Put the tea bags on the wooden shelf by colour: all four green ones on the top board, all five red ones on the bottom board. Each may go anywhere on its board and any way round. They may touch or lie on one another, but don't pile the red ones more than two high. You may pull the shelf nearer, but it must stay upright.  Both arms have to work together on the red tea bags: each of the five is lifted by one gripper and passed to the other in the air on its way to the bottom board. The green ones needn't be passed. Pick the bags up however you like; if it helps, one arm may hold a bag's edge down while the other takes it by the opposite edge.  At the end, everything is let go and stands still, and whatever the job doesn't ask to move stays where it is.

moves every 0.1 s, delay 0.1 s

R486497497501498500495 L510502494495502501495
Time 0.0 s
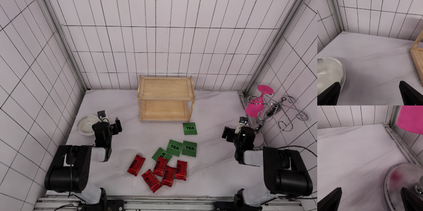C551 R610707376520546586597500477092 L435698384485533593598493519092

R471495493502496500495 L520504488490504501495
R460492490503495500494 L528504483487505502494
R458488489504496500494 L529503481486505502494
R462486490504498500494 L526506480484504502494
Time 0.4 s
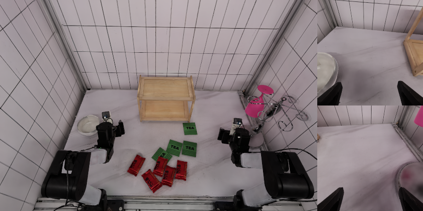C551 R597706374513545588599500485083 L443700380491542590599496511084

R464488489504499500494 L524508481482503502495
R465491488503499500494 L524507480482502503500
R466492487503499500494 L525507479482502503500
R466492488503500500500 L524507478482502503500
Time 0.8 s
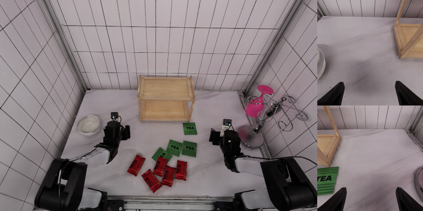C551 R583703371506542591600499493075 L453702374496556582600500504080

R466490488503500500500 L522507477482502503500
R466490488503500500500 L522506477483501503500
R468489489504500501500 L522505477484501503500
R467487491504500501500 L523504477484502503500
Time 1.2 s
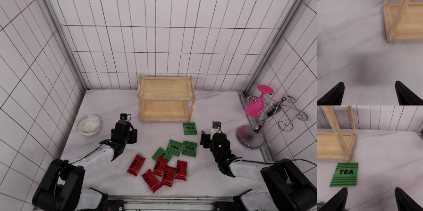C551 R568701367500540591600498501074 L463704367500570572600503497080

R466484493505500501500 L522504478483502503500
R464482494505500501500 L522506478482502504500
R478485498505502502500 L525509475480502505500
R493491501503504501500 L528511472479503505500
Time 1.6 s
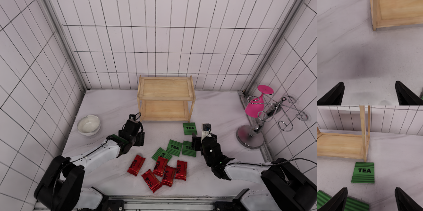C551 R555698364494537593600498507074 L473705362502580560599504490080

R504496503501506501500 L522509475482502504500
R504496504501505501500 L522509474481502504500
R503495504501504501500 L525508472480503504500
R502495504502503501500 L524506476482503503500
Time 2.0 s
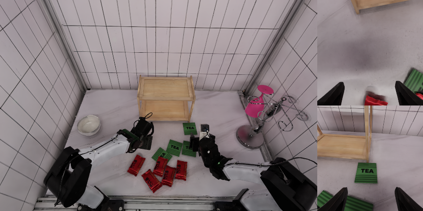C551 R556698364496537593600498505074 L482707355502589545598506484080

R501495504502503501500 L526507473481504503500
R500497502 L525508471480504503500
R500497502 L522507474482503503500
R500497501 L524507472481504503500
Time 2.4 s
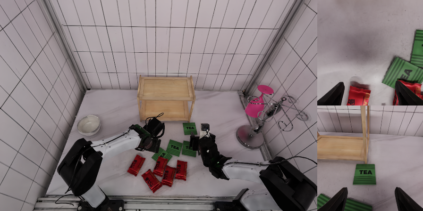C551 R557697365499536593600498502074 L493709349503595530597505476080

R499498501 L522506473481503504500
R499498500 L523505474482504504500
R499498500 L514503479486502503500
R499498500 L508503480488501503500
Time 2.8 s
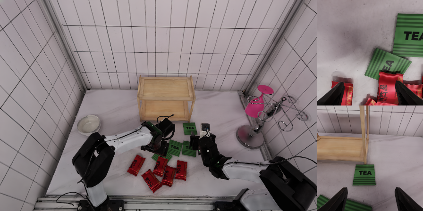C551 R557697365499536593600498501074 L501711344503599517595502470080

L506502482489501504500
L509502484489501504500
L509502485490502503500
L506501486491501503500
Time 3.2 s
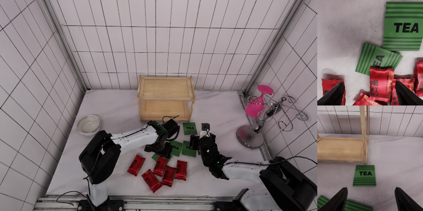C551 R557697365499535594600499501074 L505712341502600509595501468080

L503501487492501503500
L504501488492501503500
L504501488493501503500
L503501489493500503500
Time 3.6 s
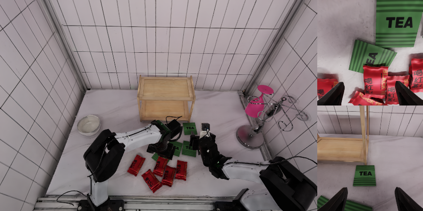C551 R557697365499535594600499501074 L507712339502600504594500466080

L501500490494500503500
L499500492495499503500
L497500493496499503500
L496500494497499503500
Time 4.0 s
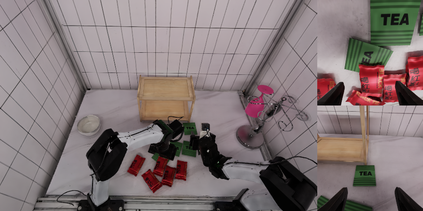C551 R557697365499535594600499501074 L508712338502600502594499466080

L497499494497499503500
L497499494497499503500
L497500495497500503500
L497500497
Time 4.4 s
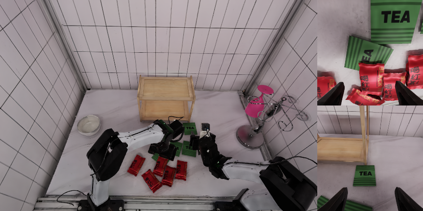C551 R557697365499535594600499501074 L508712337500600500594500466079

L498501498
hold
hold
hold
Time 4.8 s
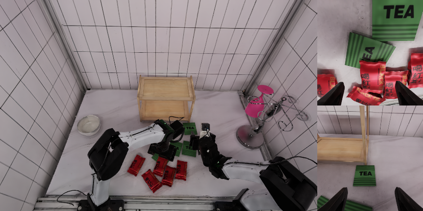C551 R557697365499535594600499501074 L507712336499600498594501466079

hold
L501507501
L501515501
L501522501501499500500
L500527500
L499526499
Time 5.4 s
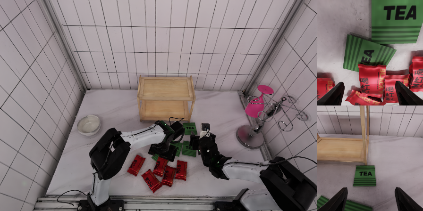C551 R556697365499535594600499501074 L508717336498600498594501467079

L500523501
L501518502
L501515502
L500511501
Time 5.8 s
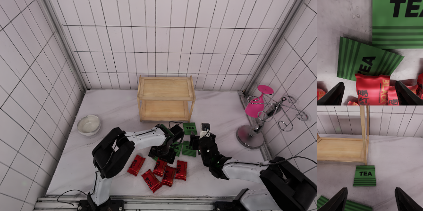C551 R556697365499535594600499501074 L508722336499600498594501467079

L498508500
L498505499501500500495
L497505499500500500495
L497505499500500500494
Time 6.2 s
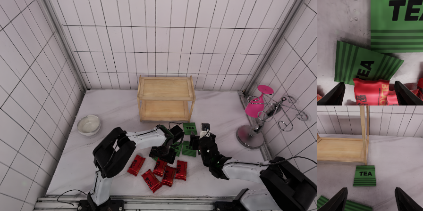C551 R556697365499535594600499501074 L508723337499600499594500467075

L497505498500500501494
L497503499500500500494
L499501500500500500494
L499501500501500500494
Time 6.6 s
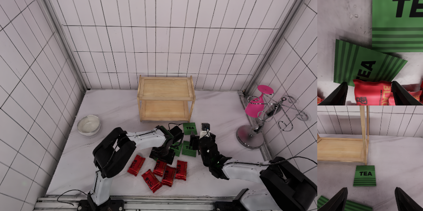C551 R556697365499535594600499501074 L508724336499600499594501467067

L500499501501500500494
L499499501500500500494
L500498501500500500494
L500498501500500500494
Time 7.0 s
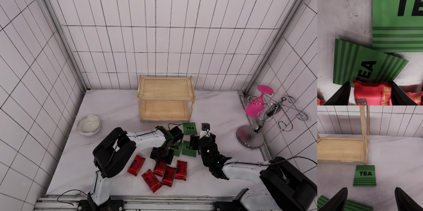C551 R557697365499535594600499501074 L508724336499600499594501467059

L500498501501500500494
L500498501501500500494
L500498501500500500494
L500499501500500500494
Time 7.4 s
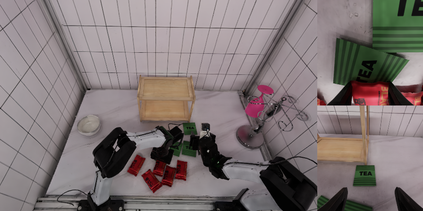C551 R557697365499535594600499501074 L508724336499600499594501467051

L500498501500500500494
L500498501501500500495
L501498500
L501499501501500500507
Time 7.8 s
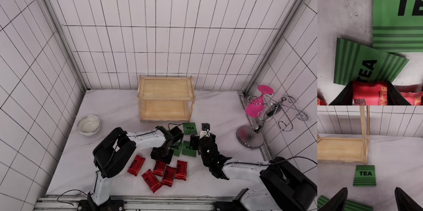C551 R557697365499535594600499501074 L508724336499600499594501467049

L500499501
L500484501
L500469501
L500467501
L499463505501497499500
L495465507500494500500
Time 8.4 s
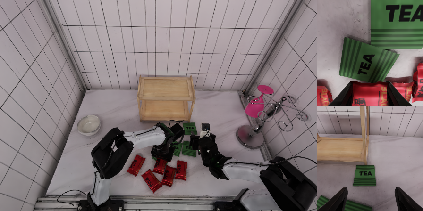C551 R557697365499535594600499501074 L509716337500600500594500467049

R488500491499495500500 L494473509499489501500
R476500481499490500500 L493480510499486501500
R467501473499486500500 L491486509498483501500
R476503479499490499500 L493491506498486501500
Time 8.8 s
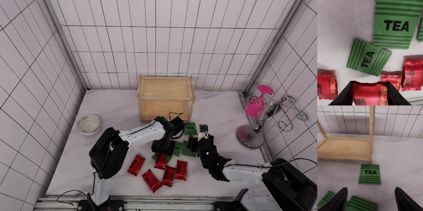C551 R550696360490534593599500511074 L509709340500600500597500477049

R477505479499490499500 L494493507499485501500
R475505478499490499500 L495495509499484501500
R469504473499487499500 L495495513499482501500
R478501481499491500500 L495498511499486501500
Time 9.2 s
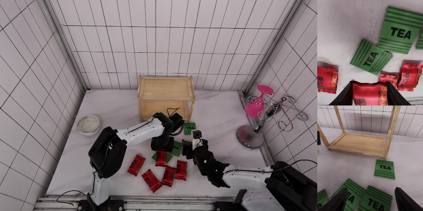C551 R540697352477535591597499525074 L508705343500600501600500490049

R479501481499492499500 L495500511498485501500
R477502478499491499500 L494502510497485502500
R469503472499488499500 L494501514497483502500
R478502481499492500500 L495502511498486502500
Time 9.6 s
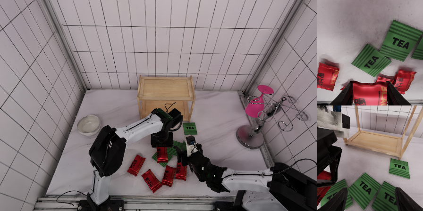C551 R530696344465535587592499538074 L507703347501600501600499504049

R479502483499493500500 L494502510497485502500
R477502483500492499500 L495502509497485502500
R472502479500490499500 L495501511498485502500
R474500482500492500500 L495502511498486501500
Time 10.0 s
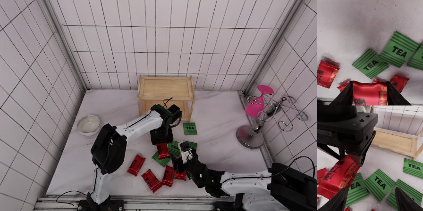C551 R524698337456536582588498548074 L507702351500600501599499517049

R481496491500495501500 L495503507498489501500
R488494499 L495502510498487502500
R493494503 L495502512497484502500
R494496503 L495501514497483502500
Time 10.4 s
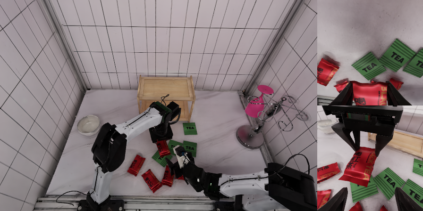C551 R520698334452537580585498552074 L506700354501600501596499528049

R494496503 L494504509497487502500
R494496503 L493504506497488502500
R495496503 L494504505497489502500
R497498502 L495503507497488502500
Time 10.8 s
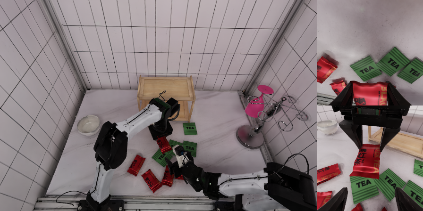C551 R519697335452536580585498552074 L506699357500600501592499539049

L495504509497488501500
L495504508497488502500
L495505506497490502500
L496506503497493502500
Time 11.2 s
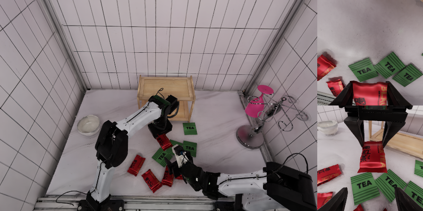C551 R519697335452536580585498552074 L505698359501600501588499548049

L496507501497496502500
L496508500497497502500
L497508501498498501500
L497508501498498501500
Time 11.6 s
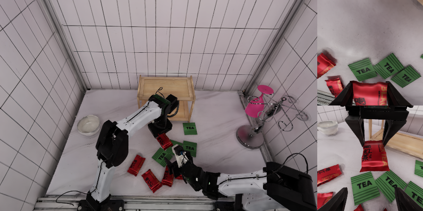C551 R519697335452536580585499552074 L505698359500600501586500550049

L497507501
L499505500
L500503499
hold
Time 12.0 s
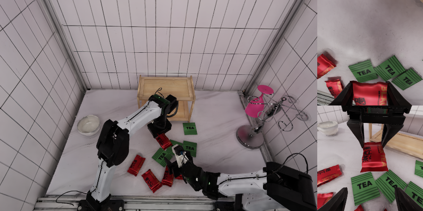C551 R519697335452536580585499552074 L504699360499600499586501552049

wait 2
R495501510
R489502520
R485503529500499500500
R483501531
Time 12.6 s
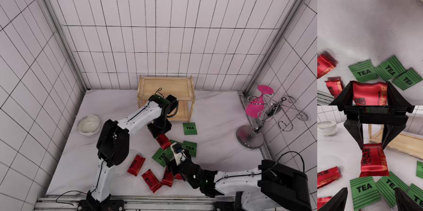C551 R516698340453537580586499551074 L504699360499600499586501552049

R482500530501496501500
R480500529502496501500
R486499518502496500500
R492499508502496500500
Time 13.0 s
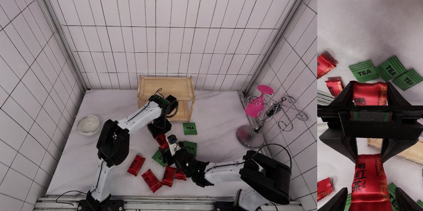C551 R511699350452537580586500552074 L504700360499600499586502552049

R497498500501497500495
R500499500501498500495
R501500501501499499494
R502500501501500499494
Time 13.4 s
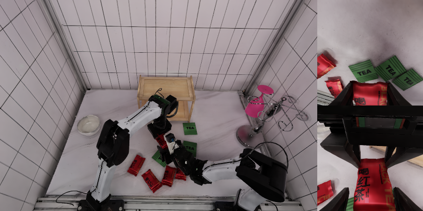C551 R510699350449536579584500554068 L504700360499600499586501552049

R502501501500500499494
R502501500500500499494
R502501500500500499494
R502501500500500499494
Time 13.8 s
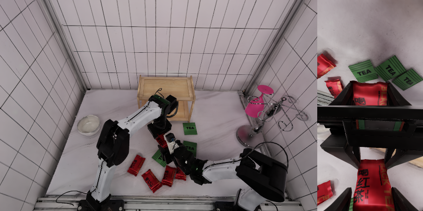C551 R510699350450535579584499554059 L504700360499600499586501552049

R502501499500500499494
R501501499500500500494
R501501499499500500494
R501501498499500500494
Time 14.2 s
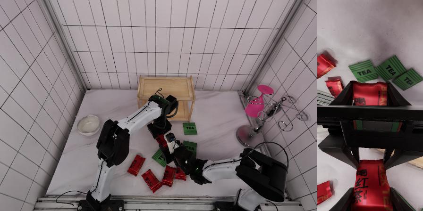C551 R510699350450535579584499554051 L504700360499600499586502552049

R500501498499500500494
R500501498500500500494
R501501499500500500495
R501501499500500500507
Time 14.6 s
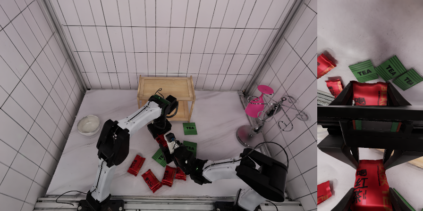C551 R510699350450535579584499554049 L504700360499600499586502552049

L500499501500500500521
L500499501500500500521
L500499501500500500513
hold
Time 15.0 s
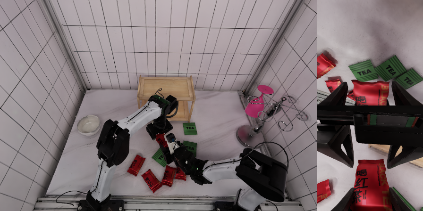C551 R511699350450536579584499554049 L504700360499600499586501552069

R499498501
R499498501
R499498501 L498485504
L496471507
R499498501 L495474506
R513502507500506500500 L489492497501504503522
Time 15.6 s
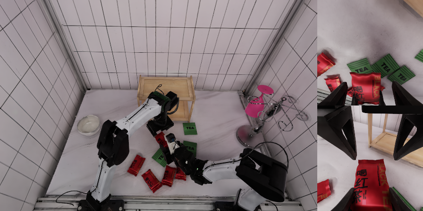C551 R511699350450536579584499554049 L506691363503600504585495552070

R526505514500512500500 L484512488502508507522
R534507518500515500500 L484515486505511507512
R542508523500519501500 L488505493513513504500
R543506525501520501500 L493498497518515501500
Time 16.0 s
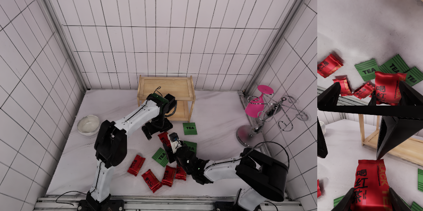C551 R518702354459537583589498545049 L500697358496600501589503546091

R537505522501519502500 L494498500518514501500
R534508526501520501500 L494501502519515502500
R532512531501522501500 L493505502519515503500
R527514528500519500500 L494504502517513503500
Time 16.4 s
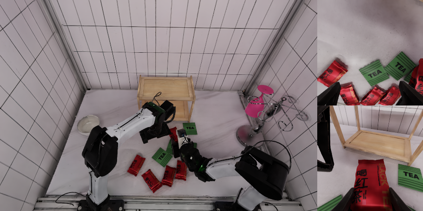C551 R529704361474537589596499528049 L497699354496599515594499534091

R516512534501519500500 L496502503517513502500
R506507539502519501500 L496501505518513502500
R502508542502519501500 L495502503517513502500
R505510543501516500500 L494502502518514502500
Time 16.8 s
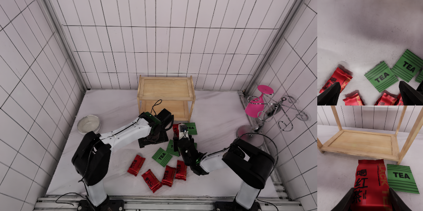C551 R530706372489535593599500512049 L495702351496597526598498522091

R509514542499513499500 L495501502519515502500
R509515536498510497500 L495501502518513502500
R507515537498507497500 L497500503519514502500
R505514538498504497500 L496501503520514502500
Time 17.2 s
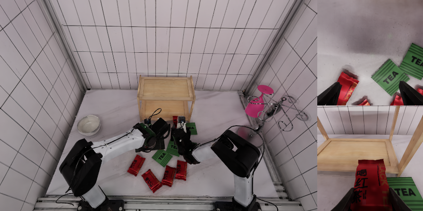C551 R531707385498534594600502501049 L492704348499593538600498508091

R504514535497502496500 L496500503518513502500
R504515536497501496500 L496499503518513502500
R501516537496499495500 L498499504519514502500
R499517534496498496500 L497500503518512502500
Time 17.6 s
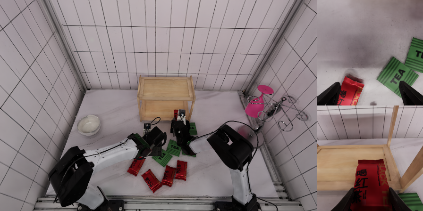C551 R533708397502532595600503497049 L489707345503587548600500495091

R500518536496498495500 L500496506514508501500
R500519538495498495500 L503492510511504499500
R499519534495498495500 L504491510509502499500
R500524521495498495500 L502493507507501500500
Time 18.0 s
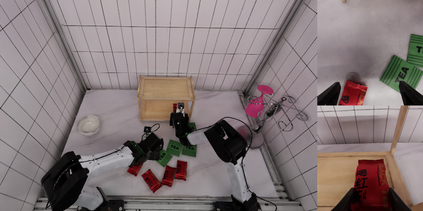C551 R533708410502532595600503497049 L489708346506584554599501488091

R501531507495498495500 L500495505506501500500
R499529500495498496500 L500495504505501500500
R499523500496498497500 L500496504504501500500
R499513500498499498515 L500497503
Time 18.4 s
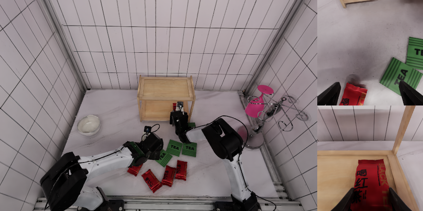C551 R533713412502535594600501498049 L489707347507582557599501487091

R500510501498499498515
R500510501498499498509
R500510501
R500510501
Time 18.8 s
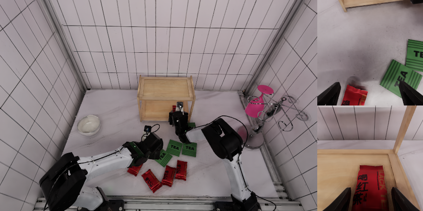C551 R533714412501535594600501499063 L489706347507581559599501487091

R501508501
R501500487
R501493472
R501491469
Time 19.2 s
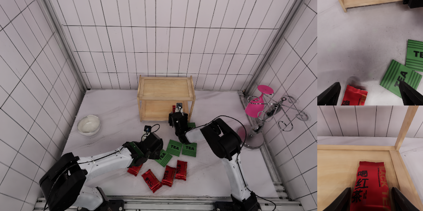C551 R534717410501537593600499499063 L489706347507581559599501487091

R502486462 L512504502500502500500
R501483458 L524507505500504500500
R504481453502502501500 L534511508500505500500
R503482467503503502500 L528507509500503499500
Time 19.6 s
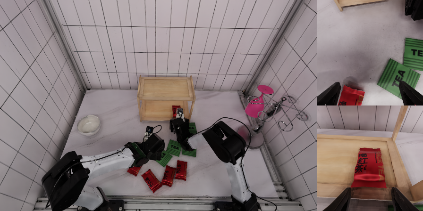C551 R534717397500539592600496502063 L493709347508582557598503483091

R515479475501504503528 L532504512501504498500
R528478479498505504528 L537504513501505498500
R533479477496505503516 L540507513501505498500
R538480482493505503500 L540509512501506498500
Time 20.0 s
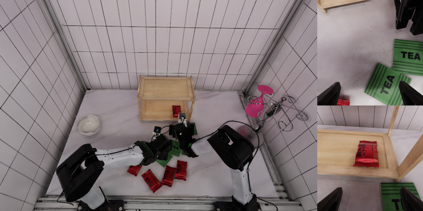C551 R538712389501541591600497500090 L503712349511581557598503478091

R542488484490504502500 L538509511501506498500
R544495482487503501500 L539508512500506498500
R535499483488502501500 L533506510500505498500
R528501483489500501500 L529506508500505498500
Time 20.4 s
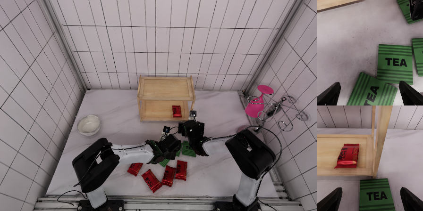C551 R551707387505547588600499495090 L513714352514581557596503473091

R523503483489499500500 L525507506499504499500
R524503483490500500500 L524508505499504499500
R521500485492500500500 L522507505498504499500
R517500486493500500500 L519507504498504499500
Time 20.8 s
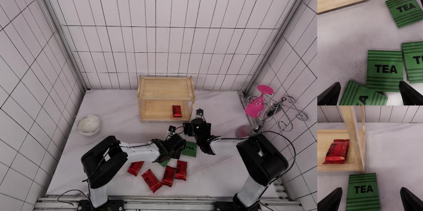C551 R557706384504554584600499495090 L518716353515580558596503471091

R514501487494500500500 L517506503498503499500
R513501488494500500500 L516507502498503499500
R512501488495500499500 L515507501498503499500
R513500488495500499500 L515507502498503499500
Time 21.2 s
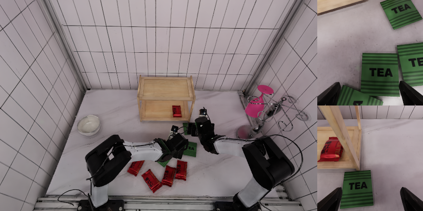C551 R561706383504557582600500495090 L521716354516580557595503469091

R512499488496500499500 L516506503498503499500
R510500489497500500500 L514506502498502498500
R507500490 L512505501498502498500
R505501491 L509505500
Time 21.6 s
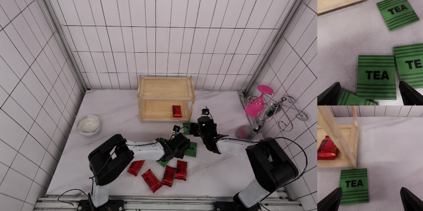C551 R563706382504559581600500495090 L523717354517580557595503468091

R504500492 L508505500
R505499493 L508505500
R505499493 L508505500
R504499494 L507505500
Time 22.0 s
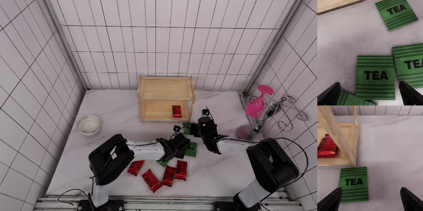C551 R563706381504560580600500495090 L523717354518581556595502468091

R502499496 L505503500
R501501498 L503501500
hold
hold
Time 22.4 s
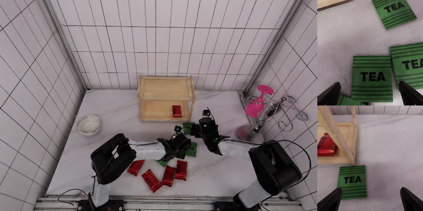C551 R564706380504560580600500495090 L525718354519581555594501467091

hold
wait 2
L501507502
L503513504
L502518504
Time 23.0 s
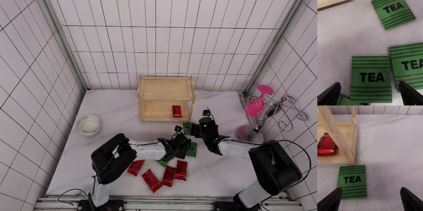C551 R564706380504560580600500495090 L525720355519581555594501467091

L501518503
L500513502
L498511501
L496509500
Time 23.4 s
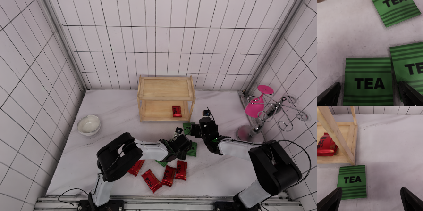C551 R564706380504560580600500495090 L527724356520581556594500467091

L494508499
L493507498
L493507498
L492507497
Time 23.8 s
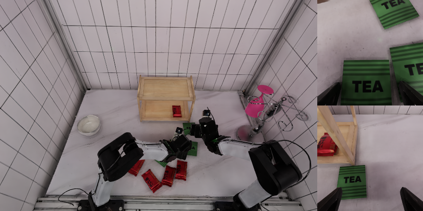C551 R564706380504560580600500495090 L527724356520580556594500466091

L492507497
L493507497499500502495
L494505498499500502495
L494505497499500502494
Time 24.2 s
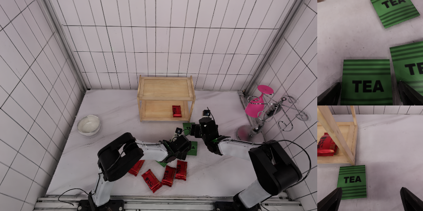C551 R564706380504560580600500495090 L527724356521580556594499466087

L494504497499500503494
L495504497498500503494
L496504497498500502494
L496504497498500501494
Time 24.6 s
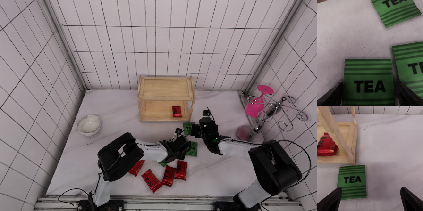C551 R564706380504560580600500495090 L527725356520580557594501466080

L497503496498500501494
L497504497498500501494
L497503497498500501494
L498503497499500501495
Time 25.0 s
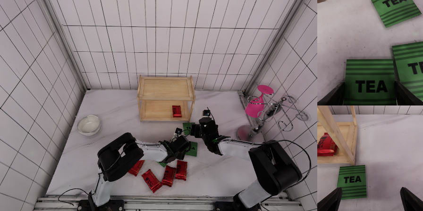C551 R564706380504560580600500495090 L527725356520580557594501466075

L498502498499500501495
L505492504499500501507
L513483509
L514468512
L515455516
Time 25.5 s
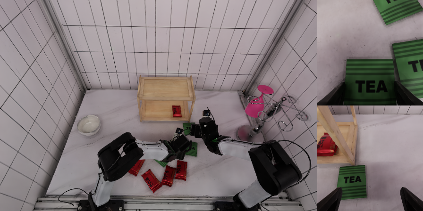C551 R564706380504560580600500495090 L527724355517583553594503465075

L513451518504499496500
R490508504500498500500 L503446521506497495500
R480515509500496500500 L493441525508496494500
R474520512500494500500 L490436528509495492500
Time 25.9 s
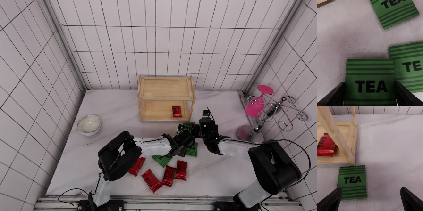C551 R563709381504561579600499495090 L525718356512586550594506466075

R468517515501493500500 L490431531511496491500
R463510519504492502500 L490431531512496491500
R461507521505492503500 L488433529511497492500
R471502516504494502500 L487433529511497492500
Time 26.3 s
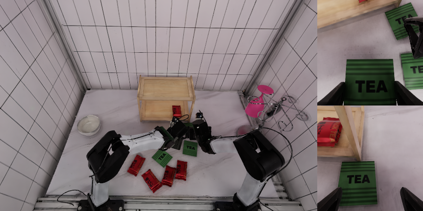C551 R555718384501563578600498501090 L517706361511585552596505471075

R481496511503496502500 L486432530512497492500
R488491508503497502500 L485432529512497493500
R490491507503498502500 L485432529512497493500
R490492506503498502500 L484432529512497493500
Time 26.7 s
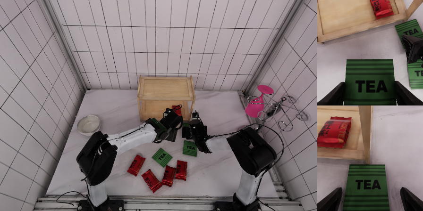C551 R553719385499562579600498503090 L510695366510584554597505475075

R491493505502498502500 L483432528512497493500
R492494504502498501500 L481432527513497494500
R494497502 L481432527513497494500
R497500500 L482434525513497494500
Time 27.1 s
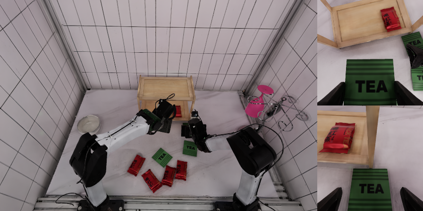C551 R551717387497560580600499504090 L502685372508583556598505479075

L489442522512498494500
L491446519512499494500
L493449518512499494500
L492449518512499494500
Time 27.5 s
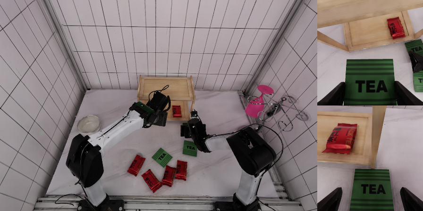C551 R551717387497560580600499505090 L498678375507582556598505482075

L493449518513498494500
L495450517513499494500
L497453516513499494500
L497454516513499494500
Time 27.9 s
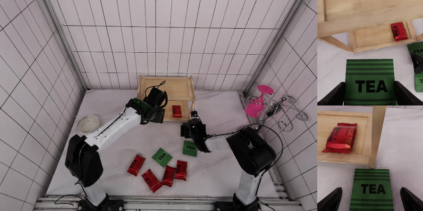C551 R551717387497560580600499505090 L495675376506582556598505483075

L497454517513499494500
L497453517514499494500
L498454517514499494500
L500457515513499494500
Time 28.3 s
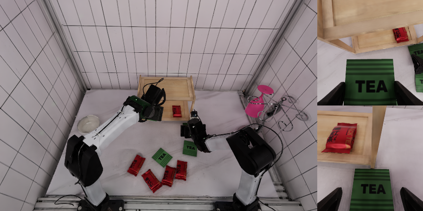C551 R551717387497560580600499505090 L493672377505582557599505484075

L501459514513499494500
L502460514513499494500
L502462514513499494500
L502462514513499494500
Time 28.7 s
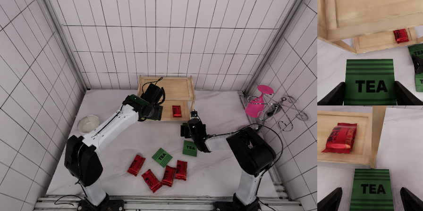C551 R551717387497560580600499505090 L493672377505582557599505484075

L503462515513499494500
L502465514513499494500
L502474511510499495500
L501486507507499498500
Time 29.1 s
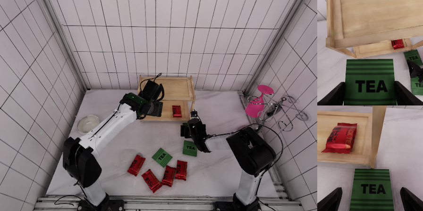C551 R551717387497560580600499505090 L493663380510576564599501484075

L500496505503499500500
L500501503
L500503501
L500504501
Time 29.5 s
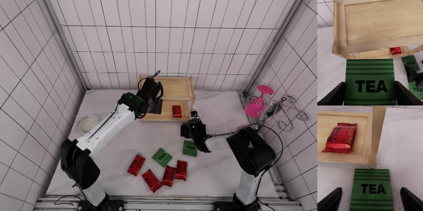C551 R551717387497560580600499505090 L493661381510574566599501485075

L501504500
L501504500
L501504500
L501504500
L501504500
L501504500
L501503500
L501503500
hold
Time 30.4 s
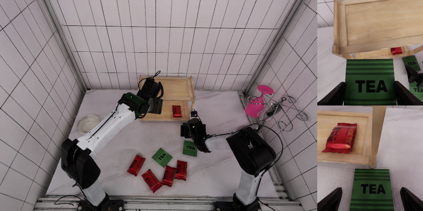C551 R551717387497560580600499505090 L493662381509574566599501485075

hold
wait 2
R500505501 L500501514
R501510502 L500502529
R501514502 L499504542
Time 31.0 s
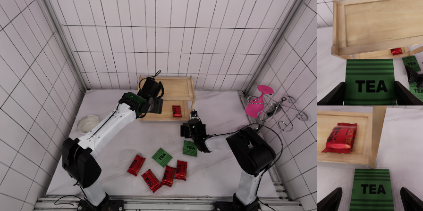C551 R550718387497560580600499505090 L494661385509574567599501486075

R501510502 L498506531
R501508502 L500505529
R501507502 L503502531499503499500
R502510501 L503500541500503498500
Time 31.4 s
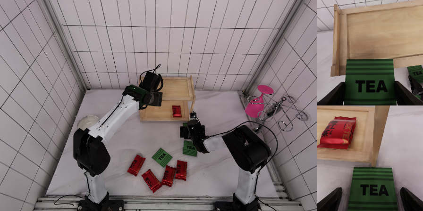C551 R550721387497560580600499505090 L494663397508574567599502487075

R502508500 L500505529498503499500
R502507500 L499510527497503500500
R502506500 L501509528497503500500
R502507499 L502507538498503500500
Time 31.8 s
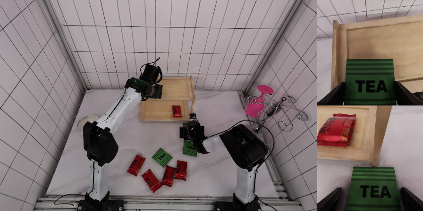C551 R550723388496560580600499505090 L494663409508573568599501486075

R502506498 L499509526497502500500
R503504498 L498515512495502501500
R503504498 L498517499495503501500
R503504498 L501513498497503500500
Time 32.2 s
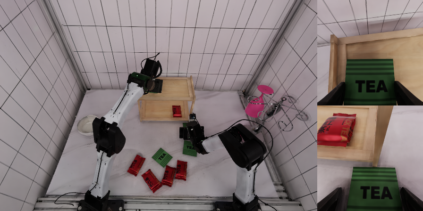C551 R550724388496559581600499505090 L494665416508574567599502486075

R502504498 L501515499498502499500
R502504498 L501510499
R502504498 L501502500
R502504498498500500495 L501494500502501497517
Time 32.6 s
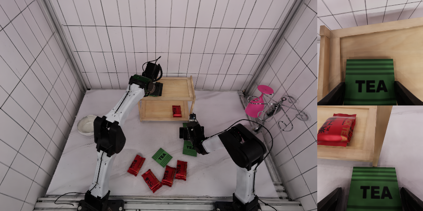C551 R550724388496559581600500505090 L494671416507576565599503486075

R502503498498500500495 L500493500502501497517
R502503498498500500494 L500493499501501497511
R503503498498501499494 L500493498
R503503498498501499494 L499493498
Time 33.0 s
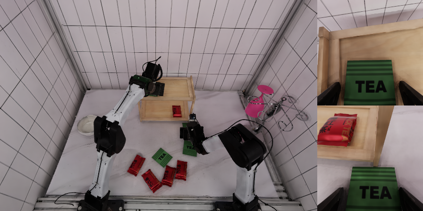C551 R550724388495559581600500506083 L495671417508575565599502485091

R503503498498501499494 L499493498
R503503498498501499494 L499494498
R503503498499501499494 L499496499
R503503498499501499494 L500497499
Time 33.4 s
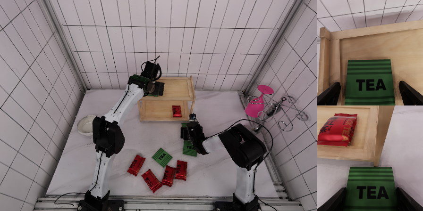C551 R549724388495559581600501506076 L494669416510575565599500485091

R503503498499501499495
R503503498499501499495
R503486498499501499507 L500488492500501501500
R502469498 L500475483
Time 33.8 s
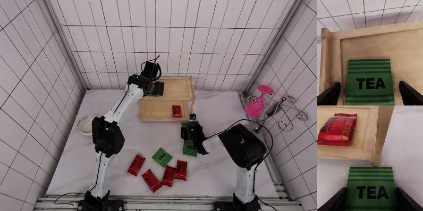C551 R550724388495559580600500506075 L494669416510575565599500485091

R498455497 L500474474500507500500
R491442501502499501500 L501475468501513500500
R484436506506498503500 L502484467500516500500
R479434507507498504500 L506492471501518500500
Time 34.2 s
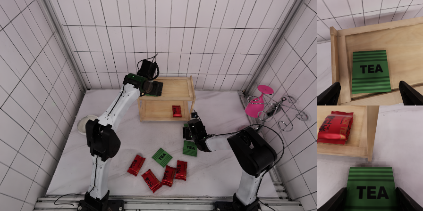C551 R552715385499565576600496505075 L492661407515575564597500477091

R476436504506497504500 L508500476500519500500
R473435502506497504500 L507505476500520501500
R477445503507498505500 L506502485501515500500
R478444502507498505500 L506498483501515500500
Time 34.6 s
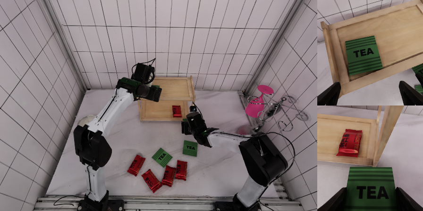C551 R548703384497565576600496507075 L493661398525576560593500462091

R478442501507498505500 L507496482502516499500
R475433501507498505500 L506498476501519500500
R477437503509498506500 L505499481501515500500
R478437502509499506500 L506499482501516500500
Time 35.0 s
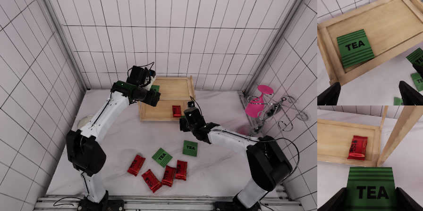C551 R543692383496566575599495509075 L493660392534575557586499450091

R479439500508499506500 L507502480501517500500
R476434499507498506500 L506504476500518500500
R478439501508498507500 L505503481500515500500
R480437499508498507500 L507503482500516499500
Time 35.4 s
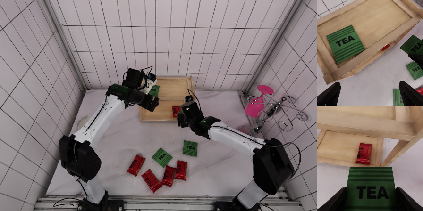C551 R539682383495566575599495511075 L493659386542574552579499438091

R480437497508498506500 L507507481500517499500
R477431496508498506500 L507513477499519500500
R479439498508498507500 L507510482499515500500
R486456499507499506500 L510513481500519499500
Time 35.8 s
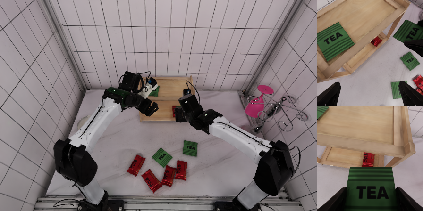C551 R535669382493565576599495513075 L494661380549575545569499428091

R492473500506500505500 L512519477500523499500
R492478500506500505500 L513530473499527499500
R490475503507500506500 L516534474500529499500
R489474503508500507500 L517534475501530498500
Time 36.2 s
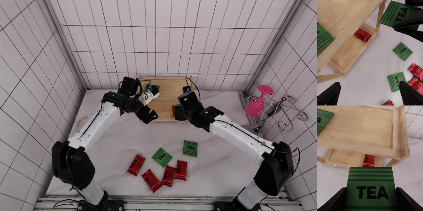C551 R536669381495566575599494512075 L496669373557575533553497415091

R489474504508499507500 L518534475502531497500
R492477504507500506500 L518534475502532497500
R495481504506500505500 L518536475501532497500
R497486503504500504500 L518539475500532497500
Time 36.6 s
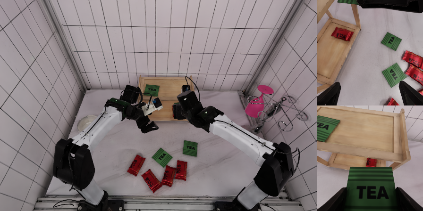C551 R533664382492562578599497512075 L499678365565574518528500404091

R498493501503500502500 L518544474498532498500
R499498500 L517546471497532498500
L517545469497532498500
R501503499 L517546465496532498500
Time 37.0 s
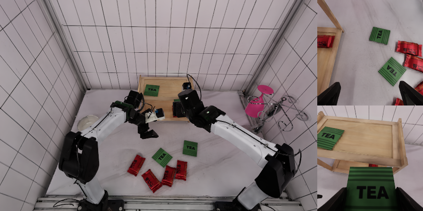C551 R533662382491559580599499512075 L502689361568574502501502400091

R501504499 L517546462495532498500
R501504499 L516546461494532498500
R501504499 L514545461494532499500
R501504499 L512542462493530499500
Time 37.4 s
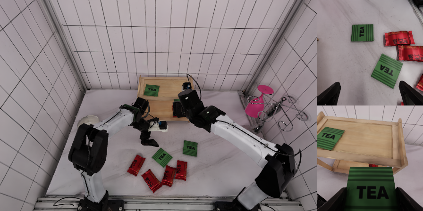C551 R533662382491559580599499512075 L506701354565574483472503404091

R501504499 L511536465493527499500
R501504499 L509528470494523498500
R501503499 L507517478494516498500
R501502500 L506513479494513498500
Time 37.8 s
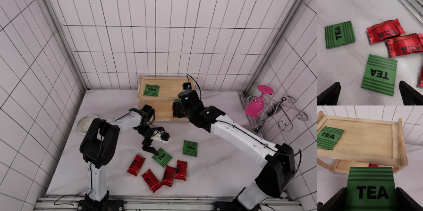C551 R533662382491560580599499512075 L508710347559574469451503413091

L506513480493512499500
L506515479492511499500
L506515479491510500500
L504514479491509500500
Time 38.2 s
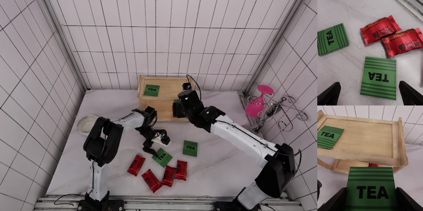C551 R533662382491560580599499512075 L509713346557574465444505418091

L504513480491509500500
L504513481491508501500
L504512481490508501500
L503510482490506501500
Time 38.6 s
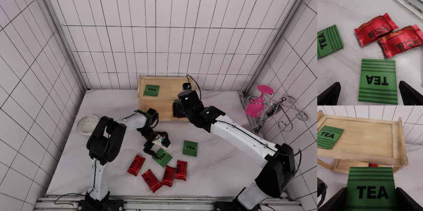C551 R533662382491560580599499512075 L510715344555574462438506421091

L501508483490504501500
L501506483490503502500
L501506484490502502500
L501506484490502502500
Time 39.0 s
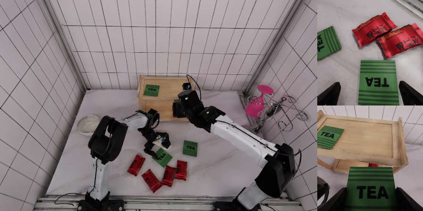C551 R533662382491560580599499512075 L511716344555574461437506423091

L501506484490502502500
L500505486491502501500
L500502489493501501500
L500499494496500500500
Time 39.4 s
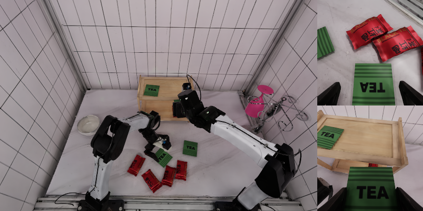C551 R533662382491560580599499512075 L510718340553572455435499424091

L500498498
hold
hold
hold
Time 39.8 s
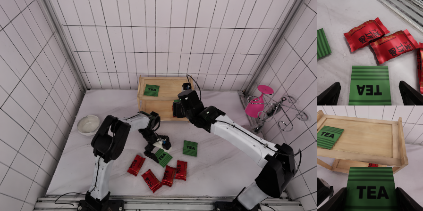C551 R533662382491560580599499512075 L511717340553571453436497424091

hold
R499502515 L500505501
R499503529 L500510501501501500500
R498503543 L500515500
R497504537 L500515500
R495503537 L500515500
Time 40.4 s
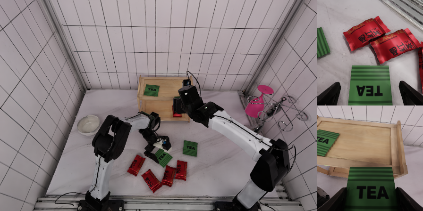C551 R535663391493560579599498510075 L511719340553571453435498424091

R492501538500497501500 L499515499
R492500547500497502500 L499517497501501500500
R495504536 L499515497
R496509534498497500500 L499513497
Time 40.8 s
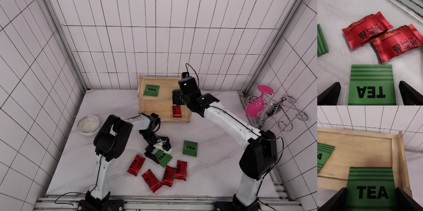C551 R534662403492559580599499510075 L511722340553571453435498424091

R495510536498497500500 L499511498
R494508545499497500500 L499511498
R498511533 L498511497
R499516518497498499500 L498509497
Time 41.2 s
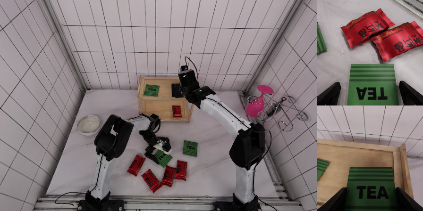C551 R533662415491558581599500511075 L511723340553571454435499424091

R497518506497498499500 L498507497
R495517505498498500500 L498507497
R495520505498498500500 L498507497
R495520505498498500500 L498507497
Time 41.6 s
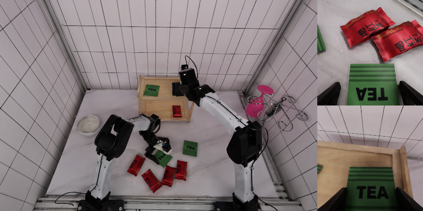C551 R534664416492559580599499511075 L511724340553571454435499424091

R495518504498498500500 L498506497
R495514505499498500516 L499504499500500501495
R495513505499498500516 L498504498500500501495
R495512505499498500510 L498503498500500502494
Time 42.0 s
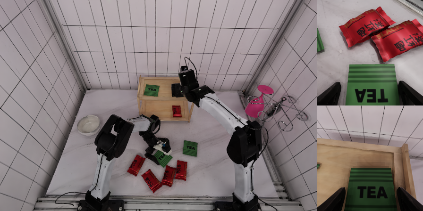C551 R534666415492559580599499511090 L511724340554570453435500424087

R495513505 L498503499500500502494
R496512504 L497503499500500502494
R498510503 L497503500501500502494
R499505501 L497503500501500502494
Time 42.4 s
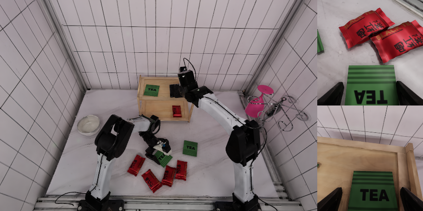C551 R533669416490560579599499513090 L511724339554570453435500424080

L497503500501500502494
R501498501 L497503500501500502494
R501498500 L497503501501500502494
L497503501501500502495
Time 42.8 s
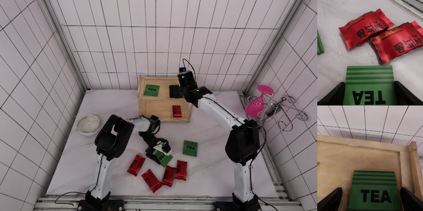C551 R532669417490560579599499513090 L512724339555569453435500424075

L497502501501500502495
R501486491 L497486501501500502507
R501473481499501500500 L496469501
R501472467495502500500 L493462504501497502500
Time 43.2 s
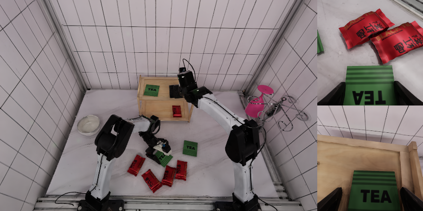C551 R533670416490561578599499513090 L511724339553570453434499424074

R503469454492504501500 L493457507501493500500
R502466445491505502500 L495454511502489497500
R502469456494504502500 L497462511502490496500
R504475457493505501500 L494466511500487496500
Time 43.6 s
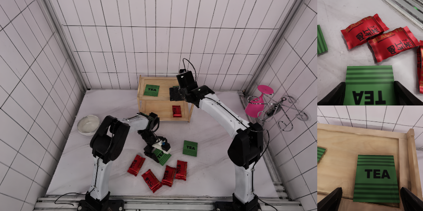C551 R532665405491568573599500513090 L509716340554573457438499421074

R507482455491507500500 L492470511500485496500
R506484447489507500500 L490468513500482495500
R505482455492506500500 L495468514502485494500
R507483454492506501495 L496466517503484493500
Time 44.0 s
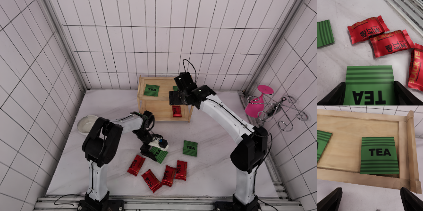C551 R531665393493576565600501509090 L504713341557573463449496414074

R509487453491507501495 L495466518503483493500
R509492449489507500494 L493466518503482493500
R508504448488507499494 L492463520503480492500
R509516449486507499494 L493463520503480492500
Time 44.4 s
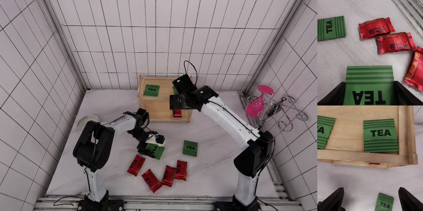C551 R531664382494581559600504505082 L501709344562573473463497407074

R511525451485507498494 L492463519503480492500
R509527454486507499494 L494463520504480492500
R507526455486507500494 L494463520504481492500
R505524456487506501494 L495463520504481492500
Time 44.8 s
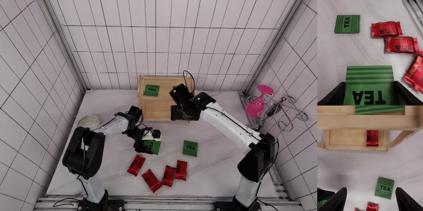C551 R532675371499589546600501499074 L497703347567573486481498402074

R504513466491505502500 L497469518504485493500
R505514466491505502500 L498469518504485493500
R504516465490505502500 L498469519505484493500
R504522461489505502500 L496466520505482494500
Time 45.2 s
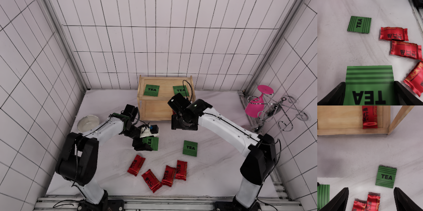C551 R533684362501593536600501495070 L496700350569572495495497400074

R501514469492504502500 L497468519506486494500
R501515469492504502500 L498467521506485494500
R500515469491505502500 L499468521505484494500
R501522463489505502500 L499466522506482494500
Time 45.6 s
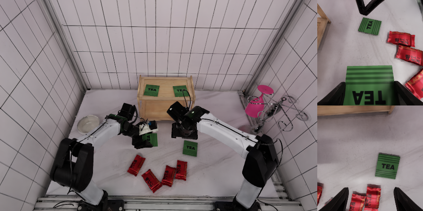C551 R533691355501596528600501492070 L495696353570572504508498400074

R501514470491504501500 L499467519507486494500
R501515469491505501500 L501467519507485494500
R501516468491505502500 L503467520507484494500
R502524462489505501500 L504466521507482494500
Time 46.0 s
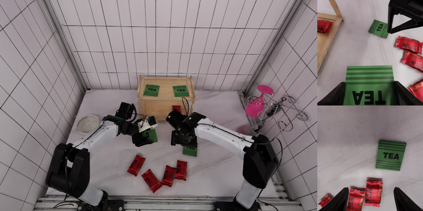C551 R533701346501599517599501488070 L493692357568572516525498403074

R502516469491504501500 L504467518507486494500
R500515471491504501500 L506466518507486494500
R500517470491505501500 L506465519507485494500
R502525462488505500500 L508463521508483494500
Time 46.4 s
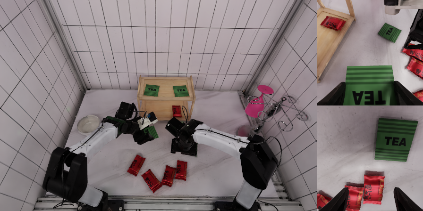C551 R533709339500600508599501484070 L494690359565572525538498408074

R503519468490504500500 L507463519509486494500
R502508479493503500500 L509459523510483493500
R501500489496502499500 L511454527510479493500
R502497492498502499500 L516449532511474492500
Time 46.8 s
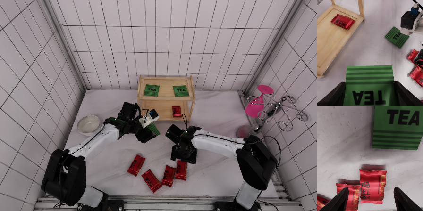C551 R533714333499600501598502482070 L496689362559573534551499414074

R504497491498501498500 L518442536512471492500
R505498491497501497500 L519440539512470491500
R505498491497501497500 L519442540511468491500
R505497493498500497500 L518449539510468491500
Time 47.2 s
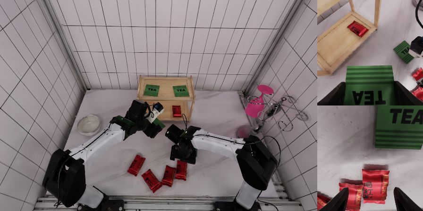C551 R532714332499600500598501481070 L503679368549571551570503429074

R504497495 L517452537509467492500
R502498498 L514453534508469492500
R501498500 L510455531508471492500
R500498501 L506460526507475492500
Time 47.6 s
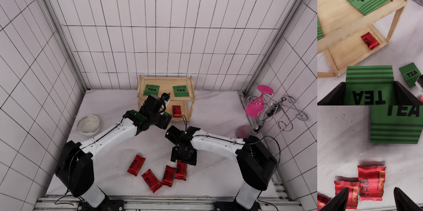C551 R534714330501600498598499481070 L510672376534568565586505450074

R499498502 L501467519506481493500
R499498502 L501469515506485494500
R499498502 L502469514506487494500
R499498502 L505468514506488494500
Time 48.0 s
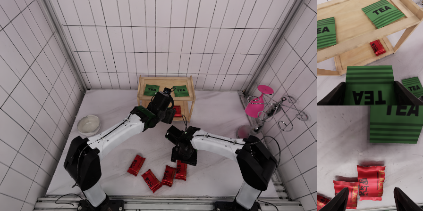C551 R534714330501600498598498481070 L511670380523567570593505464074

R499498502 L506468513506489493500
R499498502 L505470512506490494500
R499499502 L504471512506490494500
R499499502 L505471512506491494500
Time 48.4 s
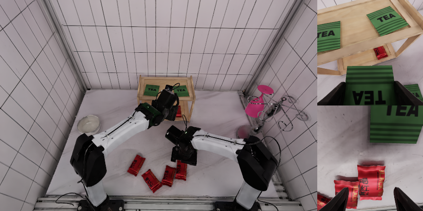C551 R534714330501600498598499481070 L513668382518567573596505472074

L503473510506493494500
L502474508506495494500
L501475506505496494500
L502475507506497494500
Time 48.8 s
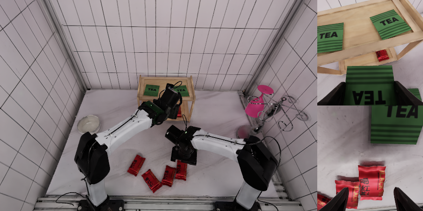C551 R533713331501600499598499481070 L513667383514567573597506476074

L503474507506498494500
L503475507506498494500
L503478506505499494500
L502485504504499496500
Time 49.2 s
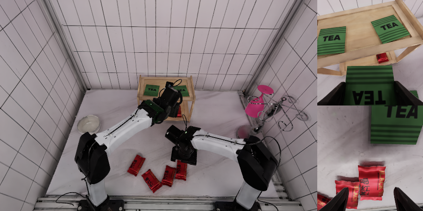C551 R533713331501600499598499481070 L514663384515564575597504477074

L501491502503500497500
L500493502502500498500
L500494501
L499495500
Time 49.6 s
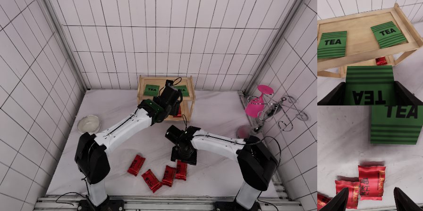C551 R533713331501600499598499481070 L514662384516563576597502478074

L499496499
L499496499
L499496499
L499497499
L500497499
L500497499
hold
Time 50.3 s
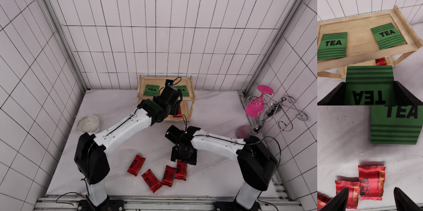C551 R533713331501600499598499481070 L514661384516562577598502478074

hold
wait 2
R500503498 L500501514
R500506497 L501502529
R500509495 L500506543
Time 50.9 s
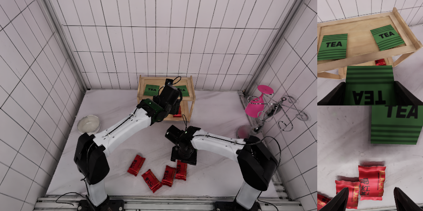C551 R533713331500600500598499481070 L514657387518559578598499478074

R502509495 L500519536497500503500
R504512495 L502528535495502504500
R504514496 L505526536495503504500
R504516496 L505520544496503503500
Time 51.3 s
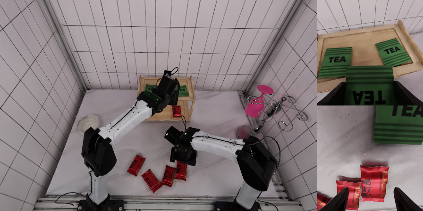C551 R532715331500600500598501482070 L514657399518559579598499479074

R505515495 L501522534496502504500
R505516496 L500528532495502504500
R505518496 L501530533494502505500
R505520496 L502528543495502504500
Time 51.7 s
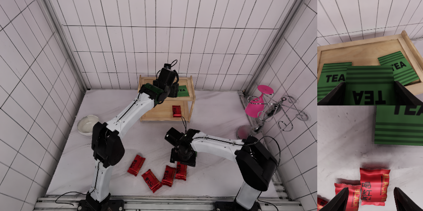C551 R532717330499600501598502482070 L515656410518557580598498479074

R505518496498500498500 L500530532494502504500
R505518495497500498500 L498536518492502505500
R505517495497500498500 L500538506492502505500
R505518495497500497500 L502535503494502504500
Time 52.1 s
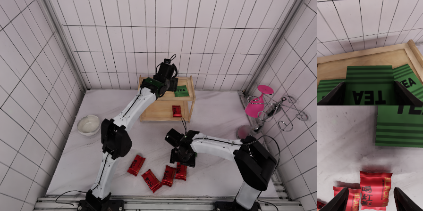C551 R532719331498600502598502482070 L514658418517558580598499479074

R506519494497501497500 L502537504495502504500
R506517494497501497500 L502536504495502504500
R507514494497500497500 L502527503496502503500
R506512495497500497495 L502517504498501501518
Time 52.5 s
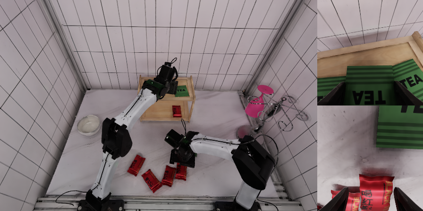C551 R532720331498600502598502482070 L515663418517560578598500479074

R506512494497501497495 L501517504498501501518
R507512494497501497494 L501518504497501502511
R507512494497500497494 L501519503497501502500
R506510495497500497494 L500518503497501502500
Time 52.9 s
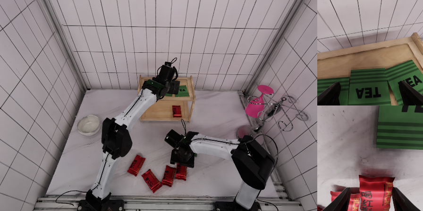C551 R533722330499600501598501482062 L515663418517560578598500478091

R503506497498500498494 L500518503497501502500
R501502499499500500494 L500515502497500502500
R500501499500500500494 L500511502
R501500499500500500494 L500505501
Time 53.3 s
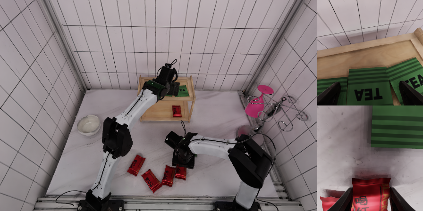C551 R533723330501600499598499482053 L515668419517562576597501478091

R500500500500500500494
R500499500500500500494 L499495499
R500499500500500500495 L499495499
L499495499
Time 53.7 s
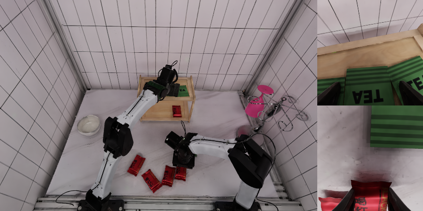C551 R534723329501600499598499482045 L515669419516563576597501478091

L499495499
L499495500
L499496500
R500482500500500500495 L500483490
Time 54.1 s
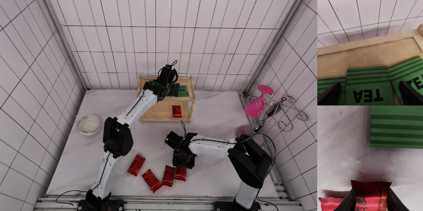C551 R534723329501600499598499482045 L515668419517563576597501478091

R500465500500500500495 L500473480501501499500
R506459501500501501494 L500472466502502499500
R511458503501502502495 L499470455505503498500
R519464502500502501495 L502471448507505497500
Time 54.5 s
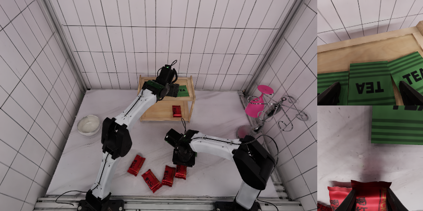C551 R534715330500600500598500482043 L513667412516566574597503476091

R517476502499502499507 L505472465509503495500
R525481504499503500500 L505476470509503495500
R532484506500503500500 L504482469509502495500
R542484508500504501500 L502488459508503496500
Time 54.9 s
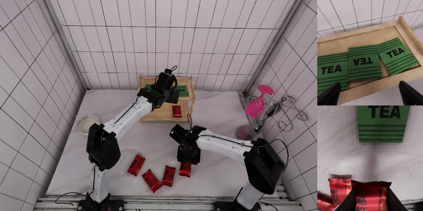C551 R540710331501600499597499477043 L513663400521562575596502472091

R535488504 L504483467508503496500
R533491503499502500500 L505481468509503495495
R534492504499502500500 L503486467509503494495
R538491506499503500500 L501497460508503496494
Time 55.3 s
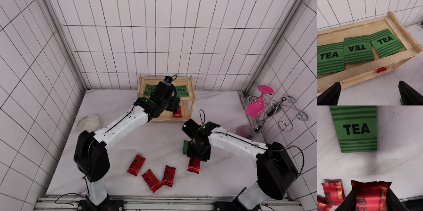C551 R551708333500600499596499472043 L514662388526559577594501467087

R531489509499504500500 L503503459508504495494
R520489510499503500500 L504505462509504494494
R512490511500503500500 L502510465509503494494
R507490511 L502504477508501495494
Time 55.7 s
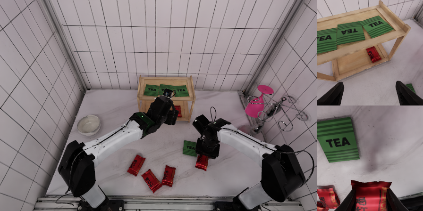C551 R560706336501600499594499465043 L513668374531556577592502461079

R500491514500503501500 L503504479509502494495
R494492514500503500500 L503507477509502493500
R489491518500504500500 L502515469509503494500
R491492513500504501500 L503508476508502494500
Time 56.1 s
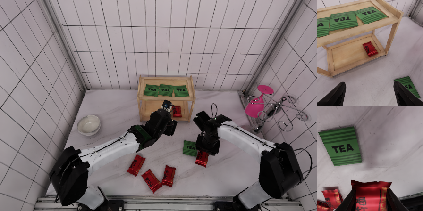C551 R559704341500600499593499463043 L514676365535553577591502458075

R486492514500506500500 L503505477508502493500
R479493515499507500500 L502506476509502493500
R470492519499507500500 L501514469508503494500
R476494514500506500500 L502509476507502494500
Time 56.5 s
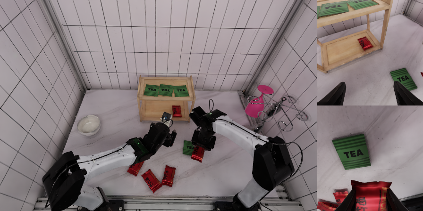C551 R553702346500600499591500459043 L514683356540549577588502453075

R475493513499507500500 L502508478507501493500
R472493514499507500500 L501509476508501493500
R466492519499507500500 L500514470508502493500
R472494514499506500500 L500510476507501493500
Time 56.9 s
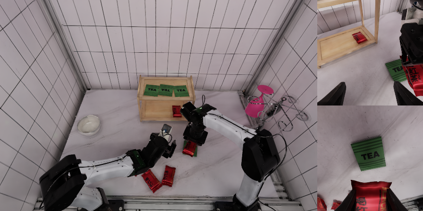C551 R543701352500600500589500454043 L514690348544546577586504449075

R478495510499506499500 L500504482507500492500
R483495507498506499500 L500500485506500492500
R483495507498506499500 L500502485505500493500
R485496506499505499500 L499504486504500494500
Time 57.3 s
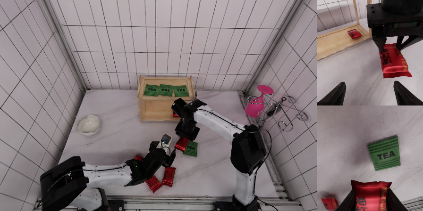C551 R536700357500600500587500450043 L515694342547542577584504447075

R488497504498504499500 L498502489504499494500
R491497503498503499500 L498503490503499495500
R492497504499503499500 L497504491502499496500
R493498503 L497506491502499496500
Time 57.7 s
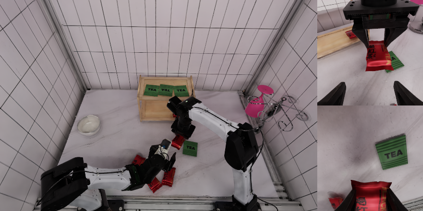C551 R532699359500600500585500448043 L515695339549539578584503446075

R492498502 L497508491501499497500
R492498503 L497509491501499497500
R494498502 L497505493501499497500
R497499501 L496503496501499497500
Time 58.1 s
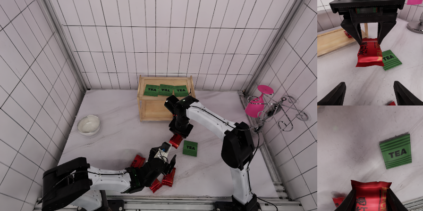C551 R529699360500600500585500447043 L515697337550537578583503445075

L496502497
L496502497
L496503497
L496504497
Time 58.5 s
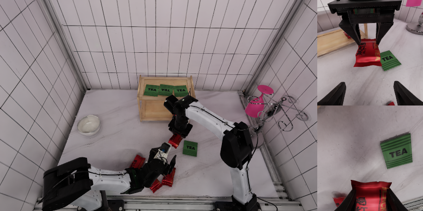C551 R529699360500600499585500447043 L515697337551536578584502445075

L497503498
L499501499
hold
hold
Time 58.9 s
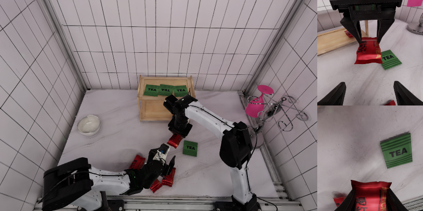C551 R529699360500600499584499446043 L515697336550535579584501446075

hold
hold
L506502510
L513502521
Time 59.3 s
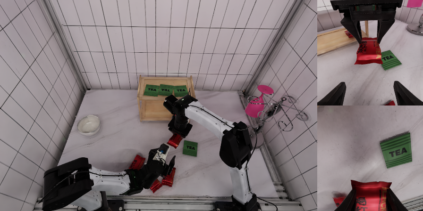C551 R529699360500600499584499446043 L515698336550536579584501446075

L520500530
L525492536
L528488535502503497500
L528490534502504498500
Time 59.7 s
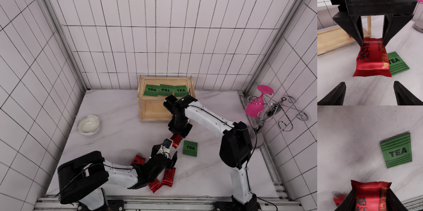C551 R529699360500600499584499446043 L519700346547538580586502449075

L522492523502504499500
L514492512502504499500
L509492504501504499495
L507492503501504499495
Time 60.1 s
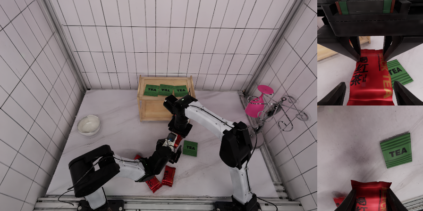C551 R529699360500600499584499446043 L523700351548537579585501448073

L506492504501503499494
L505492504501503499494
L504492504502502499494
L503495502501502500494
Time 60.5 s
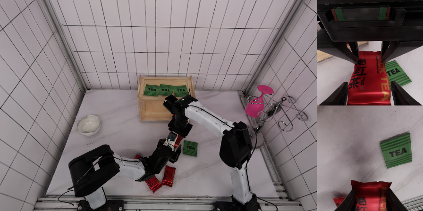C551 R529699360501600499584499446043 L524699351550537579584501446064

L502496501501501500494
L501497501501500499494
L500498501500500500494
L499499500500500500494
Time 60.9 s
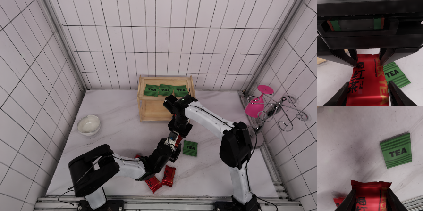C551 R529699360501600499584499446043 L525699352551536578584501445056

L500499500500500500494
L500499499500500500494
L500499499500500500494
L501499499500500500495
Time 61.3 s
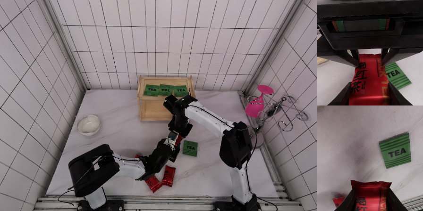C551 R530699360501600499584498446043 L525699352550536578584501446050

L500499499500500500495
hold
R499500500500501501527 L500499499500500500507
R499500500500501501527
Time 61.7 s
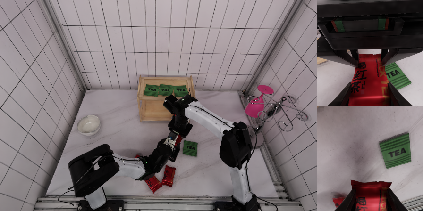C551 R530699360501600499584499446053 L525699352550536578584501445050

R499500500500501501516
hold
hold
hold
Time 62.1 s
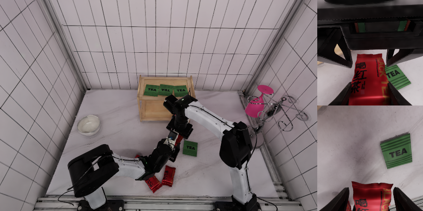C551 R529699360500600499584499446069 L524699352550536578584501445050

R503485502
R505471506
R505472505
R512489499503497496522 L486503506500494500500
R519511491505495492522 L471506512500489500500
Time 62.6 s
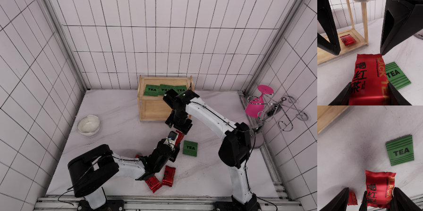C551 R527691363497600503584504446078 L524698352550536578584501446050

R522518491509493491512 L460509515500485500500
R518510498517492493500 L451513519500482500500
R514504503522490494500 L449511521501479499500
R513504505522491494500 L452505521502480497500
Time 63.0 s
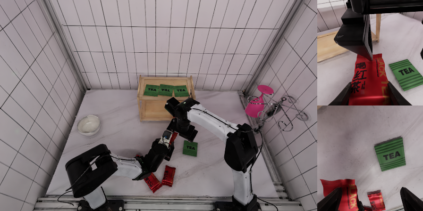C551 R534700357507599508587498451090 L513702357538538584590504458050

R511506509523490494500 L456506522502480496500
R511508510524490494500 L457509525502479497500
R510505510523491495500 L463510523501481497500
R509503511523491496500 L470518528500482499500
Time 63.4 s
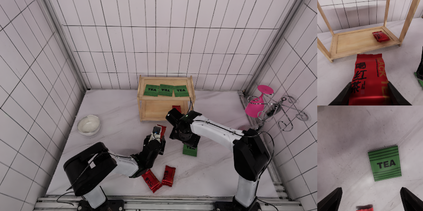C551 R539706354513597523591498459090 L501702364522535591597502475050

R508501513523491496500 L477520534500482499500
R509503512524491495500 L481520541500482499500
R509504510525491494500 L485515544501485498500
R509505509526491494500 L488512544501488498500
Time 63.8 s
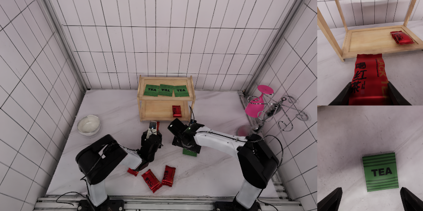C551 R542712353515591539594499467090 L496707376507536593600503491050

R508501511524492495500 L491512537501491499500
R507500513525492496500 L493512537500494499500
R508501513526491496500 L495514538499497500500
R506499511524492496500 L496513534
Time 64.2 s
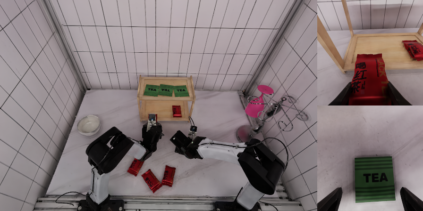C551 R546718352516582555597497475090 L495708389500534594600500499050

R502492512519495498500 L497516535
R496483516515498501500 L499518532497502503500
R496482514512499502500 L500521531496502503500
R499485510509500501500 L499521520496502503500
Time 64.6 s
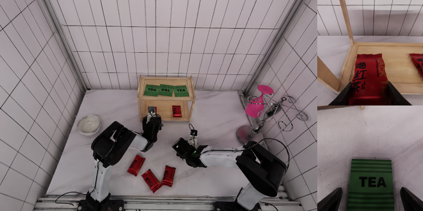C551 R546720353515576564598498480090 L494707402499531595600498501050

R501488507507500500500 L499521515495503503500
R502489505506500499500 L499521513495503503500
R502491504505500499500 L499520515496502503500
R502495502 L498521514496501503500
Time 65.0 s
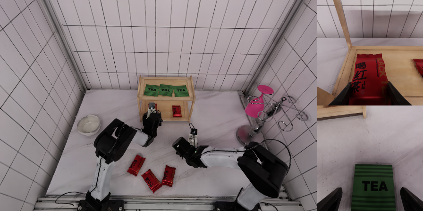C551 R547717355515572567598499480090 L495707407500532595600498500050

L498522510495501503500
L498521509495501503500
L498521508496501503500
L497521508496501503500
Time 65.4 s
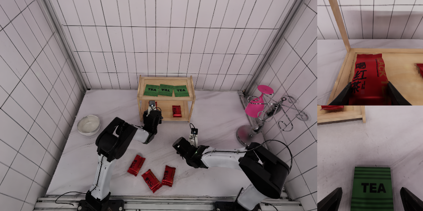C551 R547716355515571569598499480090 L495708410500532595600499500050

L497520509496501502500
L497518507496501502500
L497518504497501502500
L498517501497501502500
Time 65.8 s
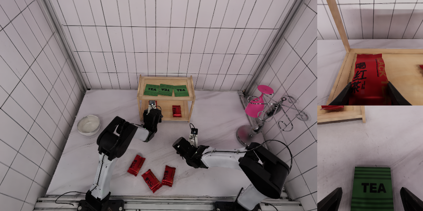C551 R547716355515571569598499480090 L495709413500533594600500500050

L498517500497501502500
L498517500497501502500
L498517501497501502500
L498515501497501501500
L499510500
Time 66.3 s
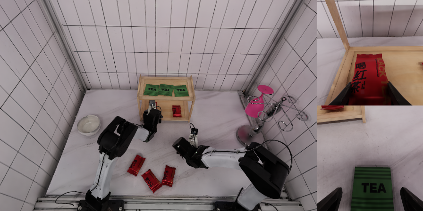C551 R547716355515571569598499480090 L494713412500535594600501499050

L500503500
hold
hold
R501508500 L500500500
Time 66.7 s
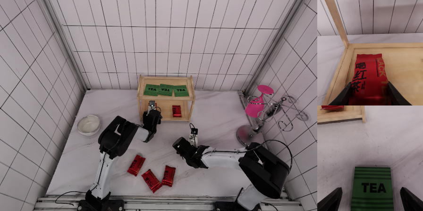C551 R547716355515571569598499480090 L494713413501536593600501499050

R502516501 L500501500
R502520502499501501500 L500503500
R501522503 L500504500
R500518503 L500505500
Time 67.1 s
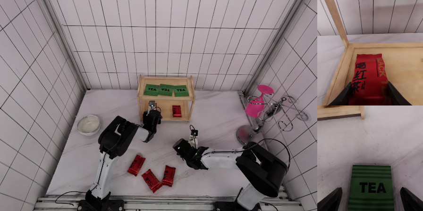C551 R547720354515571568598498480090 L494714413501536593600501499050

R499515502 L500503500
R499511502 L500502500
R499508502 L500502501
R500506502 L500503501
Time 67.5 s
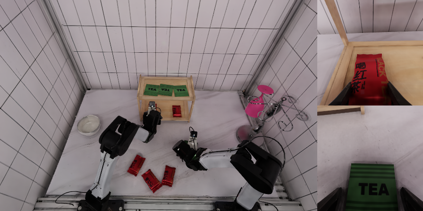C551 R547723355515571569598499480090 L494715413501536593600501499050

R500506501 L500504500
R501506501 L500502500
R501507501
R501506500499501500495 L500499500501500500515
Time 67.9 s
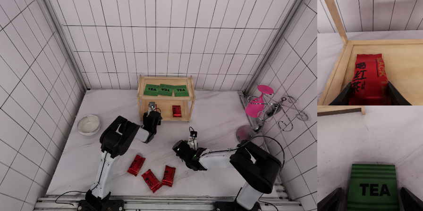C551 R547723355515571569598499480090 L494716413501536593600501499050

R501504501499501500495 L500500500501500500515
R501501501500501500494 L500500500501500500510
R501500501500500500494
R500500500500500500494
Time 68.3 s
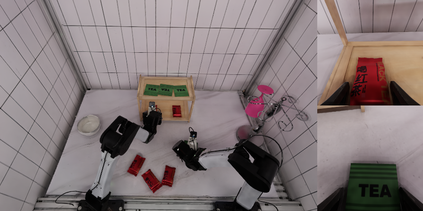C551 R547724355515571568598499480082 L494716413501535594600501499064

R500500500500500500494 L499502499
R500500500500500500494 L499502499
R500500500500500500494 L499502499
R500500500500500500494 L499502499
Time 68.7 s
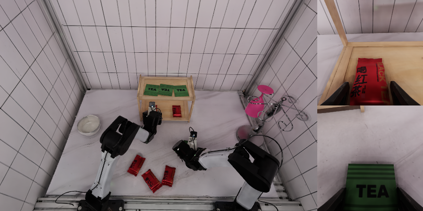C551 R547724355515571568598499479076 L495716413501535594600501499064

R500500500500500500495 L499502499
R500500500500500500495 L499502499
R500485500500500500507 L499499484
R500471500 L499495470
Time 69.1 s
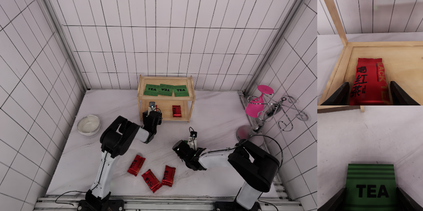C551 R547724355515571568598499479075 L494716412501535594600501499064

R500467500 L500491469
R500459505501499501500 L503485464
R503458508500497500500 L505483462
R507457509499496498500 L503481456
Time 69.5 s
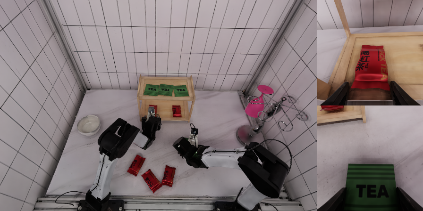C551 R547714356514571569598501479075 L493717401501537593600503497064

R505466506499495498500 L502481468502498498500
R504464507500493498500 L504479474500498497506
R504463509499492497500 L505479477497498497506
R505454514500491498500 L506482470493498498500
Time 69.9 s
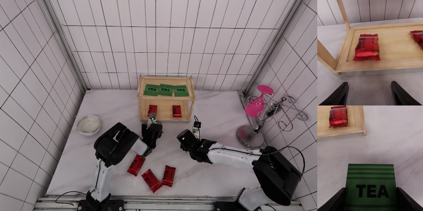C551 R550705359512572569598500482075 L494716391502540592600505496069

R501460512501492499500 L505487475493498498500
R498460511501491499500 L505494474489499500500
R495461511500490498500 L503499471486499501500
R493454515500490498500 L505499467483500502500
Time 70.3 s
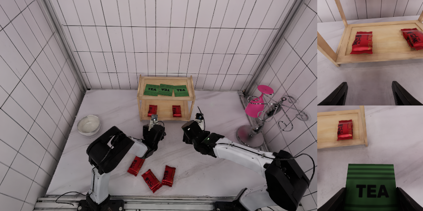C551 R550695364508571570599500488075 L497714383503548588600505494069

R494462512501492499500 L506495474488500501500
R490464511501491499500 L508494473487500500500
R487466510499490498500 L509496470484501500500
R484462513500490499500 L512494467483501500500
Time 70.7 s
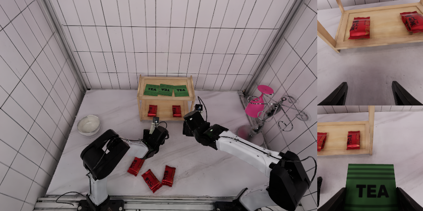C551 R547684369504571571600500495075 L499715375502560580599507492069

R479461517501490499500 L513492466483502500500
R478465515500490498500 L511493464482501501500
R476467515499490498500 L509496462481501501500
R483475509499492498500 L505495470485500501500
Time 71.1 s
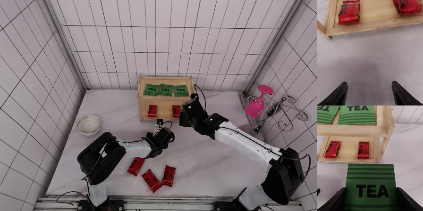C551 R540672376498569572600501503075 L504715366504572569599507487069

R483474509499492498500 L504494470485500501500
R482473510499492498500 L505493468485500501500
R476466515500491498500 L509491464483501501500
R482474510500493499500 L507490471487501500500
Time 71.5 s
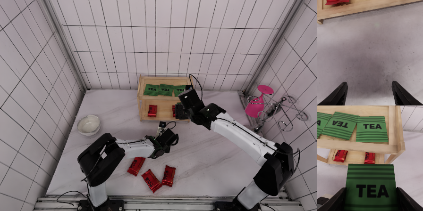C551 R534664381493569572600501509075 L506716358503581558598508484069

R490485502499495498500 L507491465484501501500
R497496496498496498500 L507493459480501502500
R498498496499497498500 L508491463483501501500
R497495497 L509494458480502502500
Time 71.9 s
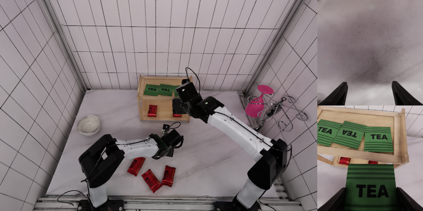C551 R532661382492570571599500511075 L511714350505589546598505480069

R497494498 L505499453477502505500
R497494499 L503499459480501505500
R498494500 L504500457479501505500
R499495500 L500501457479500506500
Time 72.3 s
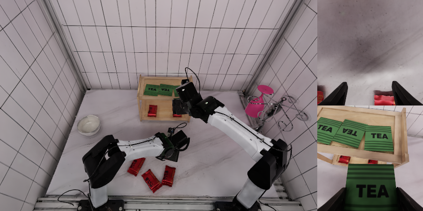C551 R532661382492570571599499512075 L514714340505595530597503476069

R499497500 L502500459480501506500
R500498500 L499499467485500505500
R500498500 L497498471486500505500
R500498500 L496497474488499505500
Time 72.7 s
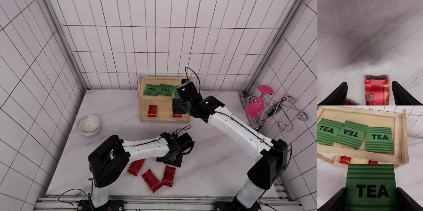C551 R532661382492570571599499513075 L517715332503599517596501473069

L499496475488499504500
L499495476490500504500
L497495478490500504500
L497495481491499504500
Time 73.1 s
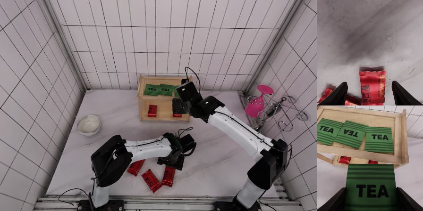C551 R532661382492570571599499513075 L518715327503600509596500472069

L496495482492499504500
L497496481492499504500
L496495482493499504500
L495495486494499504500
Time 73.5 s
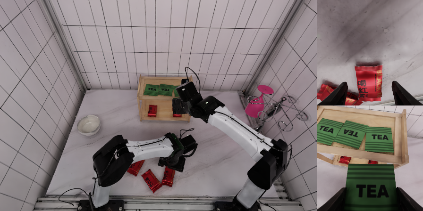C551 R532661382492570571599499513075 L519716324502600503596499471069

L494495489496499504500
L494494491497499504500
L494495492497499504500
L494495492497499504500
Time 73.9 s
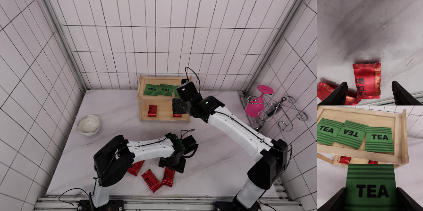C551 R532661382492570571599499513075 L519715323502600502596499471069

L494496492497499503500
L494498494498499503500
L496498496
L498499499
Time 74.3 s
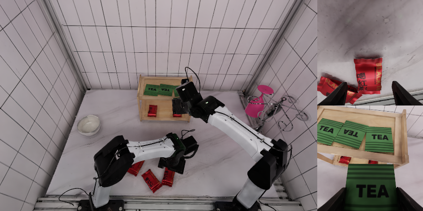C551 R532661382492570571599499513075 L518715322499600499596501472069

hold
hold
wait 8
R499501515 L501503501
R499502530 L501506501
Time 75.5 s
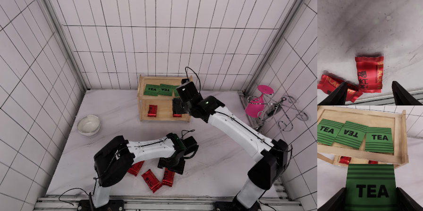C551 R532660382491569572599499513075 L518714321498600499596501472069

R498505543 L500510501
R500516536497500498500 L498510500
R499523535495499496500 L496513498
R497521535495498497500 L494516497
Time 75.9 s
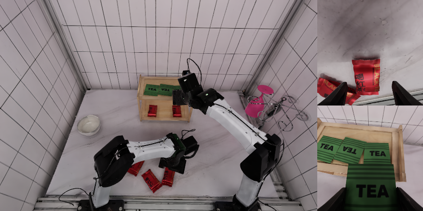C551 R532657394491567574599501511075 L519715322501600501596499472069

R497518543496498497500 L494519497499499503500
R502522532495499496500 L494517498499499503500
R503527531494498495500 L494517498
R501528531493498495500 L494517498
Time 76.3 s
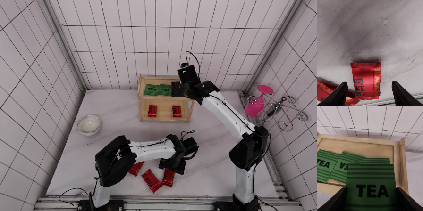C551 R532656406490565575599502512075 L519718322501600501596499472069

R499526540494498496500 L493518498
R502528529493499496500 L493516498
R504535515491499495500 L494514498
R504538503490498495500 L494513498
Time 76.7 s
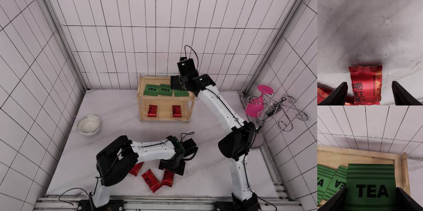C551 R532657417490565576599502512075 L519720322501600501596499472069

R501535501492498496500 L493514497
R501536502494499496500 L492515497499499503500
R502536502494499496500 L492514497499499503500
R502527502495500497500 L493511497499499503500
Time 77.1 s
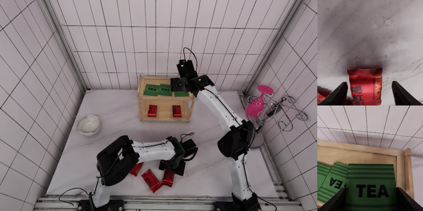C551 R531663416490569572599500513075 L519722322501600501596499472069

R502513503498500499516 L493510497499500503495
R501509503499500499516 L493509497499500503495
R501510503499500499511 L493509497499500503494
R502511502 L493509497499500503494
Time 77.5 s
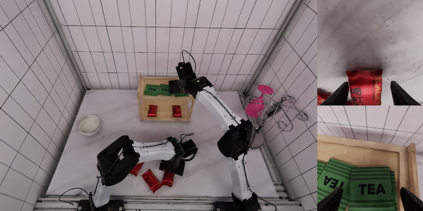C551 R531664416490568572599500513090 L519722322501600501596499472064

R502511502 L493508498499500503494
R502510501 L495505499499500502494
R502507501 L498501500500500501494
R501507500 L499500501500500500494
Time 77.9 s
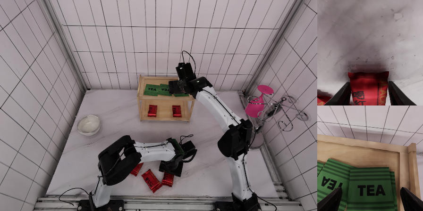C551 R532665417491569572599500513090 L518724321499600499596501472055

R500507500 L499499501500500500494
R500505500 L499499501500500500494
R499502500 L499499501500500500494
R499502500 L499499501
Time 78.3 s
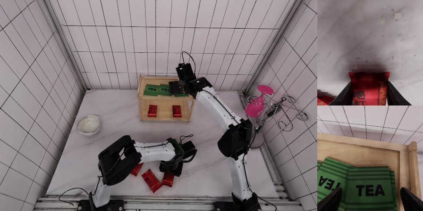C551 R532666417491569572599499513090 L518724321499600499596501472047

L499499501
L499500500
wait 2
R499489492 L500484500500500500495
R500477483 L500468500500500500495
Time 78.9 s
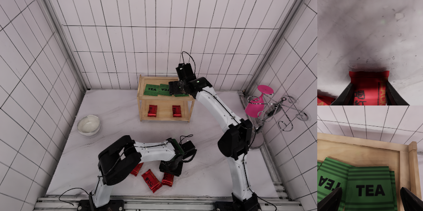C551 R532666417491569571599499513090 L518724321498600499596501472044

R500475469501498501500 L496460502500498500494
R501475457503497502500 L494456505501497498495
R500474449506495503500 L490459506501496498495
R495465451511494505500 L480468509501492499495
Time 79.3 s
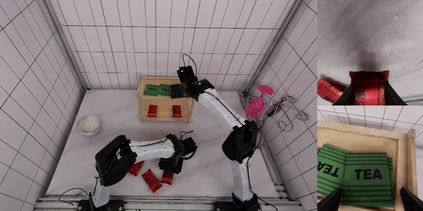C551 R534667405492573567599497515090 L515715322498600499597502474043

R493463456513494507500 L473474512501488499507
R493468459513494507500 L467478514501485499500
R495475459512494506500 L462482514501483499500
R497480458512494505500 L462484514500483499500
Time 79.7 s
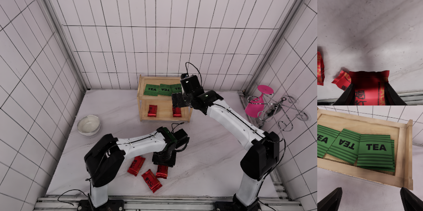C551 R533663391484568572598500522090 L506710328498600499599502488043

R498482459511495505500 L465486514500484499500
R500488461511495505500 L471486516501484499500
R503494464512495505500 L476486516501484499500
R505499466511496505500 L481486516501484499500
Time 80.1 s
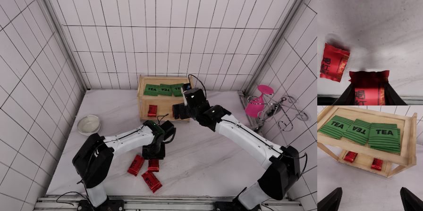C551 R533665377477563574596501529090 L496708334498600499600502505043

R505503468512496505500 L488486519501483499500
R503503470512496506500 L495483523501483499500
R504506470512496506500 L501482528502483498500
R500506471512496506495 L510485531501482499500
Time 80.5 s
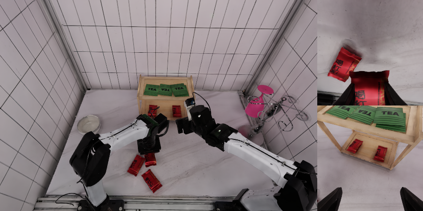C551 R536673365472560575594501534090 L492704341499600500598501521043

R497507471513495506495 L516489531499482500500
R494506473513495506494 L520490530499482500500
R491507475512496506494 L522490531499482500500
R487506476512497506494 L522489530499481501500
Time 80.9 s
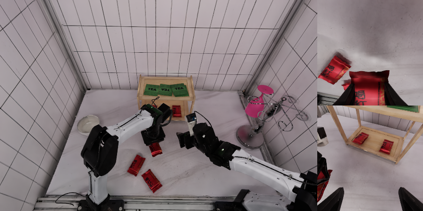C551 R535682354465554576591500541082 L499702352500600500593500537043

R485505478512497507494 L522489529498481501500
R482506478512498507494 L513492517498486501500
R480505480511498508495 L503496504497491502500
R479504482511499509500 L497497495497494502500
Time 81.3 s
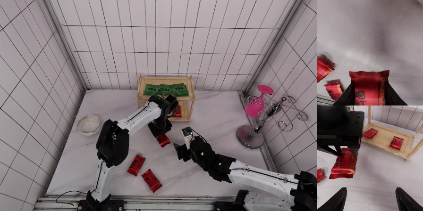C551 R528690345459549577587497549074 L505700360500600500587500549043

R485500490508501508500 L498497497498496501500
R489499492507502508500 L500497499
R489495494507502509500 L501497500
R489498491506502508500 L501497501
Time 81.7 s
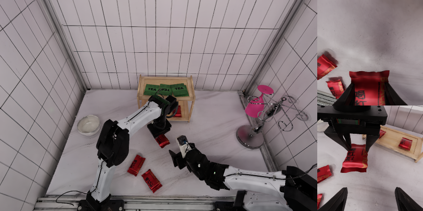C551 R523694341455543578586497551074 L504699359499600499586502551043

R491500492505502506500 L501498501
R493497494505502506500
R496496496504502506500
R497497496503502505500
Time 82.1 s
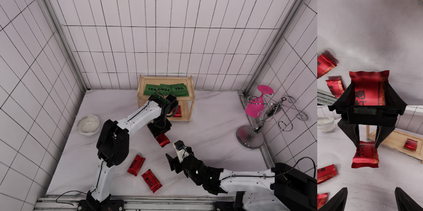C551 R520696338453540578585497553074 L504699360499600499586502552043

R497497496503502505500
R496498495503502505500
R497499495503502504500
R499497497502502504500
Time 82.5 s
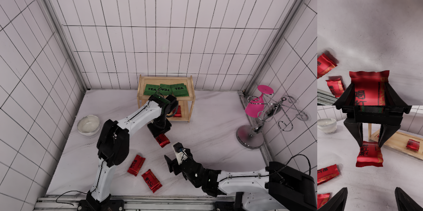C551 R518698336452539579585497553074 L504699360499600499585502552043

R500495499502502504500
R502494500501502504500
R502496499501502503500
R502497499501502503500
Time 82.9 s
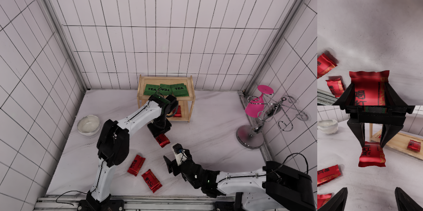C551 R518697336451537579584497553074 L504699360499600499585502552043

R502497499501502503500
R502496500501502502500
R501497500
R501497500
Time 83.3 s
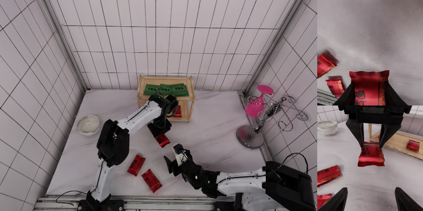C551 R519697336452536580585498552074 L504699360499600499585502552043

R500497500
R500498500
R500498500
R500498500
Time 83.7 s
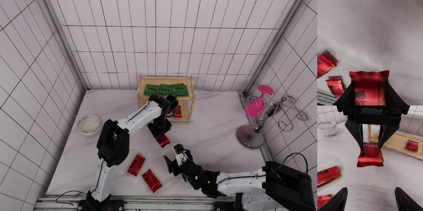C551 R519697336452536580586498552074 L504699360499600499585502552043

hold
hold
hold
hold
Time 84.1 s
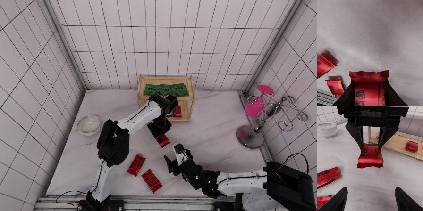C551 R519696336452535580586499552074 L504699360499600499585502552043

R493501510
R486502521
R478502530
R473499536
R470495535501496502500
R470495534501495502500
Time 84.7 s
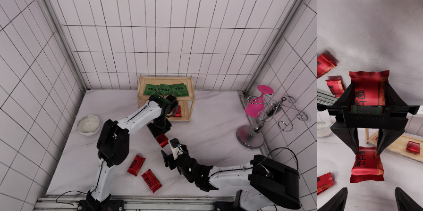C551 R514698346455537581587499549074 L504699360499600499585502552043

R477497523501495501500
R484498512501495501500
R490498504500496500495
R493499503500497500495
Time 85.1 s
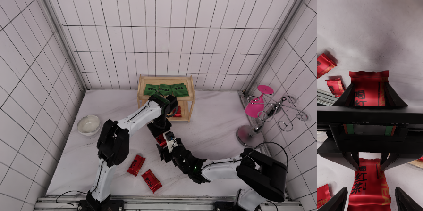C551 R509697351452536580586500551072 L504699360499600499585502552043

R494499504500498500494
R494500504500498500494
R496500504500499499494
R498501502500499499494
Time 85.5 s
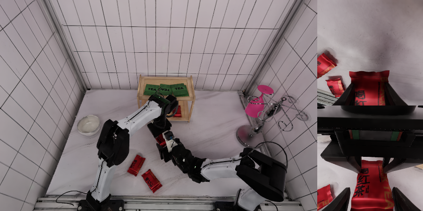C551 R508697352451536579585500553063 L504699360499600499585502552043

R499500501500499499494
R500501500500500500494
R500501500500500500494
R500501500500500500494
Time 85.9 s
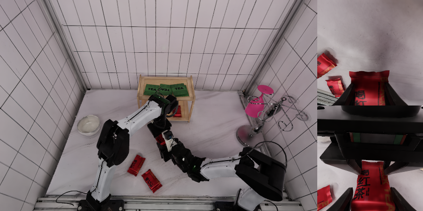C551 R508697352451536579585499553055 L504699360499600499585502552043

R500501499500500500494
R499501499500500500494
R499501499500500500494
R500501499500500500494
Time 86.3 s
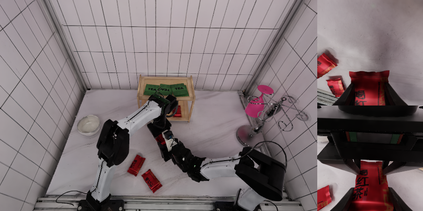C551 R508697353451536579585499553050 L504699360499600498585502552043

R500501500500500500495
R500501500500500500507
L502500500501500500528
L502500500501500500528
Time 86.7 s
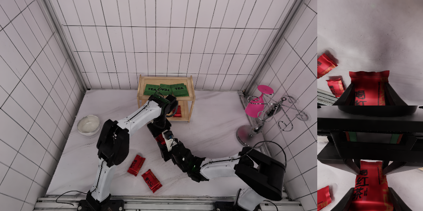C551 R508697353451536579585499553050 L504699360499600499585502552053

L501500499500500500517
L499500498
L499500498
L499500498
L497486501
L494471504
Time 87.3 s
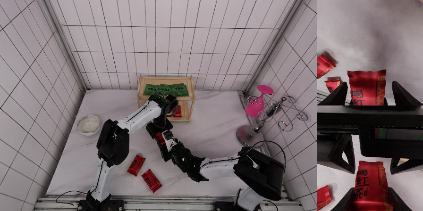C551 R508698353451536579585499553050 L504698361499600500585501552070

L495473503
R509502506500505500500 L480489490498500502500
R518505513500510500500 L465508477495499504500
R526509518501514500500 L456512470496499503500
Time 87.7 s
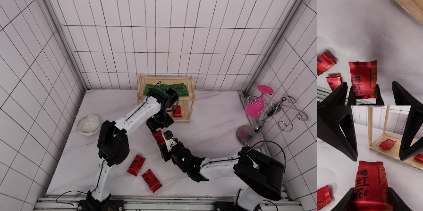C551 R509698353452536580585499552050 L501695359498600498585503553070

R526510518501514500500 L469499482
R526512519501515500500 L473494486505500496500
R524510521501516501500 L473498485504501497500
R524512524501518501500 L466505479
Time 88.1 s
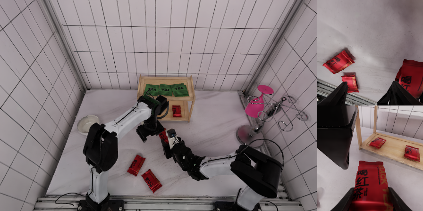C551 R514700358461535585591498542050 L491696352497600497584504554070

R520509520501516501500 L474502485503500498500
R512506523502516502500 L474502485503500498500
R504502526502517503500 L473503483504500498500
R501504530502520503500 L466506477
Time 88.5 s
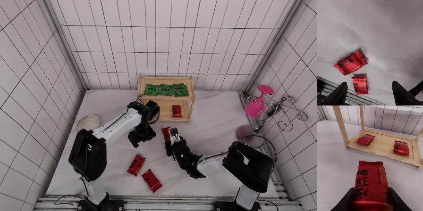C551 R517704364473536589595498530050 L481698346498600497583504556070

R498508535502522502500 L466507475503500498500
R496513538501524500500 L470507475503500498500
R499515531500522498500 L478507480
R504514533499518497500 L485509479502500499500
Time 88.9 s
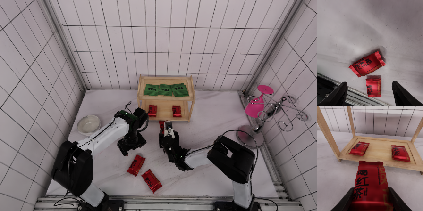C551 R511705376488532594599501513050 L471700337498600497582503558070

R508514535499515497500 L490511477
R509513532499512497500 L492510479
R510514534498508496500 L504511478502499499500
R509513535498505496500 L515513477502498498500
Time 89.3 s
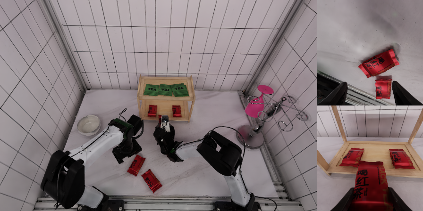C551 R511707386497531595600502502050 L468703331498600498582503558070

R507511533498504496500 L517514477502498499500
R505512533497502496500 L523513481502496499500
R503513530497500496500 L530511484502494498500
R501514530496499496500 L535512484502494499500
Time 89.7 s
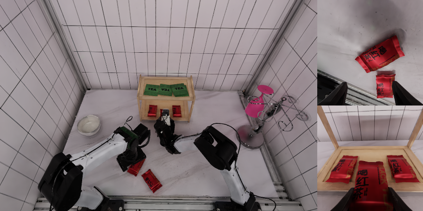C551 R512707398501530595600503498050 L476707323499600499583501556070

R503514523496499495500 L526513487500494500500
R503514520496499495500 L521512489500493500500
R502514517497499495500 L518510492500494500500
R501513516497499496500 L518508492501495500500
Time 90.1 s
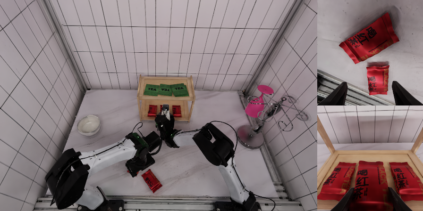C551 R512708405500530595600502499050 L484710319499600499581502558070

R503513514497500496500 L517508492500496500500
R504512512496500496500 L514505495501496499500
R503512510497500496500 L512503498501496499500
R503512508497500496500 L511502498501497499500
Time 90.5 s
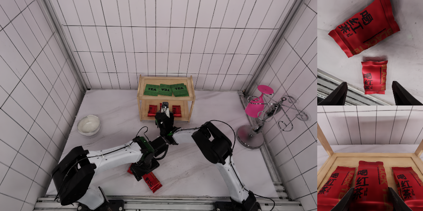C551 R512708409500530595600502499050 L489713317498600499580502560070

R503513507497500496500 L510502498
R504513508496500496500 L510502497
R504512508497501497500 L509502497
R504511507497501497500 L507501498
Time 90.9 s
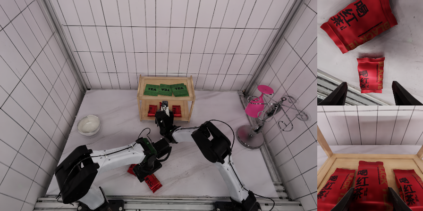C551 R512708411500531595600502500050 L491713316498600499580502560070

R504512504497501497500 L504501499
R504513502497500497500 L502500500
R504512501497500497500
R504512501497500497500
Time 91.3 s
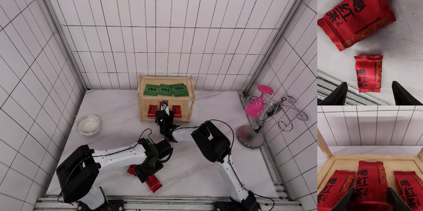C551 R512709412500531595600502500050 L492714316499600499579502561070

R504512501497501497500
R504511501497501497500
R503507501498501498500
R502502500
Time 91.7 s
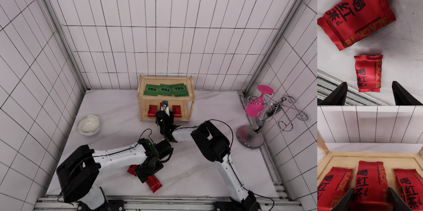C551 R513712412501533594600499499050 L492714315499600499579501561070

hold
R500497501
R500497501
R500498500
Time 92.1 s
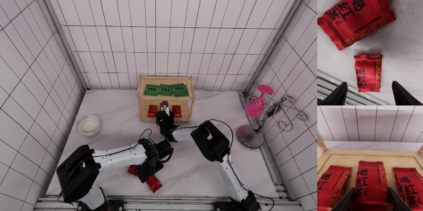C551 R513712412501534594600499499050 L493713316499600499579501561070

hold
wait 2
R501501500 L497508500
R501503500 L495517501
R501505500 L494525500
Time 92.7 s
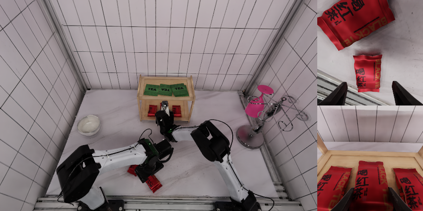C551 R513712412501534594600499499050 L493714316500600500579500561070

R501507500 L493530499
R501509500 L496525500
R501508500 L498519502
R500505500 L498511502
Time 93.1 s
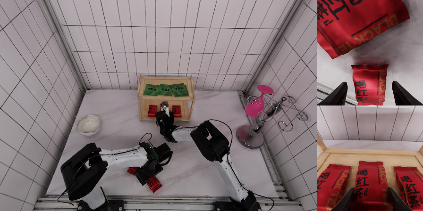C551 R513714412501534594600498499050 L492722315499600499579502561070

L496507501
R500500500501500501514 L494505500500500501495
R500500500501500501514 L493505499500500501495
R500500500501500501509 L492505498499500502494
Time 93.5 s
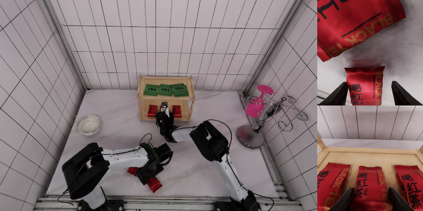C551 R513714412501534594600498499063 L493722316500600500579499561066

L492505498499500502494
L494503499499500501494
R501503499 L495502500500500501494
R501504499 L497501500500500501494
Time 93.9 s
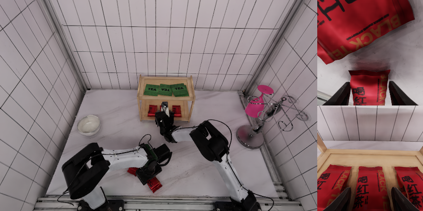C551 R513713413501533594600500499063 L492724315499600499579501562058

R501504499 L500500500500500500494
R501504499 L500499501500500500494
R501502499 L500499501500500500494
L500499501500500500494
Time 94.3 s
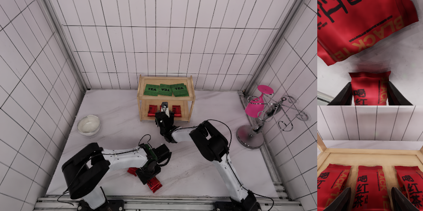C551 R513714412501533594600499499063 L491724315499600499579501562049

hold
hold
hold
hold
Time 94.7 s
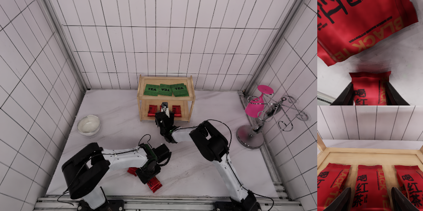C551 R513715412501533594600499499063 L491724315499600499579502562046

hold
L501484500500500500495
L500469500500500500495
L501469500501500499494
R500496485 L495467503501500499494
R501493471 L487470505500501501495
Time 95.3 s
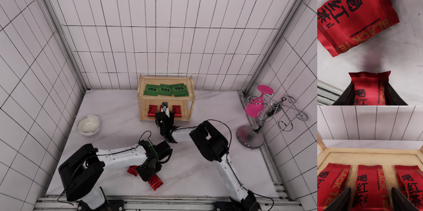C551 R513716412501534594600498499063 L492716316500600500579499562043

R500488470 L486475505499501502495
R496482464 L482478511499502501507
R493479461 L476483515499503501500
R495477456503500502500 L471484520500504500500
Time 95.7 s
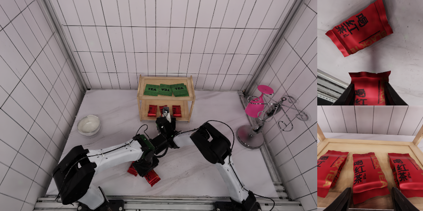C551 R515717401503536593600496499063 L487710321499600499578502563043

R494477467503500503500 L480487515500505500500
R495474469505498505510 L487487517501506499500
R498470468506495506510 L491487522501506499500
R501468461506493507506 L489487529501505499500
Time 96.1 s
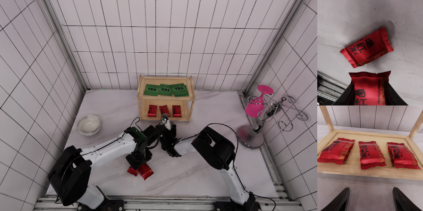C551 R516716388501537593600493502072 L481707327499600499579501561043

R495467472506494507500 L492491521500505500500
R491465473507491508500 L500494518499506501500
R492467470507489508500 L507495517499506501500
R496470460506486506500 L511494523499505500500
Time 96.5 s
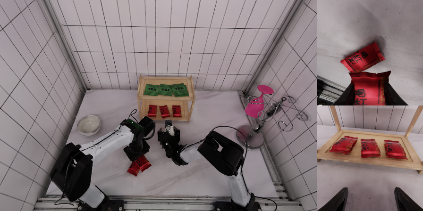C551 R518712378494535593600495508072 L480704335499600499581501559043

R490471470505487506500 L508495518
R488468470506487507500 L512495517
R489469467506486507500 L517495518499503500500
R493472458505484506500 L523494523
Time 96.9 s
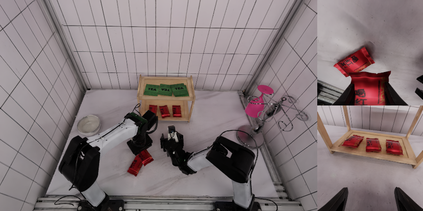C551 R519709367484533593598495519072 L483702342499600499582501557043

R490474468505486506500 L519496517
R490472469505486507500 L521496515499503500500
R491473466505486506500 L524495516499503500500
R494474459504484506500 L531495520499504500500
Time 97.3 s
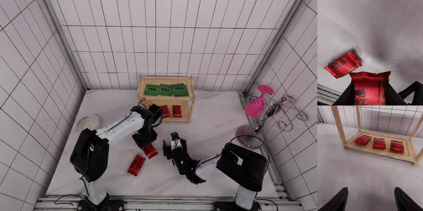C551 R520705356472531591595496530072 L489701349499600500583501556043

R491475467504487506500 L526497515499503500500
R492477472504488506500 L521498510
R492481475504490505500 L517498507
R493483475503490504500 L518498509499502500500
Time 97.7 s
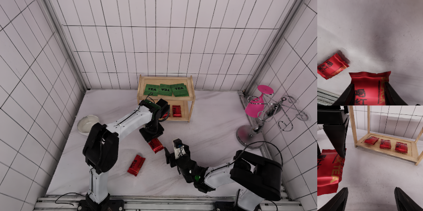C551 R520702346463529588592497540072 L496700355499600500584501554043

R492482478503490505500 L517499507
R493482483503492505500 L514500504
R494485485502493504500 L513500502
R493486486502493504500 L512500502
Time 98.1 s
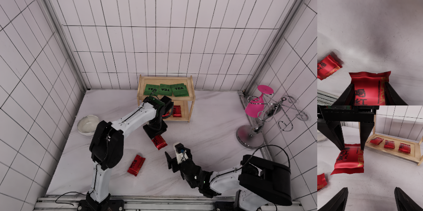C551 R520700341457527586589497545072 L500699359500600500585500553043

R494487486502493504500 L511500501
R495489486502494503500 L511501501
R494488486502494503500 L511501501499501501500
R493487489502495504500 L510502500
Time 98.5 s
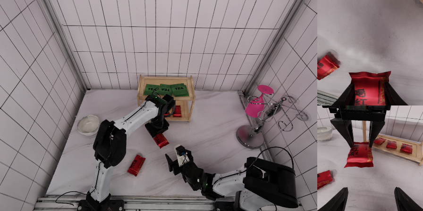C551 R520699338454527585587497548072 L502699360500600500585500553043

R494488493501496504500 L508502498
R495490496501497503500 L505502497
R495491496501497503500 L504502497
R495492496501497503500 L505502498
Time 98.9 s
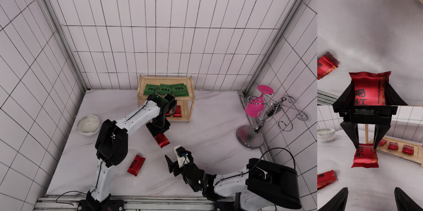C551 R520698337453526584587498549072 L503699360499600499585501552043

R495492496501497502500 L505502498
R496493496501497502500 L504502499
R496494497500498502500 L503501499
R498498498
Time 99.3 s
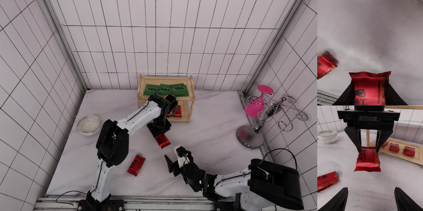C551 R519696337451524584586499551072 L504699360499600499586501552043

hold
hold
hold
hold
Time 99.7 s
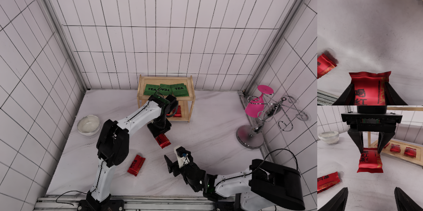C551 R519696336450524583586499551072 L504699360499600499585501552043

R493502511
R485503522
R478504531500499500500
R476501536
R474497536502498502500
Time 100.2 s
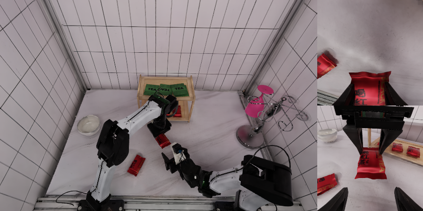C551 R514699343451527583586498551072 L504699360499600499585501552043

R473496535502498502500
R480495525502498502500
R489497514
R496498506502499501495
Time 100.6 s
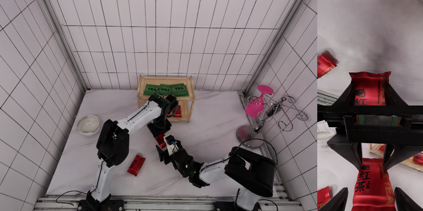C551 R508698351449526582585499553072 L504699360499600499585501552043

R498498505502500501495
R498498506502501501494
R499498506501501501494
R499498506501501501494
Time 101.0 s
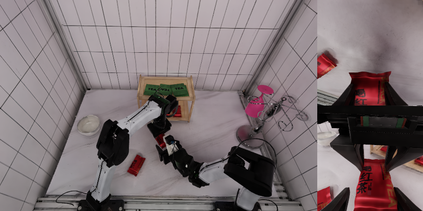C551 R508699351449526582585499553064 L504699360499600499585502552043

R499497505501501502494
R499498502501500501494
R499499501500500500494
R500499500500500500494
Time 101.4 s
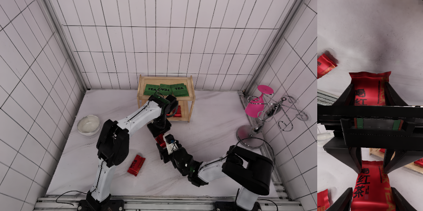C551 R508698352449525583585499553056 L504699360498600499585502552043

R500499500500500500494
R499499500500500500494
R499499499500500500494 L502500501
R499499499500500500494 L502500501
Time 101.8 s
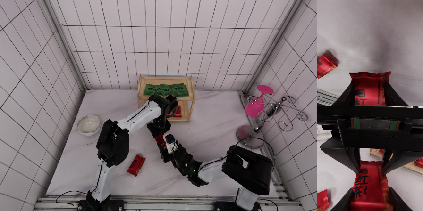C551 R508698352449524583585499552050 L503699360498600499585502552043

R499499499500500500495 L502500501
R500499500500500500495 L502500501
R500499500500500500507 L502500501500500499527
L502500501500500499527
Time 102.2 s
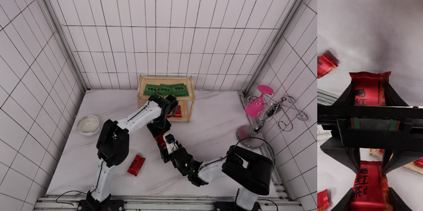C551 R508698352449524583585499552050 L504699360498600499585502552054

L501500501500500499516
hold
R502501499 L499501498
R501502499 L498501498
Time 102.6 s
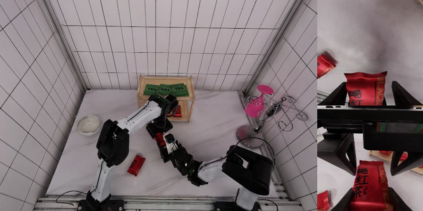C551 R508698353449524583585499552050 L504699360499600500585501552069

R501502499 L496487502
R502502499 L494472505
R502502500 L494472504
R515504507500506500500 L487488494498507501500
R528507514500512500500 L478507482496514503500
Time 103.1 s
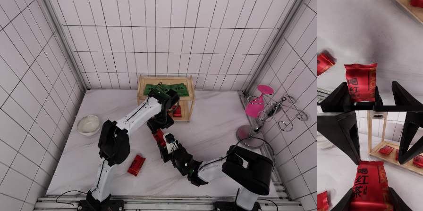C551 R508698353450524583585499552050 L506692363501600502586498551069

R532508516500514500500 L477511480497515503500
R538507523501519501500 L479504483501519499500
R540505526502522503500 L481499486504522497500
R534504524502520503500 L482499488503518498500
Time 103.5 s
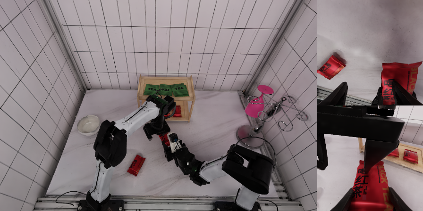C551 R517700357461526588591497541050 L499698355497600496593504536069

R530507529502523503500 L482505487503521498500
R524511534502524502500 L482508487504523497500
R513511543502525502500 L479509483503525497500
R505509547502525503500 L481506486504525496500
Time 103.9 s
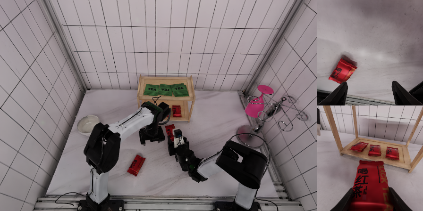C551 R523704367480524595598497521050 L492704348496600494599505516069

R502507539502522503500 L486502492505521496500
R503511537500517501500 L486505491505521496500
R507515538499514499500 L485506489504522497500
R508515534498511498500 L485505490504519497500
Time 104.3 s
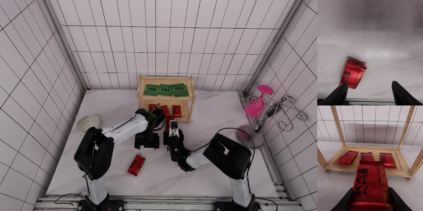C551 R520703380495521598600500506050 L488707343497600496600503495069

R508514536498507498500 L485505490504520497500
R506513537498504498500 L484507489504521497500
R504513534498503498500 L486506490504519497500
R502514536498501498500 L486506490503520498500
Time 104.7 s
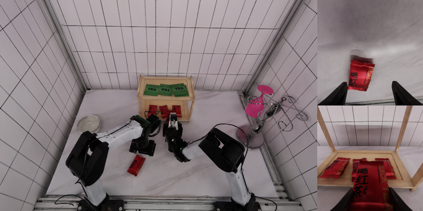C551 R523704392501520598600501498050 L482711338497600496597502476069

R499515534497499497500 L487506492504519497500
R498515533497499497500 L486507491503518498500
R500514523497499497500 L489503494503513498500
R500515519497499497500 L495499500504509498500
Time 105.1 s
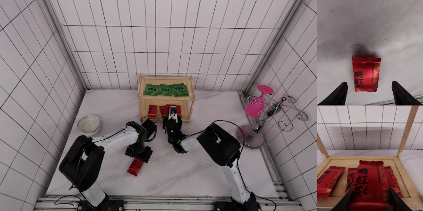C551 R523704402502520598600501498050 L479714334497600496592501460069

R499515516497499497500 L498496503504505498500
R499515518498499498500 L498496503503502498500
R501515516498499498500 L497496501503501498500
R502514514498500498500 L497496501503501499500
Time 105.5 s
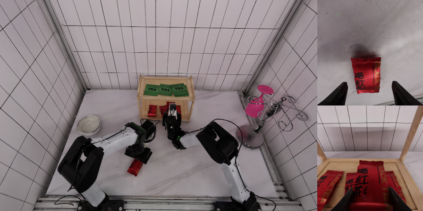C551 R522704407501520598600501499050 L479715334498600497590501457069

R501514512497500498500 L497496501
R500513512498500498500 L498498501
R501513511498500498500 L498500501
R502514511498500498500 L498501500
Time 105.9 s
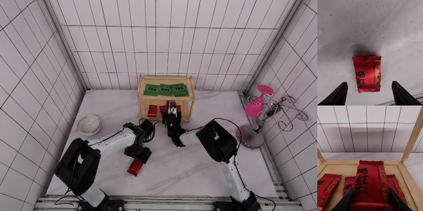C551 R522704410501520598600501499050 L478714334499600499590500456069

R502515508497500497500
R502513506498500498500
R501513504498500498500
R501513503
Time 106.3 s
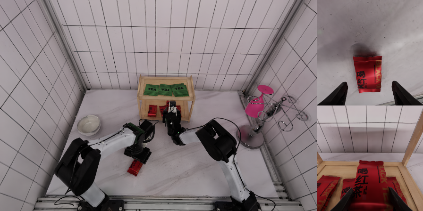C551 R522705411501521598600500499050 L478714334499600499590501456069

R502513503
R502513503
R502511502
R501507502
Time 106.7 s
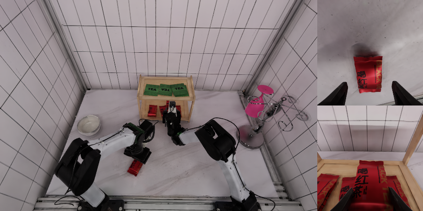C551 R523708412501522597600499499050 L478714334499600499590501456069

hold
R499498501
hold
hold
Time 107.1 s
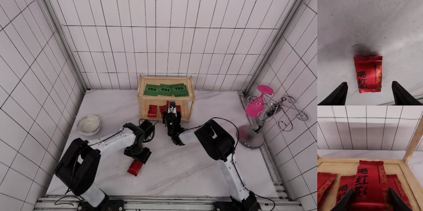C551 R523708412501522597600499499050 L478714334499600499590501456069

hold
R500501499 L500509501500499499500
R500502499 L499518502500498499500
R500504499 L499524502
R500505499 L500526504
R500506499 L502523504
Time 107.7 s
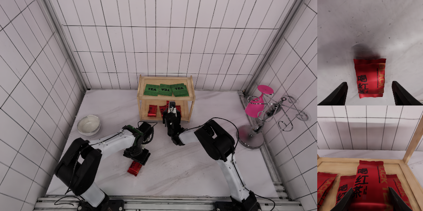C551 R523709412501523597600499499050 L477719334499600500590501457069

R500505499 L502520504
R500502500 L503513503
L502509502
R500499500501500501520 L501506501498499500495
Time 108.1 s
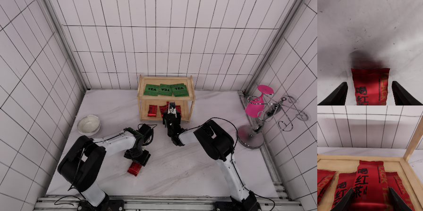C551 R523710412502524597600498499050 L477722335500600501591500458069

R500499500501500501520 L501506499498499501495
R500499500501500501513 L500506498497499501494
L500506498497500501494
L501505499498500501494
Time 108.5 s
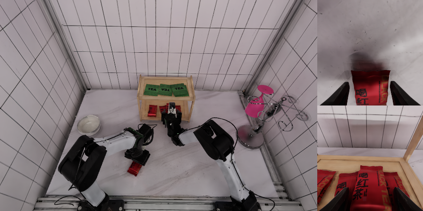C551 R523710412501523597600498499069 L477723335499600500591501458061

L501502500499500500494
L502499501500500499494
L502499501500500499494
L502499501500500499494
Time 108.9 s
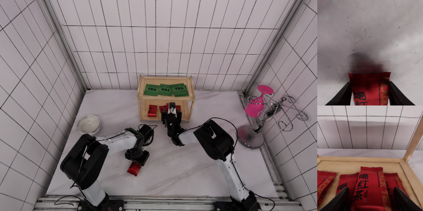C551 R523710412501522597600499499069 L477724335499600499591501458053

L502499501500500499494
R500502499 L502499501500500499494
L501499501
R500502499 L501499501
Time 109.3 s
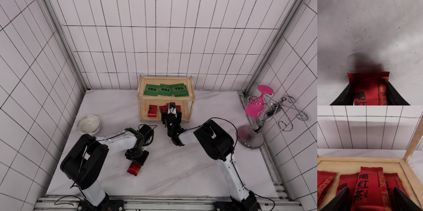C551 R523710412501522597600499499069 L477724335499600499591501458046

hold
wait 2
R501498485 L500485501500500500495
R500494470 L500471501500500500495
R500490470 L500469500500500500494
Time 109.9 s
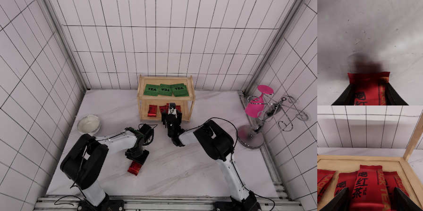C551 R525713409502525597600497499069 L478721336499600499591500458044

R496477465 L500471498500498501495
R495475462503501502500 L499475496499497502495
R498474456503502503500 L501476497498496502507
R498471470505502505500 L501481497498496502500
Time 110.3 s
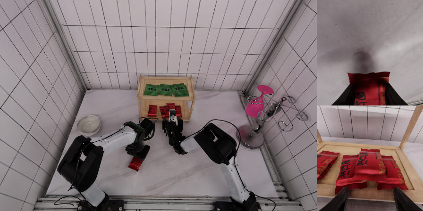C551 R524714396501528596600494501069 L479713338500600501592500460044

R498468471505500506500 L503486498498492501500
R499469468505497506500 L504490499498488502500
R500471459504494505500 L507491501498485502500
R495472470505495505500 L506494500498488502500
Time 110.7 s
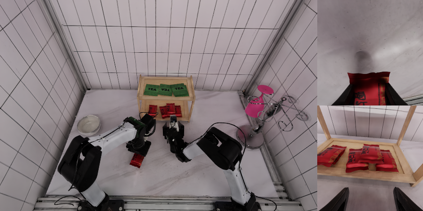C551 R524711385497528596600494505069 L481708341501600501595500468044

R492471471505493506500 L507496501498487502500
R493472468504491506500 L508497502497486502500
R494474458503488504500 L512496505497484502500
R491474469504490505500 L509497502498488502500
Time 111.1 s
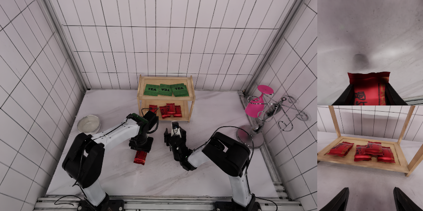C551 R524708374489527596599495513069 L485707344501600501598500481044

R489474470504489505500 L509497501498487502500
R491477466503488504500 L509496501498486502500
R492477457502486503500 L512495505498484502500
R490477468503489504500 L509497502498487502500
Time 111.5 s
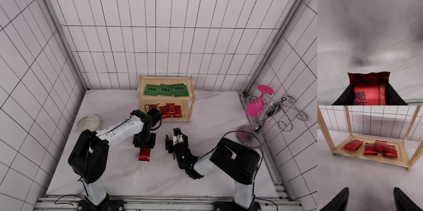C551 R523705363478527594597496524069 L488705347501600501600499494044

R490477468503489504500 L508498502497487502500
R492480465502488503500 L508497502497485502500
R494481456501486502500 L511496505497484502500
R493481467502489503500 L509498501498487502500
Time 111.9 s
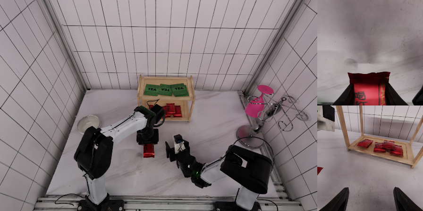C551 R521701352466525590593498536069 L492703351501600501600499508044

R494485467501489502500 L509498500497487502500
R495490464500489500500 L509498500497486503500
R496489459500487500500 L511497503497485502500
R496488466500489500500 L508498501498487502500
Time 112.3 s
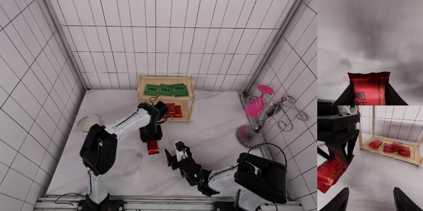C551 R519698341455524586588499547069 L496702354502600501598498520044

R499493481500494500500 L509498501497485503500
R500498491500497498500 L510497503497484503500
R500501495 L512497505497484503500
R500500496 L506499499497488503500
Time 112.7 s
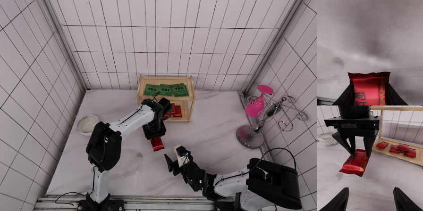C551 R519696337451523584586500551069 L500700358502600502594497534044

R500499496 L504500496497490503500
R500499496 L503500495497491503500
R500498496 L505500498497491503500
R499498497 L506500498497491503500
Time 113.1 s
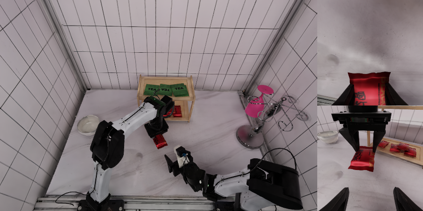C551 R519696336450524583586499551069 L502699360502600502590497543044

L505501497497492503500
L505501496497492503500
L503501495497493503500
L501502494497495503500
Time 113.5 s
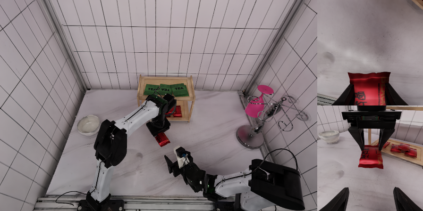C551 R519696336450524583585498552069 L504698362502600502586497550044

L500503493497497503500
L499504492497499503500
L499504493497500503500
L499504493497500503500
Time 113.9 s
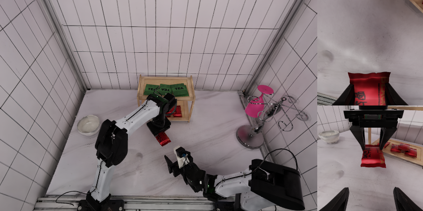C551 R519696336450524583585498552069 L504698362502600501585498552044

L499504493497500503500
L500503494498500503500
L500501495
L499500498
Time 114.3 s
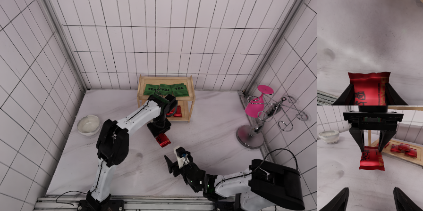C551 R519696336450524583585498552069 L504699360500600499585501552044

hold
L498500501
L498500502
L498500502
L499500501
L499500501
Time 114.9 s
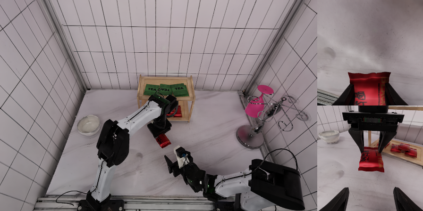C551 R519696336450524583585498552069 L504699360499600499585502552044

hold
hold
R493500512
R486501523
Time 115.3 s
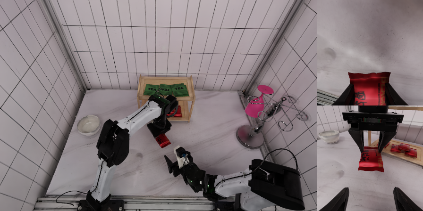C551 R518696336450524583585498552069 L504699360499600499585502552044

R478501531
R475498535
R473496534501498503500
R473496534501497503500
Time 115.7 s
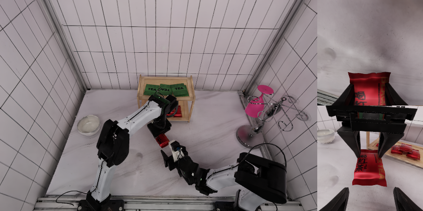C551 R513698346452526584587498550069 L504699360499600499585502552044

R480496523501497502500
R488496512501497502500
R494497503500497501495
R496498503500498501495
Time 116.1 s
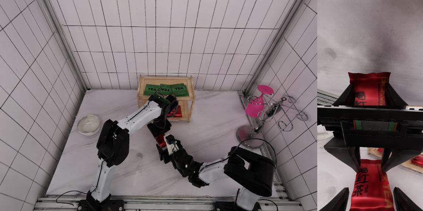C551 R509698351451525583586499551068 L504699360499600499585502552044

R496498503500499501494
R497498504500499501494
R498498504501500501494
R499499503500500500494
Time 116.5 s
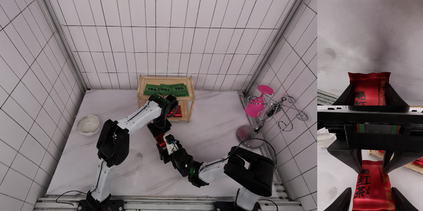C551 R508697352451524583586499551059 L504699360499600499585502552044

R499500501500500500494
R499499500500500500494
R499500500500499500494
R498499499500499500494
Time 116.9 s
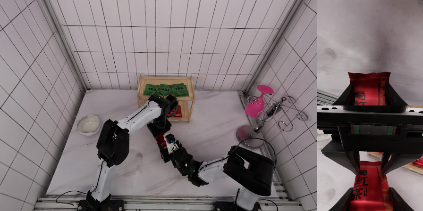C551 R509698352451524584586499551052 L504699360498600499585502552044

R498500499500499500494
R498499499500499500495
R499500499500499500495
R499500499500499500507 L500500500500500499527
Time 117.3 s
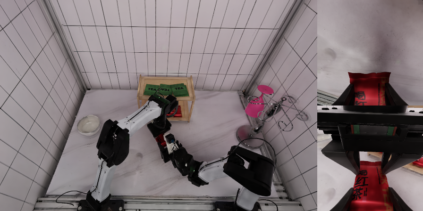C551 R508698352451524584586499551051 L504699360498600499585502552044

L501500500500500499527
L501499500500500499516
L501498499
R502500501 L501498499
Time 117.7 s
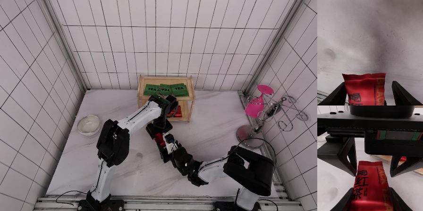C551 R507697352449525582585499553051 L504700360499600499585502552070

R502500501 L501498499
R502500501 L498483503
R502500501 L496469506
R502501500 L496470506
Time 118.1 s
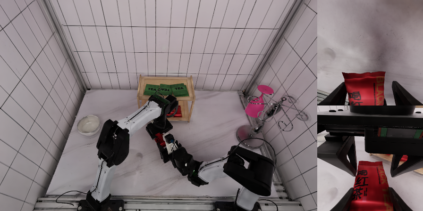C551 R507697352449525582585499553051 L505696361500600501585499552070

R500503508500506500500 L479485502498504502522
R498505516501511500500 L461503496495508504522
R497508523501515500500 L450506495495511504512
R499507519500513501500 L461497498499511501500
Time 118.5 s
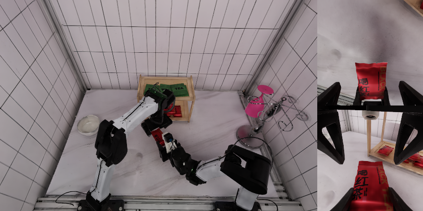C551 R506699356455524586588498547051 L496694361498600496587504550091

R502506520500514501500 L465491502503513499500
R501506521500515501500 L466493502503515498500
R499509524499517501500 L459497501502516499500
R502511518499514500500 L466497504502513499500
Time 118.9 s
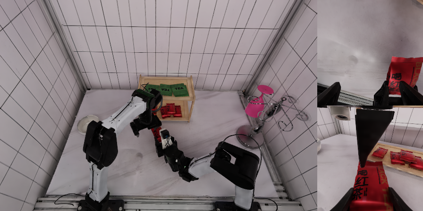C551 R504699362465522591593499536051 L484693360498600497591503541091

R504513518498514499500 L466497504503513499500
R505514519498516498500 L465497503503515499500
R502514524498517499500 L459498501502516499500
R505513519498515499500 L466497504502513499500
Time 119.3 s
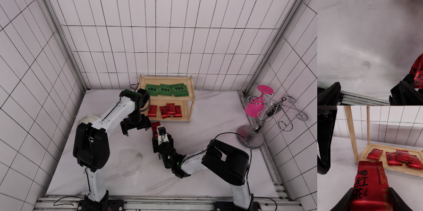C551 R502700368476521595597500524051 L472693361499600497595502532091

R508514519498515498500 L466497504502514499500
R509515521498516498500 L465498502502516500500
R506514525499518498500 L458499501502517500500
R507514519498515497500 L465497502502514500500
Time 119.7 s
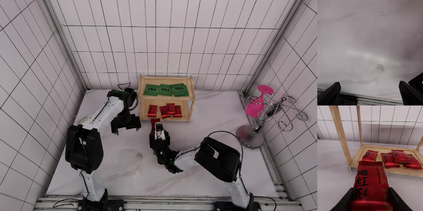C551 R501702375489520597599501511051 L460693361499600496598501522091

R508515525498512497500 L481497502503511500500
R508515532498510497500 L494497502502508500500
R507514531498508497500 L499498501502506500500
R508514534498506497500 L500497502502504500500
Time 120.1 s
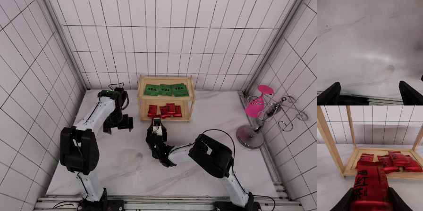C551 R501704384498520598600501502051 L455693361500600497599501516091

R506513535497503497500 L500497502502503500500
R502512532498501497500 L500497501
R502513536497500496500 L499497501
R501514537497499496500 L499498501
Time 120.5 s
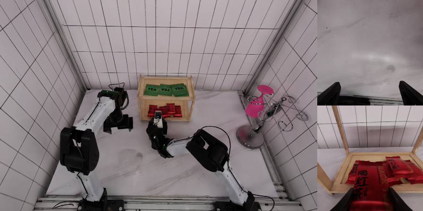C551 R503704395503519598600502497051 L455693362500600498599500513091

R498513532496498496500
R499514535496498496500
R499515537496497495500
R498515533496497496500
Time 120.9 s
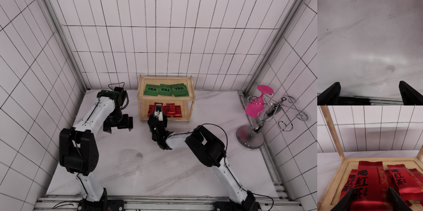C551 R503704408503519598600503497051 L455692362500600499599500513091

R500520519496497495500
R499524506496498495500
R497521499496498496500
R496517499497498497500
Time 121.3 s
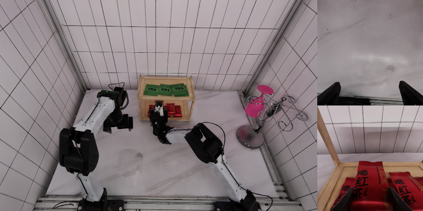C551 R505708413503520598600500496051 L455692362500600499599500513091

R496511499497498498520
R496508499498498498520
R497508499498498498513
R497509499498498498500
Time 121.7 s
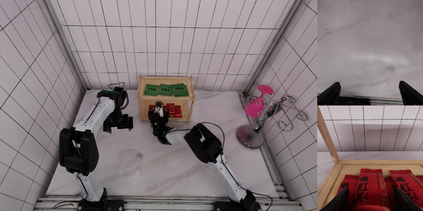C551 R504708413503521598600500497070 L455692362500600499599500513091

R497508499
R498508499
R499502485
R500495470
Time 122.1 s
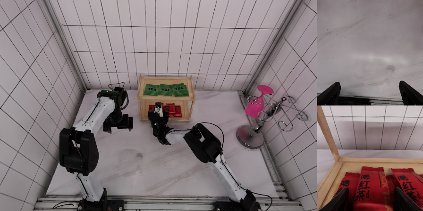C551 R504710413502522597600499498070 L455692362500600499599500513091

R500491457
R500478451
R500475458503502503500
R507472461504504506521
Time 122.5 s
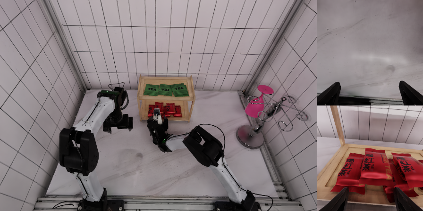C551 R502714398499527596600492503070 L455692362500600499599500513091

R513471465505505507521
R517471466505505507512
R512472478506505508500
R512474482506505508500
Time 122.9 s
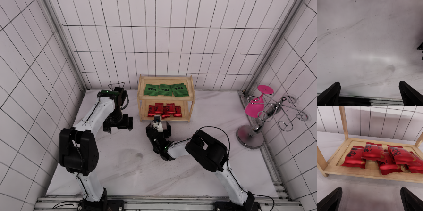C551 R504712387499527596600492503090 L455692362500600499599500513091

R514476485506505508500
R517478483505505506500
R514477485505504507500
R511476488505504507500
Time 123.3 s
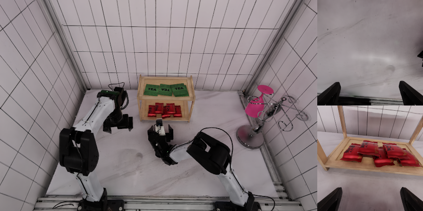C551 R507712383501527596600492502090 L455692362500600499599500513091

R510477489505503507500
R510478490505503507500
R510479490504503507500
R509479490504503507500
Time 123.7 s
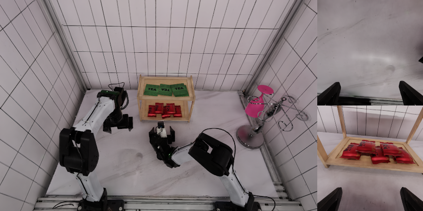C551 R509711380500526597600492502090 L455692362500600499599500513091

R508479492504504507500
R507480494504504506500
R506481496504504506500
R506482497504503505500
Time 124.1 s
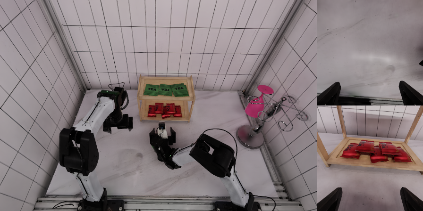C551 R509710379500526597600494501090 L455692362500600499599500513091

R506482497504503505500
R506482497504503505500
R504483498504503505500
R502488500503502504500
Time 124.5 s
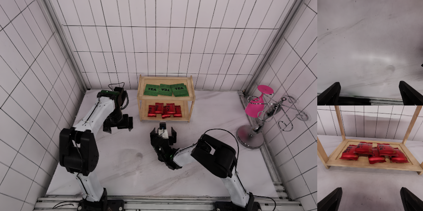C551 R510707378502523597600496499090 L455692362500600499599500513091

R502496500
R502501500
R501502500
hold
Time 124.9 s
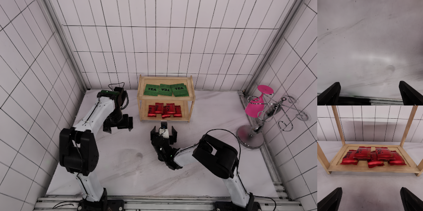C551 R511705378502522598600499498090 L455692362500600499599500513091

hold
hold
hold
hold
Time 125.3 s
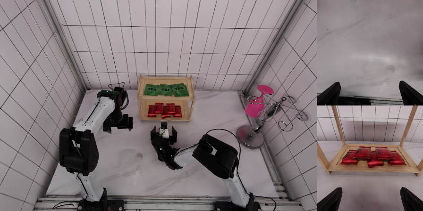C551 R511705378502522598600499498090 L455692362500600499599500513091

hold
hold
hold
hold
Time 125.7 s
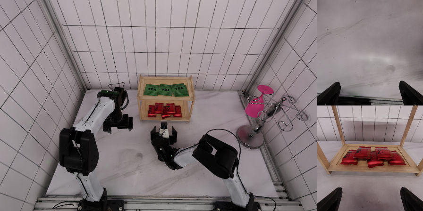C551 R511705378502522598600499498090 L455692362500600499599500513091

hold
hold
hold
hold
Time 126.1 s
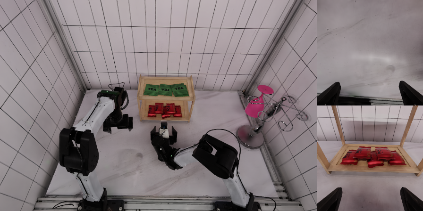C551 R511705378502522598600499498090 L455692362500600499599500513091

done
